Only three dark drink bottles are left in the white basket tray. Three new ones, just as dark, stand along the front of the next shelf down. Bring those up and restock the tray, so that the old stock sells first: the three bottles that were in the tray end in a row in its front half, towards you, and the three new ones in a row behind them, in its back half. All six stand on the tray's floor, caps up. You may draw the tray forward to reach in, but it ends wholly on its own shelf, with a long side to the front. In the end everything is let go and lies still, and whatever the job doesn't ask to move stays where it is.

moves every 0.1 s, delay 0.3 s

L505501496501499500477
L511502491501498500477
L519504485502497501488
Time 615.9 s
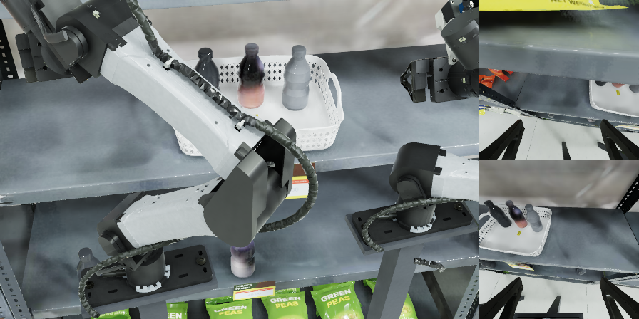C542 R574635452477553581597504525093 L436614436478553582596499526093

L525507480503495500500
L528512476504493500500
L530516474506492500500
L523523480506495501500
L516528487506499501500
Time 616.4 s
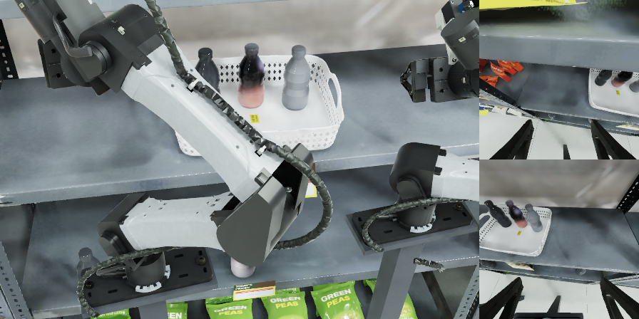C542 R574635452477553581597504525093 L444615430472547584595503530070

L504530500504502499500
L492526509503500498500
L487522518503500499500
L490519524503503500500
L497517529504505501500
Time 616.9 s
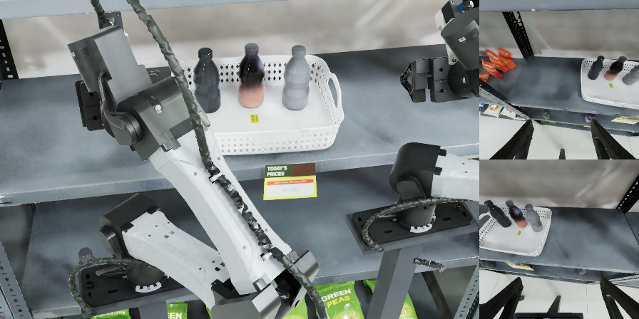C542 R574635452477553581597504525093 L450629428477546586597500526070

L499515532505504501500
L495512535507497500500
L489510537507492499500
L493502529507494500500
L499498531507495499500
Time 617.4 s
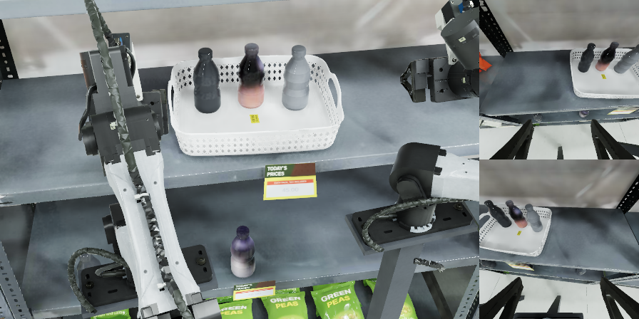C542 R574635452477553581597504525093 L452640438491549587599499511070

L505496534508496499500
L508498532507498499500
L511501532506497499500
L513497533507497499500
L515495531507498499500
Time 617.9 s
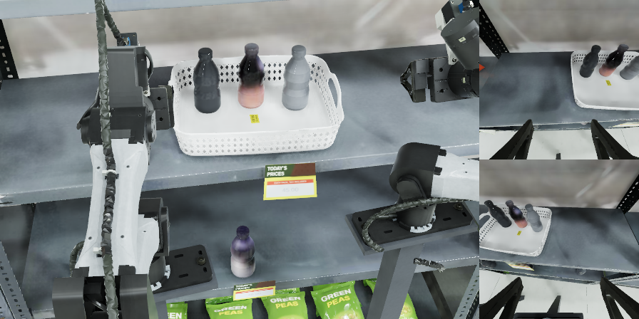C542 R574635452477553581597504525093 L456646449494550587600498508070

L518496532507497498500
L520495533508496498500
L519493528508497498500
L520494527508496498500
L522493528509496498500
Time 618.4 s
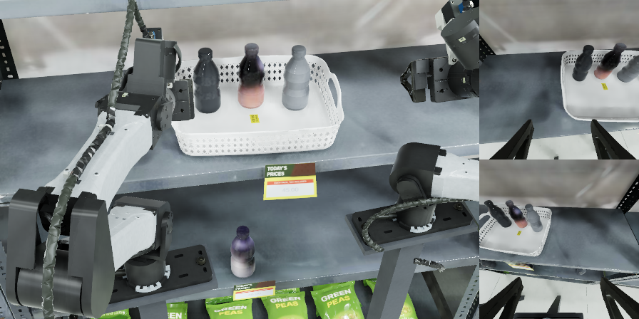C542 R574635452477553581597504525093 L464650461496550587600499506070

L520490524509497498500
L522490526509496498500
L524489528509496498500
L523484526510497497500
L525484528511497497500
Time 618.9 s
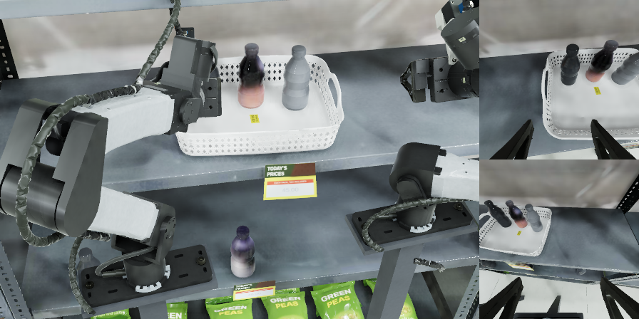C542 R574635452477553581597504525093 L475657470495552586600502504070

L527483529511496496500
L525485526510497497500
L526485528510496497500
L527485530510496497500
L526486529509497497500
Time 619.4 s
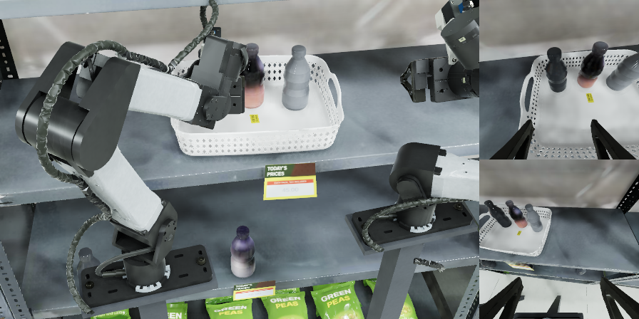C542 R574635452477553581597504525093 L486659478496549587600503503070

L524486532509497497500
L520484532508496497500
L520484533508497497500
L517485527507498497500
L512487522506498497500
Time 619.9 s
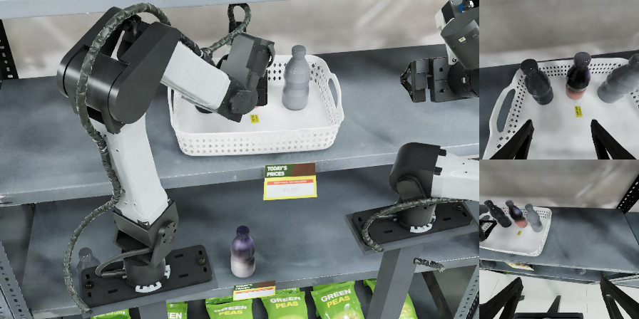C542 R574635452477553581597504525093 L495660488494545589600504504070

L509488520505498498500
L506489519505498498500
L504490517504498499500
L504491514504498499500
L503490514504498499500
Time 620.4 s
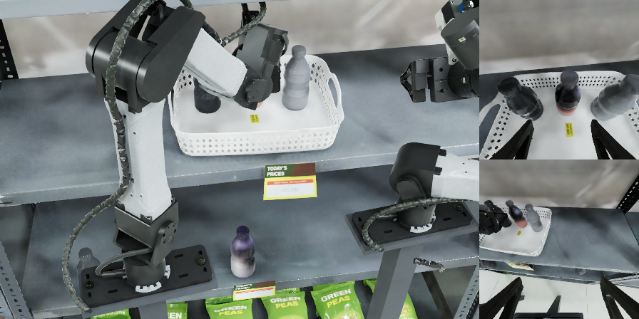C542 R574635452477553581597504525093 L500659496495542590600502505070

L502490515504498499500
L501491515503498500500
L500491513503498500500
L499492510503498500500
L498493507503498500500
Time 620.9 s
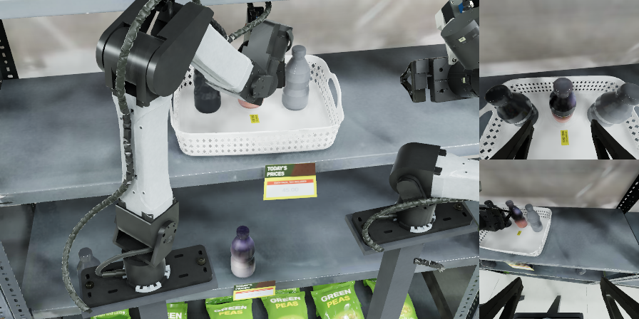C542 R574635452477553581597504525093 L502659499495541591600501505070

L498493506503498499500
L498492506503498499500
L497492506502498499500
L498493506
L498495504
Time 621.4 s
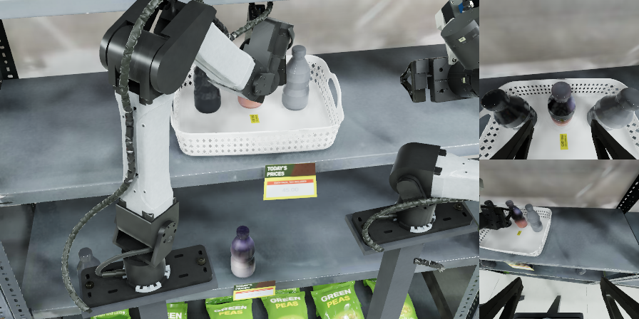C542 R574635452477553581597504525093 L502658500495541591600501505070

hold
hold
hold
hold
L500503506
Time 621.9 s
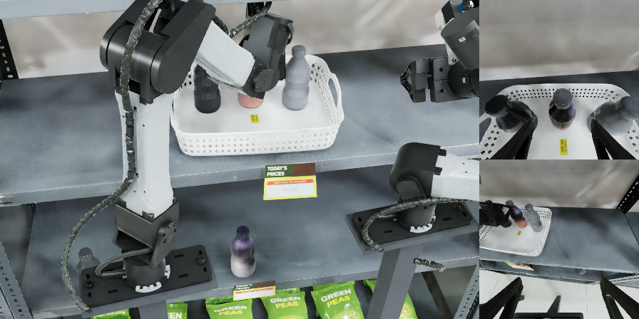C542 R574635452477553581597504525093 L502657502494539592600500507070

L501506513
L502510523501500500500
L504512528
L505511527501501500500
L505509525
L505505519501502499500
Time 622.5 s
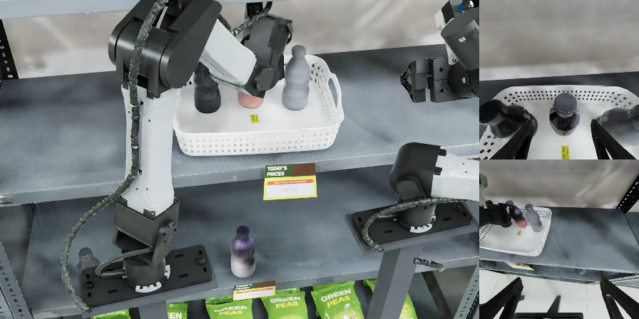C542 R574635452477553581597504525093 L501662509490540591600502510070

L504504514501503498500
L504501508501503499500
L505498504501503499500
L506496502501503499460
L506496502501503498460
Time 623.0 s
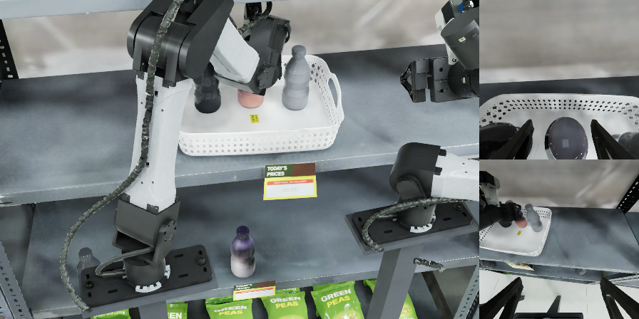C542 R574635452477553581597504525093 L500665515489540591599502511070

L505498501500503499461
L505499500500502499467
L505499500500502499467
L505499500500502499467
L505489497
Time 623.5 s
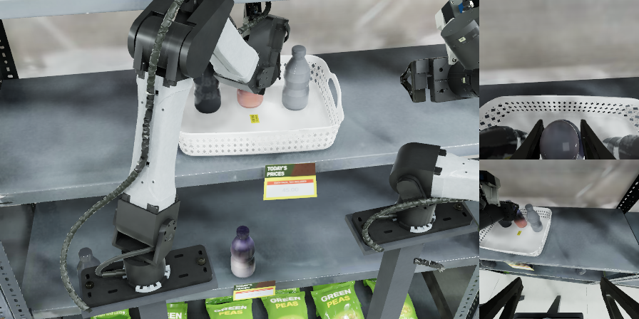C542 R574635452477553581597504525093 L500664515490539591599502510045

L504480495501502499490
L504479481
L503478468
L503479457
L504479453503499497490
L501480464504497497490
L497481466505496497490
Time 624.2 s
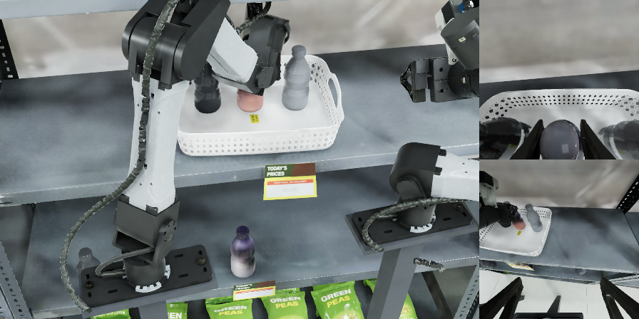C542 R574635452477553581597504525093 L502664508493543590600504506045

L495483467505495498490
L494485466505495498490
L496485470506495498490
L494487476506495497490
L492488480506495497490
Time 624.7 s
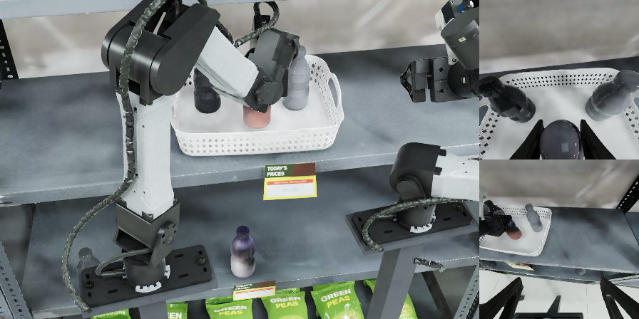C542 R574635452477553581597504525093 L505662493496544590600504503045

L492488484506495497490
L493486490506495497490
L494487494506495497490
L494490497506495497490
L494493497506495497490
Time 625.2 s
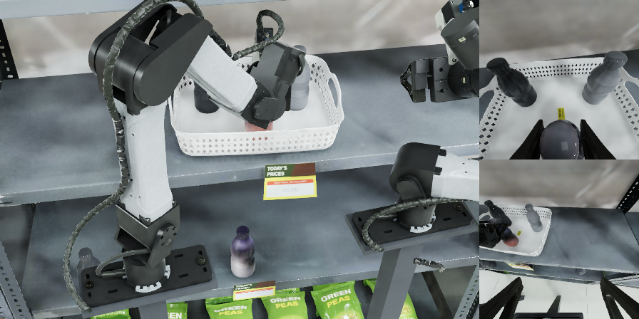C542 R574635452477553581597504525093 L505663486496543590600504503045

L494495497506495497490
L495496498506495498490
L496495498505495498490
L496495499505496498490
L496495498504496498490
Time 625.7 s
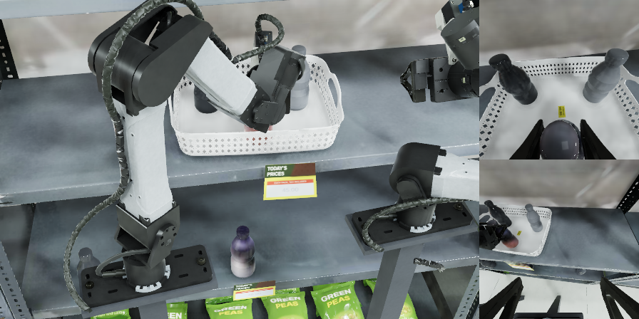C542 R574635452477553581597504525093 L505664485495543590600503504045

L496495498504496499490
L496495498504496499490
L496495498504496499490
L496495499504497499490
L496495500503497499490
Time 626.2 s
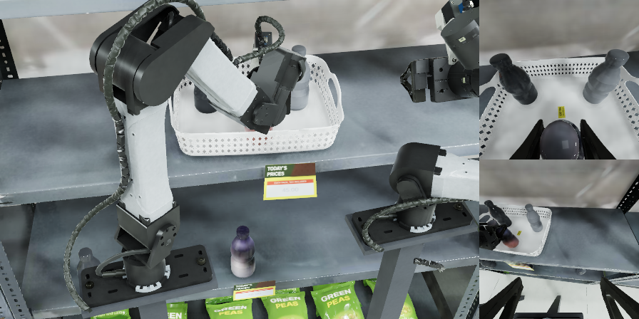C542 R574635452477553581597504525093 L505664485494542591600503505045

L498496501
L499496501
L501497500
hold
hold
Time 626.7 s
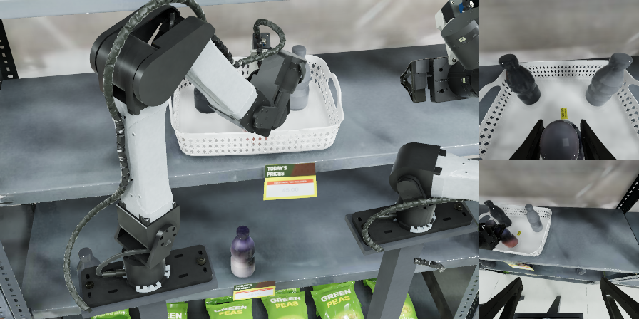C542 R574635452477553581597504525093 L503663485491539592600502509045

hold
hold
L500499500500501500525
L500499500500501500525
L500499500500501500521
L499503499
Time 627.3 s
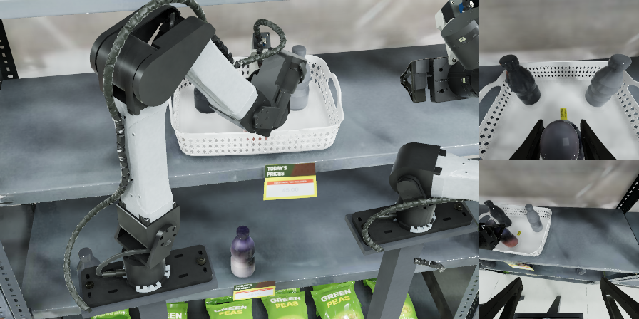C542 R574635452477553581597504525093 L504663485491539592600502509048

L499505498497501502500
L499506498497501502500
L498505488497500502500
L497503479497499502500
L496502466499498502500
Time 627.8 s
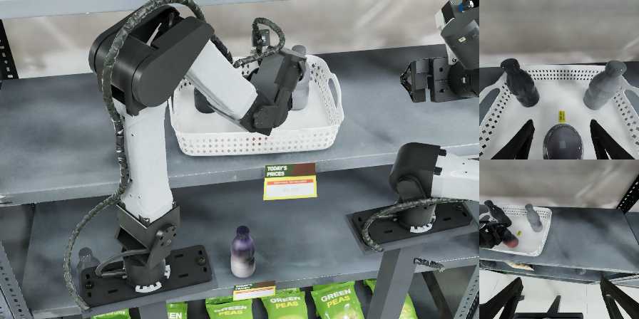C542 R574635452477553581597504525093 L504662485492537593600500509069

L493503457500497502500
L491507467499496502500
L491509468501495501500
L492511465502495500500
L492513465502495500500
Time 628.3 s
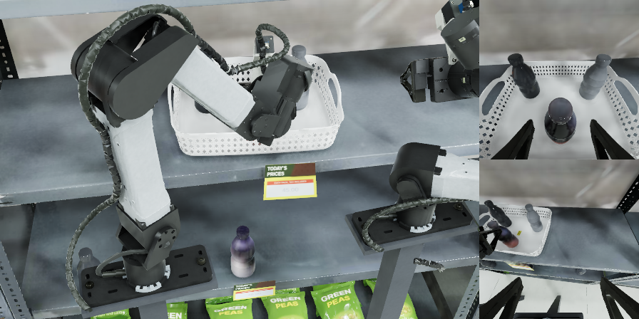C542 R574635452477553581597504525093 L506659474494536593600499506069

L496517466502497499500
L497523469503496498500
L497528470502497499500
L497536476501497500500
L494541482500496500500
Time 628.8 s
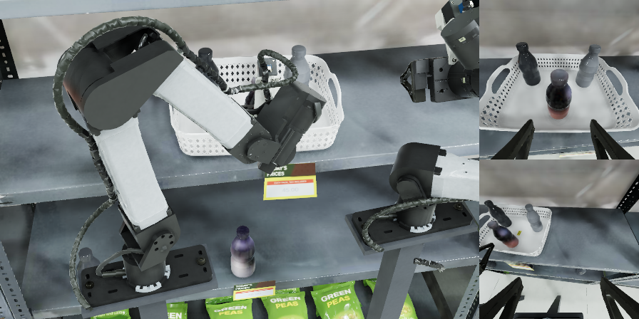C542 R574635452477553581597504525093 L507662461495533594600496507069

L493540487500496500500
L493541489500496500500
L493541491500495499500
L493536493500495499500
L491537493499495499500
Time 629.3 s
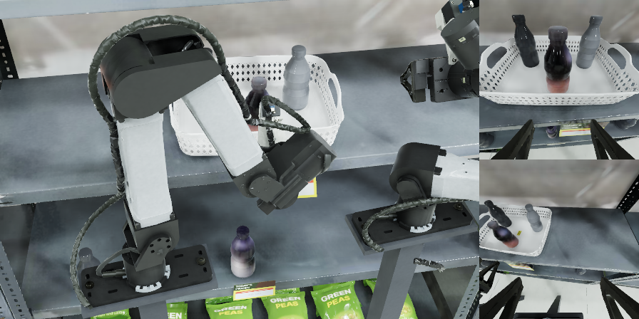C542 R574635452477553581597504525093 L508678453494535594600497507069

L490538494500495499500
L490533495500496500500
L490535496500496500500
L491536497500496499500
L492531497500496500500
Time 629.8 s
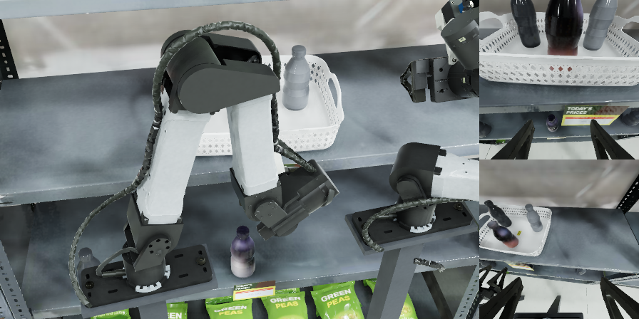C542 R574635452477553581597504525093 L506693451491537592599498511069

L491533497500496500500
L492534498500496499500
L491532498499496501500
L487535497499496501500
L487537497499496500500
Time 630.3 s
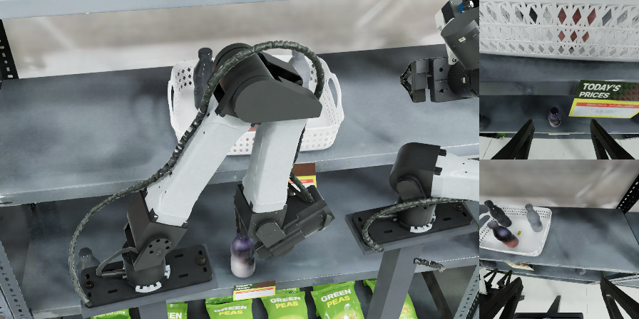C542 R574635452477553581597504525093 L505705450488539591599497515069

L486536497499497502500
L483539497498497502500
L484540498498496501500
L484538498498496501500
L482540500497495502500
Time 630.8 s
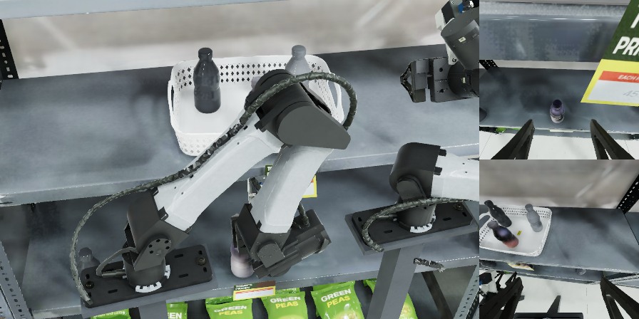C542 R574635452477553581597504525093 L503719449485540590598497518069

L482542503496495502500
L480544503495495503500
L480545506495496504500
L484541508496496504500
L486537508496497504500
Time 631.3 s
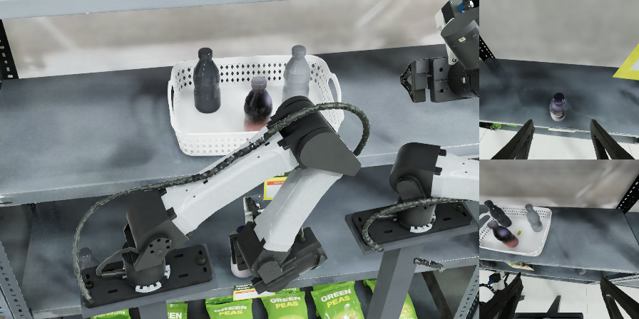C542 R574635452477553581597504525093 L501734452481542589597495523069

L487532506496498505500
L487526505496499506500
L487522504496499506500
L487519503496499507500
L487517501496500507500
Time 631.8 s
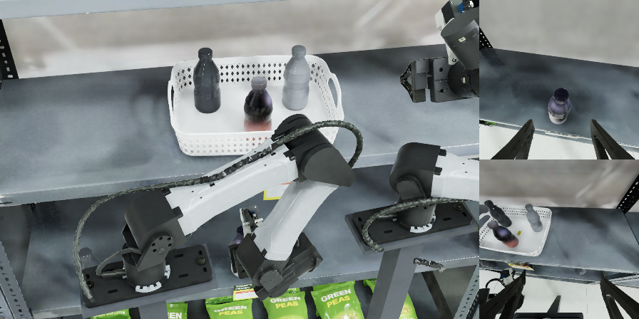C542 R574635452477553581597504525093 L501744456478542588596493528069

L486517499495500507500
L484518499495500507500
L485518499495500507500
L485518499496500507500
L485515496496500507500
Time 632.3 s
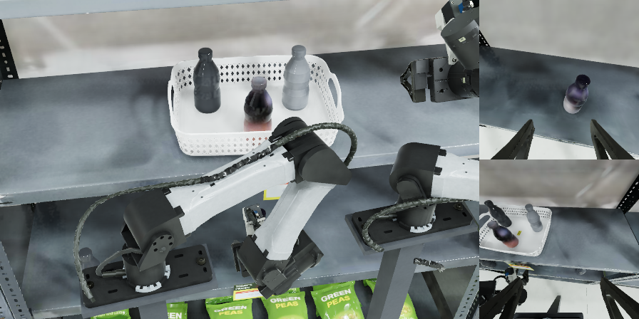C542 R574635452477553581597504525093 L502747460477542588596493529069

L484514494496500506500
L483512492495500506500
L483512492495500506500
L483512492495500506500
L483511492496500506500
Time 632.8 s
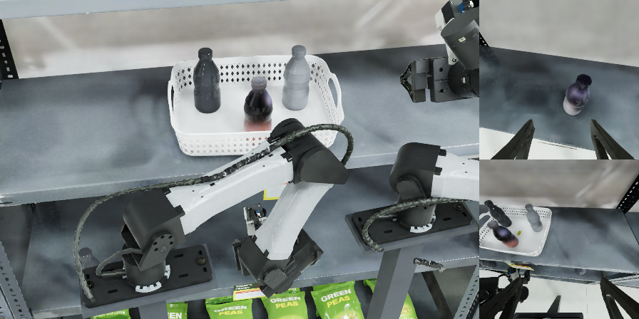C542 R574635452477553581597504525093 L502749462477542588596493529069

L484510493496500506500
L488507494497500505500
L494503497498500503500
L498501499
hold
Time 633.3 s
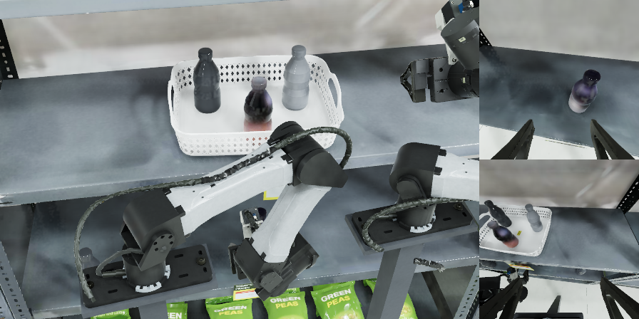C542 R574635452477553581597504525093 L499751460475544586596498529069

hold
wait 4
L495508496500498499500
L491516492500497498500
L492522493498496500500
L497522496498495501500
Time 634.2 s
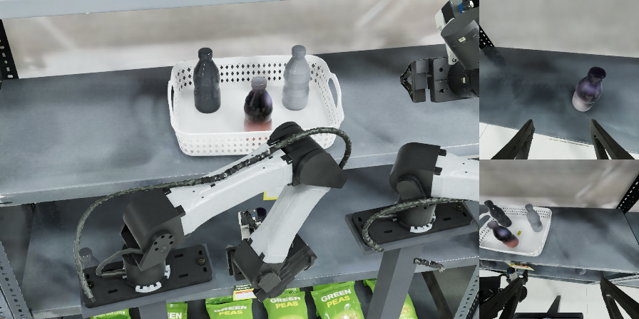C542 R574635452477553581597504525093 L498752460474545586596500529069

L514515507499494500500
L524509514499494500500
L528504518499494500500
L529499519499494501500
L527495521500493501500
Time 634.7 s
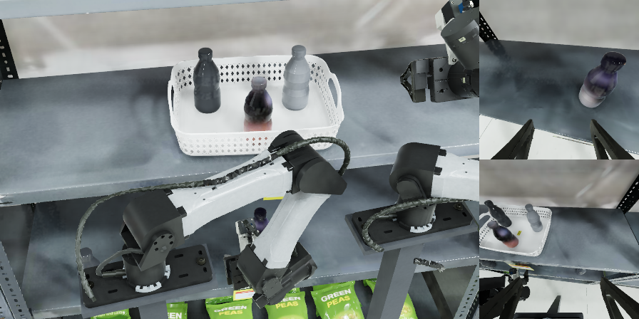C542 R574635452477553581597504525093 L499760460469547583594501534069

L527491523502492501500
L523486521504492501500
L517484518506493502500
L509481523506494503500
L506478531507495502500
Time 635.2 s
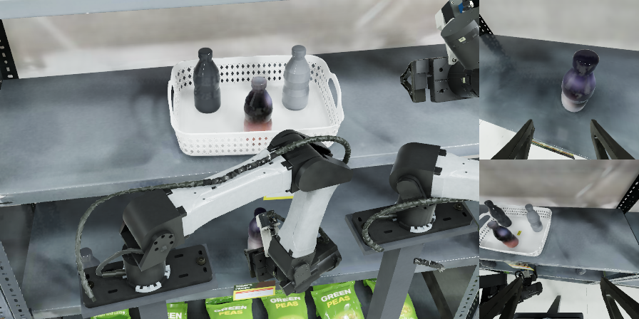C542 R574635452477553581597504525093 L510762468463548580591502541069

L499482535507496501500
L496485536506498501500
L498484533506499500500
L499483530505500499500
L500483524504500499500
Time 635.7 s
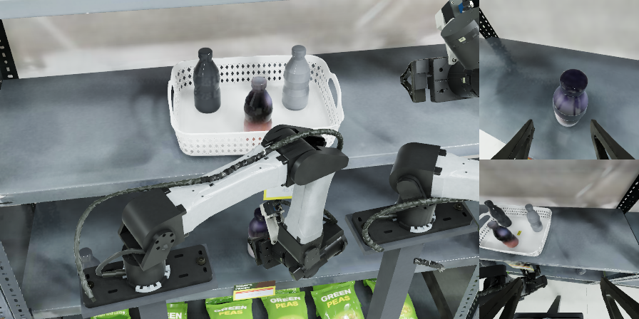C542 R574635452477553581597504525093 L507760477457545578588504547069

L500482520504500499500
L504483516504500498500
L509484513504500497500
L512485512504500497460
L513485511504500497460
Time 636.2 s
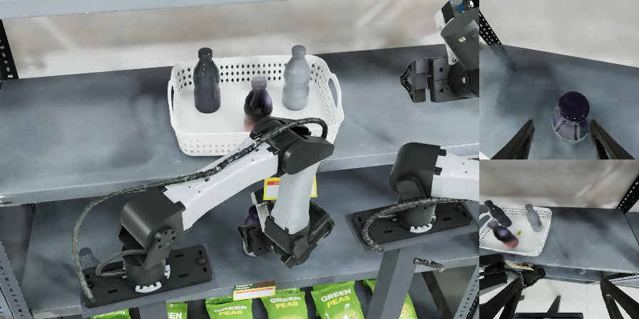C542 R574635452477553581597504525093 L503759482455544578588506548069

L512486510504500497462
L511486510503500497475
L510487509503500497475
L509488509503500498476
L509484504506499499490
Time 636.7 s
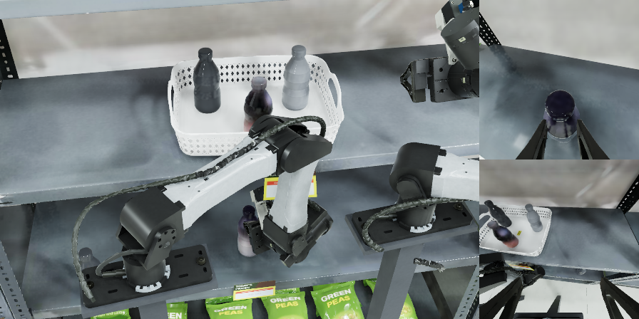C542 R574635452477553581597504525093 L504758482456544578588505547036

L507483497507499501490
L505479492508498503492
L500479486507498505500
L497487486504498505500
L495494489502498504500
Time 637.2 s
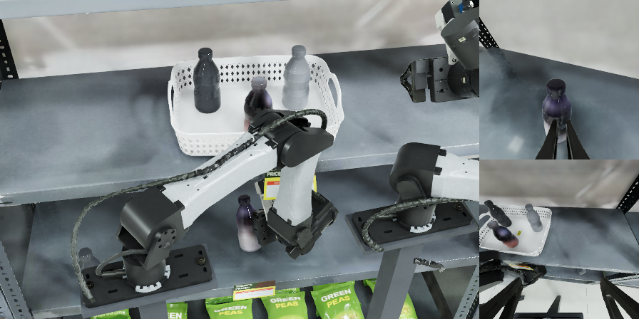C542 R574635452477553581597504525093 L507751485455539580588500548012

L494500492501498503500
L494503493
L496504493
L497504494
L498504495
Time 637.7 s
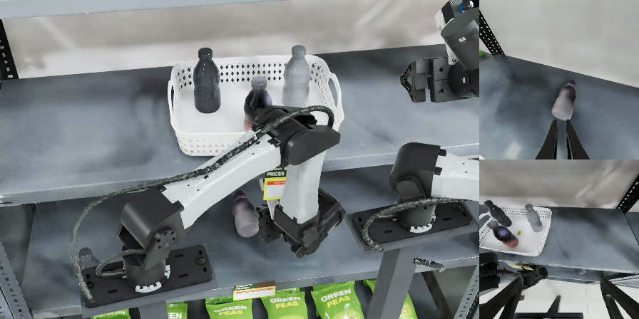C542 R574635452477553581597504525093 L507748483453535581587501550012

L498504496
L498504497
L497504498
L497504498
L498504498
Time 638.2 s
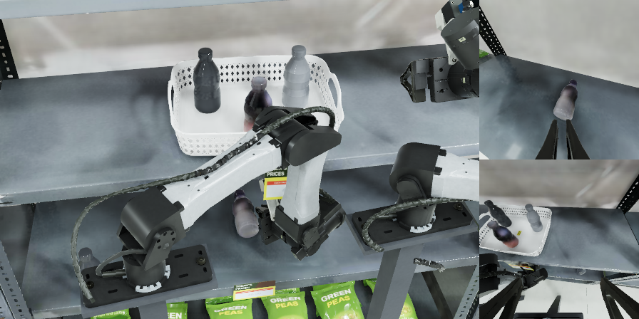C542 R574635452477553581597504525093 L507748482453535581586501550012

L498504498
L498504498
L498504498
L498503498
L499502499
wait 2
R496502499499500499477
R491504498498499499477
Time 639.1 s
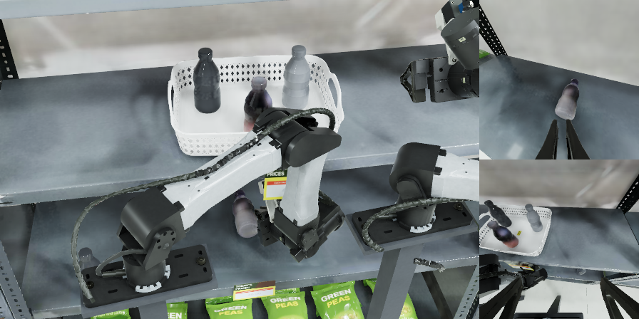C542 R574635452477553581597504525093 L507748482452535581586502550012

R484508499497499497488 L496506495500501499540
R478511500495498496500 L492512489500501498540
R477513502495498495500 L484518478499501497538
R478512504495498495500 L478521470499502497518
R481509505496497496500 L481518473499501496509
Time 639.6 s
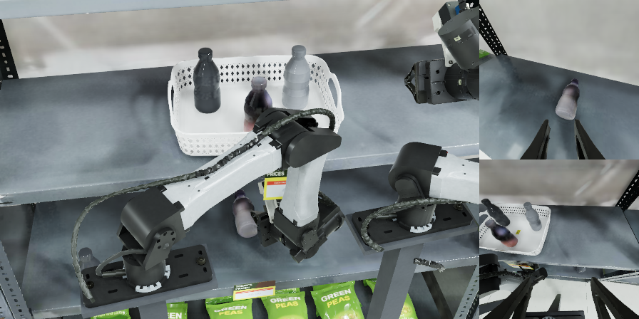C542 R572638451482557580598502521071 L505750480453535581587502550056

R482509507496495497500 L482511472499502496500
R481510509496494497500 L482503471499502495500
R485510509496496497500 L485499474499502495500
R490512511496499497500 L487491473499503496500
R492512513496500497500 L490482474499504496500
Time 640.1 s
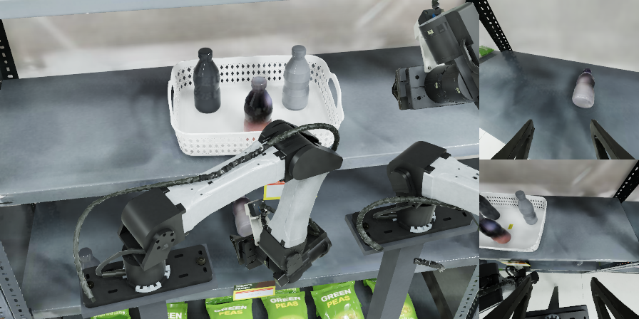C542 R567643453487563576598497520071 L496755467455536582588504547069

R494511512497501498500 L496481481500504495500
R495510513497499499500 L501471484500505495500
R491509513497494499500 L507465488501505494500
R489510514497491499500 L507460486501506495500
R487511515497488499500 L509458487500506496500
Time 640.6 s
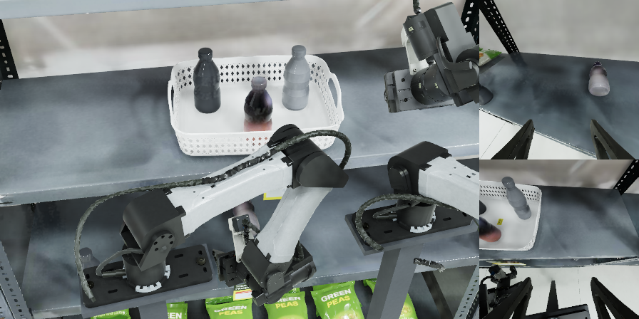C542 R568647456496568573599494511071 L489751457458537583590508542069

R491511516498491499500 L508457488500506497500
R496511516498493499500 L507455488500507498500
R499512517498493499500 L506454490499507499500
R503514518498494499500 L505453492499506500500
R502512517499494499500 L505459496499505501500
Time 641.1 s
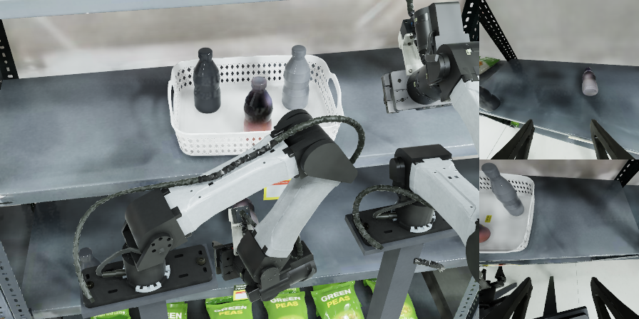C542 R569653460498573568599491512071 L491733450468537587595507532069

R503513517499492499500 L506459498498505501500
R508514518499493499500 L503459497498506503500
R508512516500494500500 L501466497498505503500
R511515516500493500500 L502465498498506503500
R514516516500491500500 L502463498497506503500
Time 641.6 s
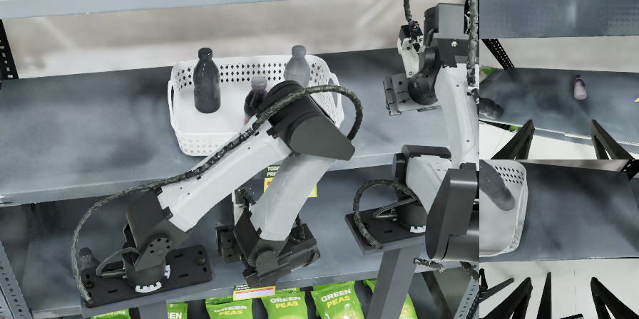C542 R575660465501578563599490511071 L493716449474536590597505525069

R511513513501492500500 L501471498497505503500
R513515512501491500500 L503471499497505502500
R516516513503490500500 L501472499497506504500
R514514510502492500500 L499477499497505503500
R516517508502492500500 L500476500497505502500
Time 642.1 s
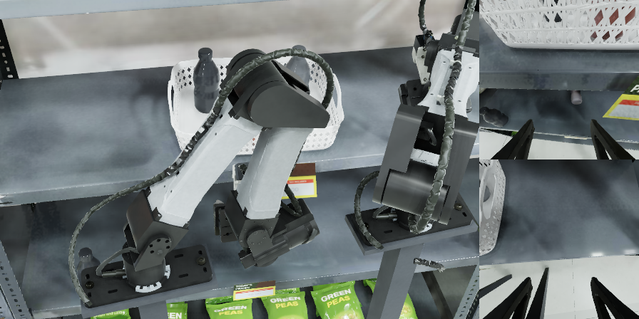C542 R583667469501581559599490512071 L494703449479535591598506520069

R518517507503491500500 L500477500497506502500
R519516505504493500500 L500478500497505502500
R520521503503492501500 L500476501497506501500
R520521501504492501500 L500476503497506502500
R518517501504493500500 L497480503497505502500
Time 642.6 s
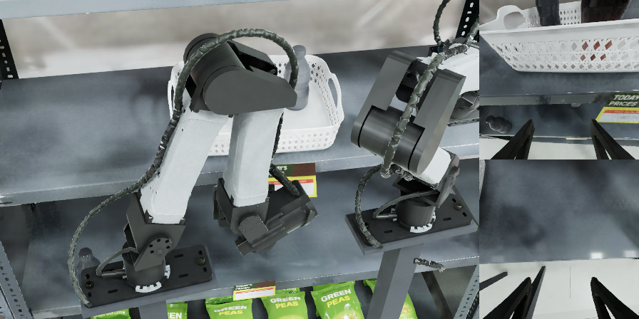C542 R593676469499584555599492513071 L495692449484534592599507515069

R518519499505492500500 L498478504497505501500
R518522497505492501500 L498477505497506502500
R514517498505493501500 L498481504497506502500
R513519497505493501500 L498479505497507501500
R515520496507493500500 L498478507497508502500
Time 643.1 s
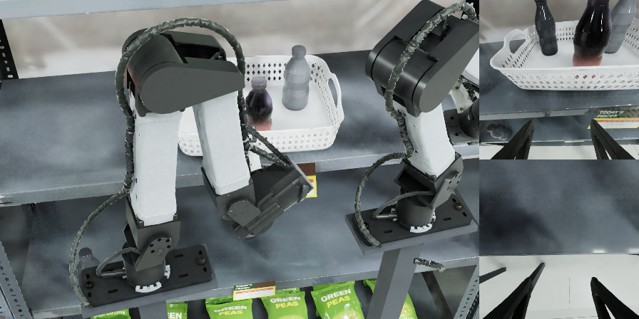C542 R604686466496585553599495514071 L495681451488533593599506511069

R510516497506494501500 L498483505497506501500
R510519495506494501500 L500480509497508500500
R512520495507493500500 L500480512496510501500
R508517496507495501500 L500482511497509500500
R509519495507495500500 L500479516499510498500
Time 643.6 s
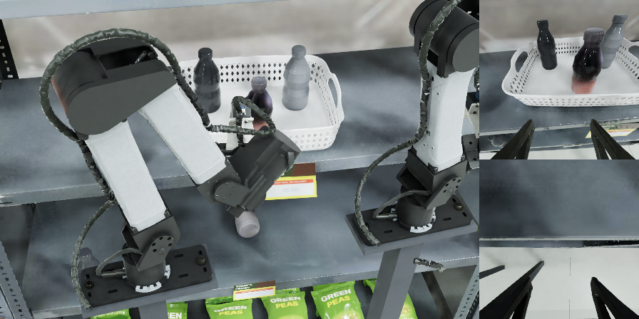C542 R610695462493584554598496518071 L493672454492534594600506507069

R511519495508494499500 L498480521498510498500
R507516496507495500500 L498482519499508497500
R506520494507496501500 L500479522500510496500
R506523494508495500500 L500477527500512496500
R503519496507496501500 L501478524501510495500
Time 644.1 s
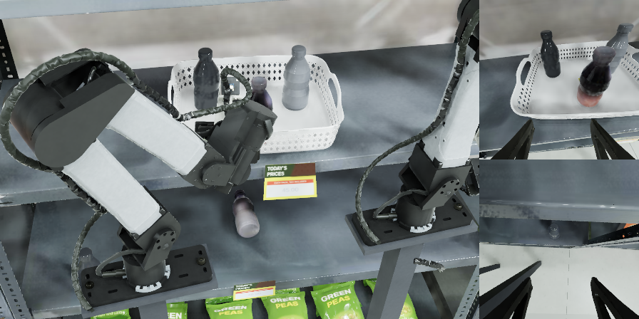C542 R615706456491583555598498519071 L487666460494536593600506504069

R501522496507496501500 L502476526503511495500
R501524497508496500500 L502476528503513495500
R499534499508496502500 L496474538503512495500
R496537500507496503500 L498471543504514495500
R496524504507496501500 L508473534506515495500
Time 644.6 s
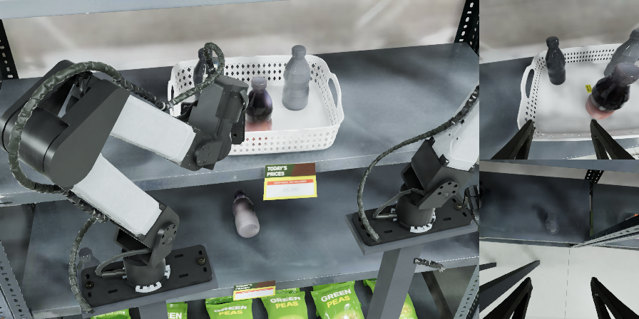C542 R618716453490582557598497522071 L481664468496541591600506501069

R497521508507496501500 L510474535507515495500
R496522511507497501500 L509475539507515495500
R492525513507497503500 L505474544507513495500
R486527519507496505500 L507473542509512495500
R484528527507494505500 L511474537509512495500
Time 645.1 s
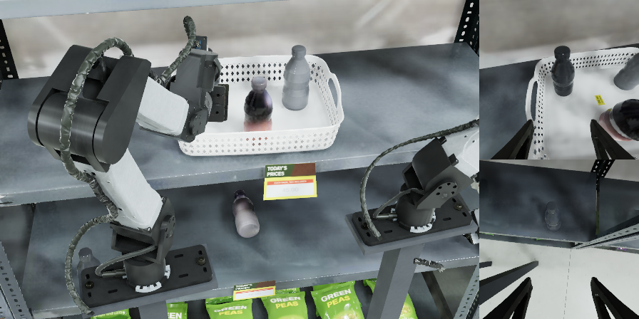C542 R619731452487581558597497525071 L475663483503546589600504495069

R484527531507494505500 L510476534509511496500
R481523535507495506500 L509475525510509496500
R481518535506496506500 L508473516510507497500
R481513533506497507500 L508473509510506497500
R482510528505499507500 L507473509510505497500
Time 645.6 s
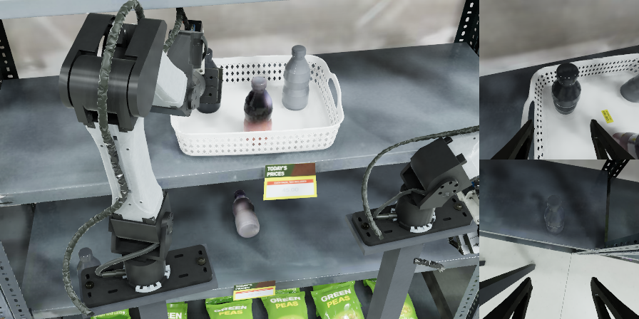C542 R616743459482579558594496534071 L475664494508547588599502489069

R484505518504501508500 L507473509510505497500
R483503515503501508500 L506473509510505497500
R483502513503501508500 L505475508509504497500
R480503513503500509500 L503481505507502498500
R478503511503499509500 L502487502504501499500
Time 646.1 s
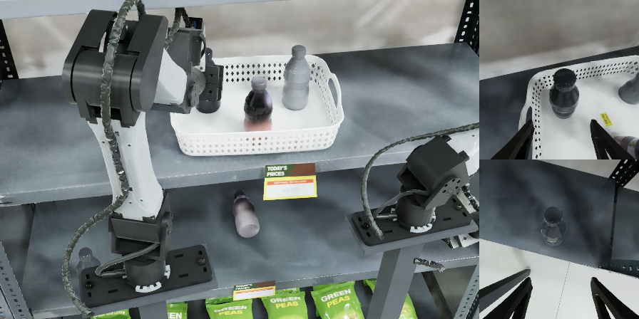C542 R616748469481578559592494539071 L476662495512545589599501486069

R479502510503500509500 L501492500
R481501509502500509500 L500497500
R481502509502500509500
R480502508502499509500 L500503499
R480502505502499509500 L499503499
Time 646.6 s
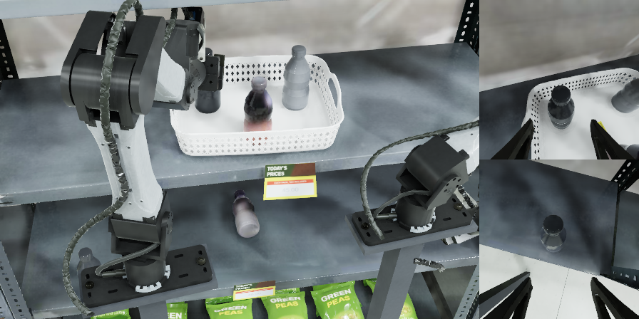C542 R613750473479578559592494540071 L477657497514538591599501484069

R480500502502500509500 L499503499
R481499500502500509500 L500503499
R482499500502500509500 L500503499
R482499500502500509500 L499503499
R481499500502500509500 L499503499
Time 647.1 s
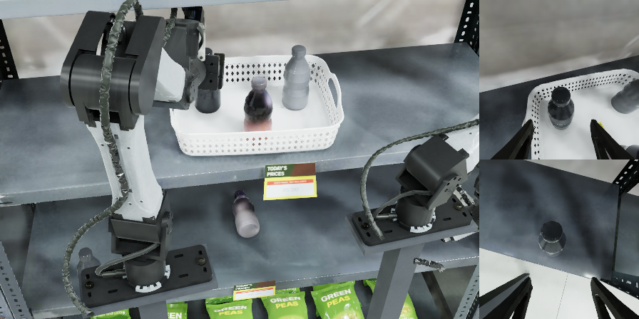C542 R613751475479578559591494540071 L477657497514538591599501484069

R483499499501500508500
R489499500500500506500
R494499500500500503500
R497500499
hold
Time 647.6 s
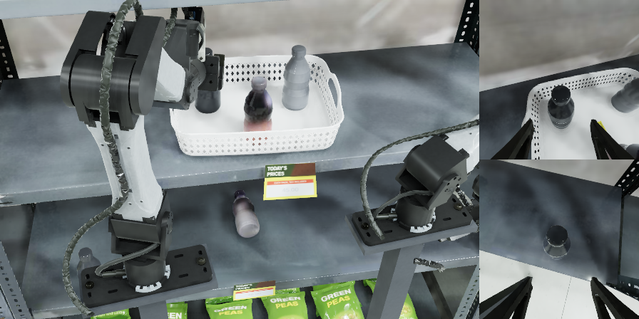C542 R610751476474575561592499540071 L477657496514539591599501484069

hold
hold
R498502507 L502501507500501499500
R497504514500501500500 L503502513
R495506522 L504503524501502499500
R497508527 L504506531
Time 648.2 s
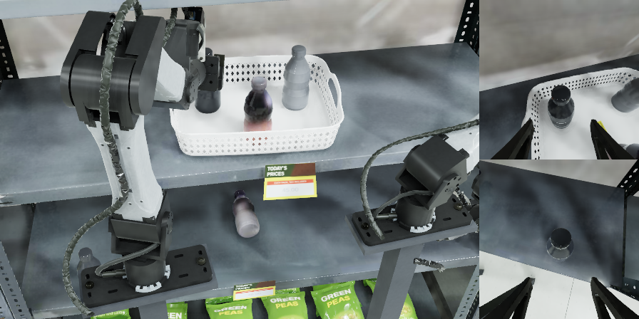C542 R608751476472575561591501541071 L477657497514539591599501484069

R499507528500502498500 L504507531
R501506526500502497500 L504505527
R504506522500502497500 L504504520
R505506519499502496500 L503503516501501500500
R505506514499502496500 L501502510
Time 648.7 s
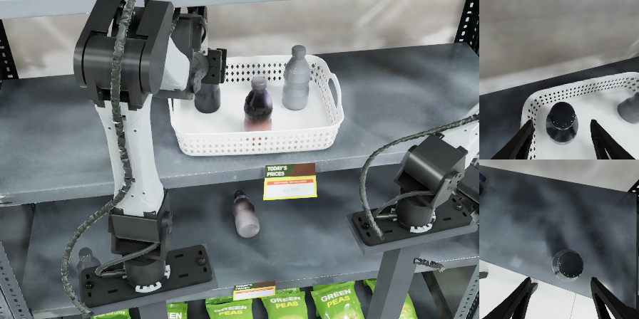C542 R602753485468573560590504543071 L478660507515540590599500483069

R505505511499501496500 L501501507
R508504508499502495500 L500504503501501500460
R510504505499502495500 L500505503500501500460
R510503504499502495500 L500505502500501500462
R510503503500501495500 L500504502500501500476
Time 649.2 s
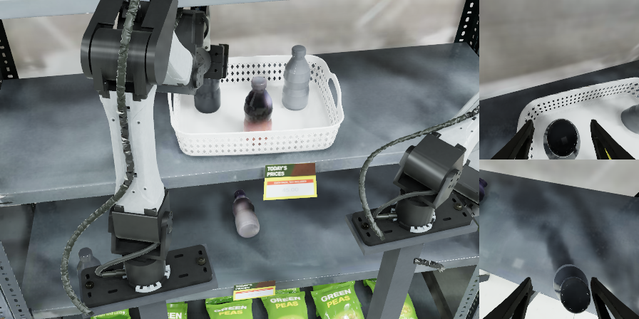C542 R600754489467573559590506543071 L479660510515540591599500483043

R509502502500501495500 L500504502500501500477
R509502502500501495500 L500504501500500500477
R508502502500501496500 L500504501
R506501501500501497500 L500505499
R504501501 L499497497
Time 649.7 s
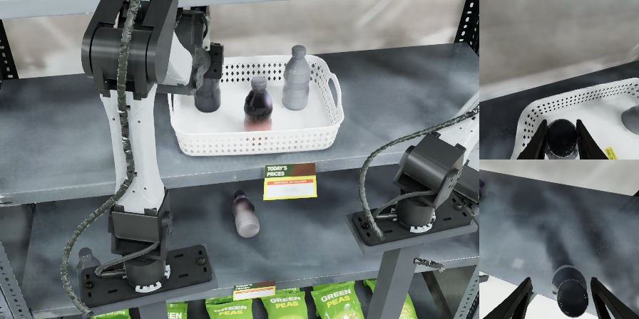C542 R601755490469574559590504543071 L479660510516538591598500482036

L499489495
L501488481
L502487467
L503488454500501500490
L504488451
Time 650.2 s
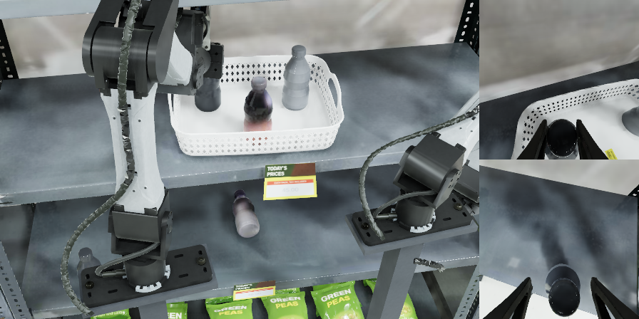C542 R602755490471575559591502542071 L479660509516540590598500482036

L505488461
L505488466503500499490
L504487471503500499490
L502487471503500499490
L502487478504499498490
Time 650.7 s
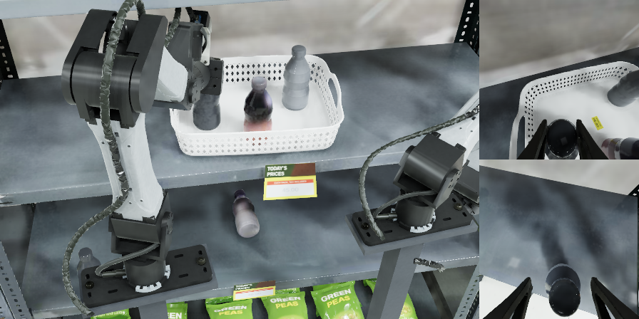C542 R602755490471575559591502542071 L480660492518543589598501480036

L502490483505499498490
L502491487506499498490
L502493488506499498490
L502494489505499498490
L502496492504499498490
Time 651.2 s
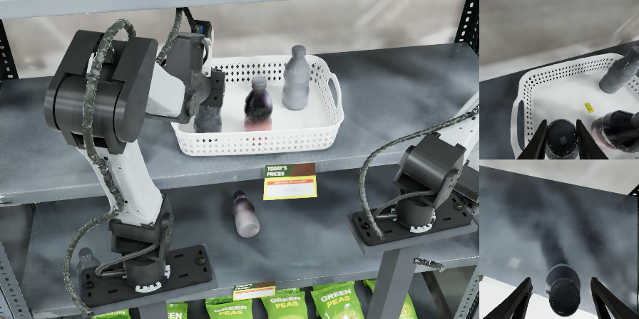C542 R602755490471575559591502542071 L481660485519543588598501478036

L501499493503499498490
L501502494502499498490
L501505494
L501505495
L501504495
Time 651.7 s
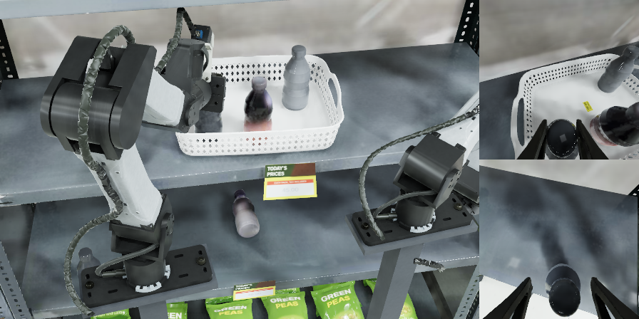C542 R602755490471575559591502542071 L481660484519540590598501479036

L501505495
L501505494
L501505494
L501505494
L501505494
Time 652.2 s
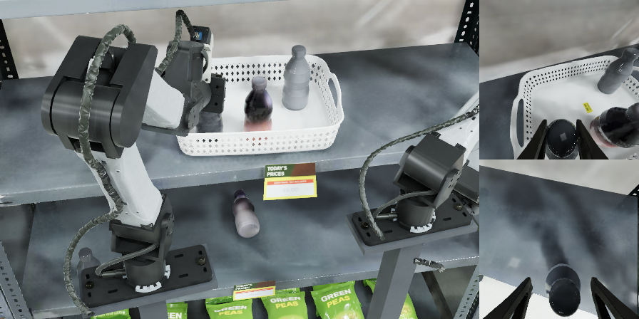C542 R602755490471575559591502542071 L481660484519538590598501479036

L501505495
L500505496
L500505496
L500505496
L501505497
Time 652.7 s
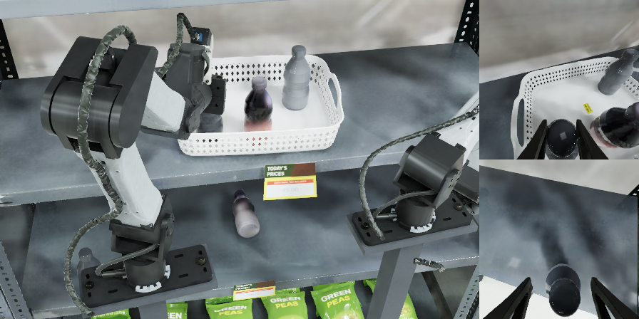C542 R602755490471575559591502542071 L481660483518537591598501480036

L501505498
L501505498
L501504498
L500504499
L500505499
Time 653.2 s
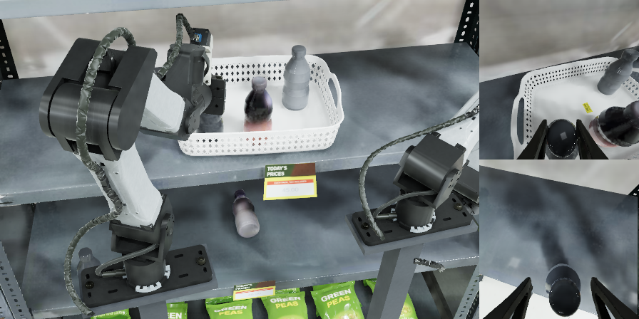C542 R602755490471575559591502542071 L481660483518537591598500480036

L500504499
L500504499
L500504499
L500504499
L500503500
L500502500
L500502500
L500502500
R501500501 L500502500
R502501502 L500502500
R502501502500500500460 L500502500
R501500501500500500460
R499500500500500500461
R499500499499500500475 L501502500
R500500499499500500476 L501502499
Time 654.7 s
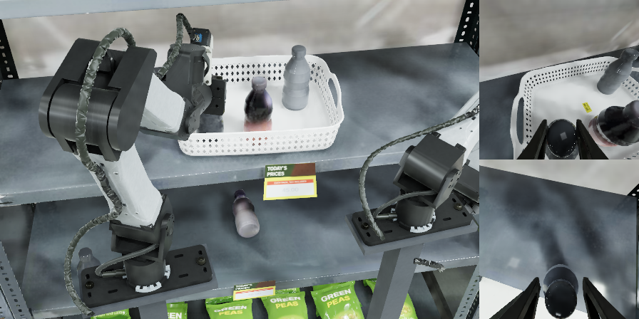C542 R603755491471575560591502542038 L481660483518537591598500480035

R500500500500500500476
hold
R502496495
R503493491501501501490
R505489487502502501490
R507485485503503501490
R507484489503502501490
R508483496504500499490
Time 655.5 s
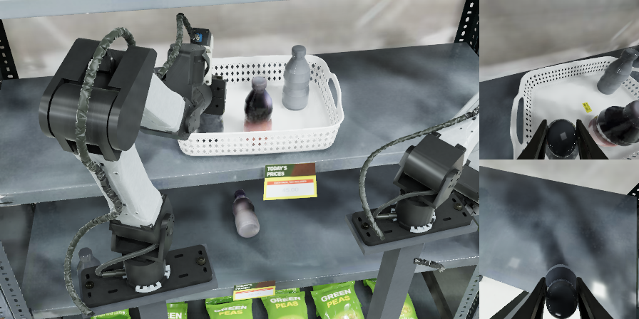C542 R603755488471575560591503541037 L481660483518537591598500480035

R510483502506499498490
R511482504507499497490
R511482503507499497490
R509483505507499498490
R508484507507498498490
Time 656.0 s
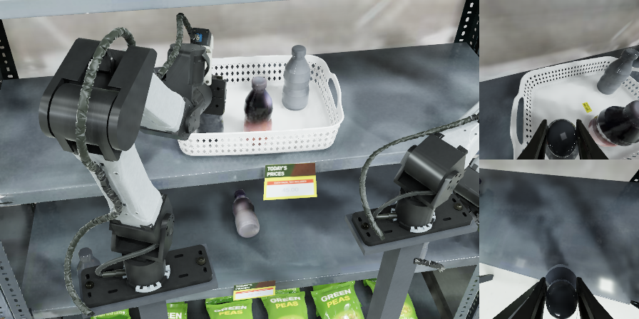C542 R603754481471576559593507536037 L481660483518537591598500480035

R508485509507498498490
R507485510506498498490
R508486510506498497490
R508486510506498497490
R507488509506499498490
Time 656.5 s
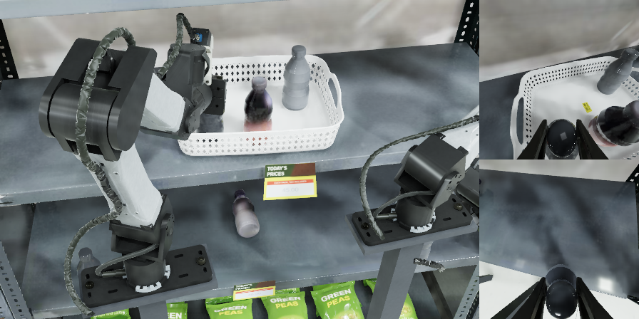C542 R604753480471575559593507536037 L481660483518537591598500480035

R504493506504499499490
R501497503
hold
hold
hold
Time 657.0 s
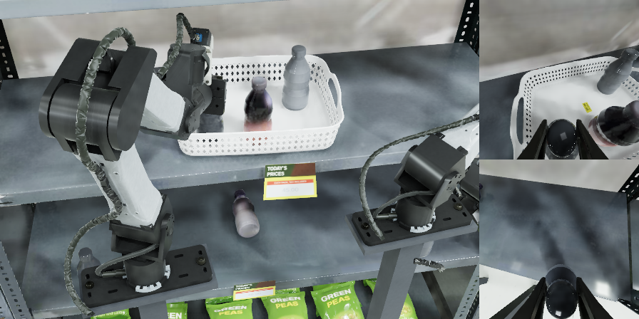C542 R605750483471573563593504537037 L481660483518537591598500480035

hold
R503497488498502500490
R505494477497503500490
R508489465495506501490
R508487459493507501490
R505487457492506502490
R503485458491506502490 L500502500499500500527
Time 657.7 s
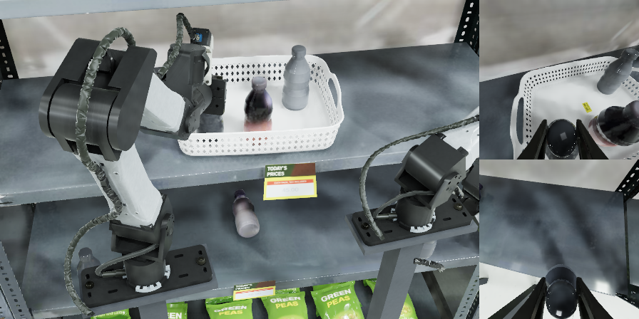C542 R608747476475573564595504532037 L481660483518537591598500480035

R502484457490507503490 L500502500499500500527
R500484459489507503490 L500500500500500500521
R499480463489508504490 L498483500507499499500
R497476466488508505490 L497475498509499498500
R493482474490506506490 L497475498509499498500
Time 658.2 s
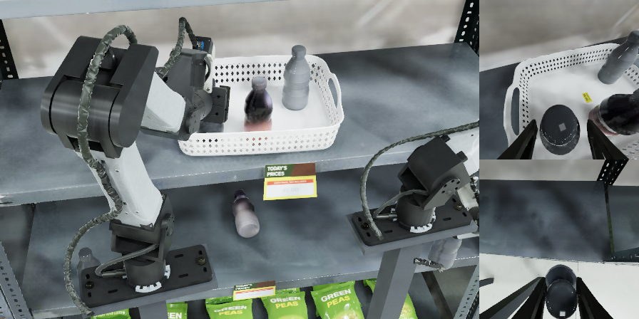C542 R614738464484575564598505520037 L481667480519548586598500478061

R492480478489506506490 L496477491508499498500
R489478480489506507490 L495480485507500499500
R489472484488507507490 L493481480507501498500
R491470487488508506490 L493480480507502498500
R488473493487508507490 L491485480506504498500
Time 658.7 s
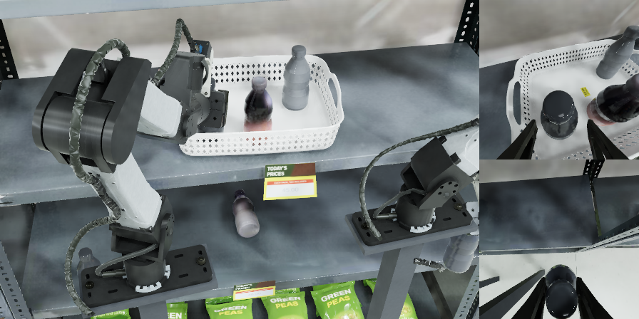C542 R616726456490579560599505511037 L480665475520547586598500478061

R483476495486508509490 L487489479505505499500
R477479500485507510490 L478491482505504500500
R475480501485508509490 L474491485505503500500
R472480502484509508490 L472493489505502501500
R471480501483509507490 L474495491505503501500
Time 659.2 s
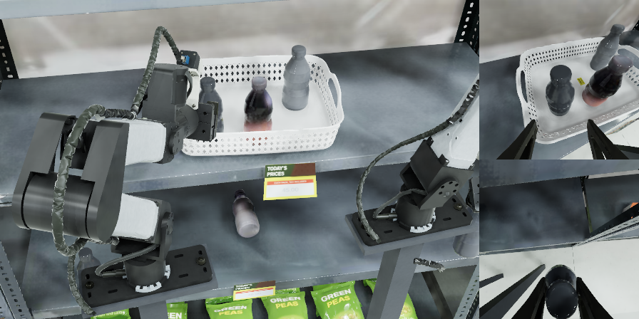C542 R614710457495584555600503504037 L474664464523545586597497475061

R469482500483510505490 L475497492505503502508
R467485497482510504490 L475496493506503503508
R464488493483511503490 L476495494507503504500
R464489491483511502490 L476496494507503505500
R466491488484511500490 L475497494508503506500
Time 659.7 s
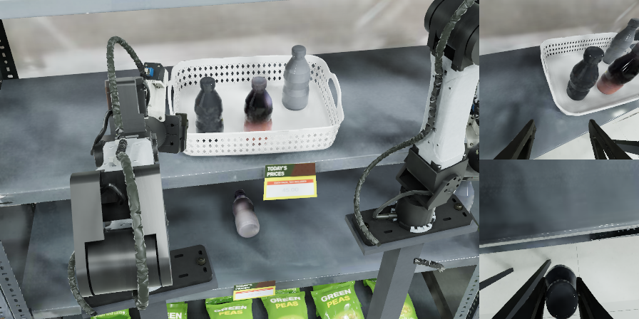C542 R604699463495588548600504503037 L461666459520547586598494480069

R468492488485511499490 L474500494507502507500
R472494486487512498490 L472504493507502507500
R476495486488512497490 L469505492507502508500
R490499486489512496490 L478498497508503509500
R494498487491512495490 L478496497509503511500
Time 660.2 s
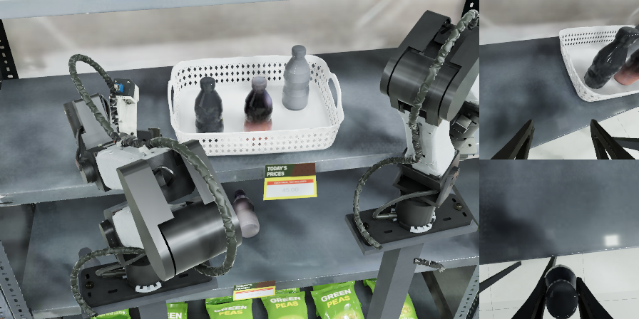C542 R585691465495592540600504504037 L447673453515549586599492487069

R494497489493511494490 L474497496509502513500
R496495493495508493490 L472497496508500513500
R497494495497508493490 L471503493507499512500
R497494495496509492490 L469504492507499513500
R498494496497508492490 L470501493507498513500
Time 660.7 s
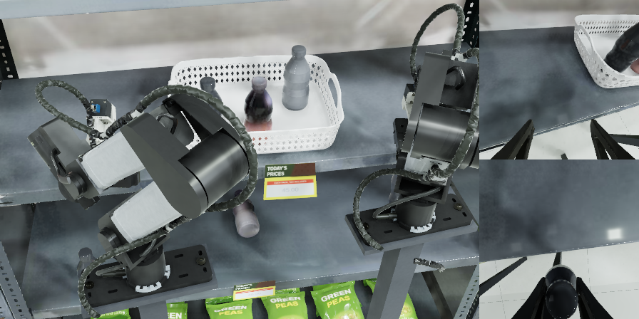C542 R576689462495593536600504502037 L439680447512551585599491492069

R497491498499509492490 L470503492506499513500
R497488501502509492490 L467504490506499514500
R493486502503508492490 L462508489506498513500
R492484504505509492490 L460508491505499515500
R493482506506510492490 L459507495506500517500
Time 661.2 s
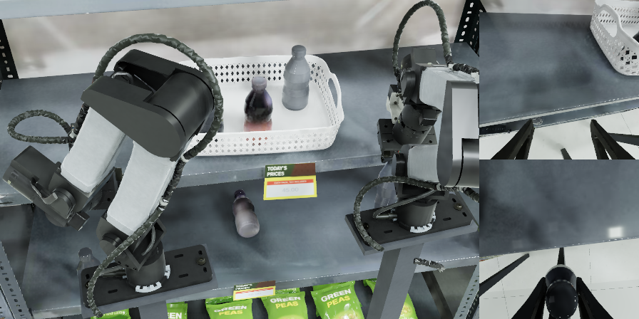C542 R568689459495594533600504504037 L432686441506552585599490499069

R493481508508510493490 L459508497506501517500
R495480511509511493490 L462510498505502516500
R497481513510511494490 L465509500505503515500
R499482514510511494490 L469506501505503515500
R505484515510510494490 L475501502505502514500
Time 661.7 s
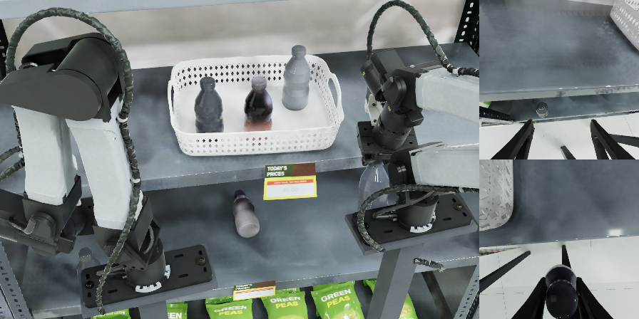C542 R559687456494594533600503508037 L423696436503552585599488504069

R505484516510509494490 L479500502505502513500
R505484516510508494490 L480500502504502511500
R502484516510507494490 L481502502504501510500
R502484516510507495490 L481502502504501510500
R503484517510507495490 L483502501504501509500
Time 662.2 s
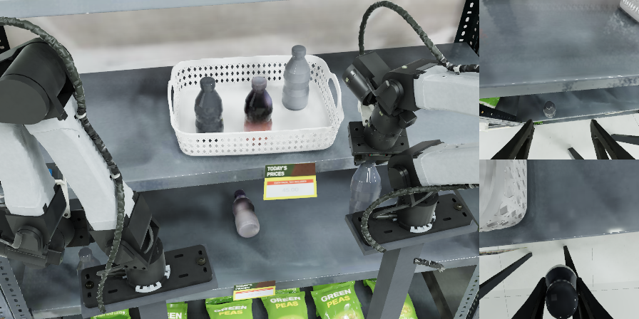C542 R556686455495593535600503506037 L419701435502551586600492502069

R503483518511507495490 L482502501504501509500
R502483518511506495490 L481501501504501509500
R503483518510506495490 L484499502503501509500
R504484518510506495490 L485497502503501509500
R506484519510506495490 L487495502503500509500
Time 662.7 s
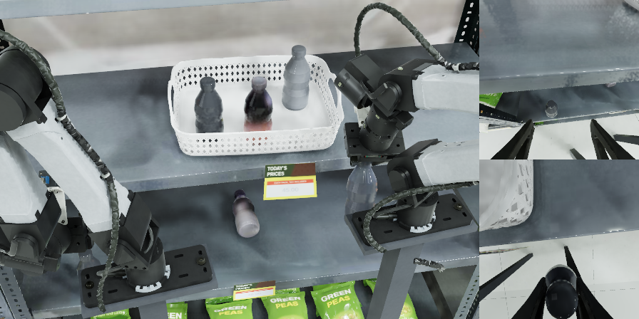C542 R554686454495593536600503505037 L417704435502551586600493502069

R505484519510505495490 L488495502503500508500
R506484519510505495490 L489495502503500507500
R506484519510505495490 L490496501503500506500
R506486517509505495490 L492496501502500505500
R506491513508504495490 L493497501502500504500
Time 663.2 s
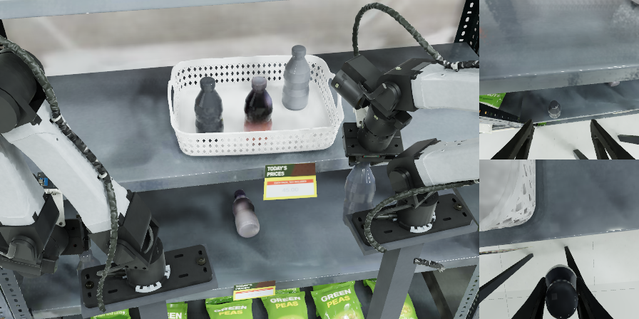C542 R553685455496593537600503504037 L415704435501550587600496501069

R506495509506503496490 L495498501501501503500
R505497506504502497490 L497499500
R504498504503501498490 L499500500
R502499502
hold
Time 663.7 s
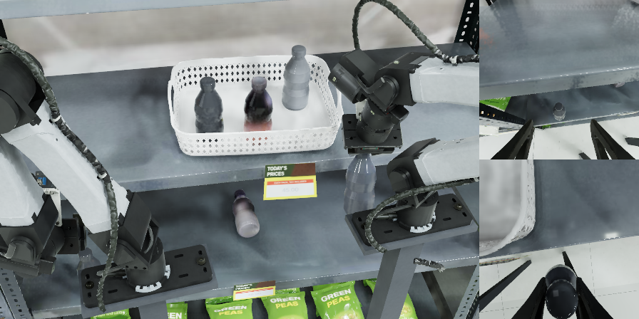C542 R554682458501590543600499501037 L413703436499548588600501501069

hold
hold
hold
R491500498501499501490 L498513499
R483500496503499501490 L496525498501500499500
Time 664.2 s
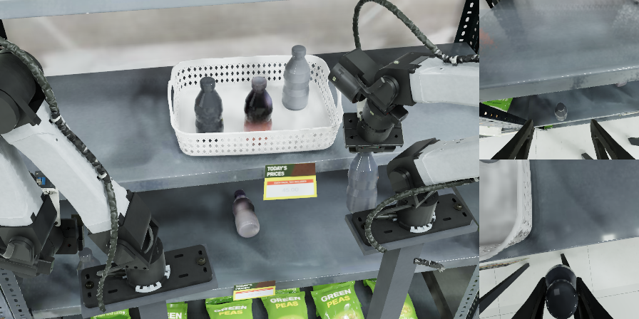C542 R555682459502590544600498500037 L413703436498548588600502501069

R475501495504499502490 L494536497502501499500
R474501496505502502490 L491537498502501502500
R473501497507504503490 L490537500503501505500
R471501497509505505490 L492538501503502506500
R469502496511505506490 L494539503503502506500
R469504496512506506490 L494539505503502506500
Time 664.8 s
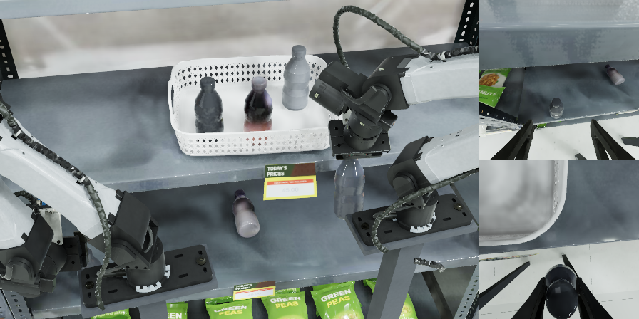C542 R546684456499588547600497507037 L412718435502547588600495500069

R477502499510506506490 L494527505503502505500
R479502500510506506490 L496526512502503504500
R480503500510505505490 L495527518502504504500
R481506497510503503490 L498531521501505502500
R481509497511503503490 L500530525501505501500
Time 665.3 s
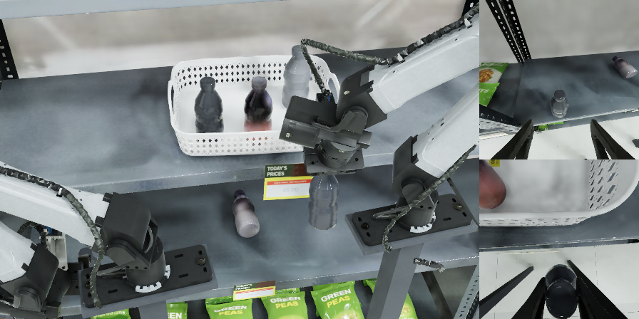C542 R533687452495583556600501508037 L410735436503545589600499498069

R480511497512503503490 L498527529500505501500
R486507500510503503490 L497518523500503501500
R487509500511504503490 L496508513
R487510501512504504490 L495502504
R488517500513503502490 L495502500498497500500
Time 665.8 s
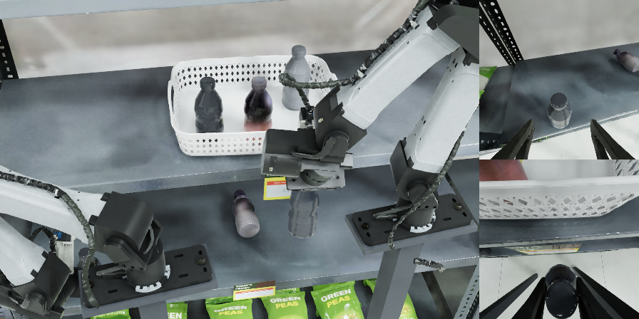C542 R525692448493578562600502509037 L412746446511543589599500488069

R490520500514503502490 L496502500
R492520502514503503490 L497502500
R492521504515503504490 L498503499
R495522506515503505490 L499503499
R497524507516503504490 L501502499
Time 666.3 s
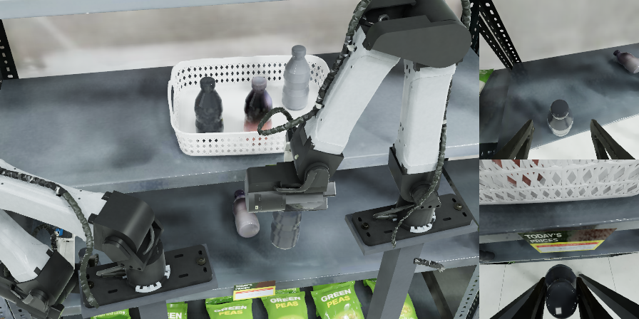C542 R518702445491570570600506508037 L411746447510543590599500489069

R500525509516503504490
R502526511517503504490
R505527513517502504490 L502500500
R507527514518502504490 L502500500
R510527515518502503490
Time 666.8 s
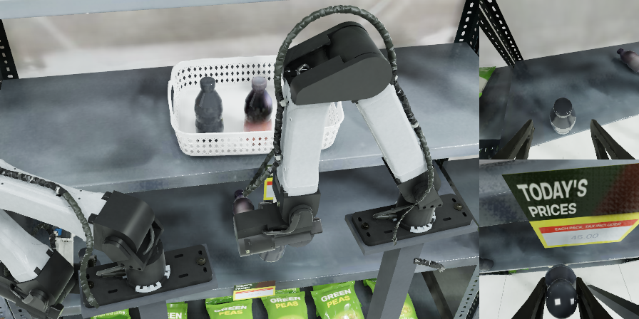C542 R514716446489560579599511505037 L410746447509545589600500490069

R512527517518502503490
R515527519518502503490
R519527522519502502490
R522527525519504502490
R524526527519505502490
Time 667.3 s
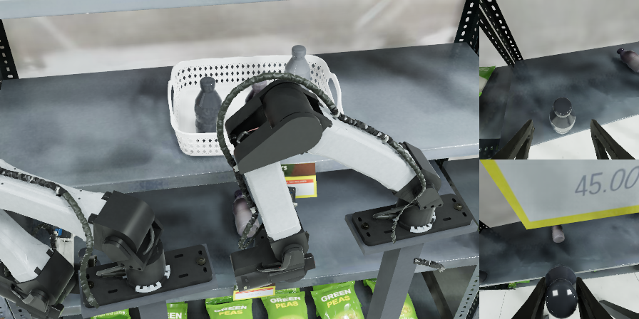C542 R513731448488550586598518504037 L410746447509545589600500490069

R523512523516504500490
R526509526517506499490
R526510528517507499490
R528513535517511499490
R532510538516514497490
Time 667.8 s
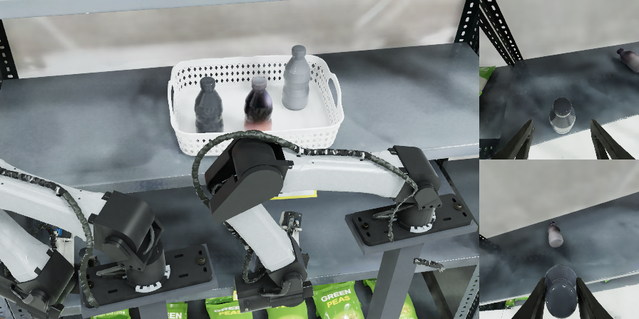C542 R515746455490538592596527499037 L410746447509545589600500490069

R532502539516515495490
R527497537514515494490
R524492526512510492490
R524490521510509490490
R524491518509508489490
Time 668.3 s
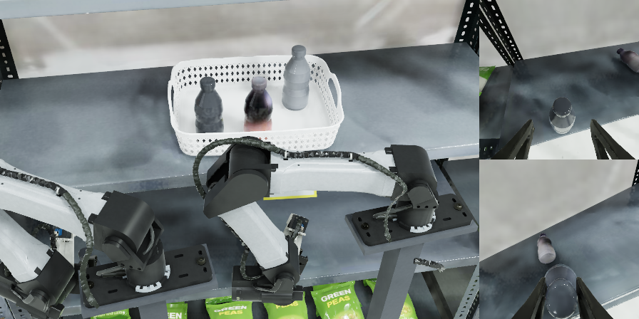C542 R519754469507529596591537482037 L410746447509545589600500490069

R524492517508508489490
R527492515507507489490
R528492510506506488490
R526493507506505488490
R524493506505504488490
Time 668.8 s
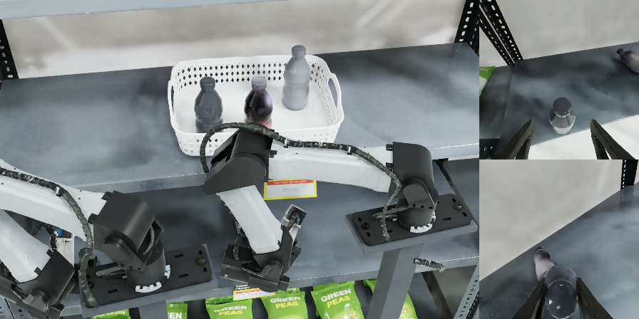C542 R519754477517525595587541474037 L410746447509545589600500490069

R525493507505505488490
R525494507505505488490
R525494506505505489490
R524494502504504489490
R523493499504503489490
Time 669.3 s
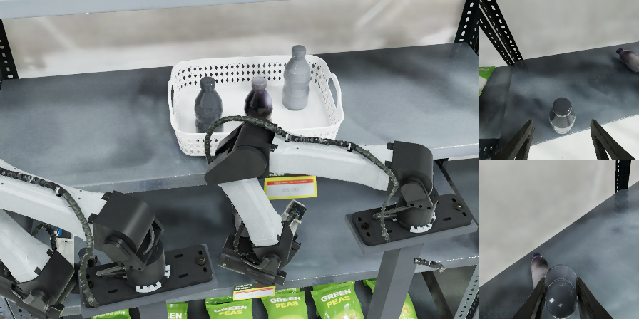C542 R520754481521524595586541470037 L410746447509545589600500490069

R523493498504502488490
R523493497504502489490
R522493497504502489490
R523493497504502489490
R521494498503502490490
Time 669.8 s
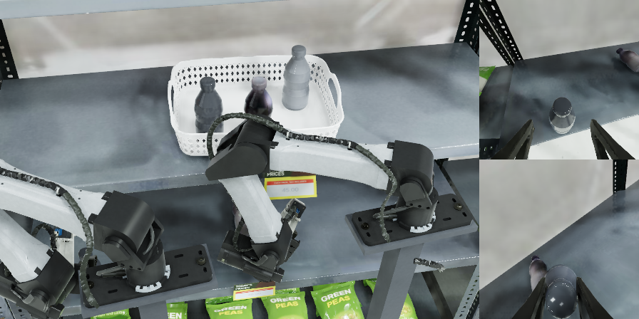C542 R520754482522523595586541470037 L410746447509545589600500490069

R518495498503501492490
R510497499502501495490
R502498500
R497499501
R496500501
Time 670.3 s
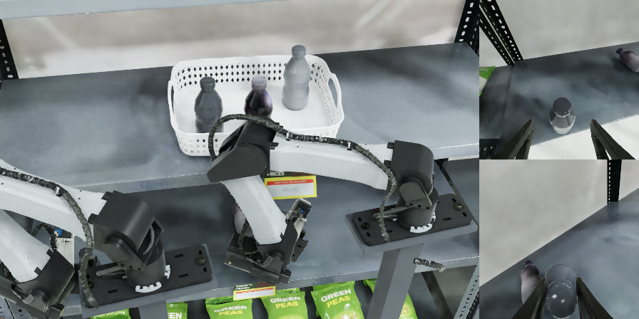C542 R527752481526518595589533469037 L410746447509545589600500490069

R496500500
R497500500
R498500500
hold
hold
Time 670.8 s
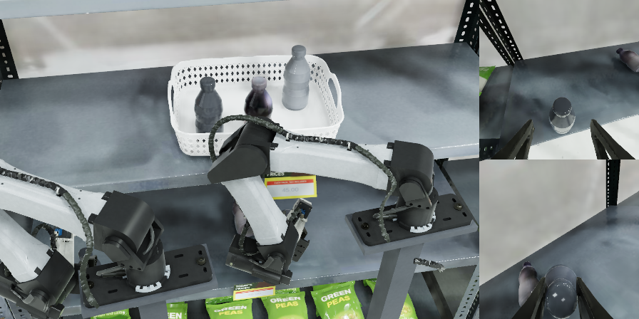C542 R526752481526517595589533469037 L410746447509545589600500490069

hold
R497501502
R496502503500499502490
R494503504
R494505505500499503490
R496507505
R497509505499499502490
R497509505
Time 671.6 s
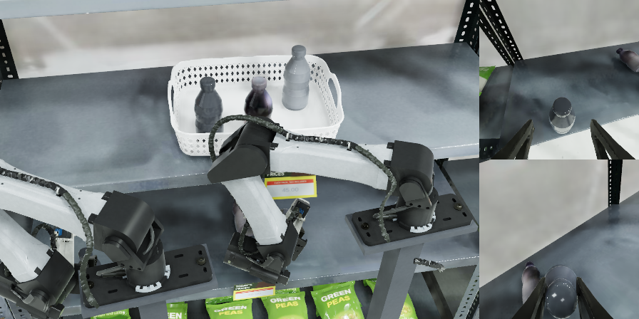C542 R524752482525517595589536470037 L410746447509545589600500490069

R496509506499498502490
R495509506499498503490
R494510506499498504490
R494509505499498503490
R492508504498498503490
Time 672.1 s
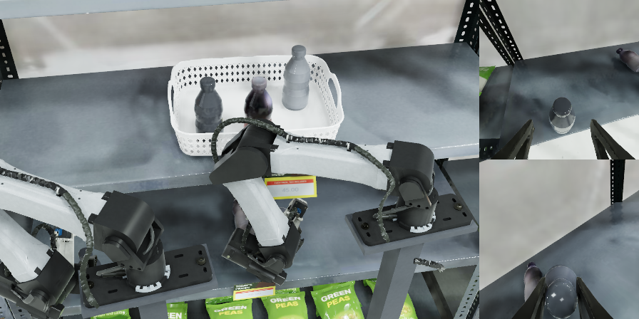C542 R523754484525516596588538471037 L410746447509545589600500490069

R491507503498498502490
R492506502498498502490
R492507502497498501490
R492507502497498500490
R492507502497498500490
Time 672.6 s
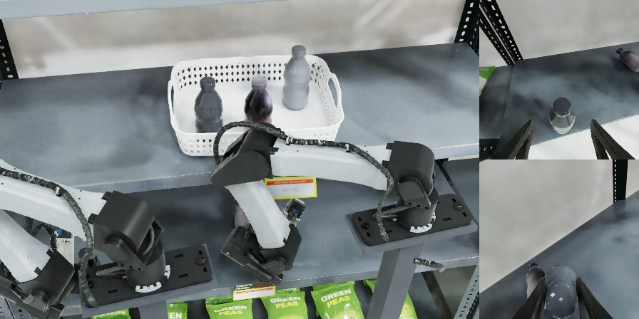C542 R521755485524515596587540472037 L410746447509545589600500490069

R492506502497498500490
R490506502497498500490
R491506502497498500490
R490505502497498501490
R490505503497498501490
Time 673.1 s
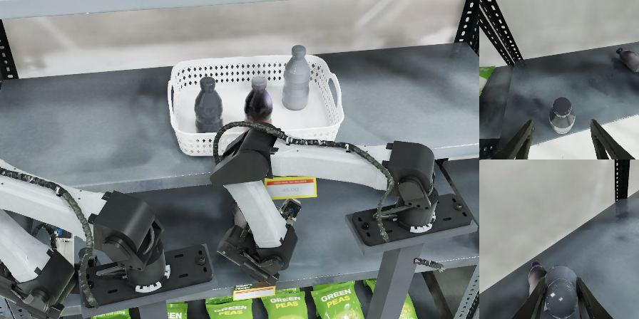C542 R519755486524516596588539472037 L410746447509545589600500490069

R490504503498498502490
R488504504498498502490
R486504504498498502490
R487504503498498502490
R488504502498498502490
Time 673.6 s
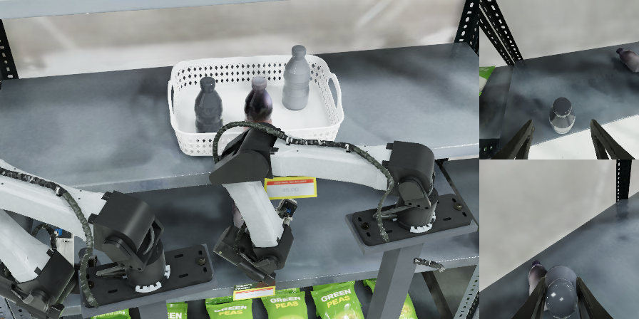C542 R517756487524516596588538472037 L410746447509545589600500490069

R488504502497498501490
R489503502497498502490
R487503502498499503490
R485502502498499504490
R485501502498499504490
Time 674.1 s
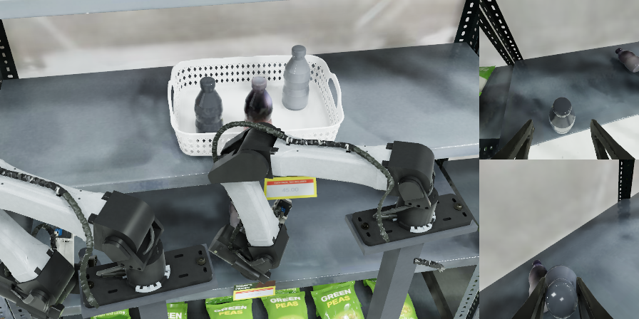C542 R515756487525516596589536471037 L410746447509545589600500490069

R484500501499498504490
R482499501499498504490
R481499501499498505490
R479498500499498505490
R479498500499498505490
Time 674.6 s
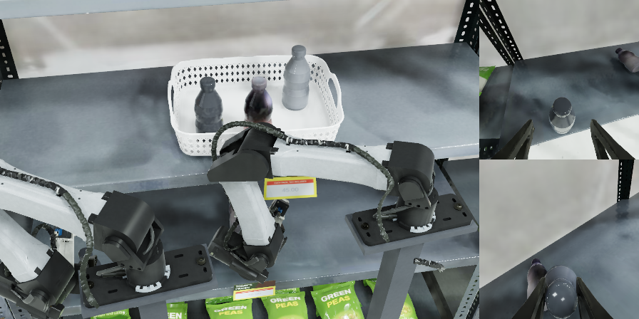C542 R514757488525516595589535470037 L410746447509545589600500490069

R479497500499498505490
R481496501500498506490
R484496501500498506490
R485495502500499506490
R486496502500499505490
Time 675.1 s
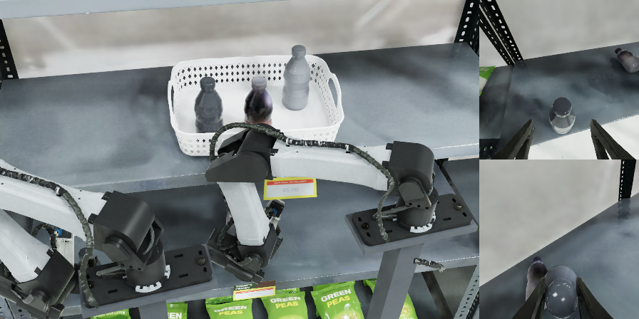C542 R512758487525517595589534471037 L410746447509545589600500490069

R485495502500499505490
R486495502500498505490
R488496501500499505490
R491498501499499504490
R496501500
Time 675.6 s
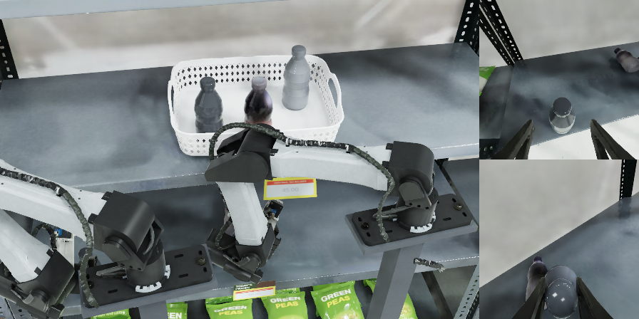C542 R510757488524516596588537471037 L410746447509545589600500490069

R500503500
R503504499
R503504499
R503503500
R503503500
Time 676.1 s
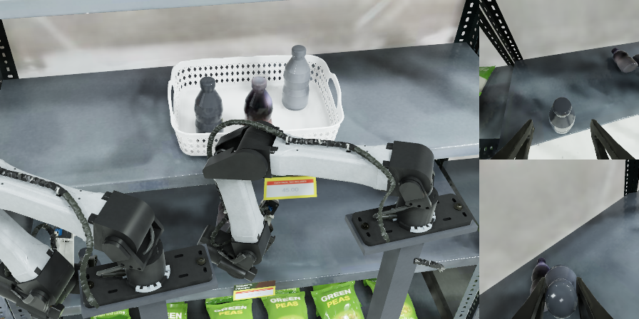C542 R507756488523517596587540472037 L410746447509545589600500490069

R503502500
R503502500
R503501500
R502501500
R502501500
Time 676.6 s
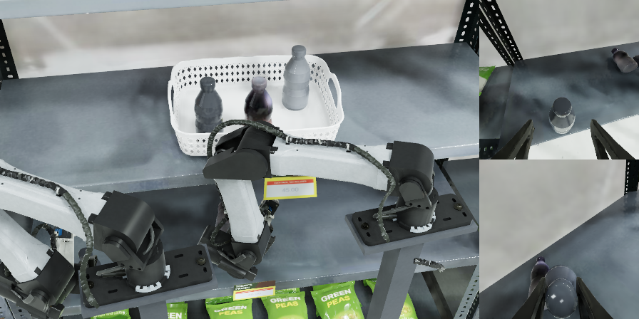C542 R507757488523518596587539472037 L410746447509545589600500490069

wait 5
R508499494501499498490
R514498487501498496490
R519497480501496493490
R519495476500494492490
R513492476501494492490
R507491479501494494490
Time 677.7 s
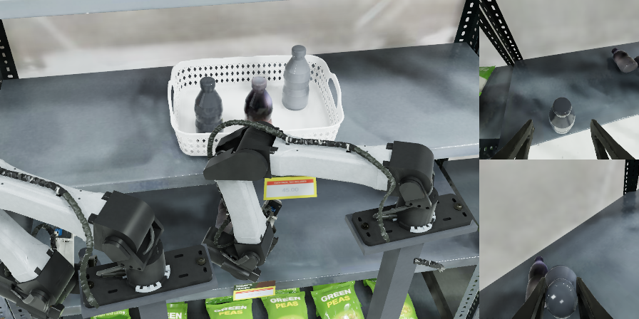C542 R511757485522519596589536473037 L410746447509545589600500490069

R497489482501493494490
R490488483501492493490
R478486482501490491490
R467485480501488490490
R458483482502488489490
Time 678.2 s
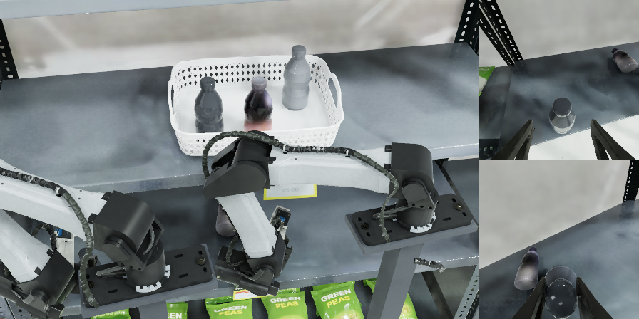C542 R514757476514520597595527481037 L410746447509545589600500490069

R454482484502489489490
R466485491502493491490
R465485494502495491490
R463486496503495490490
R470488497503496492490
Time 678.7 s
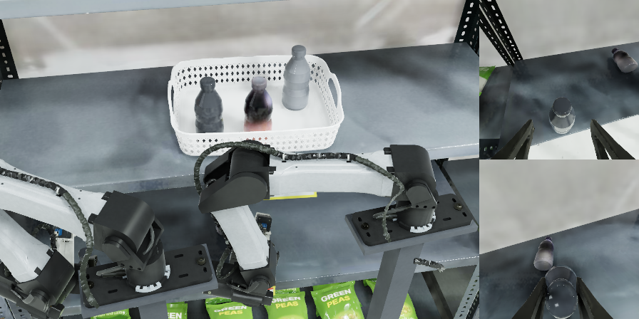C542 R500754469500519598598518496037 L410746447509545589600500490069

R465488499503496493490
R461488501503497492490
R466489502503498494490
R467492506503499494490
R474496509503500491490
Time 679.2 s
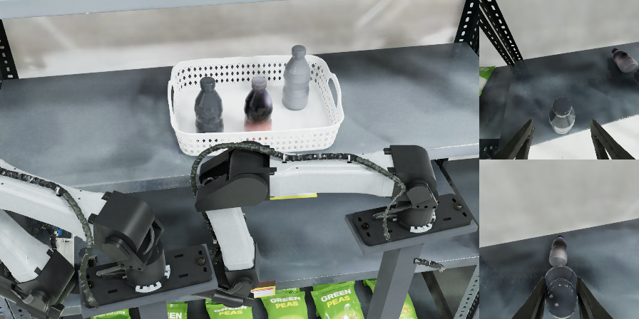C542 R487753469497519598599511501037 L410746447509545589600500490069

R473499514503501490490
R476503518503502489490
R484507521503503487490
R488509522503503486490
R490509521503503486490
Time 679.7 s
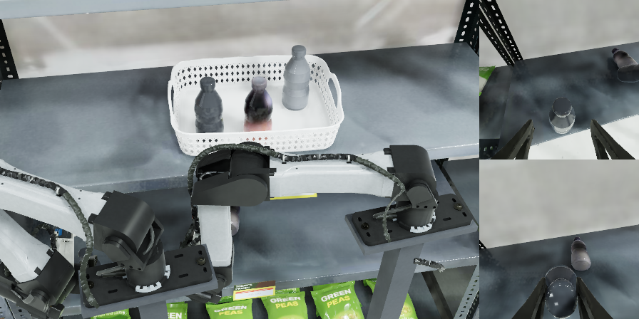C542 R472751473496517598600509502037 L410746447509545589600500490069

R490507521503503487490
R490505522503503488490
R491503523503504489490
R493503525503504489490
R496502525503504489490
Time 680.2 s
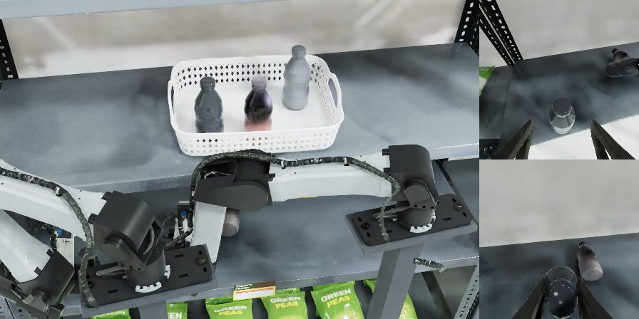C542 R466755481501516599600497499037 L410746447509545589600500490069

R500501518502504491490
R503501515502504492490
R503500514502504494490
R503501514502503494490
R504502513502503495490
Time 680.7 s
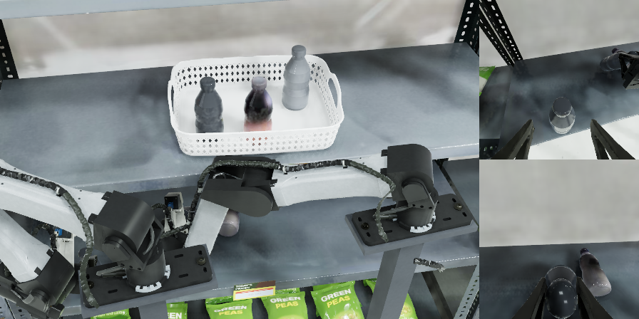C542 R464756490506514599599488495037 L410746447509545589600500490069

R506501512502503496490
R505500510502503497490
R504498509502503499490
R502497510502503500490
R502497509502503501490
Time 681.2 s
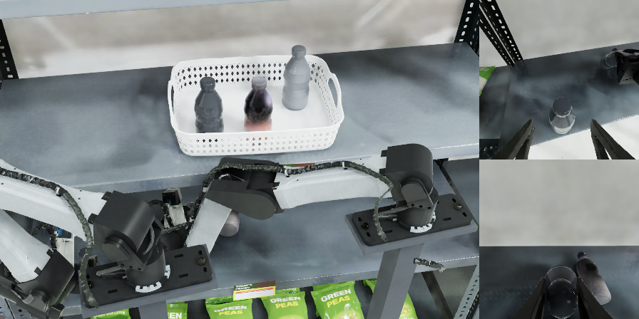C542 R465758494510513599598481493037 L410746447509545589600500490069

R502498506
R502498503
R502499501
R501499501
R501499501
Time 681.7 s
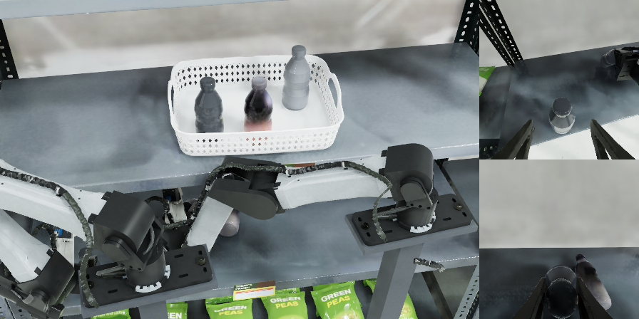C542 R465757496511512599598481491037 L410746447509545589600500490069

hold
R501498501
R500498501
hold
hold
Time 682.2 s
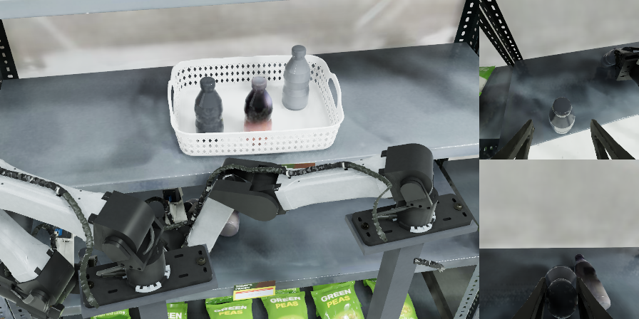C542 R466757496512512599598480490037 L410746447509545589600500490069

hold
hold
R501498500
R502497501
R504496501500499499490
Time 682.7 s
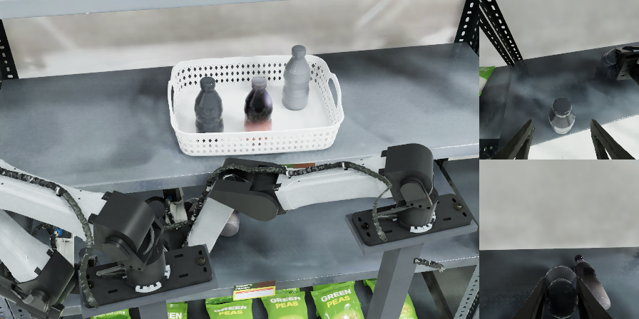C542 R466757496512511599598481490037 L410746447509545589600500490069

R503493501
R500489502501498500490
R496484503501498502490
R494481505501498502490
R492479505501497503490
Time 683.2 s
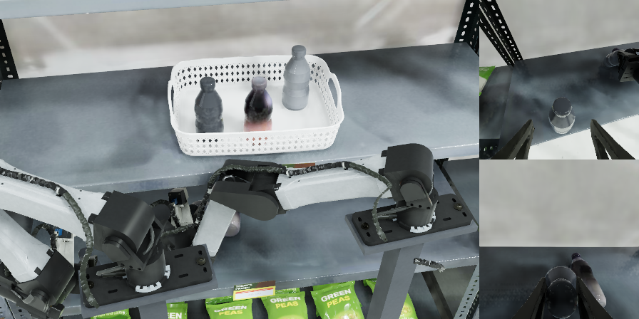C542 R470759495513510599597479490037 L410746447509545589600500490069

R490477506501497503490
R488476506502497504490
R487475506502496504490
R487475506502496504490
R490479505501496504490
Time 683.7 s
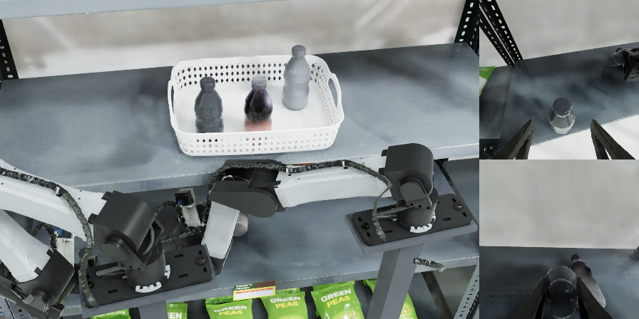C542 R474758496513509599597477490037 L410746447509545589600500490069

R491480505500496504490
R488481506500496505490
R487482506500496505490
R487483506500495505490
R487484505500495504490
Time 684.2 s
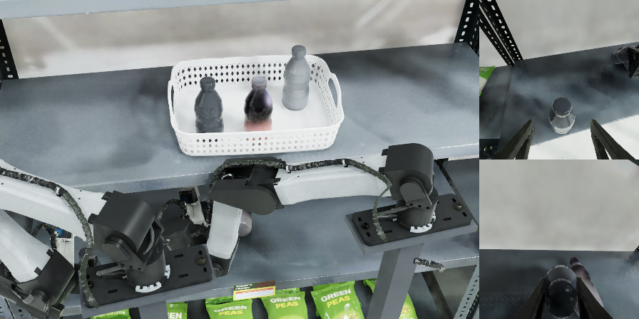C542 R477756496513507599597477489037 L410746447509545589600500490069

R488485504500495504490
R488485503499495504490
R488486503499495504490
R490487503499496504490
R490487503500496505490
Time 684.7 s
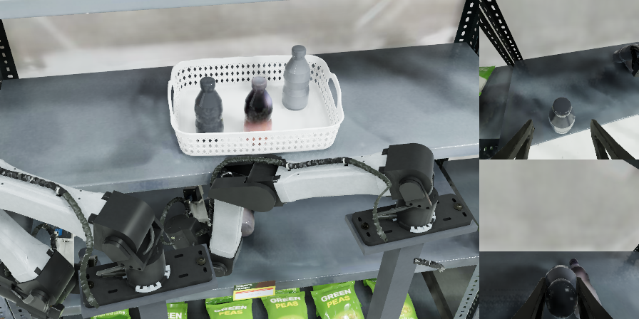C542 R479755496513507599597478489037 L410746447509545589600500490069

R489487503500496505490
R489486503500496505490
R491487502500496505490
R491487502499496504490
R492487502499497504490
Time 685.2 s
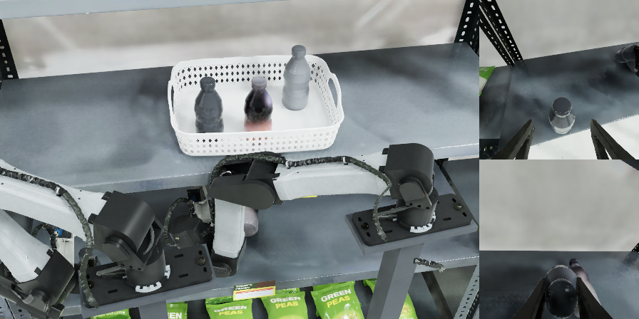C542 R481755496513507599597477489037 L410746447509545589600500490069

R492487502499497504490
R490487503500497505490
R491488503500497505490
R493488502500497505490
R494489502500497504490
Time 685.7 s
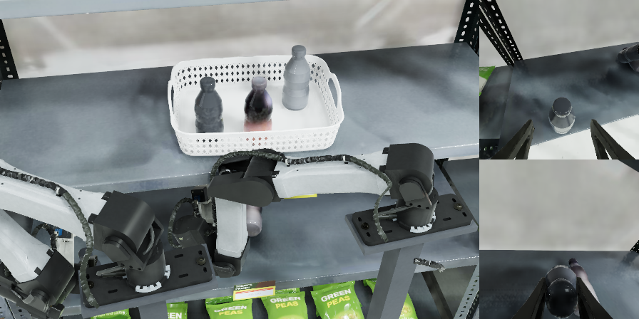C542 R483754495513507599597477489037 L410746447509545589600500490069

R491489503500497504490
R488488504500497504490
R487488503500497504490
R487488503500497504490
R487488503500497504490
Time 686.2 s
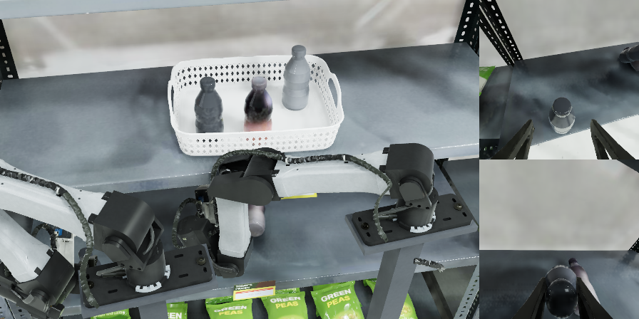C542 R485754495514507599597478488037 L410746447509545589600500490069

R487489503500497504490
R489492503499497503490
R492496502499497502490
R497501500
R500504499
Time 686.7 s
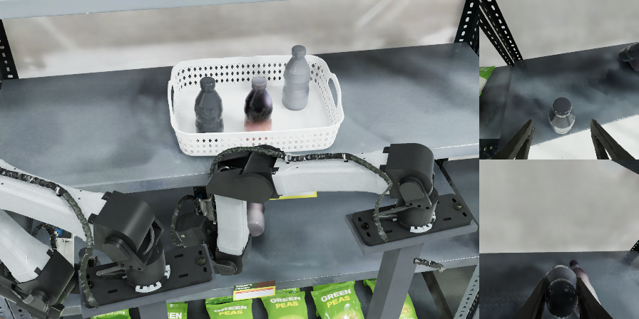C542 R482751496513507599597480489037 L410746447509545589600500490069

R502505499
R503504499
R503504499
R503503499
R502503499
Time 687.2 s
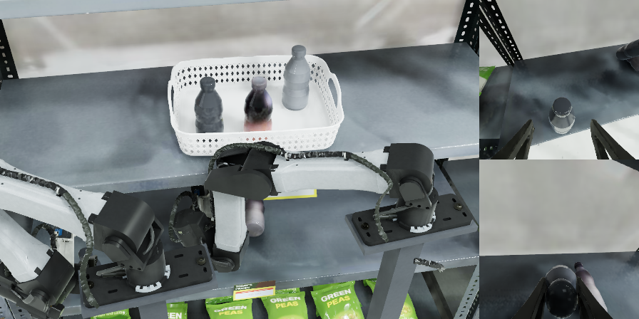C542 R481751496510508599598482491037 L410746447509545589600500490069

R502502499
R502502500
R502502500
R502502500
R502502500
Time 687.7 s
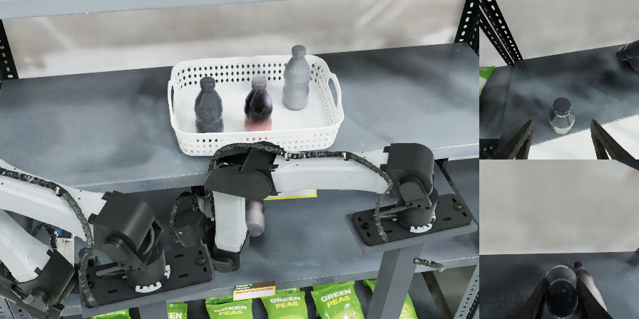C542 R481751496511508599598481491037 L410746447509545589600500490069

R501502500
R501502499
R501501499
R501502499
R501501500
R503504499
R504507499499502500490
R504507499
R504509498
R504509498499503500490
R505509498499503500490
R507510498499504500490
R507509497499504500490
R507509497499504500490
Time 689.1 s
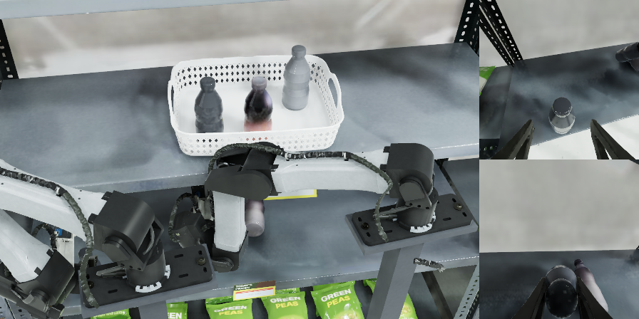C542 R482754496512510599598481491037 L410746447509545589600500490069

R509506497500504500490
R511504497501504500490
R509501497501503500490
R511500497502503499490
R514500497501503499490
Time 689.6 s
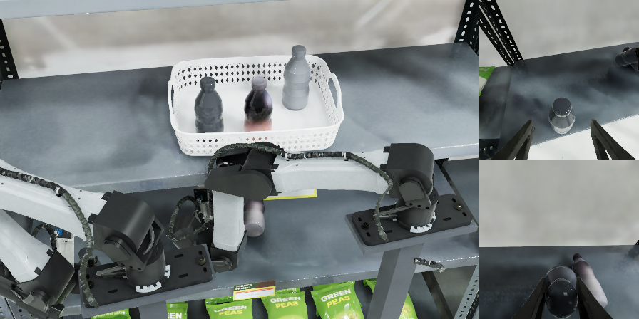C542 R483757495513513598598481489037 L410746447509545589600500490069

R514499497502503499490
R515498497502503499490
R513496498502504500490
R513496498501504500490
R513495498501504499490
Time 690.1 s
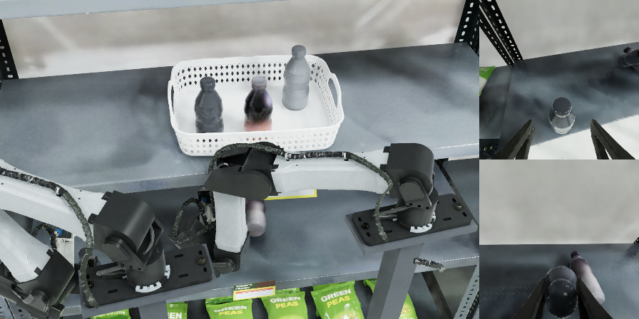C542 R486758494513513598598481489037 L410746447509545589600500490069

R513495498501504498490
R511495499500503497490
R512495499500503497490
R513495499500503497490
R511495499500503497490
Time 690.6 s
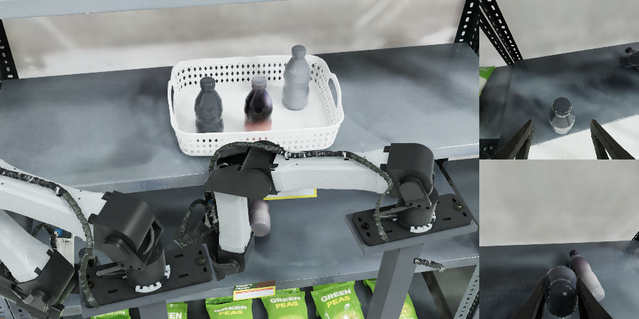C542 R489758493515513598598484487037 L410746447509545589600500490069

R510494499500503498490
R510494499500503498490
R510494499500503497490
R507494500500503497490
R505495501500502497490
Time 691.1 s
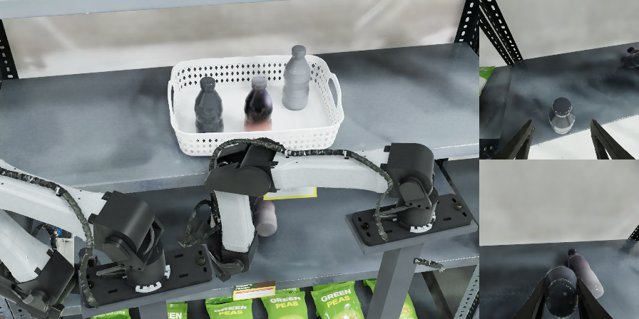C542 R493758492517513598598484486037 L410746447509545589600500490069

R503495501500502497490
R503494501500502497490
R503494501500502497490
R503494501500502497490
R502495501
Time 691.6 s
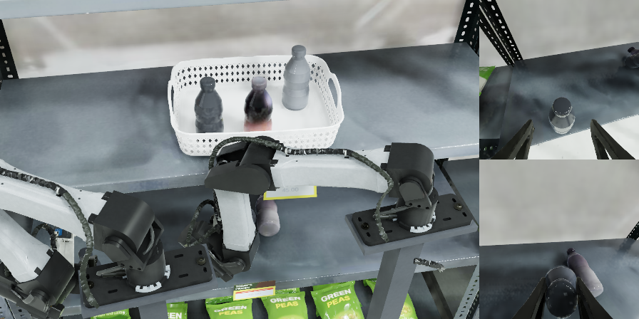C542 R494758492517514598597483485037 L410746447509545589600500490069

R500495501
R499495501
R498495501
R498495501
R497495500
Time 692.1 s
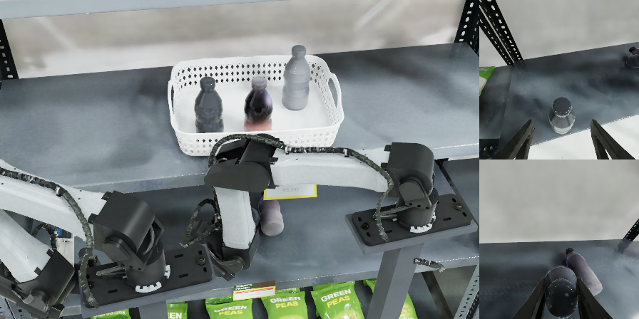C542 R495758492519514597597480485037 L410746447509545589600500490069

R498496500
R499497500
R500498500
hold
hold
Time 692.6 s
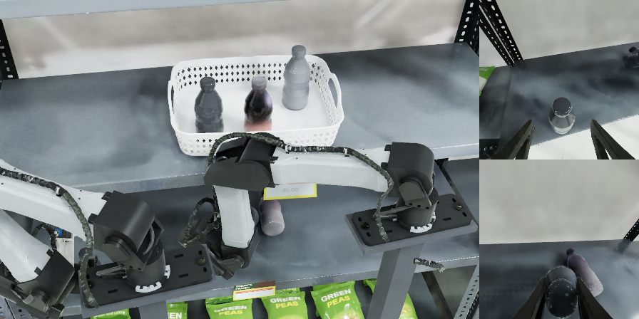C542 R494757493519514597597481484036 L410746447509545589600500490069

hold
hold
hold
hold
hold
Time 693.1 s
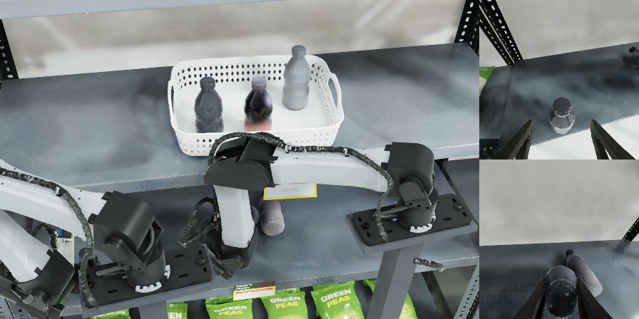C542 R495757493519513597597481483036 L410746447509545589600500490069

R503501499
R506501499
R507501499
R509501498
R510501498
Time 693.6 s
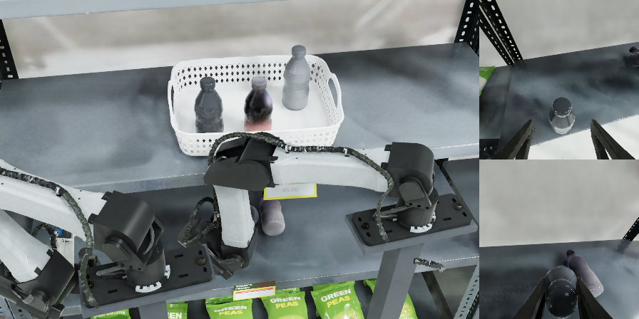C542 R495756493519513597597483483036 L410746447509545589600500490069

R509501499
R509501499
R510501498
R510501498
R510501498498500498490
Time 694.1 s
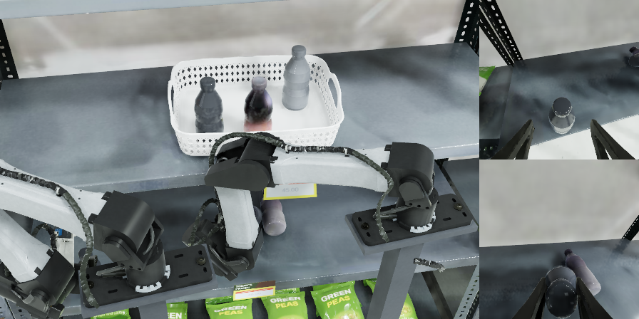C542 R497756492519513597597483483036 L410746447509545589600500490069

R510500498
R507500499
R508500499
R509501499
R509501499
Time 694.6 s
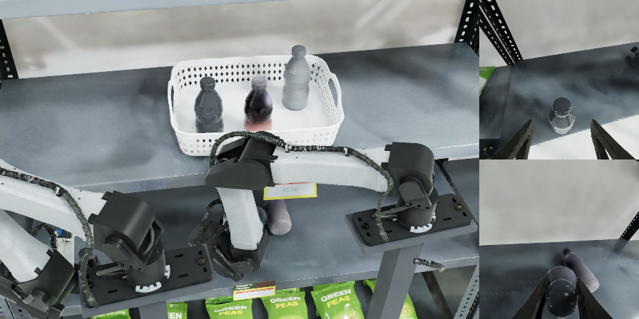C542 R500756491519513597597481483036 L410746447509545589600500490069

R508501499
R509501498498500500490
R508501498
R506501499
R503502500
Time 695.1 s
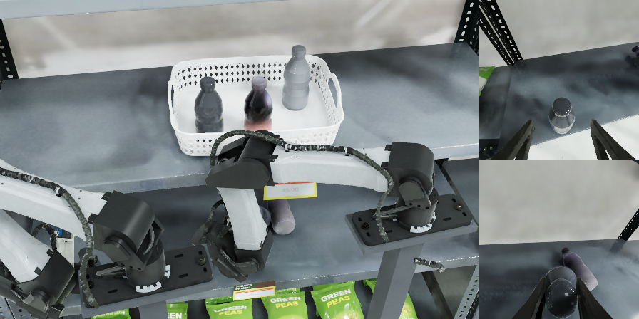C542 R503756490519513597597481483036 L410746447509545589600500490069

R502502500
R502502500
R502502500
R502503500
R502503501
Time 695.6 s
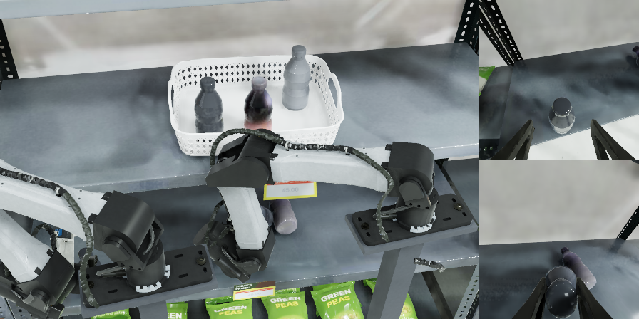C542 R504755490520513597597482483036 L410746447509545589600500490069

R502503500
R501503500
R500503500
R499502500
hold
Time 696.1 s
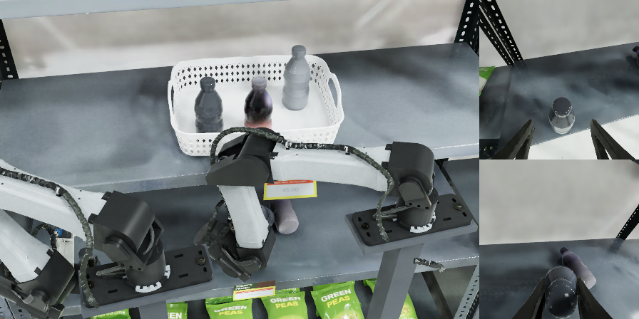C542 R504756490520514597597481483036 L410746447509545589600500490069

hold
hold
hold
hold
hold
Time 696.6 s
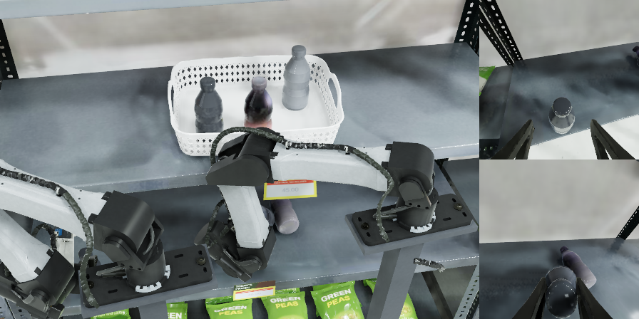C542 R504756490520515597597481483036 L410746447509545589600500490069

R497496493500498501490 L499502503501500500500
R494493487501496501490 L498505507502499500500
R491487479501494502490 L498510512503499500500
R485482471501492504490 L499513516504499500500
R484478465500490506490 L499512516503499500500
R485476462499488506490 L497509515503499501500
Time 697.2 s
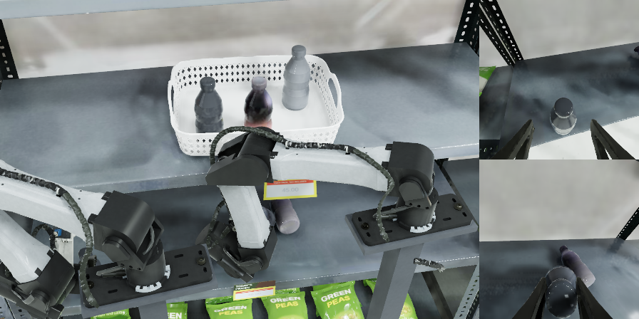C542 R505755488517516597597479486036 L410748448508544589600500491069

R489479463498489506490 L496506513
R497483462495488504490 L496505512
R501485461493488503490 L498505510
R504484459492487502490 L498505510
R507482460491487501490 L497505508499498501500
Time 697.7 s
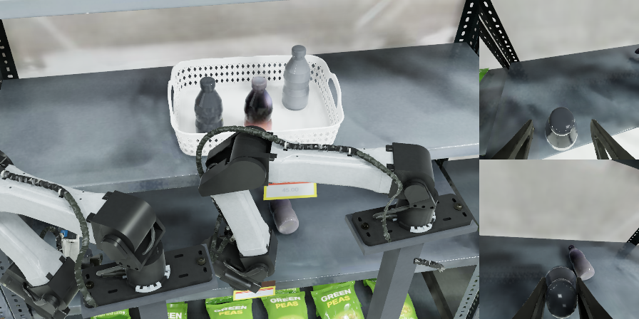C542 R499747473500518598599483503036 L411752453510541591599499490069

R510480463490488500490 L497505507
R511480468490490500490 L496505506499499502500
R511475473489492499490 L497504504
R511472476489493498490 L496503502
R511476482491495498490 L496503501499498502500
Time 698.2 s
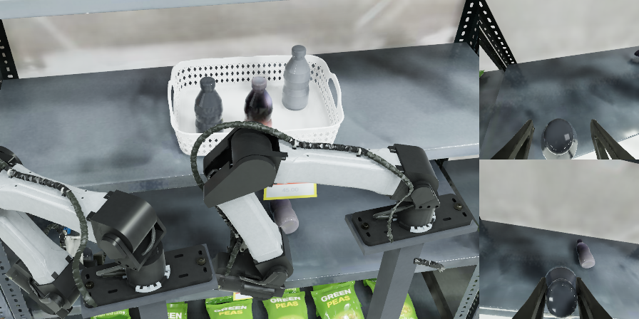C542 R501736456481531593596486525036 L412754457511540591599498488069

R511474484491495497490 L496503500499498502500
R513473486491495495490 L496503500498498502500
R511467486490495495490 L497503500499498502460
R510465486490495495490 L498502500499499501460
R506467487491495494490 L499501501500500501462
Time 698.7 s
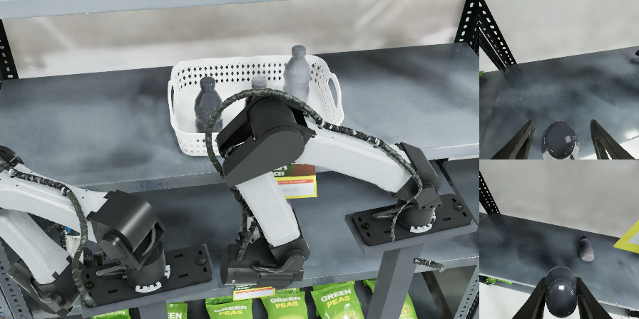C542 R503723450473543586593490534036 L412754457510540591599499489059

R504470488491495493490 L499501500500500501475
R500470489492495492490 L499501500500500501475
R497470490492495491490 L500500500500500501476
R499480493495496490490
R494480494495496490490
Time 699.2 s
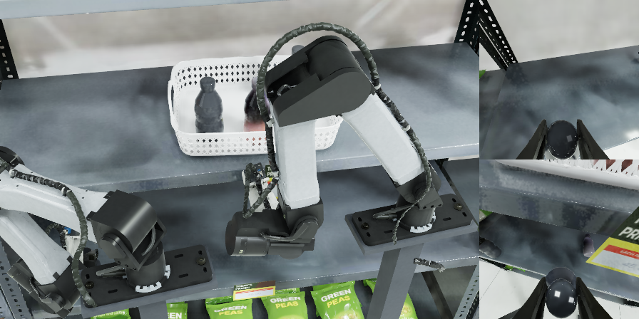C542 R501707445468552579592496539036 L412754457510541591599499490037

R489479494495496491490
R485474493495496492490 L500501500
R480469494495497495490 L499498500
R480469495495497495490 L499495499
R481469495495497494490 L499492498
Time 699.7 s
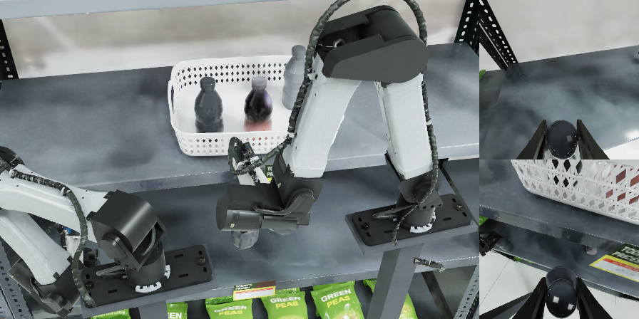C542 R495694442466559573590497544036 L412754457510540591599499490037

R488478496496498494490 L499492498501500500490
R486477496496498495490 L499489498
R484475496496498496490 L498485499
R478468496496497497490 L498481499503500499490
R480471496497498499490 L496480500504500499490
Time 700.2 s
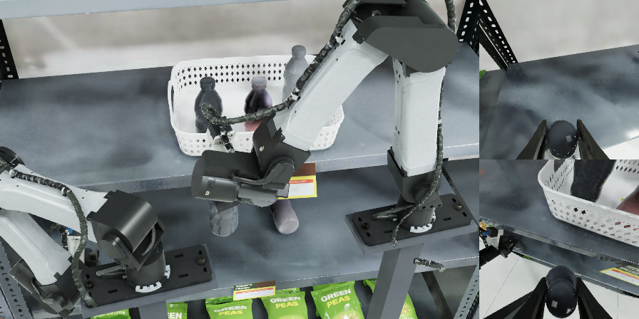C542 R487684440465563569589499546036 L412754456509541591599500490037

R479470497497498499490 L492477502505501501490
R479470498497498498490 L489473502506501502490
R476467499496498498490 L488470502507501502490
R471465501496498499490 L490472502507501501490
R471468503497498498490 L492474501507502501490
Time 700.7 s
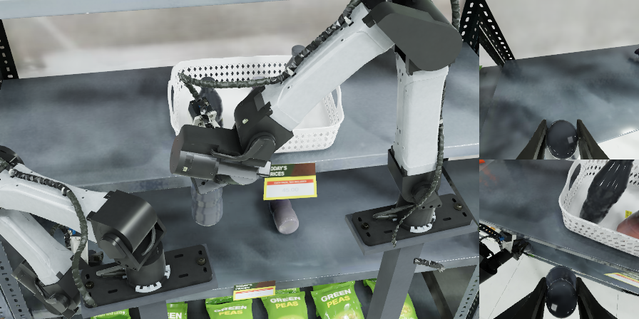C542 R479673439464566566588500547036 L414753455509543590600497491037

R474476504498498497490 L495475502508502501490
R473482508498499496490 L495476503508503501490
R472485512498499495490 L495478504508503501490
R473486513499499496490 L495478505508503501490
R472487517499500497490 L495478505508503501490
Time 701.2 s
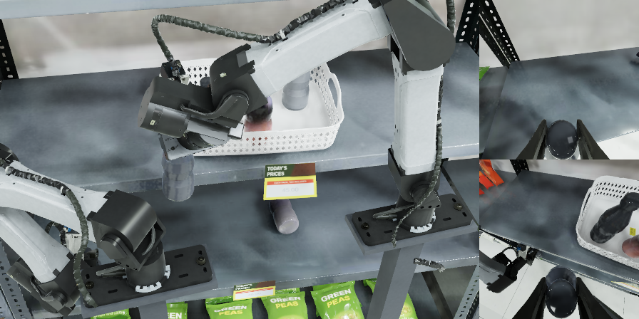C542 R467658441462566564588505547036 L413750454507543590600497493037

R471490520499500497490 L495478505508503501490
R472494520499500497490 L495480504507503501490
R471501524498501496490 L497486504506503501490
R471506525498501496490 L501492502504502499490
R472509523498500497490 L504498500
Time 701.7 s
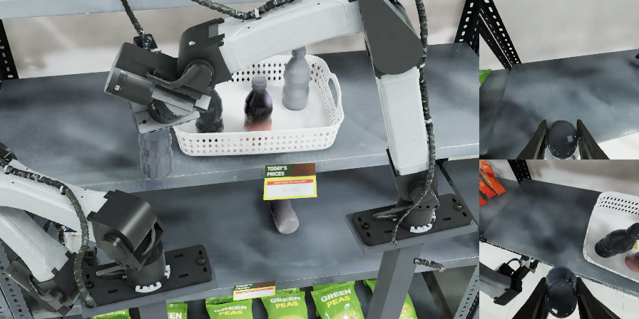C542 R455651450465567565590504544036 L411746454507539592600500492037

R478516520497500497490 L504500500
R483518515497500497490 L502502499
R483518511497500497490 L502503499
R484517508497499498490 L501503499
R485514506 L502503499
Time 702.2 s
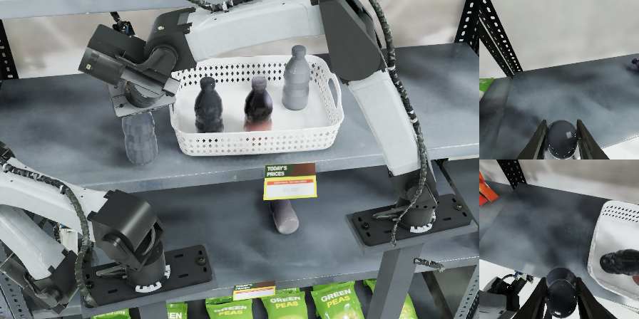C542 R448655460471569566591500541036 L411744455509536593600499490037

R488512505498499500490 L501503499
R488510504 L501503499
R487509503498500501490 L501503499
R486509503 L501503499
R486510503 L501502499
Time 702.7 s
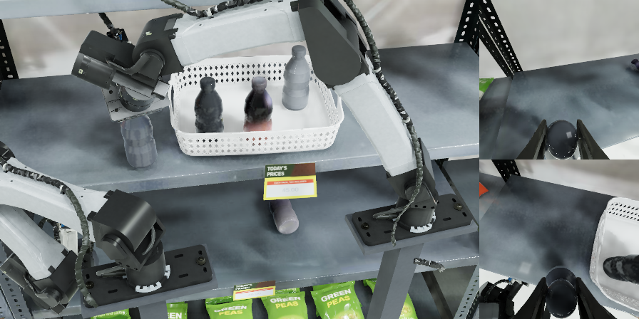C542 R447659463474571565592497540036 L411744455509536593600499490037

R489510503 L501502499
R489507502 L501502499
R489506501 L501502499
R489505500
R490505500
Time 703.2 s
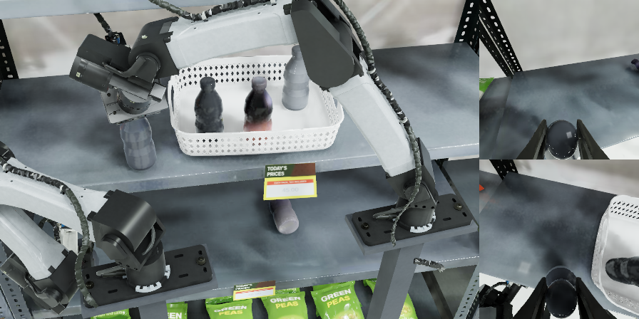C542 R446661464474572565592497539036 L411744455509536593600499490037

R490505500
R490505500
R491504500
R493501500
R496501500
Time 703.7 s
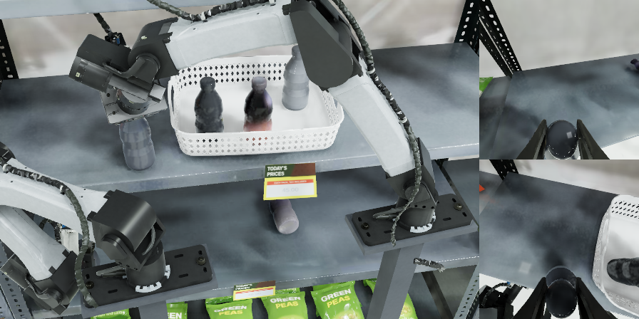C542 R445662464474572564592498540036 L412745455510536593600498490037

R499500500
hold
hold
hold
R500502499 L496497491501498500490
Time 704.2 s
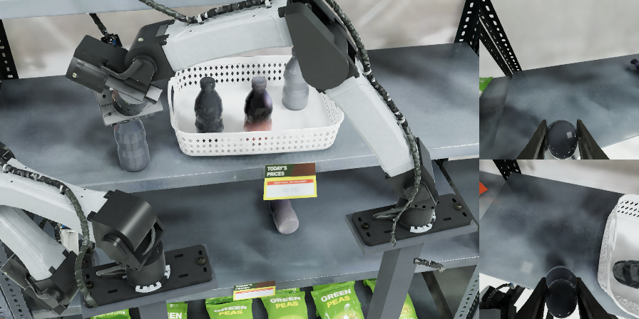C542 R443662464472572564592499540036 L412745455510536593600498490037

R500503499 L492493481502496500490
R501503499499500499527 L488484472504492499490
R501503499499500499527 L488475469506492498490
R501504499499500499521 L488469474508493499490
R503507499 L484460480509495501490
R505508499499500497500 L482455484509496502490
R505508499499500497500 L483452486509496501490
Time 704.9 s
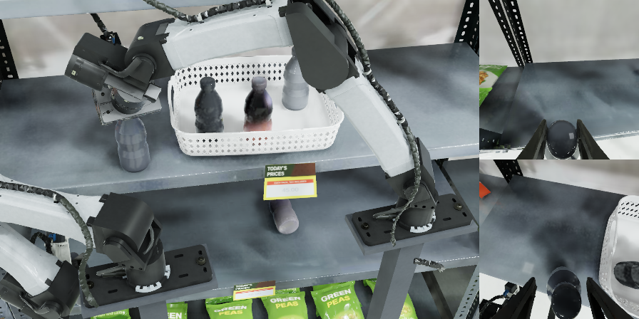C542 R442661464471571564592501540062 L406741442495535593600495508037

R505508499499500497500 L490463492507498500490
R507505494499500497500 L492463493507499499490
R510502489499501497500 L493460493507498498490
R512497484499501497500 L490452490508497498490
R511495487 L491460493507498500490
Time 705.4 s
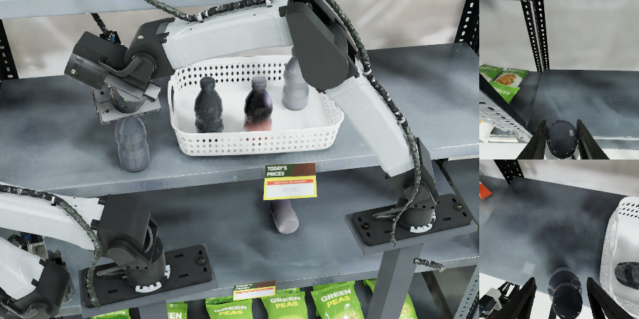C542 R443661464472571564592501540062 L399729436485531594599497517037

R513486481501500500500 L492460494507499499490
R515478477501498502500 L495459494507498498490
R518469474502498504500 L495453492508498497490
R521461479503498507500 L493449490509497499490
R525460486504498508500 L492448490509497499490
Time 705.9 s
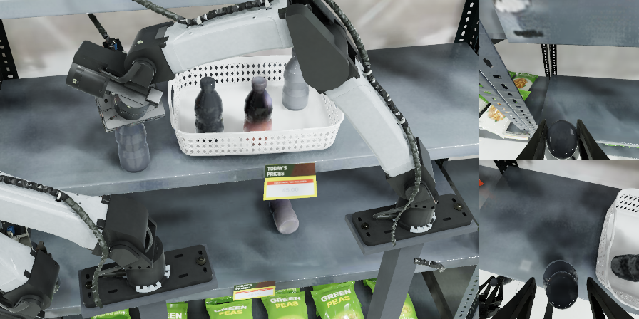C542 R447664459475574562591496541062 L395715431478527594597497524037

R526466492504499507500 L495452492508498499490
R528471499504499506500 L497452493509498498490
R529475502505498506500 L498451493509499498490
R528478503505498505500 L499455493508499498490
R530478507506497506500 L499453493508499499490
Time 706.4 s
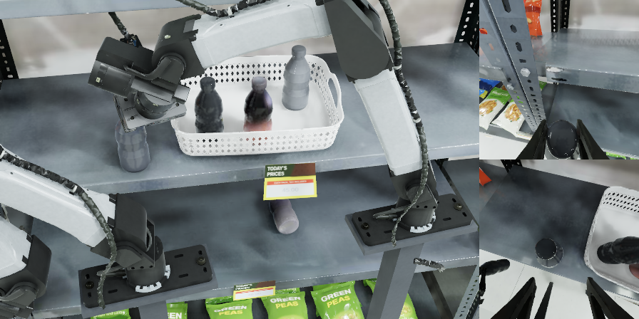C542 R456656454470573562590500544062 L391700426470522593595497531037

R531477510506497507500 L499452493508499499490
R530480511506498506500 L502458495508500498490
R531480513506498506500 L502457496508500498490
R532482513506497507500 L503456496508500498490
R532486512505497505500 L504459497507501498490
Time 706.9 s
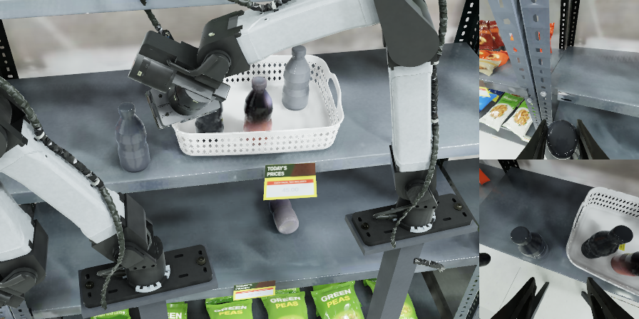C542 R471654456467570563588499547062 L389682422464516592593496538037

R533485512505497506500 L504457499507501498490
R531485511506496507500 L504458502506502497490
R533488510505496506500 L506461503506502496490
R534488511505496506509 L507460510506502497490
R533488511506496507509 L508461518505503495490
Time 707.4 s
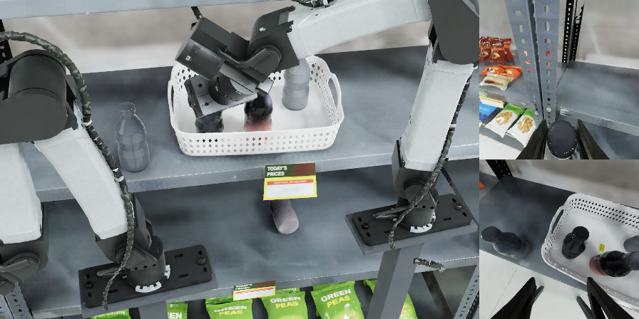C542 R485652461464567566588499548062 L389669420461510592592493539037

R528490508505495507505 L507466519504503496490
R524491508506495507500 L508468526503504498490
R521491509506494507500 L508475530503503496490
R523493510506494507500 L511478537503503495490
R526493511507495507500 L512478538504503496490
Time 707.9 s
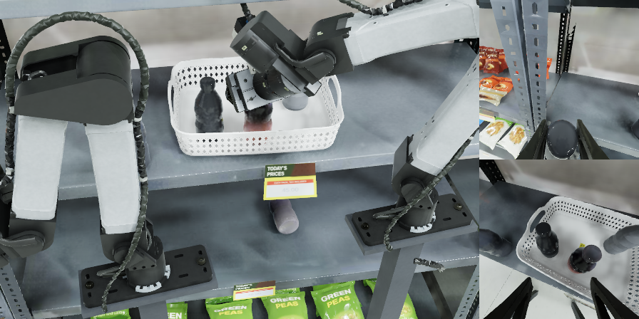C542 R502652466460561568587500550070 L393655427467506594594488533037

R527493512508495508500 L511478537504502497490
R525494512509495508500 L509480534504501497490
R521494514509495508500 L510479534505501498490
R516493515510495507500 L511478535506501498490
R512492514509495507500 L511478533506500498490
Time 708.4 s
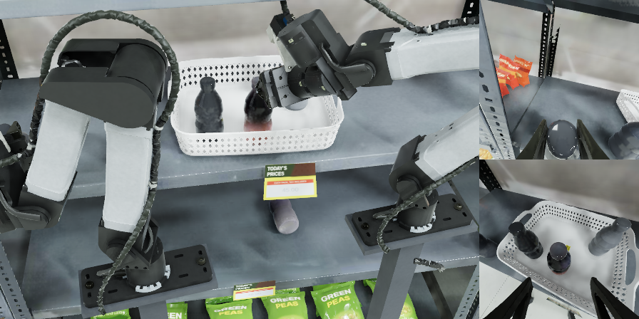C542 R517653473458555572587502550070 L401651444480506598595477521037

R508491515510494507500 L512476532507500498490
R506489517511494507500 L513475532508500498490
R503489518511494507500 L513473531508500499490
R502488521511494507500 L515472531509500498490
R501488525512494507500 L515470532510499497490
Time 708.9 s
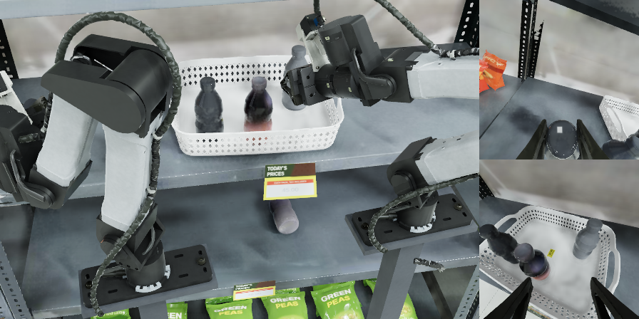C542 R525655480457549576588502548070 L409649457489505599594467512037

R500488524512494506500 L512469528510498498490
R499491525510494504500 L512467528511498498490
R498491526509495504500 L512465529512498497490
R499488526509496504500 L512464529512498498490
R496487522508496504500 L515461530513499498490
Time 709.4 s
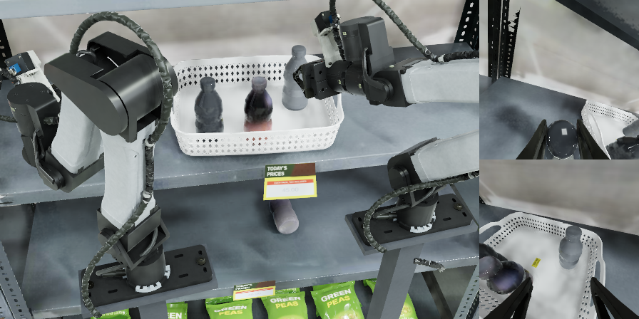C542 R531659490458545579588501547070 L421648468498503600591458503037

R493484518507496504500 L516459529514499498490
R491482517507496503500 L519458530514500498490
R491479514508496504500 L522458529514500499490
R492477510509497504500 L524458528514500499490
R493477506508497504500 L517459523513499500490
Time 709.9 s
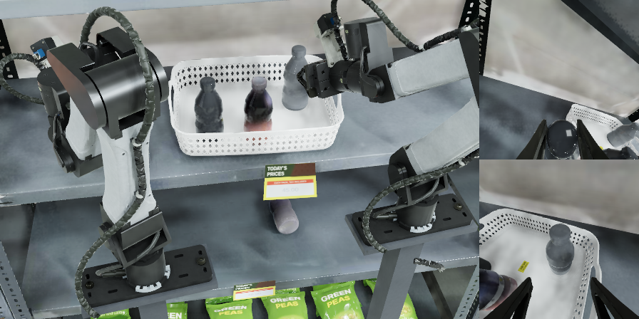C542 R533663497458547578588501547070 L433646479506500600586449495037

R493478505508497504500 L518462522512499501490
R493479505507497503500 L521464523511499501490
R494479505507498503500 L515468520510498501490
R495482504506498503500 L520474520508499502490
R496486502505499502500 L522480521506499503490
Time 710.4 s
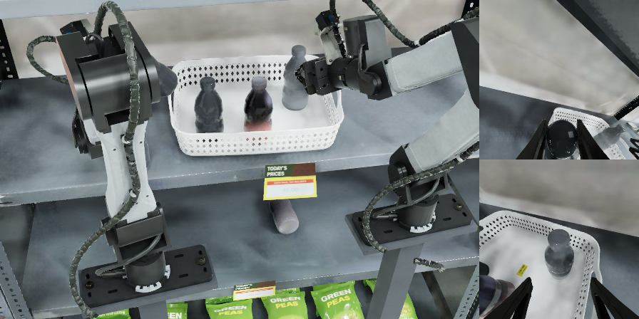C542 R532662499457544579588501548070 L446642489514497599584447486037

R498492501503499501500 L516479519506497503490
R499496500 L520481521505498506490
L520483522504498508490
L520485523504498509490
L526486525503500511490
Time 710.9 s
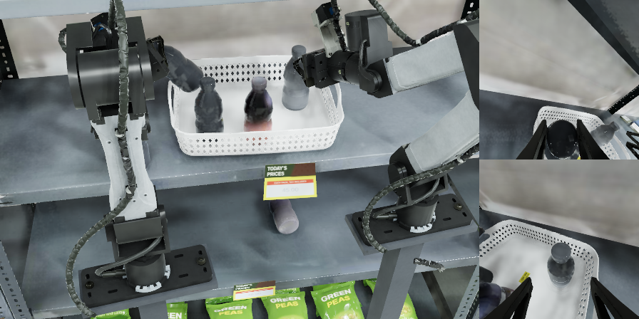C542 R531658500455539580587500549070 L457644494520501598583447483037

L528486526503500512490
L528483527503500513490
L530481526503500514490
L531481526503500515490
L523480523504499513490
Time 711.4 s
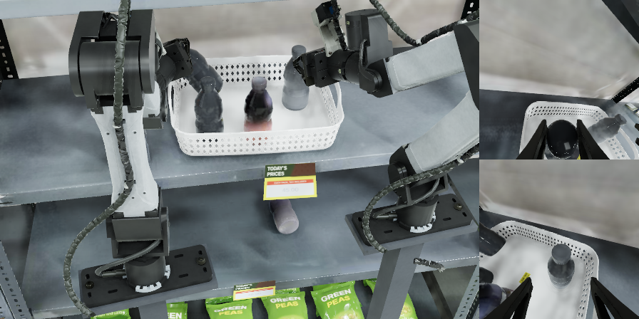C542 R531657500455539580587500549070 L471649502527513595588457481037

L524483522503499514490
L527484521502499515490
L531485523501499516490
L535486522501499517490
L531490522501498517490
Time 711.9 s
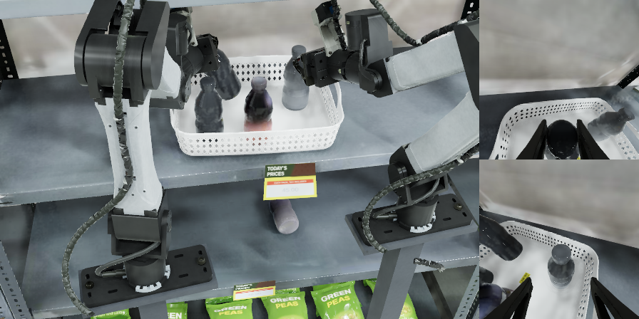C542 R531657500455539580587500549070 L482652507529524593593470478037

L524493522501497517490
L514490518503496512490
L509489517505496510490
L508486516506496508490
L510484517507496508490
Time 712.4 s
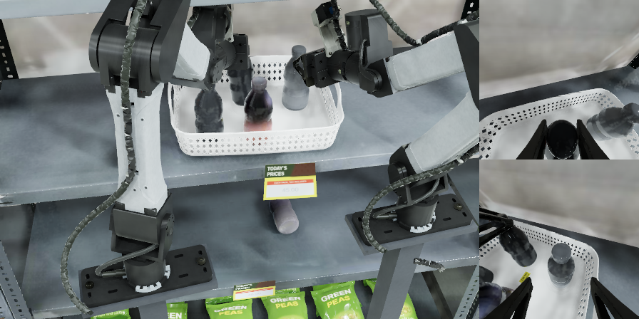C542 R531658500455539580587500549070 L496658512529538588596486474037

L510485515507496507490
L507485512506497505490
L504487510505497504490
L504490509504497503490
L505492509504497503490
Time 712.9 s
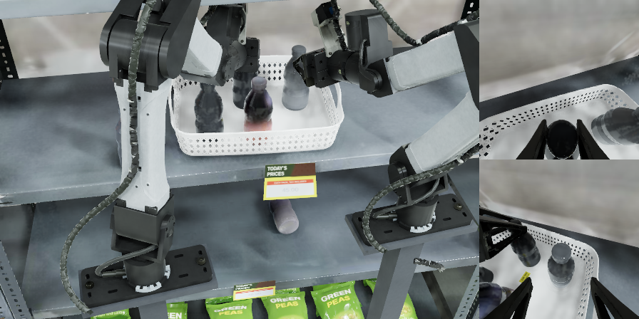C542 R531658500455540580587500549070 L499660515525541588597495474037

L506495508504497504490
L506497507503497504490
L505498506502497503490
L503497506502497502490
L502497505502497502490
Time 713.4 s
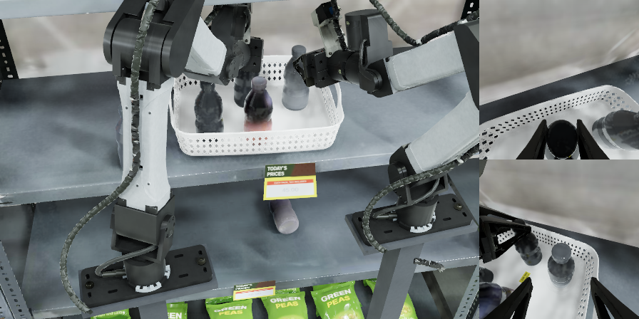C542 R531658500455540580587500549070 L501660516524540588597498475037

L502497504501498502490
L502497504501498502490
L502497504501498502490
L501497504
L500498502
L499498501
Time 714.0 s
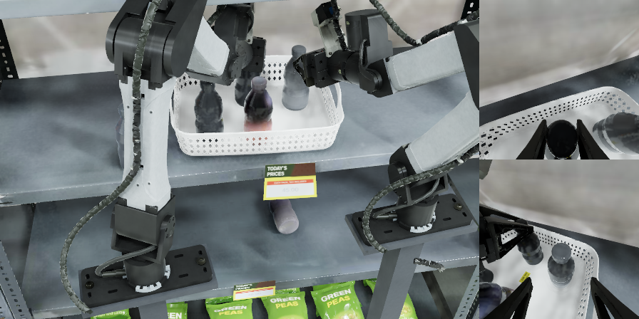C542 R531658500455539580587500549070 L501660516523540589597499475037

L499498501
L499498501
L499498501
L499498501
L499498501
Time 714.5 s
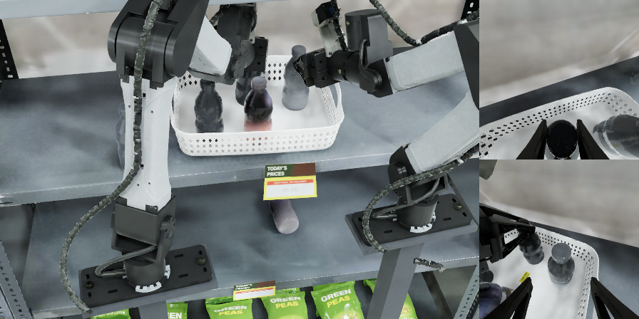C542 R531658500455539580587500549070 L501660517522540589597500476037

L499498501
L499498501
L499498501
L500498501
L500498500
L500498500
L500498500
L500498500
L500498500
L500498500
L501498500
hold
L500498500501500499526
L500498500501500499526
L500498500501500499520
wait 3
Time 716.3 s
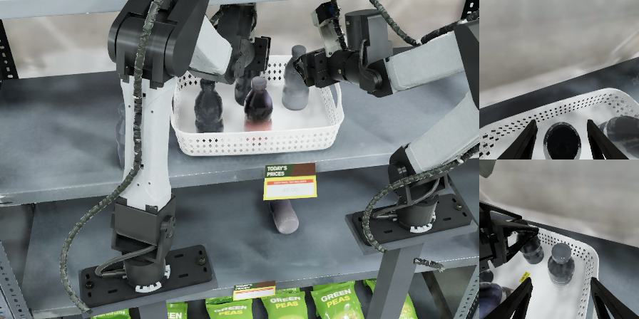C542 R531658500455539580587500549070 L501660517521539589597500477061

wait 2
L499493497
L498486495
L496472492505501497500
L494460491510501495500
R498499505 L489463491513501494500
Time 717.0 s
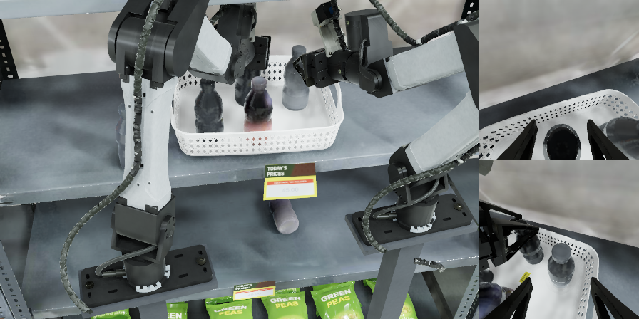C542 R531658500455539580587500549070 L501659517521539590597500477061

R495499510501500501500 L484471494514501494500
R492500518 L477480491513500494500
R489501523 L473482487513500494500
R489501524 L472481477512501495500
R489500523503500502500 L473479470511501496500
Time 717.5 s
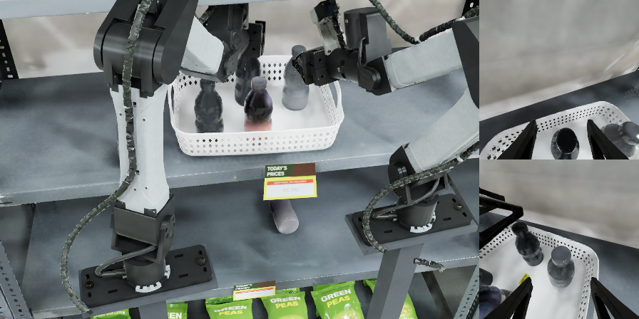C542 R529658503455540580587500549070 L495648514522524595598498478061

R493500515503500502500 L483483477509501497500
R494502511 L486488474506501498500
R494502511501500501500 L485496470504501499500
R495502509 L486501474
R496503508 L486502472500501500500
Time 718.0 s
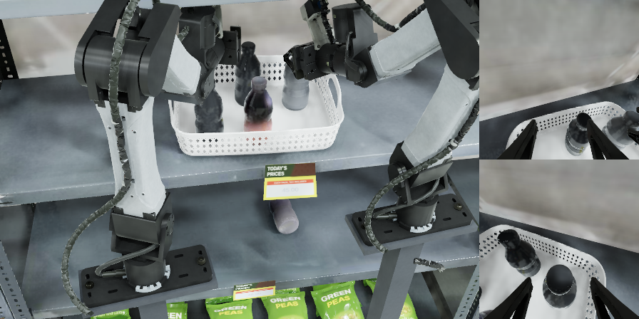C542 R527660509455540580587500549070 L487643506521513597598496479061

R497504505 L486506470499501500500
R497505505 L487510471
R498504503 L485512470495499501500
R498502502 L483515468493499502500
R498501502 L485517472492499502500
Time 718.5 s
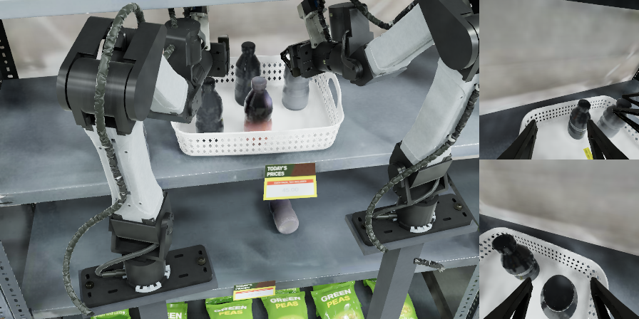C542 R525661512455540580587500549070 L480642493520511597598495481061

R498501501 L483520472491498502508
R498502501 L482524472489498503508
R499502501499500500460 L478527466487497504505
R499502500499500500460 L476525465486497504500
R499501500500500500461 L477526466486497504500
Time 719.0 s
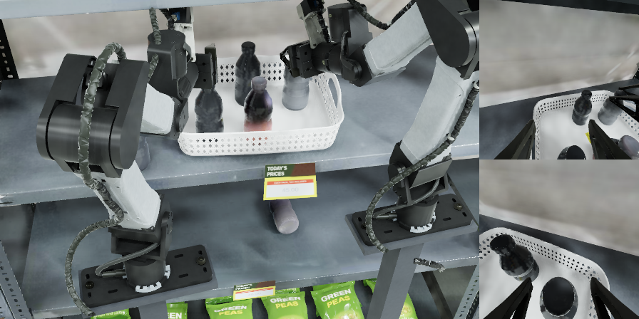C542 R525661512455539580587500549061 L473642482515513598599496485069

R500501500499500500475 L478531467484497504500
R500501499499500500475 L480534467483497504500
R500501499500500500475 L482533467483497503500
L483532468483496503500
L483533469482496502500
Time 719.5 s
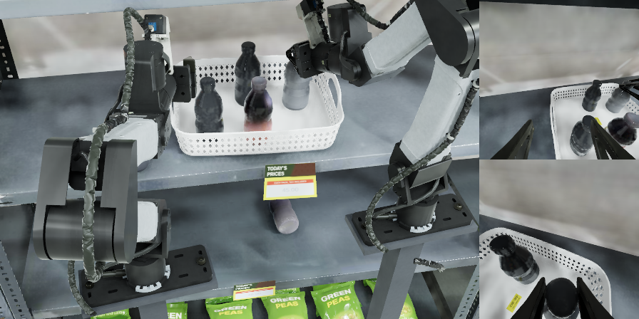C542 R525661513454539580587500549038 L462641470506518598600498494069

R500496498499500500490 L482532470481496501500
R501491498 L481530471481495500500
R502489488 L479519475483494500500
R503487478 L477509479486493500500
R503488467501499500490 L480514489487494499500
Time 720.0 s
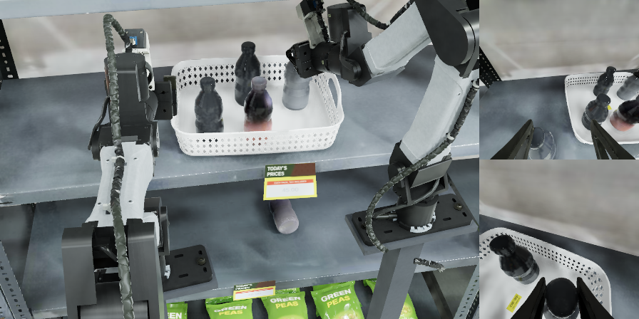C542 R525661513455540580587501549038 L453645460496528596600500504069

R504490461502498501490 L486522497488496498500
R505493460 L496522500490500498500
R505494463502499501490 L500515500493501498500
R505494476 L502506499497501499500
R505494481502500500490 L502505498
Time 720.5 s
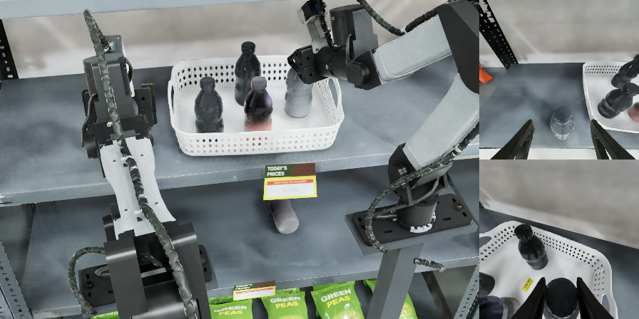C542 R525659498452542577585501552038 L445649456486541590599501515069

R505495483502500500490 L502505498
R504496480 L502505498
R503498483503499502490 L502505498
R502500488504500502490 L502504499
R502502492504500502490 L501503499
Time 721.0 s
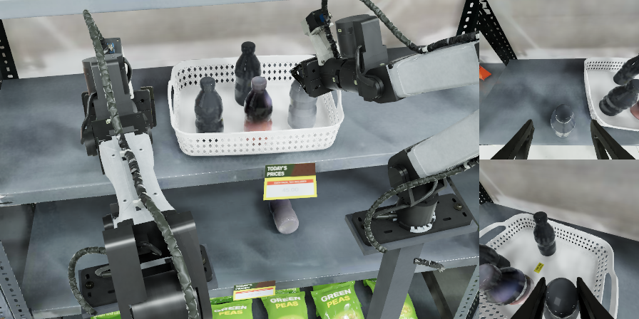C542 R526658489450542576584501554038 L445650456486542590599501515069

R501498495505500502490
R501495499505501503490
R501498499504500502490
R501501500504500502490
R501503500503500502490
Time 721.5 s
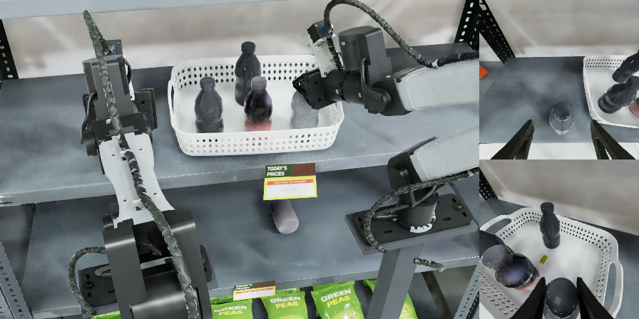C542 R526661486450542575583501555038 L445651456488543589599500514069

R501502499
R502502499
R502503499
R502503499
R502502499
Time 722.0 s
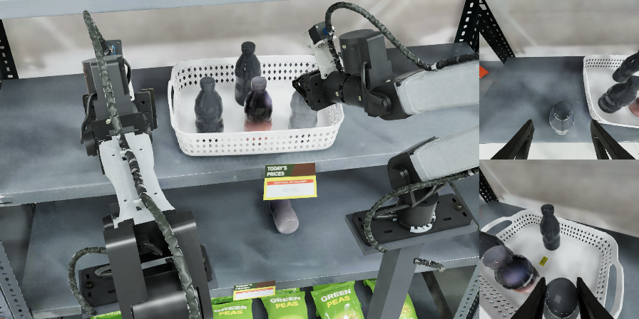C542 R526661486449540576583501555038 L445651455487543589599500514069

R502503499
R502503499
R501502499
R501503499
R501503499
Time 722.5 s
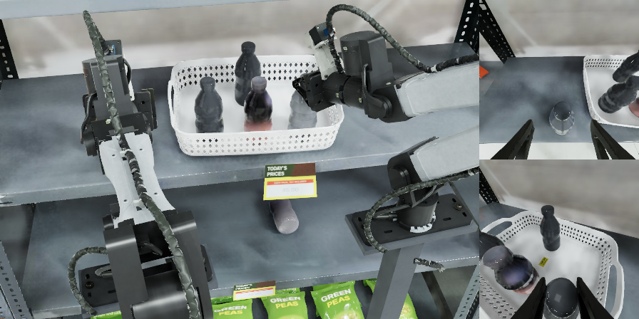C542 R526661486449538577583501555038 L445651455487543589599500514069

R501502499
R501502499
R501502499
R501502499
R501502499
R500502499
R500502499
R500502500
R500502500
R500502500
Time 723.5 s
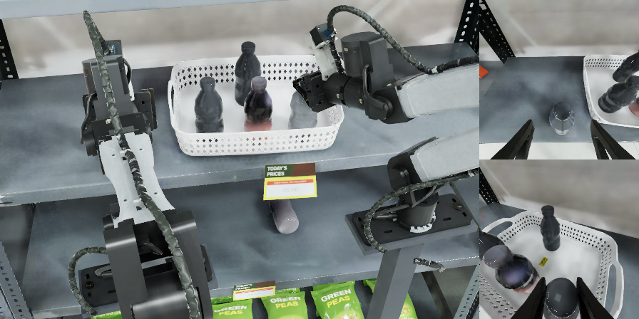C542 R526661486449538577583501555038 L445651455487543589599500514069

R500502500
R500502500
R500502499
R500502500
R500502500
R500501500500500499525
R500500500500500500525
R500499500500500500521
R500495501
R501493497501500501500 L499503504501500500500
R504494493500500500500 L499507508502500501500
R507493489 L498513513
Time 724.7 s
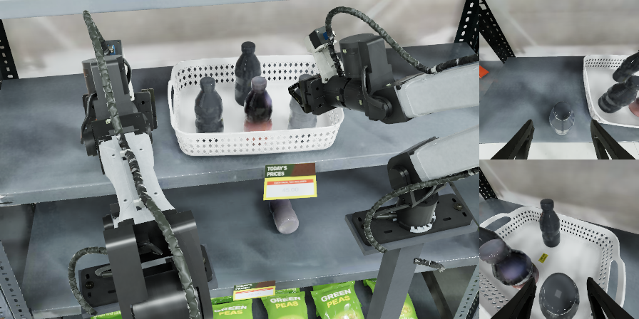C542 R527663485450542576583501555062 L445651455487543589599500514069

R510493486498501499500 L498516517
R511492484497501499500 L497512519503500501500
R511491483496501500500 L498507519504500501500
R510488482495502503500 L498500517505500501500
R509485482494503505500 L499497516505500501500
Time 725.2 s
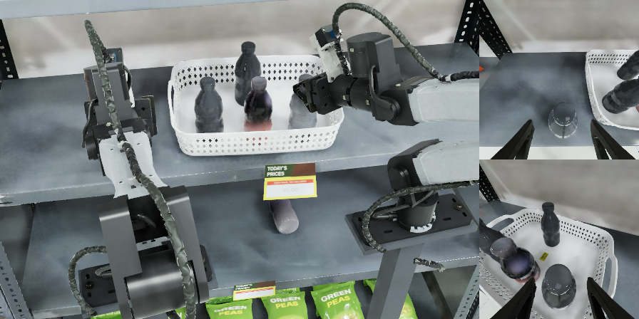C542 R530660481449541576583501555062 L445659459488547588599500513069

R509482482490505511500 L500497512504500501500
R510481482487508515500 L501499509502500501500
R510483484485510518500 L501498505
R509486486483510519500 L500497503
R507491488482510519508 L500496502
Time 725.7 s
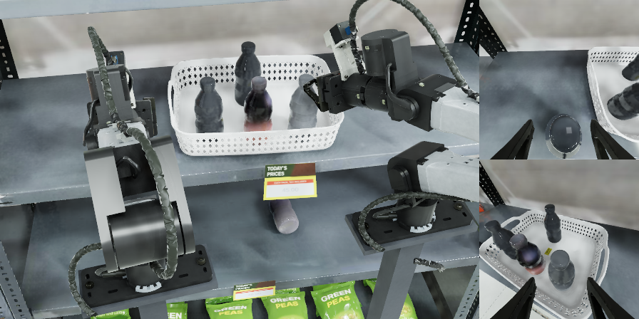C542 R533654475449541575585511552062 L444663464489547588599500512069

R506492489481511520508 L500497501
R505491489482511521505 L501498501502499500460
R505490490482511522500 L501498501501499500460
R504490490482511522500 L501499500501499500462
R503489489482511521500 L500499500501499499473
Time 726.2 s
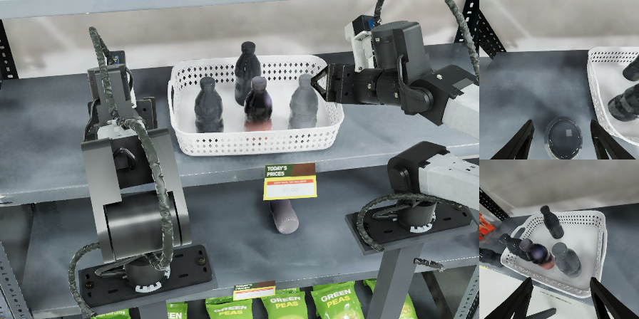C542 R536651470449546573586538536070 L444662465489546588599500512050

R502489488482511521500 L500499500501500499474
R502488488482511521500 L500499500501500499474
R503489488482512521500
R503489488482512521500
R502489487483512521500 L500496500
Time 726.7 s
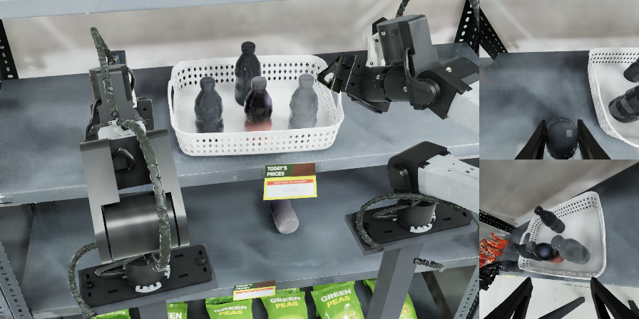C542 R538650466449551569577563510070 L444662465488546588599501513038

R502489487483512521500 L501492500
R501488486483512521500 L501486500
R501488487483511520500 L501481501
R501489490488508515500 L500480503
R501490492491507513500 L499476504
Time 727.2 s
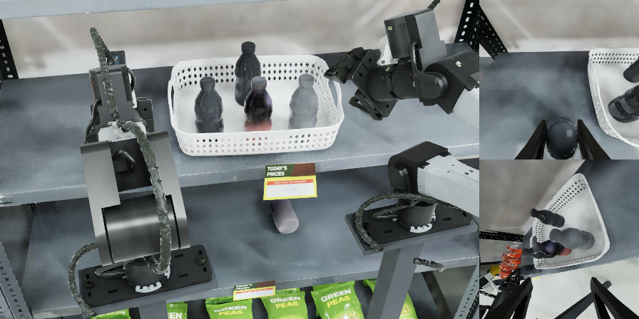C542 R539648462448555565562577486070 L444662464488546588599500514038

R499490492493505510500 L498473505503500501490
R499489493494504510500 L498470506504501502490
R500488495496504509500 L499467508505501502490
R500488495497504508500 L499466508506501502490
R500488496498503507500 L499466508507501503490
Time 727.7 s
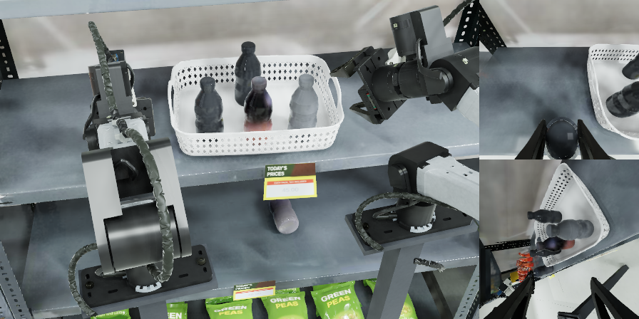C542 R540647459446557562549581468070 L444661463489551586599499514038

R500487497499503507500 L498468507507501503490
R499488498500502505500 L498471507507501502490
R499489498501501504500 L498472507506501502490
R499489499501501503500 L499473508507501503490
R499489499502500503500 L499473508507501503490
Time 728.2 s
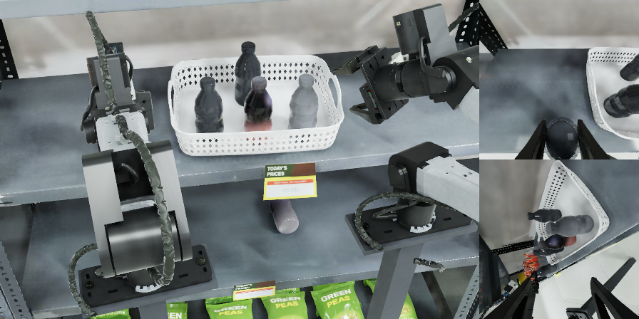C542 R540647458445557562543582463070 L444659463489551585599498514038

R499489499502500503500 L499473508507501503490
R499492500 L498473508507501503490
R500495500 L498476508507501503490
R500498500 L499484505505501502490
R500498500 L500493503503501501490
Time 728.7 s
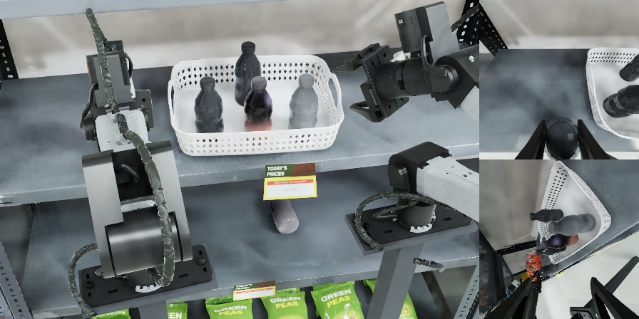C542 R540644458445555562541583463070 L444655464488549587599499514038

L501496502
L501496502
L500497502
L500497501
hold
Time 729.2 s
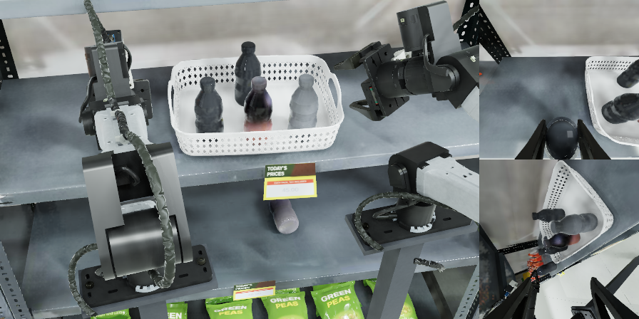C542 R540644458444555562540584463070 L444653465488546588599499514038

hold
hold
hold
L496497507503499499490
L493493515505499499490
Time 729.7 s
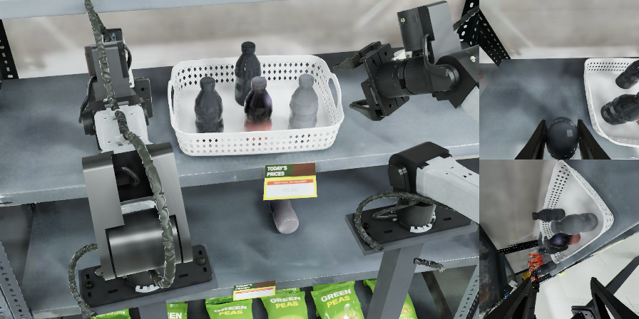C542 R540644458444554562540584463070 L444652465489545588599499513038

L488490526509498496490
L485487533512498495490
L483485535515497492490
L483481536518497490490
L484476534520498488490
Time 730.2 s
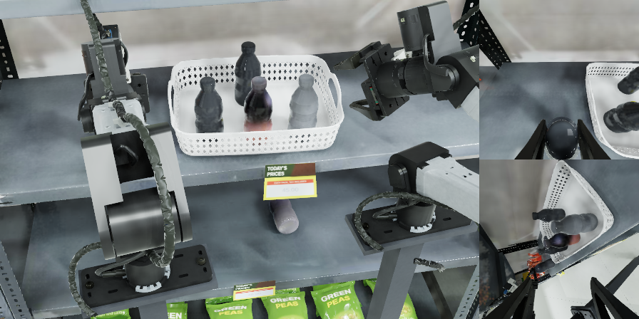C542 R540644458444554562541584464070 L441652471489543590599497514038

L485473533521498487490
L488469529523499485490
L491467526524499483490
L494468521523500482490
L496469518522501481490
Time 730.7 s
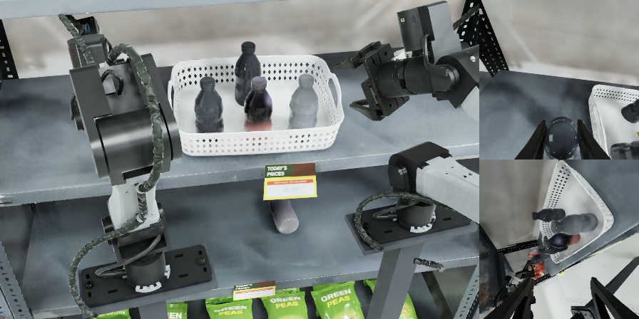C542 R540644458444554562541584464070 L434650483489528595597481517038

L501469515521502481490
L505471514520502482490
L514472512518504482490
L522474512516505483490
L534481513512508486490
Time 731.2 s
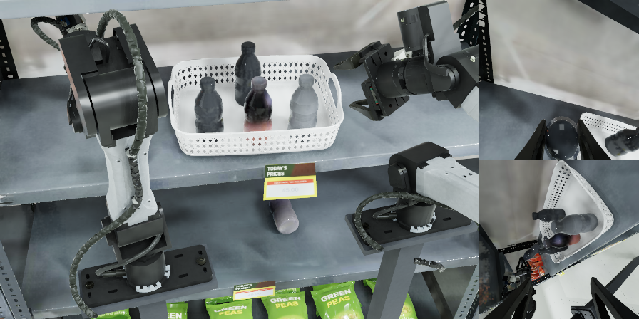C542 R540644458444554562541584464070 L432642490492507599590459510038

L539489513508508489490
L529496510504505492490
L528504509500504496490
L529510509497504499490
L527513509496503501490
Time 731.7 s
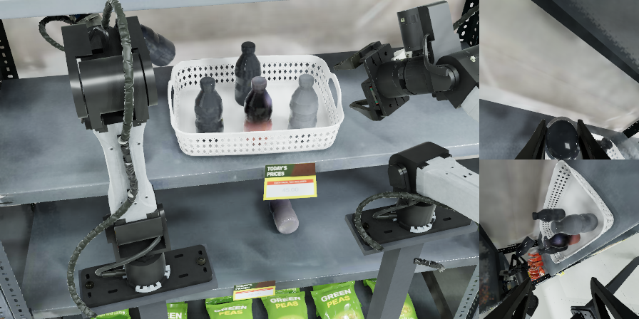C542 R540644458444554562541584464070 L446635495506493600584447492038

L531519511493505506490
L531525513490505510490
L521524511490503509490
L517527512488502511490
L513530513487502514490
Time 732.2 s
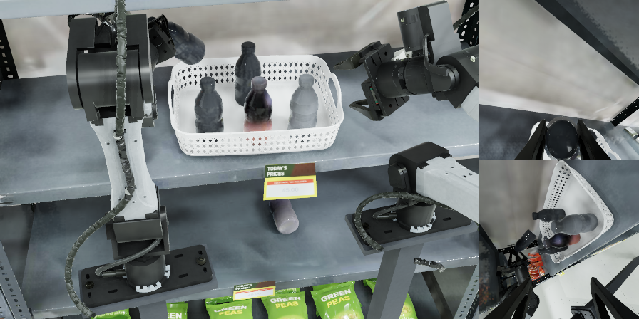C542 R540644458444554562541584464070 L461636500517496598586451483038

L513531517485502516490
L514533518484502517490
L513535518482501517490
L511538518481499517490
L509539516482498517490
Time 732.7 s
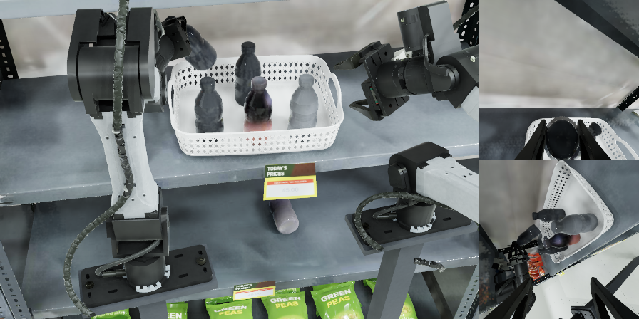C542 R540644458444554562541584464070 L466639505522506597591463482038

L507539514482497516490
L504539511483497515490
L502537510484497515490
L501536508486497514490
L501536506486497514490
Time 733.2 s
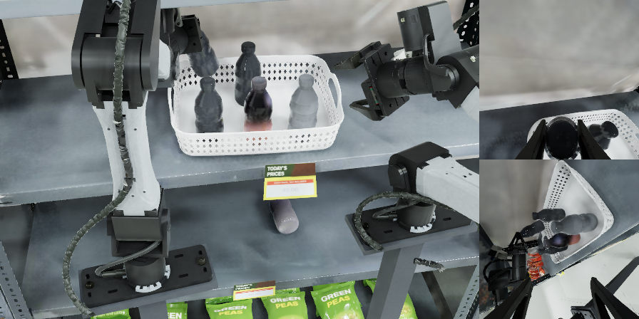C542 R540644458444554562541584464070 L471646513520525595597480485038

L502536503487497513490
L503535501488498512490
L502531499489498510490
L502528497491498508490
L503525496492498506490
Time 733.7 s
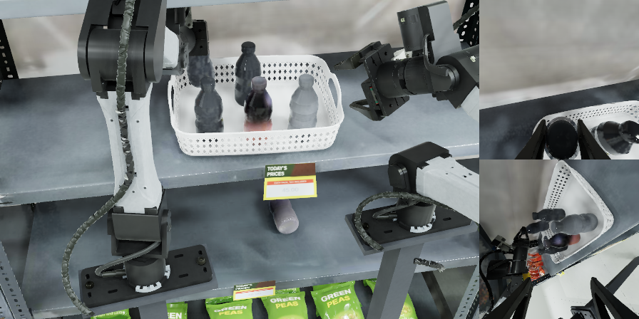C542 R540644458444554562541584464070 L472652517515536592599492487038

L504524496493499505490
L504524496492499505490
L503524496493499505490
L502520496493499504490
L501518496494499503490
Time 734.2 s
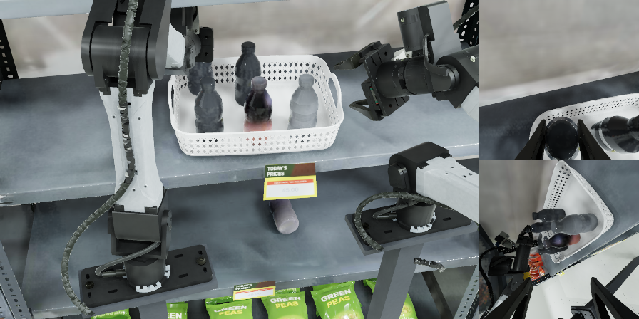C542 R540644458444554562541584464070 L474656516513541590599497487038

L500516496495498503490
L500515497495498502490
L500515497495498502490
L500515497495498502490
L500514497495499502490
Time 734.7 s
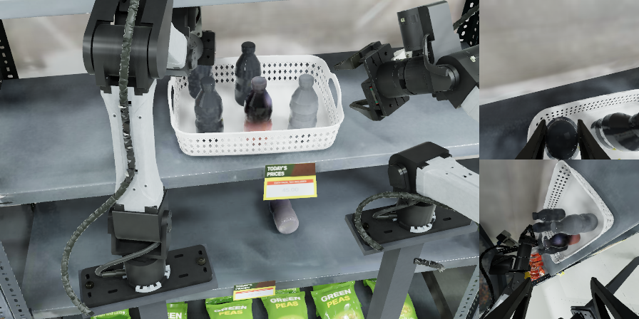C542 R540644458444554562541584464070 L475658516513542590599499486038

L499510497497499501490
L499505498
hold
hold
hold
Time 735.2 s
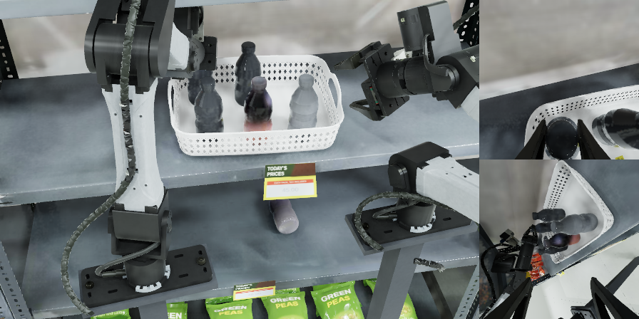C542 R540644458444554562541584464070 L475661516511546588599500488038

hold
L500503499
L500505499
L500505499500500500524
L500505499500500500524
L500505498499500500520
L500510496497500500500
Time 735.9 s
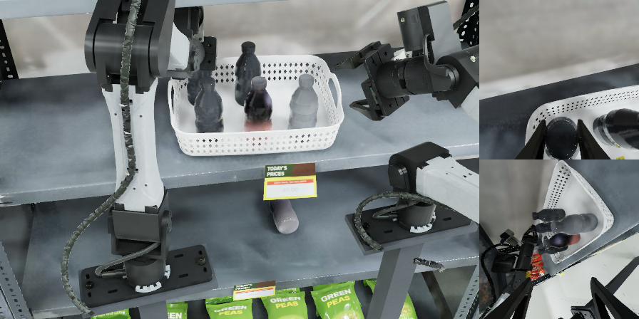C542 R540644458444554562541584464070 L475660516511545589599500488051

L500513495495500500500
L499513495495500500500
L499513495495500501500
L499512495495500501500
L499502494497500500500
L498491494499499499500
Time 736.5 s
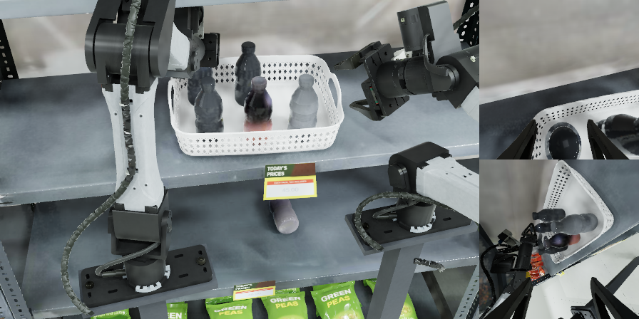C542 R540644458444554562541584464070 L475659517511543589599500488061

L498474495507498498500
L497457497514496496500
L498451496520495495500
L499450497523494495500
L501456489523493495500
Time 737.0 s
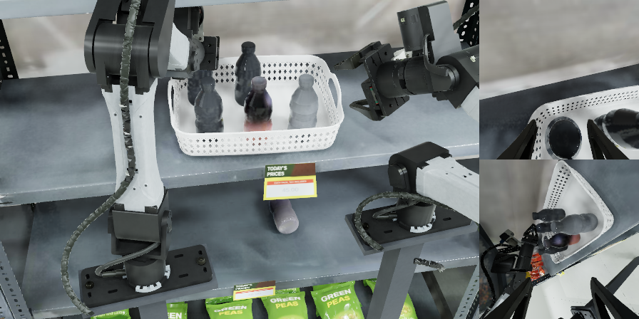C542 R540644458444554562541584464070 L474659515510544589599500489061

L502457482522492495500
L504458472521491495500
L504458466521491495500
L501465475517493496500
L499471473514492496500
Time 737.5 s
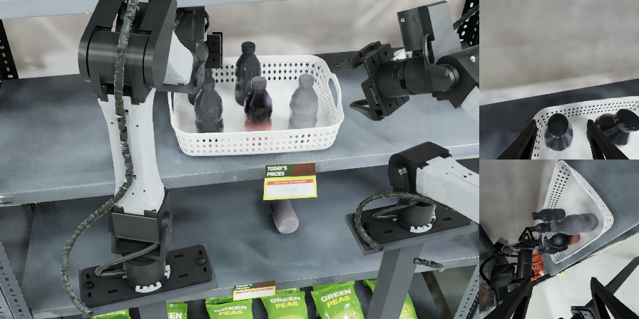C542 R540644458444554562541584464070 L477651508505527596600499495061

L500476470512491496500
L500480471510492497500
L504481469510493496500
L504484468509492496500
L504487465508492496500
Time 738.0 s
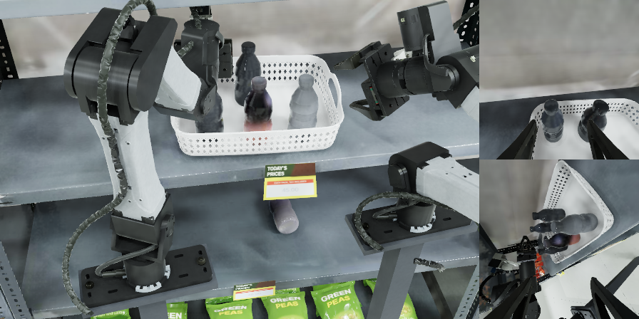C542 R540644458444554562541584464070 L481646495500515599600498500061

L507490465507493496500
L506492465506492495500
L505495469505493495500
L505501470504493494500
L504506470502492493500
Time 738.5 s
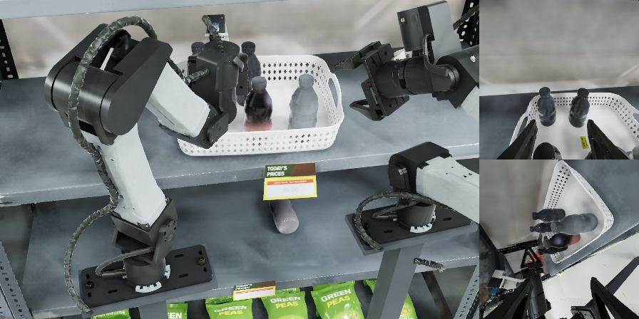C542 R540644458444554562541584464070 L488646482497511599600498503061

L504507473502493493500
L503513474501493493500
L502519475500493494500
L505525473498494494500
L505527475498495495500
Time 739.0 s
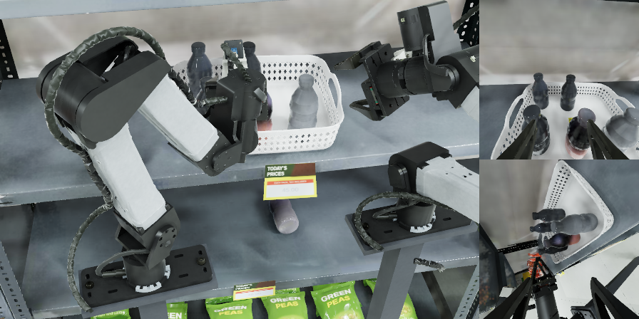C542 R540644458444554562541584464070 L494650470495510599600494505061

L504527476498495495500
L503531477498496496500
L499520485499496495500
L498521487499495495500
L499525487499496495500
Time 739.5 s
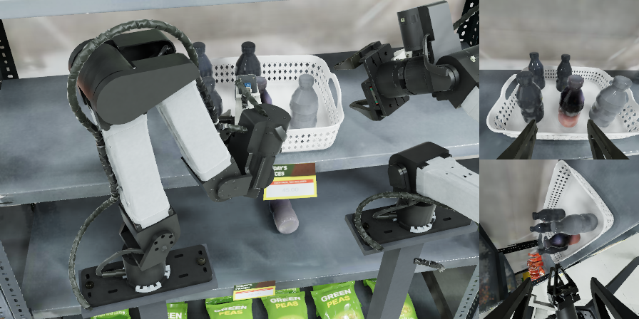C542 R540644458444554562541584464070 L501665459496517598600495505061

L501526488498497497500
L500529489498497497500
L499530490499496496500
L499526492499496497500
L501527494499496496500
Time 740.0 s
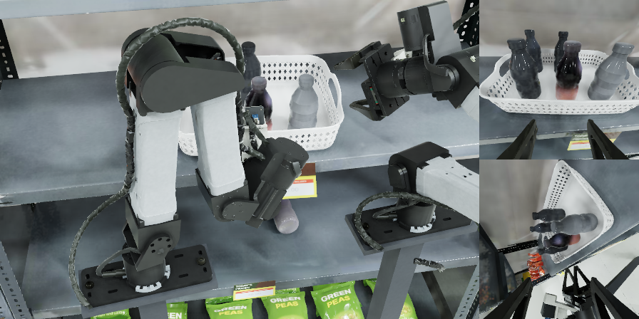C542 R540644458444554562541584464070 L502676453495521598600495506061

L502527495500495494500
L501526496499496496500
L499529496499496497500
L498530497499495497500
L498528498499496498500
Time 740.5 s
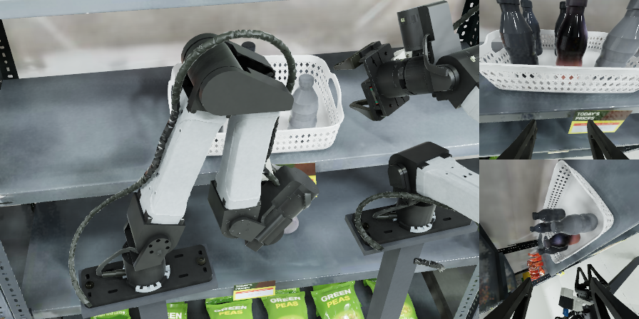C542 R540644458444554562541584464070 L503689450494526596600496507061

L496531498499495498500
L494534499499495499500
L495532500499495499500
L493533500499495499500
L492534502498495498500
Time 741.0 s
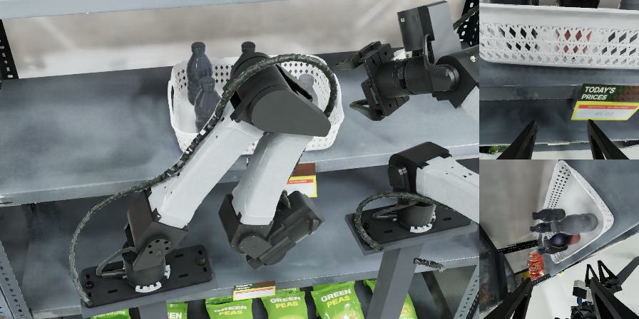C542 R540644458444554562541584464070 L503703449491529595599495511061

L491535502498495499500
L490538503497494500500
L489539505497494499500
L487542506496493500500
L484545506495493501500
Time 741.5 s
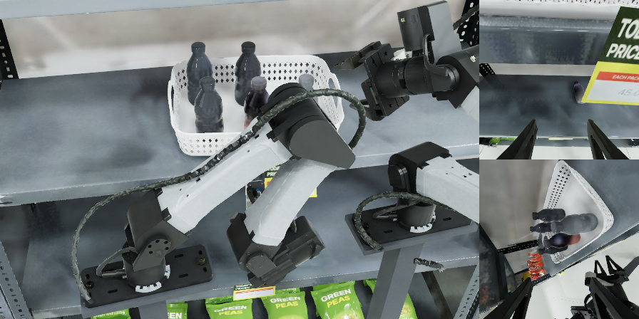C542 R540644458444554562541584464070 L502719449487532594599495515061

L487544508496493501500
L486545508495494502500
L487533505496495502500
L491532507496495503500
L496534511496495503500
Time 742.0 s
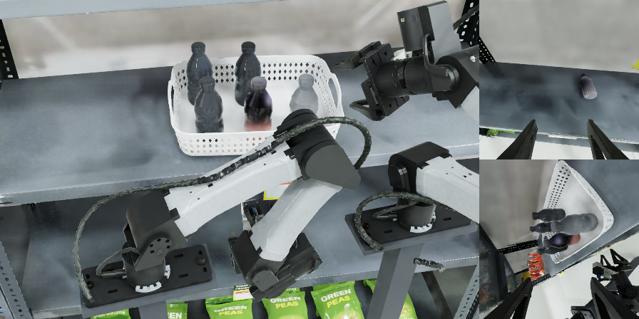C542 R540644458444554562541584464070 L499737452480536591597495523061

L495539512495495504500
L496539515495496506500
L499538516494496507500
L501532515495497507500
L505528518495498507520
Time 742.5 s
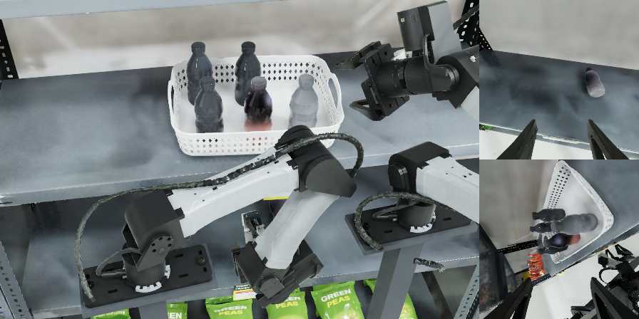C542 R540644458444554562541584464070 L501749457476538589596493528061

L508527519495499508520
L505525517494499509510
L509525519494499508500
L510525520495500508500
L507523516495500508500
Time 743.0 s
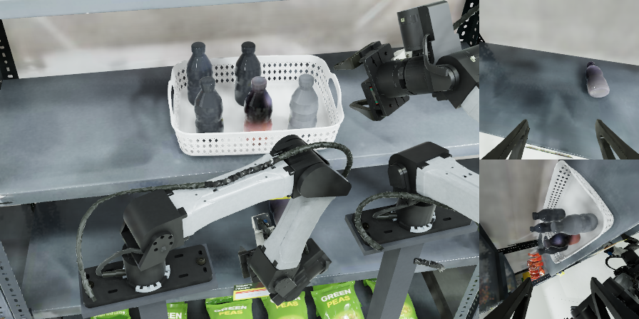C542 R540644458444554562541584464070 L508759466474539588595493531081

L507524516495500509500
L510524518495500509500
L507520515495500508500
L506519515495500508500
L504518513495501508500
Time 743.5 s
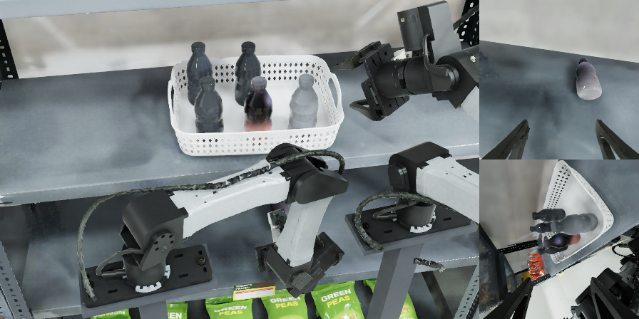C542 R540644458444554562541584464070 L519767476474539588595493531081

L505520513495501508500
L502518511495501508500
L501515509495500507500
L499513507496500507500
L497512506496500506500
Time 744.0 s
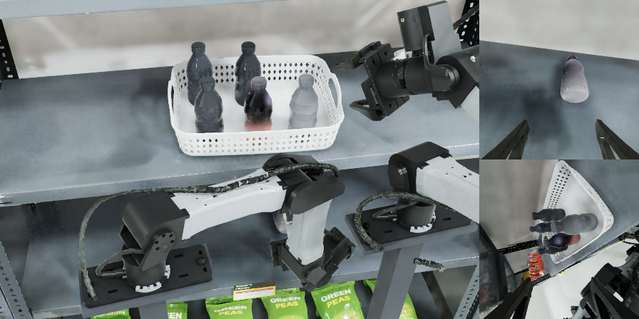C542 R540644458444554562541584464070 L526771483474540588595495530081

L495512504496500506500
L494511504496500506500
L495510505497500505500
L496510506497500504500
L496509505497500504500
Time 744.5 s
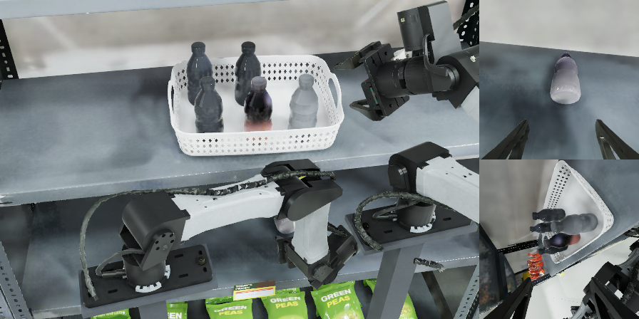C542 R540644458444554562541584464070 L529773485475540588596497529081

L493508503497499504500
L491507502497499505500
L491507501497499504500
L490507501497499504500
L490507500497499504500
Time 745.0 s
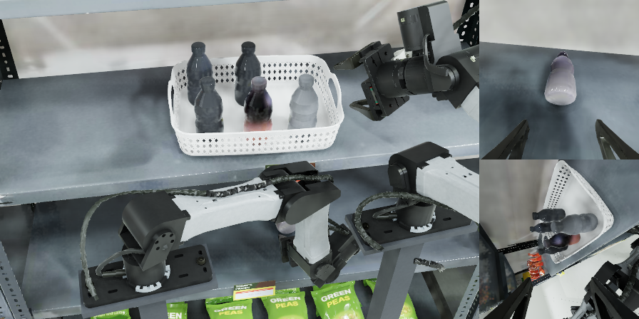C542 R540644458444554562541584464070 L530774486475540588596498528081

L490507501498499504500
L492506500498499503500
L495503500
hold
hold
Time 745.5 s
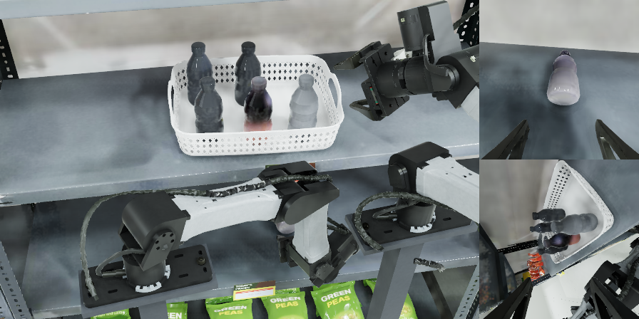C542 R540644458444554562541584464070 L528775487473541587596501529081

hold
L501499501
L501499501
L501499501
hold
L501499500
L501499500
L501499501
L501499501
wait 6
L501500503500501501500
L501501506
L501501507500501502500
L500503507
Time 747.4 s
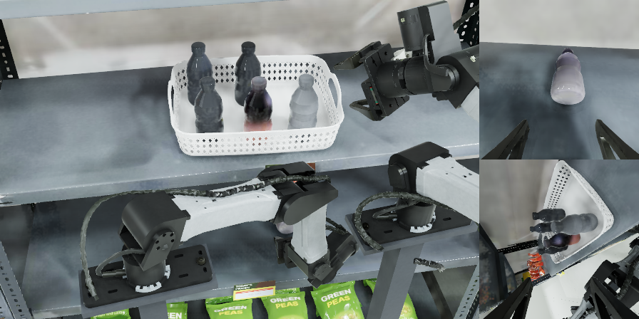C542 R540644458444554562541584464070 L527776486473542587596502529081

L497507505499502503500
L495510504498502504500
L494510501498502504500
L496508502499502504500
L497508503499502503500
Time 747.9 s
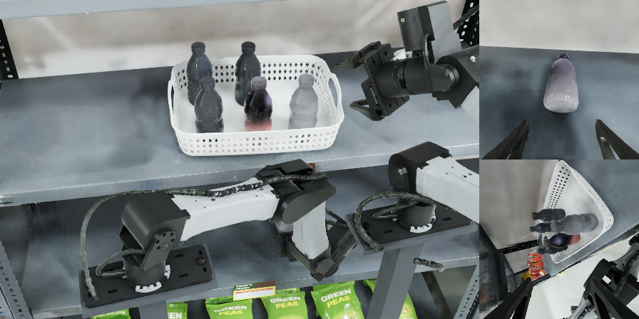C542 R540644458444554562541584464070 L529775491473541587596503528081

L498507505499502503500
L497507504499502503500
L496507504499502503500
L497507504499502502500
L497507505499502502500
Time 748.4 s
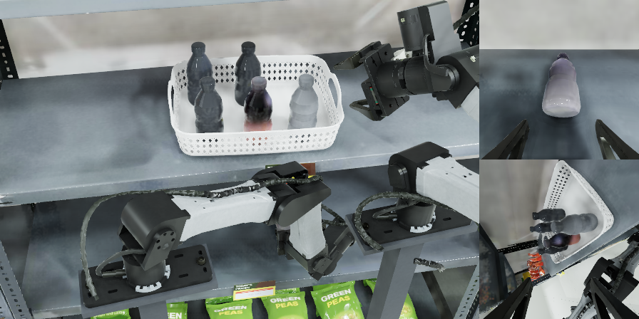C542 R540644458444554562541584464070 L528776493473541587596507527081

L497506503
L497506504
L497506504
L497506505499501501500
L496506506
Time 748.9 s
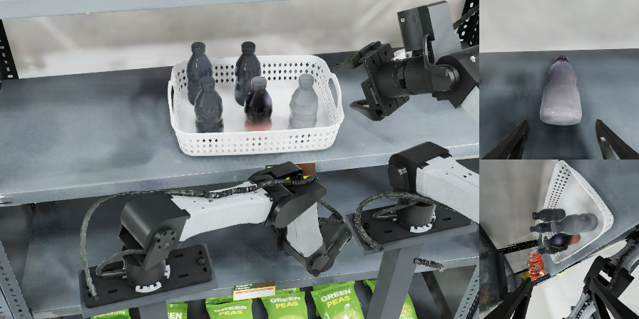C542 R540644458444554562541584464070 L528777496473541587596509525081

L496506506
L496506504
L496507503
L496507502
L496507502
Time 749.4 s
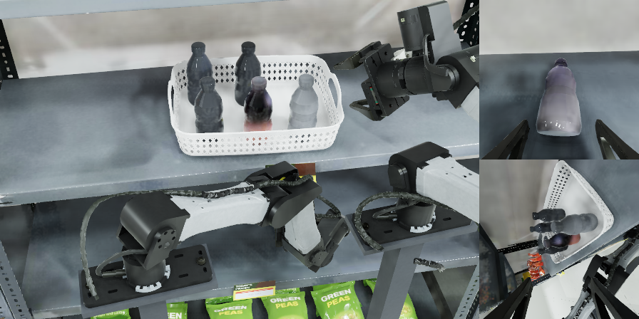C542 R540644458444554562541584464070 L527777500474541587596509525081

L496507501
L496507499
L497507497
L497507496
L497507496
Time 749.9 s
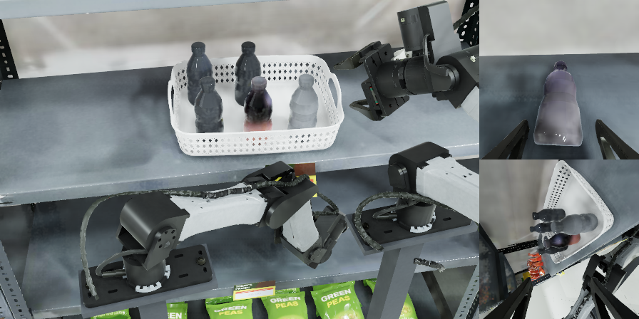C542 R540644458444554562541584464070 L527777502474541587596509525081

L497507496
L497506496
L498504497
L500501499
hold
hold
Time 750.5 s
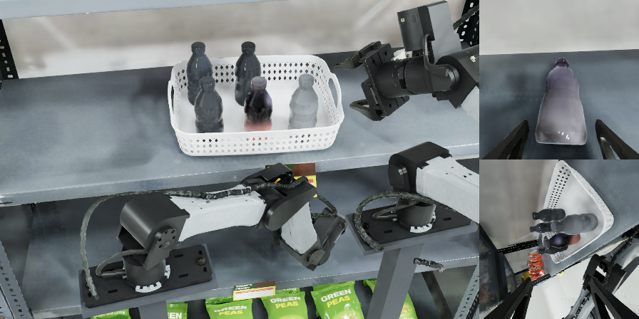C542 R540644458444554562541584464070 L526779501474542587596510524081

L501500500500500500460
L501500500500500500460
L501500500500500500468
L500499500501500500474
L500499500501500500475
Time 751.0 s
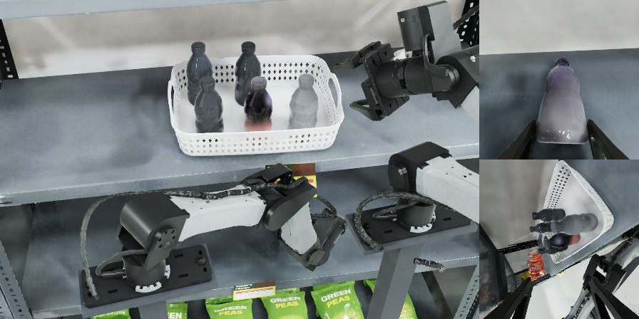C542 R540644458444554562541584464070 L526779501474542587596510524056

L500499500501500500475
L501499497
L502499494
L503499488
L503499483
L504498475
L507498471
L508498471
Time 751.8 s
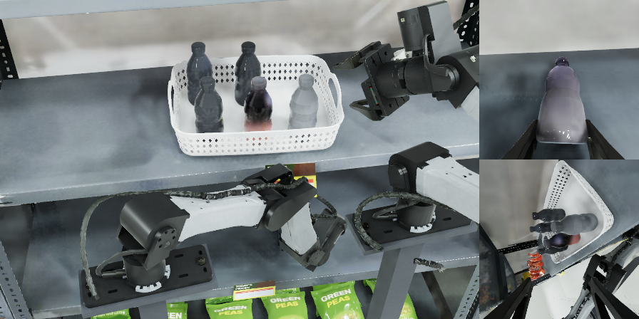C542 R540644458444554562541584464070 L526779499473541587596509525056

L509498472
L507498476
L506498478
L505498483
L504498487
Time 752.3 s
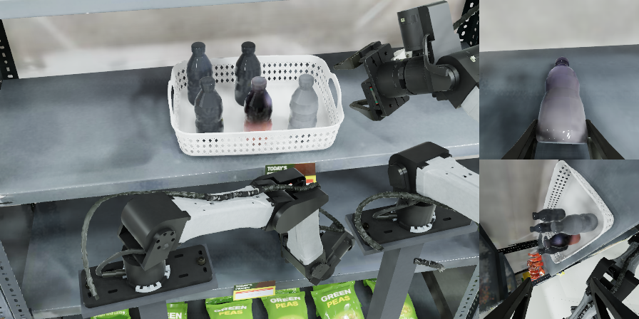C542 R540644458444554562541584464070 L528778490473539588596509525056

L503498491
L503498494497500501490
L503498495497501501521
L503497495497501501521
L504497495497501501517
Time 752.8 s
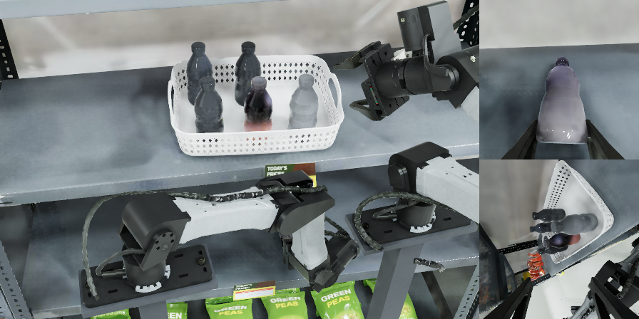C542 R540644458444554562541584464070 L529778487473539588596508526057

L508493500
L511489506502500497500
L509489507502499497500
L504494508
L499499509
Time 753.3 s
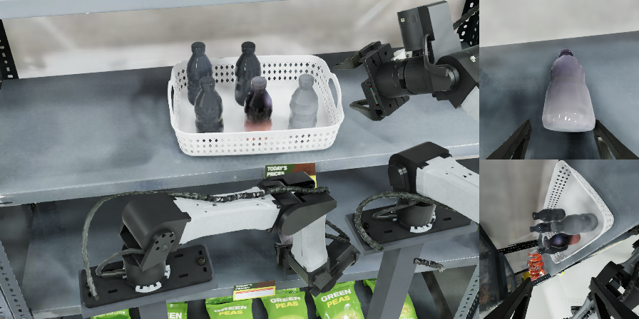C542 R540644458444554562541584464070 L528779484473542586596512524075

L495502513
L494503517
L491505521
L488507521
L488510514
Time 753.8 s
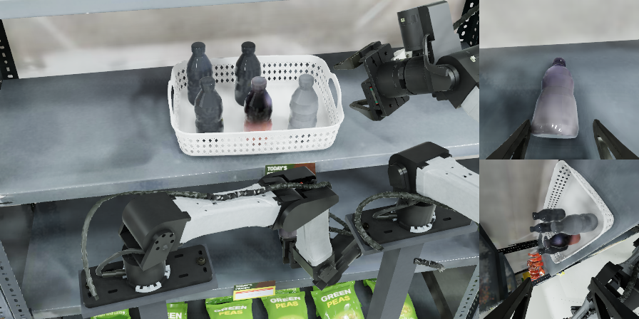C542 R540644458444554562541584464070 L531776489474542587596509525075

L486515506499501503500
L485518499499501504500
L485519496498501503500
L484519495498501503460
L484519494498501503460
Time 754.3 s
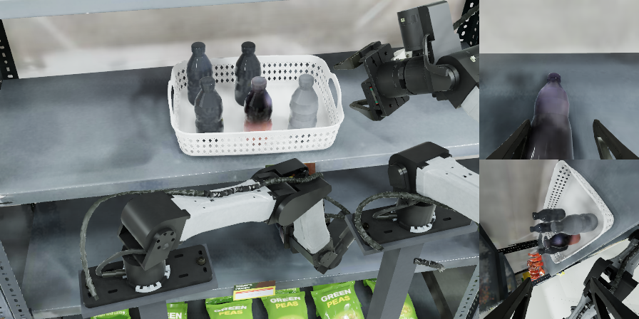C542 R540644458444554562541584464070 L532774495474540588596507525075

L486519494498501502474
L485522491496501503490
L485522491496501503491
L485522490495501504493
L485523490494501504493
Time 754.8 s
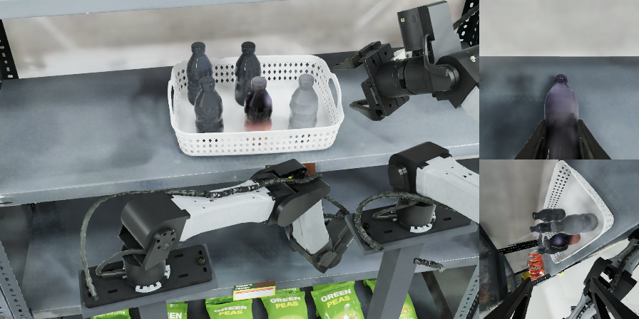C542 R540644458444554562541584464070 L531772497473537589596506526037

L485523490494502504494
L486520488494502504504
L486518486494502505500
L486515484493502505500
L488511482493502505500
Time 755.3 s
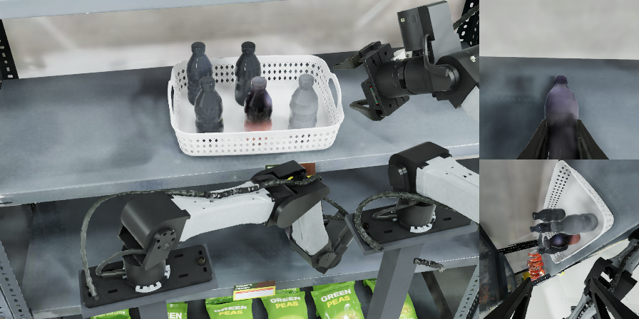C542 R540644458444554562541584464070 L531772497474536589596504527036

L490509482492502506500
L491508483493501506500
L492509486494501506500
L493510487495501506500
L494509488495501506500
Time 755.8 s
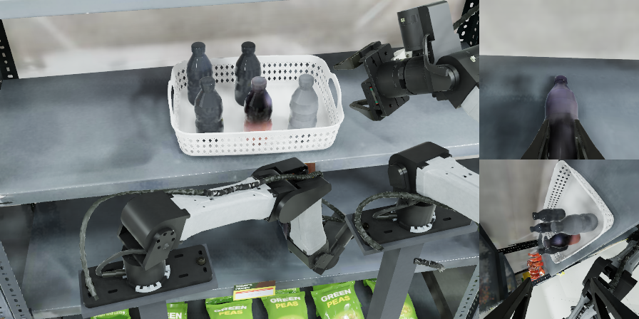C542 R540644458444554562541584464070 L530772495474538589596503526031

L494509488495501506500
L494509488495501506500
L494509489495501506500
L494509489495501506500
L494509491496501505500
L494509493496501504500
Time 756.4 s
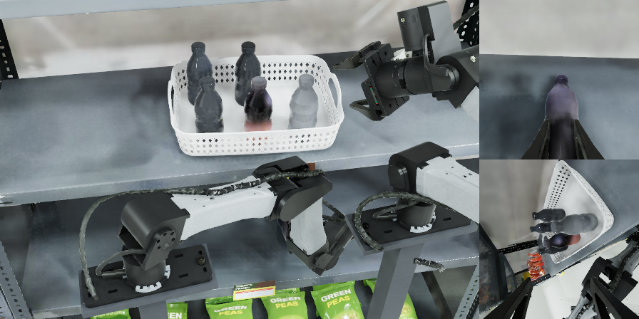C542 R540644458444554562541584464070 L530772494474539588596504526030

L494509495497501503500
L494509495497501503500
L496505497498500501500
L498502498500500500500
L499500499500500500514
L501499500500500500505
L501498501500500500540
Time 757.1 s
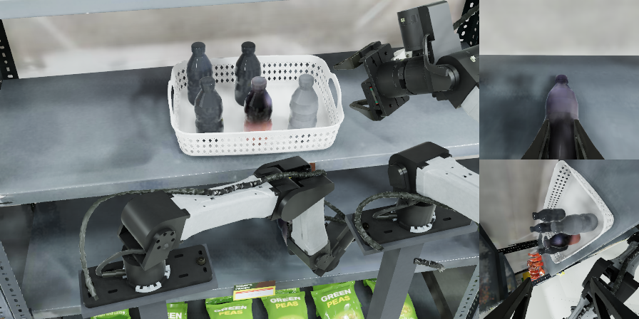C542 R540644458444554562541584464070 L529772493473539588596506526033

L502497502500500500540
L502495504502499498526
L507489509505499495500
L509487510506499494500
L508486511507498494500
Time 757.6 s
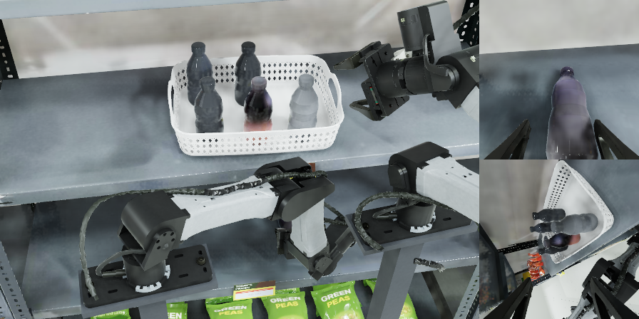C542 R540644458444554562541584464070 L527775490472543586596513524080

L508486510507498494500
L507487510506498495500
L506491509505499496500
L504496507504499496500
L502503505502499496500
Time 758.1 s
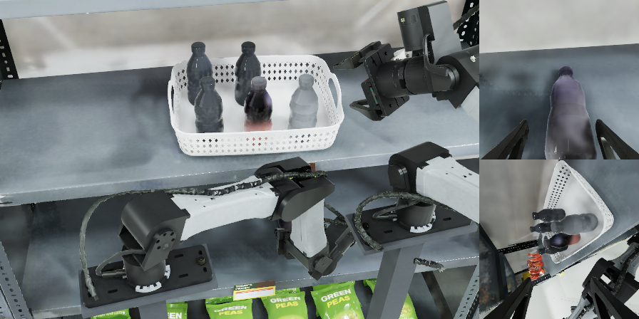C542 R540644458444554562541584464070 L529774491474542587597509524081

L498511502501500497500
L494518499499500498500
L490522496498500498500
L490522496497501499500
L493517498
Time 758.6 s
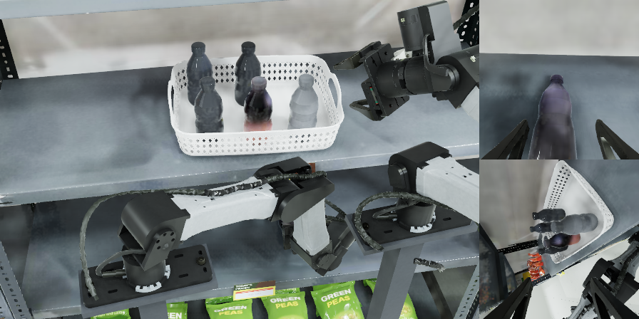C542 R540644458444554562541584464070 L532773493477539589597502525081

L495515500
L495514501
L494515500
L492516499
L491516498
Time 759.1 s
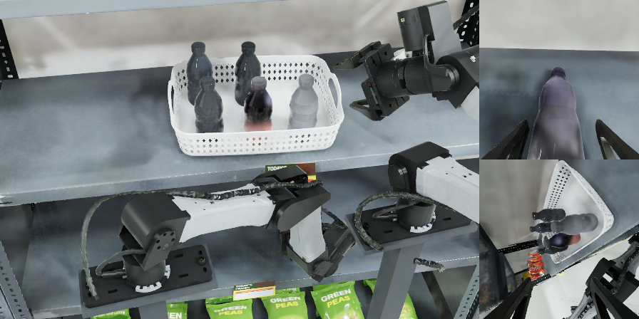C542 R540644458444554562541584464070 L532777493478540589597500524081

L491514498497500501500
L492512498497500501500
L492511498497500502500
L492510498497500502500
L491511497497500502500
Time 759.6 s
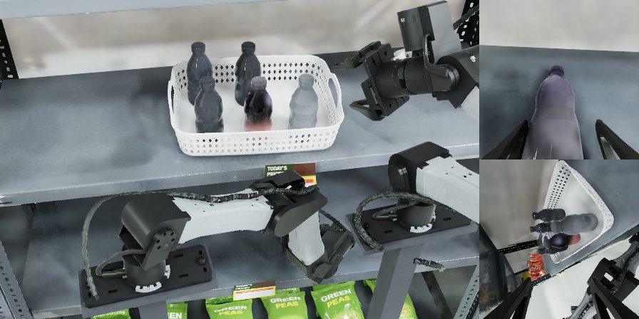C542 R540644458444554562541584464070 L531778493478540589597499524081

L491510497497500502500
L494507497
L498503499
hold
hold
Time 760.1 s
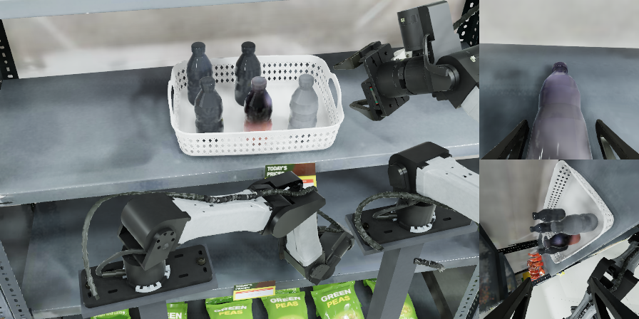C542 R540644458444554562541584464070 L529781493477541588597502524081

hold
hold
L501499500500500500460
L501499500500500500460
L501499500500500500468
L501499500500500500474
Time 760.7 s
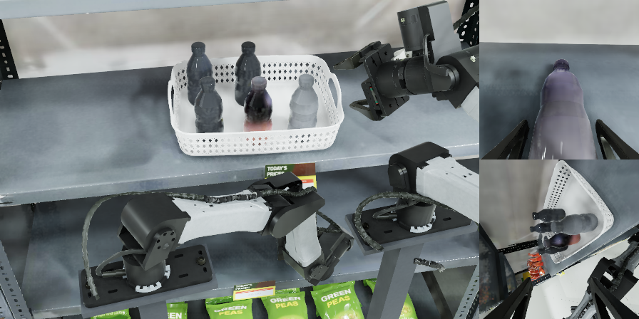C542 R540644458444554562541584464070 L529781493477542588597502524059

L501499500500500500474
L501499500500500500474
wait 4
L501497499
L501495498
L501492496
L502490495
L504487496
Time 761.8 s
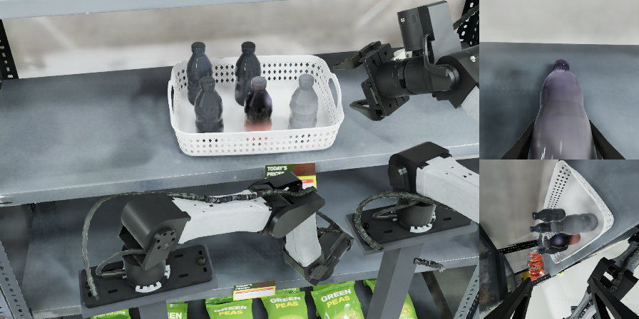C542 R540644458444554562541584464070 L529781492477542588597502524057

L507484496
L510483497502500498490
L512482499503500497490
L513483503504500496490
L513483505504499496490
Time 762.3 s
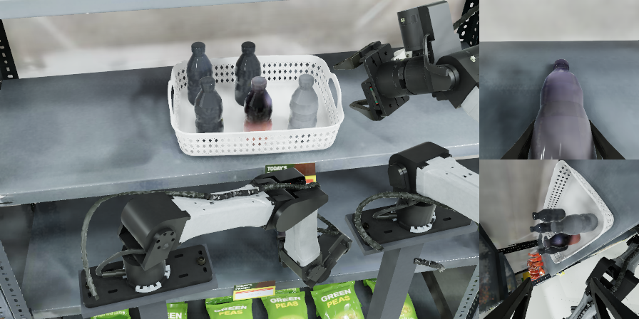C542 R540644458444554562541584464071 L526781489476544586597506524057

L514483507504499496490
L513483507504500497490
L513483507504500497490
L514483507504500497490
L513483508504500497490
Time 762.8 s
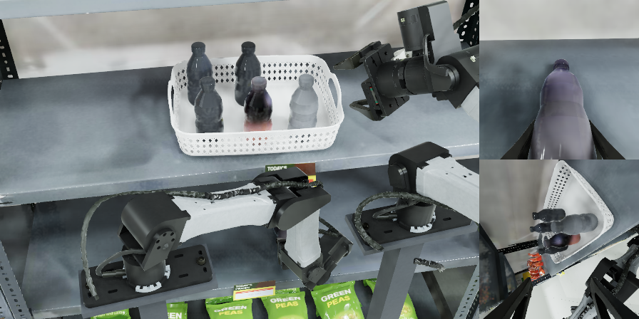C542 R540644458444554562541584464071 L526781488476544586597505524057

L512484508504499497490
L508487507504499497490
L503493504503499499490
L499498501
L497500500
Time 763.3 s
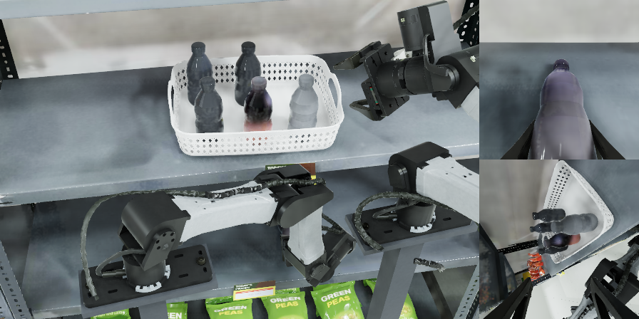C542 R540644458444554562541584464071 L530777489478544587597503524057

L497500500
L497500500
L498500500
L498501499
L498502499
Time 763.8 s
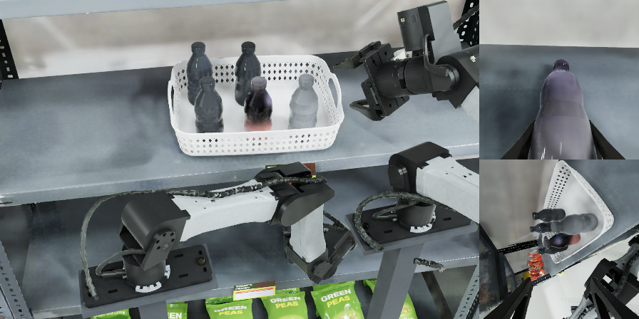C542 R540644458444554562541584464071 L530776490477542588597501524057

L498502499
L499503499
L499503499
L499503499
L497504498
L497504497
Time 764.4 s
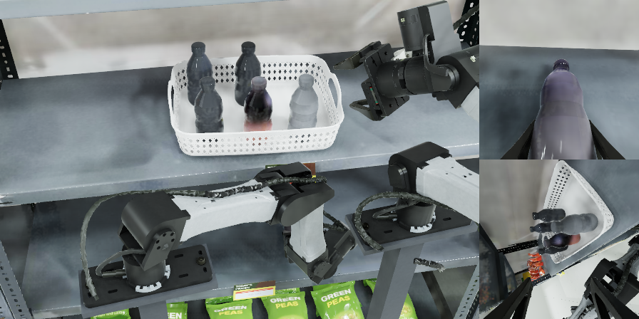C542 R540644458444554562541584464071 L530776490477541588597501525057

L497504497
L497504498
L502498497499503501490
L508493496498506501490
L517484492497513502490
L529472492496518501490
L542460495497523497490
L553452498498525494490
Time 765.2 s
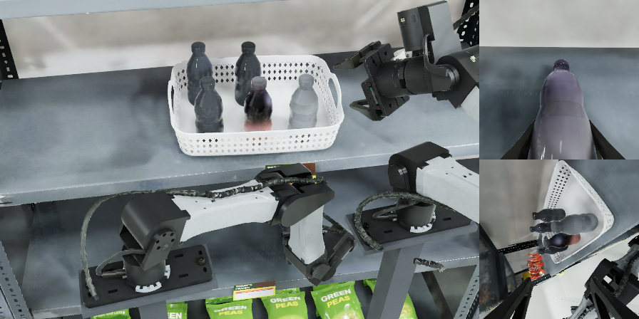C542 R540644458444554562541584464071 L527777485479544587598509519057

L552452496498526493490
L547458491497527494490
L540463485496528495490
L536466482496528496490
L536465480496528496490
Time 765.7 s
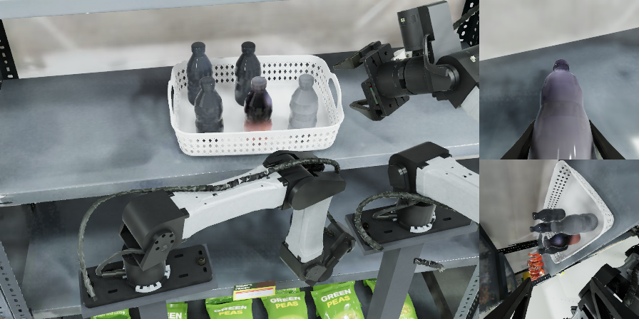C542 R540644458444554562541584464071 L536767480500549587599513492057

L539461479497529494490
L540458477498529493490
L540456475498529492490
L537455472498530491490
L534453470498530491490
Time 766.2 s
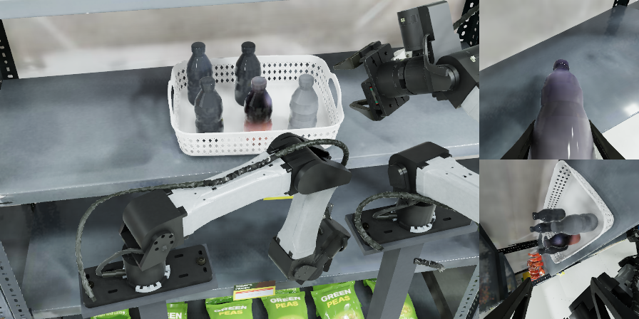C542 R540644458444554562541584464071 L539760469522557579591517463056

L528450469498530490490
L523446468498530489490
L519440467498528488490
L517436468498527488490
L516429471499526487490
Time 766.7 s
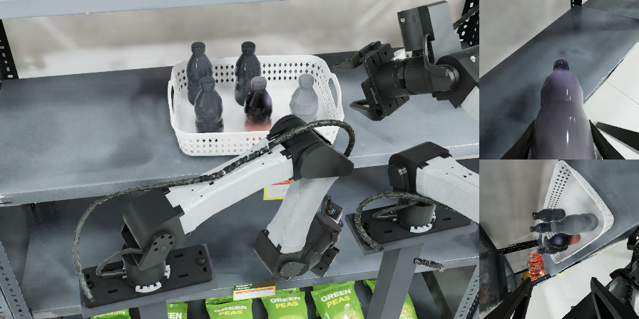C542 R540644458444554562541584464071 L540751458540563567577516439056

L515424473499526487490
L513421477500524486490
L509422482501522486490
L506424487502521485490
L502428487502520485490
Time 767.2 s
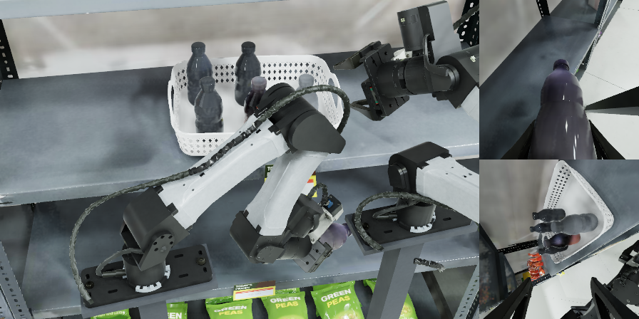C542 R540644458444554562541584464071 L537731446557565551559511420056

L499431488503519485490
L497434486503519486490
L494438486504519486490
L492440486505518486490
L489443487506517486490
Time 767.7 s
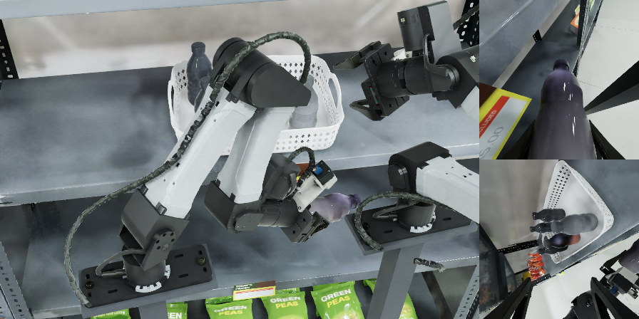C542 R540644458444554562541584464071 L532704445571555545548509413056

L487444488506517485490
L484444491508515485490
L482444493509514484490
L480445498512511485490
L478446503513508485490
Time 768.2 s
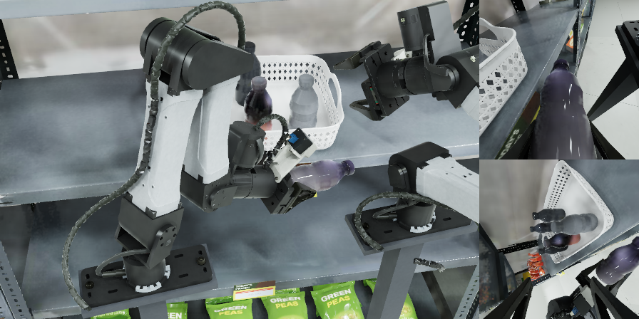C542 R540644458444554562541584464071 L524686447579542545544512411056

L483448509514506487490
L489450511514506488490
L501455507513508490490
L508457506512509491490
L511464500510510492490
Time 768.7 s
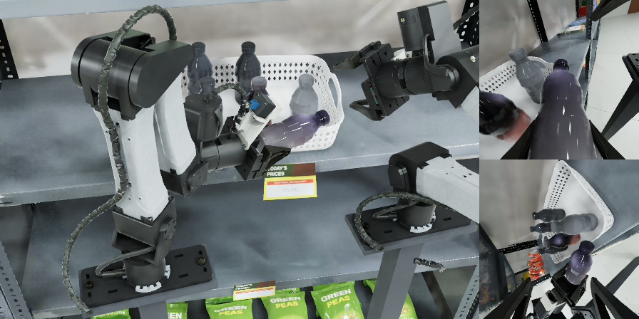C542 R540644458444554562541584464071 L512669456580524555552519416056

L509472495508509493490
L507479492506509495490
L507480492506509495490
L507480492506509495490
L507479492506509495490
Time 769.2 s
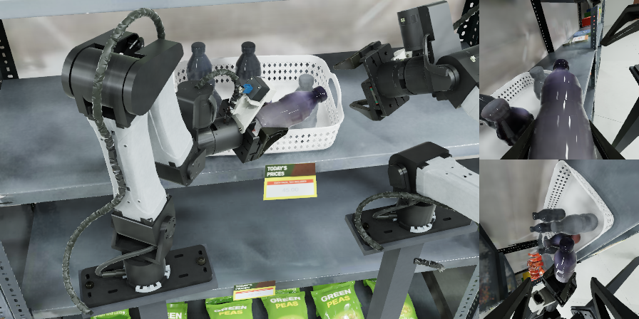C542 R540644458444554562541584464071 L513663459581518556552522418056

L506480493506508495490
L506483494505507496490
L505490495503505497490
L503495496501503498490
L501498498
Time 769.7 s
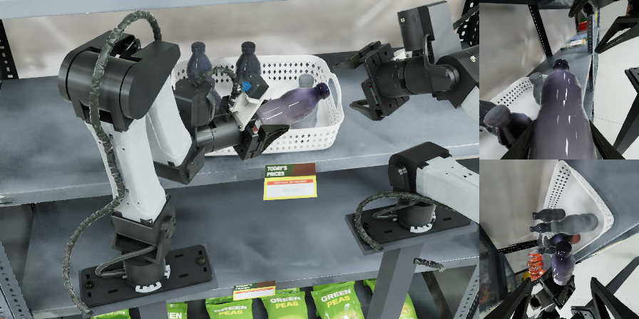C542 R540644458444554562541584464071 L514659458584514553549524416056

hold
hold
L499502501
L499502501
L499502501
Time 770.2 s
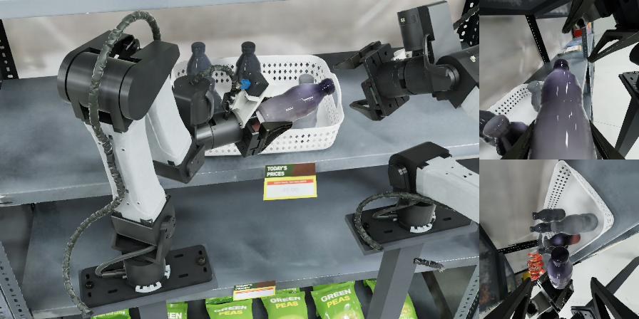C542 R540644458444554562541584464071 L515657457586511550546524415056

L499502501
L500502501
L500502501
L499502501
L499502501
L500502500
L500502500
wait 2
L500502499
L500502499
R495501507501500500500 L500502499
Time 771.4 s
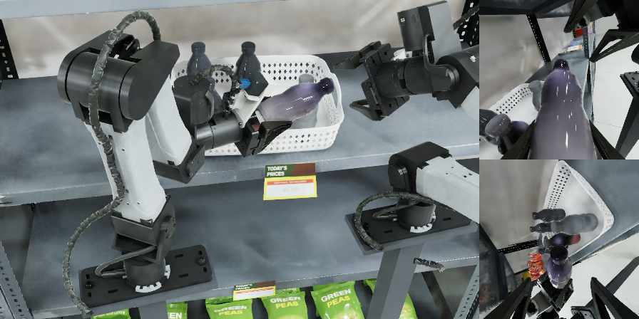C542 R540644458444554562541584464071 L514657458585511551547524415056

R491502513503501501500 L501502499
R485507519
R484511522
R488508520502503501500
R491505519502503501500
R492504515502502501500
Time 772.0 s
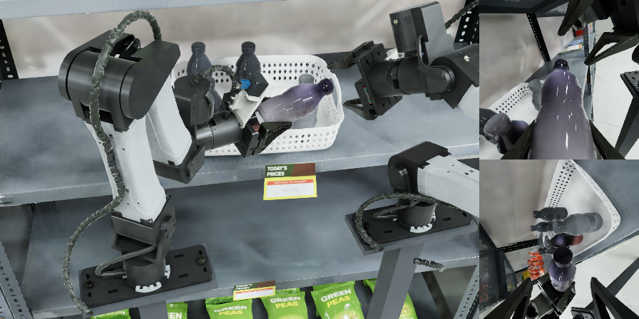C542 R536646461442554561542584465071 L514658458585512551547524415056

R492506513
R494506509
R495505507
R495505507
R495508507
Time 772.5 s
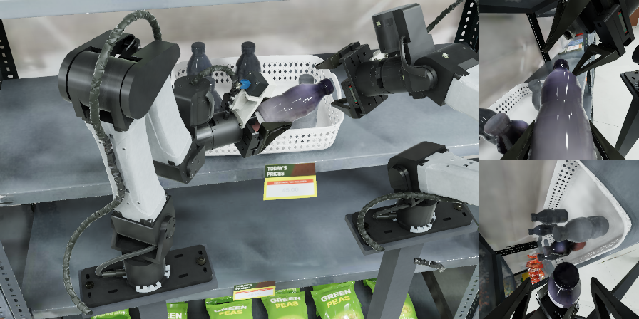C542 R533649466443554562541584464071 L514658458585512551547524415056

R496508506
R497508505499501499500
R497507505
R498507503
R499506502
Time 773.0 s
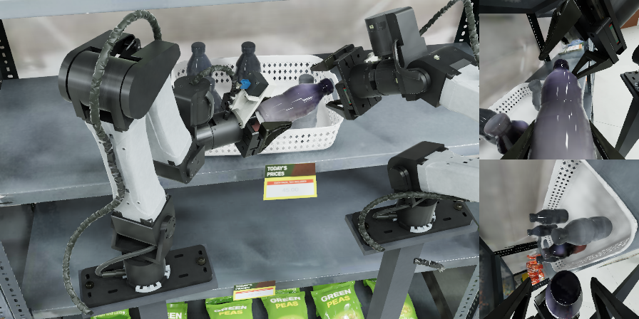C542 R531651467443554562541584465071 L514658458585512551547524415056

R500504501
R500503502
R500504501499501499460
R500504501499501499460
R501504501499501499461
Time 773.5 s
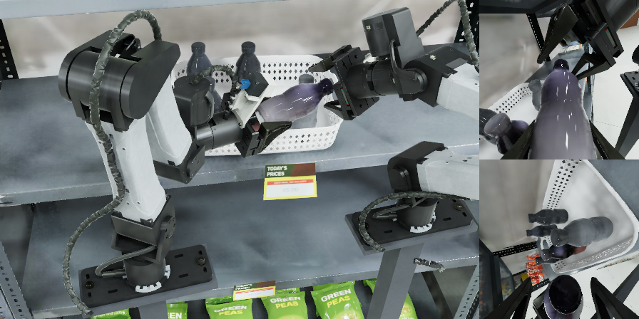C542 R531651468443554562541584465071 L514658458585512551547524415056

R500501501500500500474
R500501501500500500474
R500501501500500500474
hold
hold
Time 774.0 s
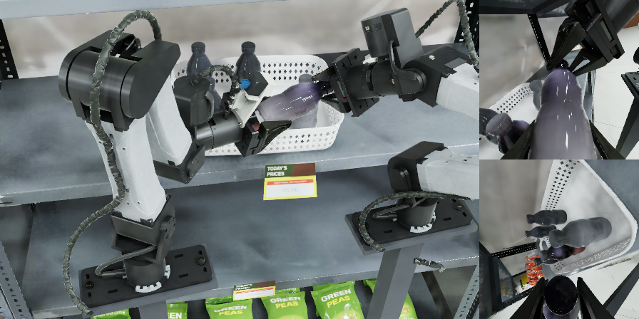C542 R531652468444555562541584464039 L514658458585511552548524416056

hold
hold
L500500499500501500526
L500500499500501500526
L500500499500501500521
R498492500 L500504499
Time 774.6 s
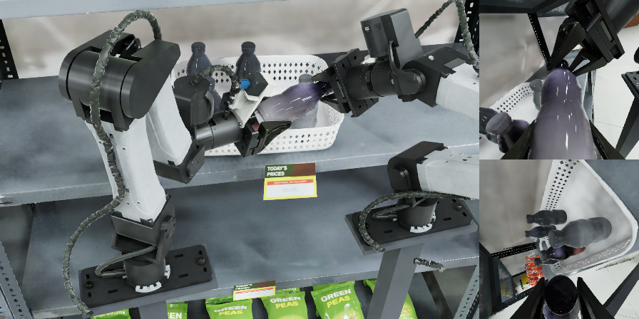C542 R531654468444556561542583463039 L514657458585511551547525416071

R498488501503500503490 L499505500
R498488502503500503490 L499505500
R498489502503500502490 L496505498497499502500
R498490502502500502490 L494504495496500502500
R498490502502500502490 L491502492496500502500
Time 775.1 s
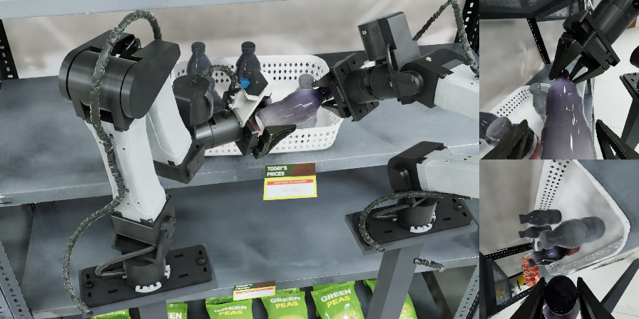C542 R531655467445557561543582462039 L515657457586510550547525415081

R498491502502500502490 L487503490495500502500
R499493501 L486505489495500502500
R499497501 L486505488495501502500
R499498501 L488504489495501501500
L488503489495501501500
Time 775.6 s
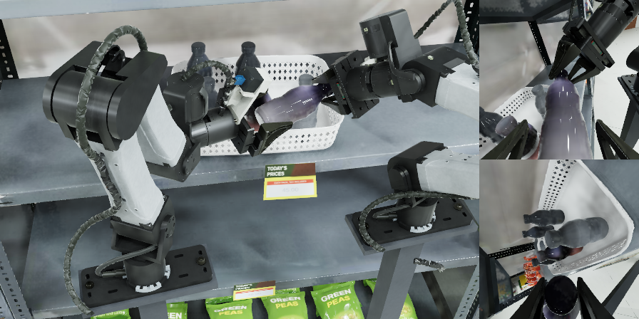C542 R531653468444556562542583463039 L511653455586509550547526416081

L489502489494501500500
L489502489494501499500
L489502488492501498500
L489502488489501498500
L484502493486498497500
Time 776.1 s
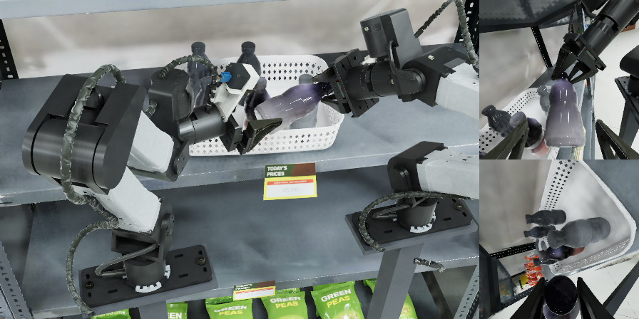C542 R531653468444555562542583464039 L507648452586506550547527416081

L480504498483495497500
L478508505479492498500
L480508508479491498500
L485507507482493499500
L487507506484494499500
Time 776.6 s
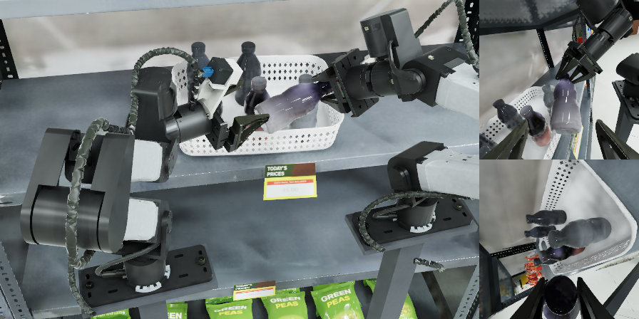C542 R531653468444555562542583464039 L499645451583508555553517417081

L488505505486494499500
L488502506489494498500
L490499505491495498500
L489497506493495499500
L489493506494495499500
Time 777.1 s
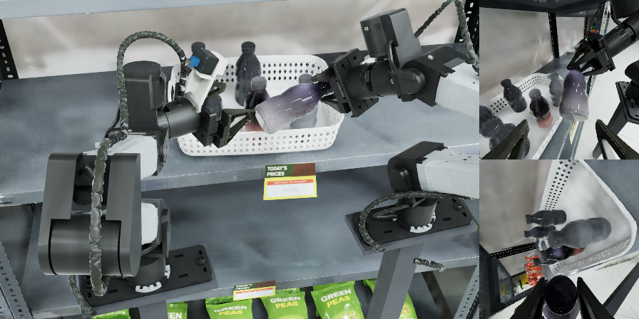C542 R531653468444555562542583464039 L494647453578516560560505420081

L492493505496496499500
L496496502497498499500
L498498501497499499500
L498498501
L498497502
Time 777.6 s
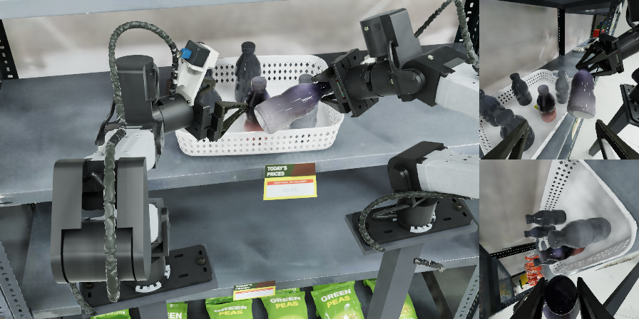C542 R531653468444555562542583464039 L491646454576518563564501423081

L498496502
L498496502
L499498501
hold
hold
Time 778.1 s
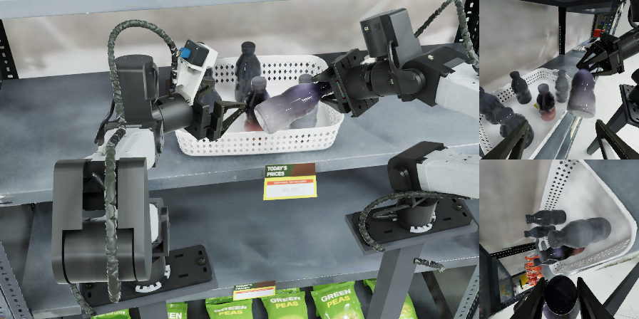C542 R531653468444555562542583464039 L491645454575518563564500423081

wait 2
R505494503505501499490
R509489507509502499490
R514477511515504499490
R517469515520505499490
R516461517524505500490
R514456519526504500490
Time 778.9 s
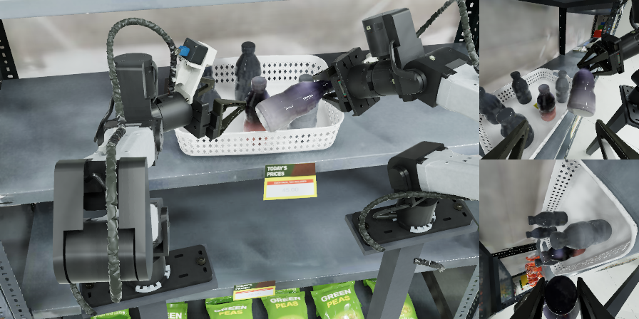C542 R533649470446550567540586469039 L491645454575518563564499423081

R511454521527504501490
R508454522528504501490
R505459522527504501490
R503466522526504501490
R502479522523504500490
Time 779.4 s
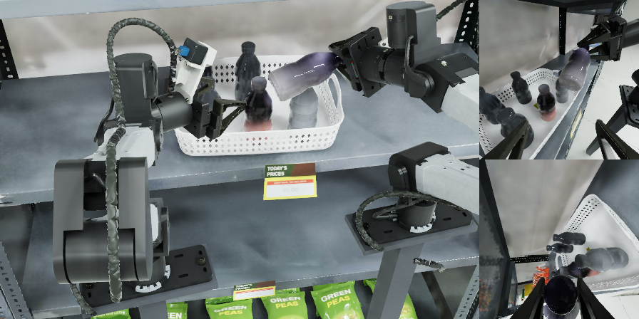C542 R538635477451527583537592492039 L491645454575518563564499423081

R503489522520505499490
R503493520518505498490
R503491518518505498490
R503490516518504498490
R503491515518504498490
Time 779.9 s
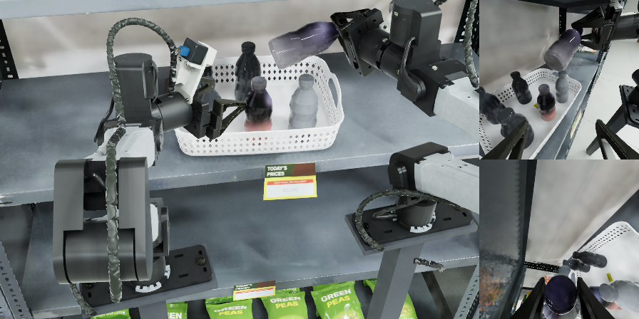C542 R538629485453509588537592511039 L491645454575518563564499423081

R502494514518504497490
R501495513517503496490
R501496513516503493490
R501496512516502492490
R499501514515501488490
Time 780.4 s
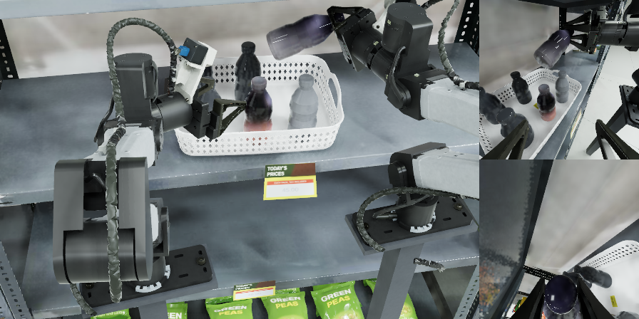C542 R537630491455497589541588523039 L491645454575518563564499423081

R498506515514499485490
R497511517511497481490
R497512516510495479490
R496509513509493478490
R495504511510491478490
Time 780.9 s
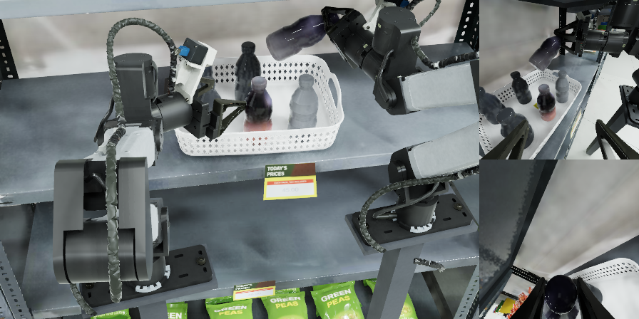C542 R537636501456498590556577530039 L491645454575518563564499423081

R493500509511489478490
R493503508510488478490
R492507506509487477490
R490511505508487477490
R489514505506486477490
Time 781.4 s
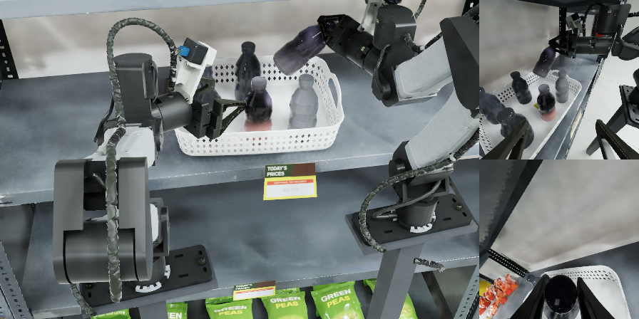C542 R537641507449504586570561538039 L491645454575518563564499423081

R488518505504486477490
R487521505503486477490
R486523505503486477490
R484524506502486477490
R484524506502486477490
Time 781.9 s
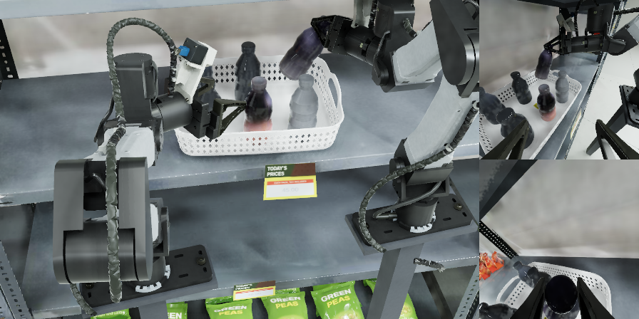C542 R534644512439513578576536554039 L491645454575518563564499423081

R484524505501487478490
R485525504501488478490
R485529501500489480490
R486531498499491483490
R490530496498493486490
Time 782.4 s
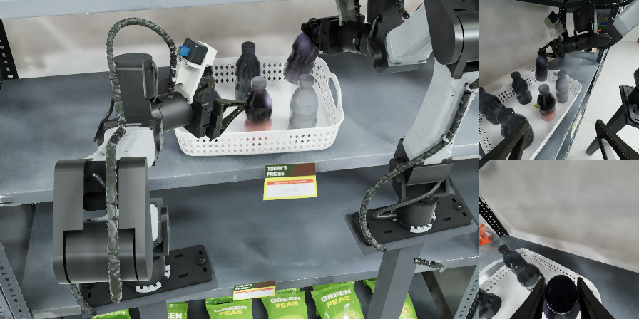C542 R530649517435524572576516563039 L491645454575518563564499423081

R492526496498495489490
R495520497498496492490
R495517497498497494490
R495516496498497494490
R494516496498497495490
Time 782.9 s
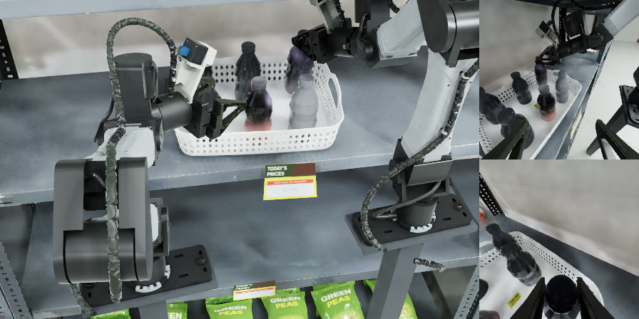C542 R527657518434534567572505569039 L491645454575518563564499423081

R494516496498497495490
R495514496498498496490
R497511496498498497490
R497508496499498497490
R498507496499499498490
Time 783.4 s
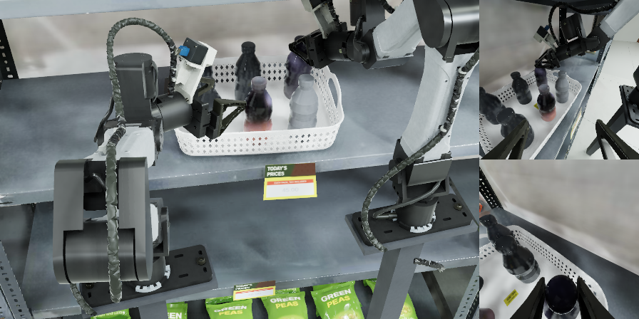C542 R525660518434537565571503570039 L491645454575518563564499423081

R498507496
R498507496
R498507496
R499506496
R500505496
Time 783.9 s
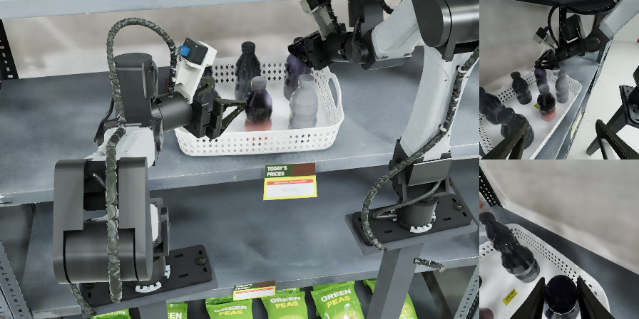C542 R525661518434538565571502571039 L491645454575518563564499423081

R500505497
R501505497
R501504497
R501504497
R501504497
R501504497
R501504497
R501504497
R501504498
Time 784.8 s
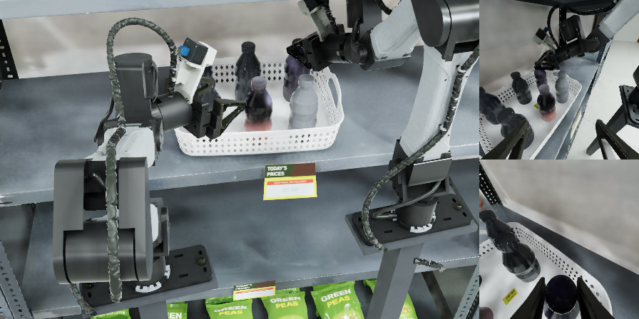C542 R525661518434538565570501571039 L491645454575518563564499423081

R501504498
R501504498
R500503498
R500503498
R500503498
R500503498
R501503498
R501503498
R500502498498500499529
R500501499498500499529
R500501500499500500522
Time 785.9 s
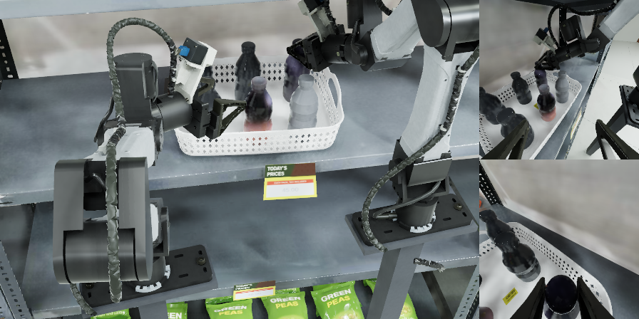C542 R525661517434538565570501571041 L491645454575518563564499423081

R499495502
R505487498504499502500
R511481494505498502500
R518475487505497504500
R523472483506496505500
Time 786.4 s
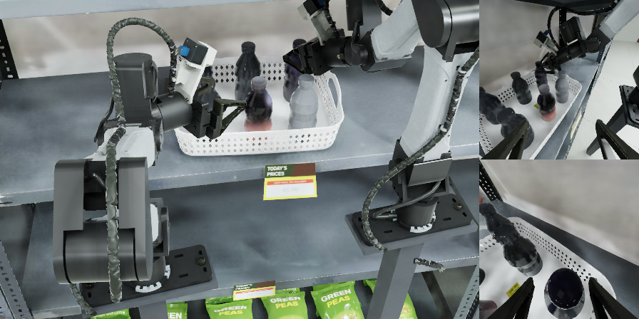C542 R525663515434542563570504571066 L491645454575518563564499423081

R525474478506495505500
R525477473506493506500
R518483478505493505500
R520486479505494505500
R522488479505495504500
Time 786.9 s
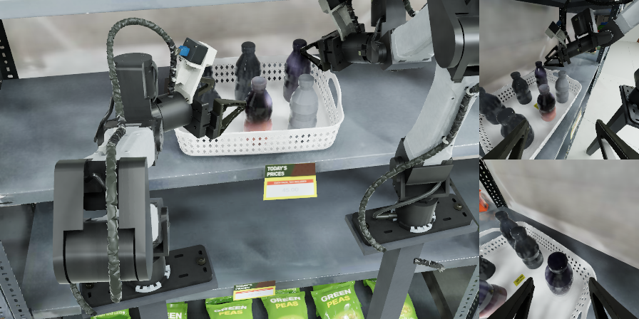C542 R536655509432535565570503571066 L491645454575518563564499423081

R525489479506496504500
R515489485506495503500
R511492487505495503500
R511495489504496502500
R514495489504497502500
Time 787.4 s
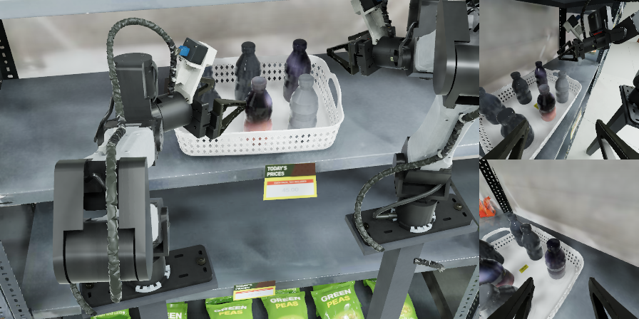C542 R547651502431528567570503571066 L491645454575518563564499423081

R513494491504498502500
R507494493504497501500
R506496494503498501500
R506496495503498501500
R508496496503499501500
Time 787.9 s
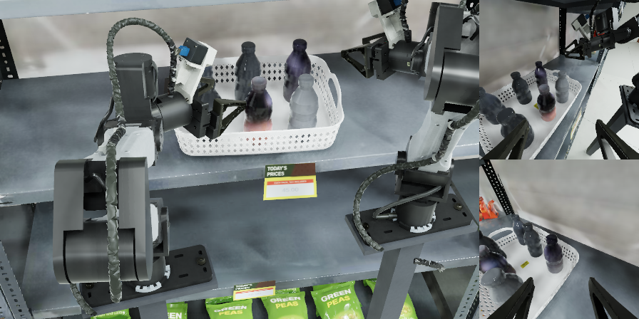C542 R552650499430525567570504572066 L491645454575518563564499423081

R508496497503499501500
R508496497503500500500
R505496497
R502497498
R501497499502498500500
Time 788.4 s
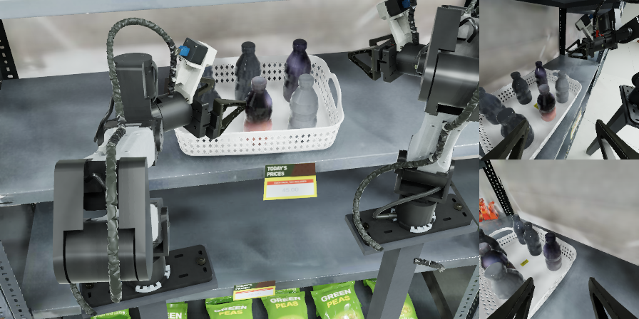C542 R555650498431524568571503571066 L491645454575518563564499423081

R501497499
R501497500
R501496500
R501496501
R501497501
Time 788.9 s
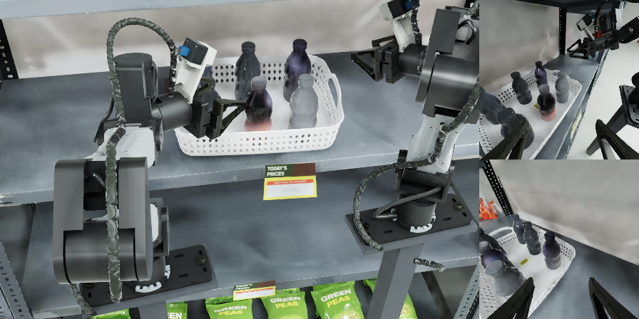C542 R555650497430523568570503571066 L491645454575518563564499423081

R500497502
R500497502
R501497502
R501497502
R501497502
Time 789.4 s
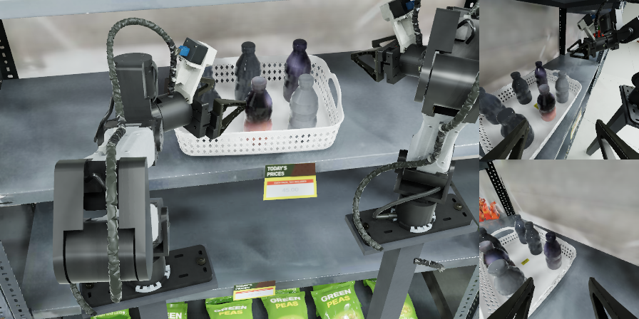C542 R555650497430523567570503572066 L491645454575518563564499423081

R501497502
R500498501
R500499501
hold
hold
hold
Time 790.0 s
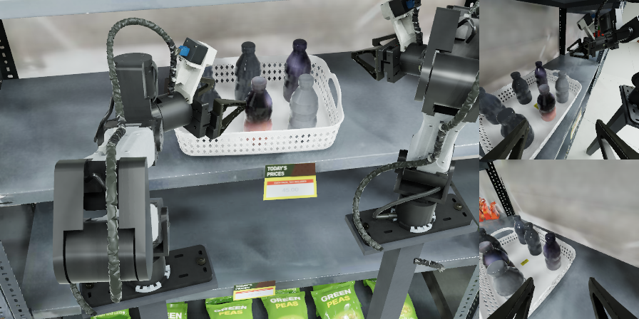C542 R555649497430522567570502572066 L491645454575518563564499423081

hold
hold
hold
hold
hold
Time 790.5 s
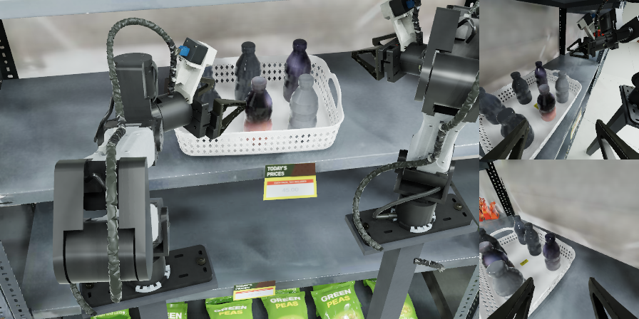C542 R556649497430522568570502572066 L491645454575518563564499423081

hold
hold
hold
hold
hold
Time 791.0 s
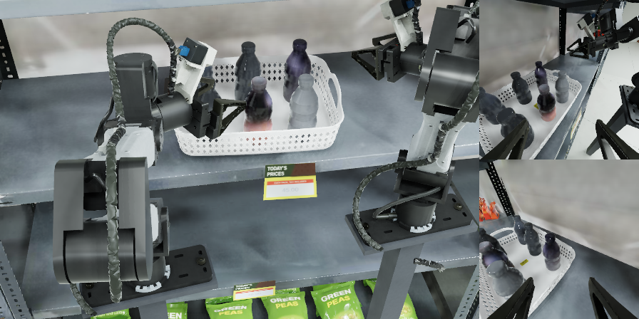C542 R556649497430522568570502572066 L491645454575518563564499423081

hold
hold
hold
hold
hold
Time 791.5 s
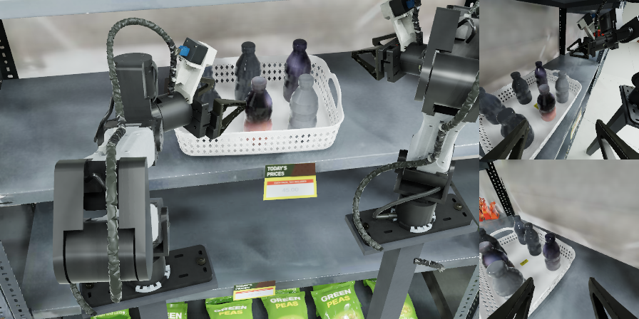C542 R556649497430522568570502572066 L491645454575518563564499423081

done
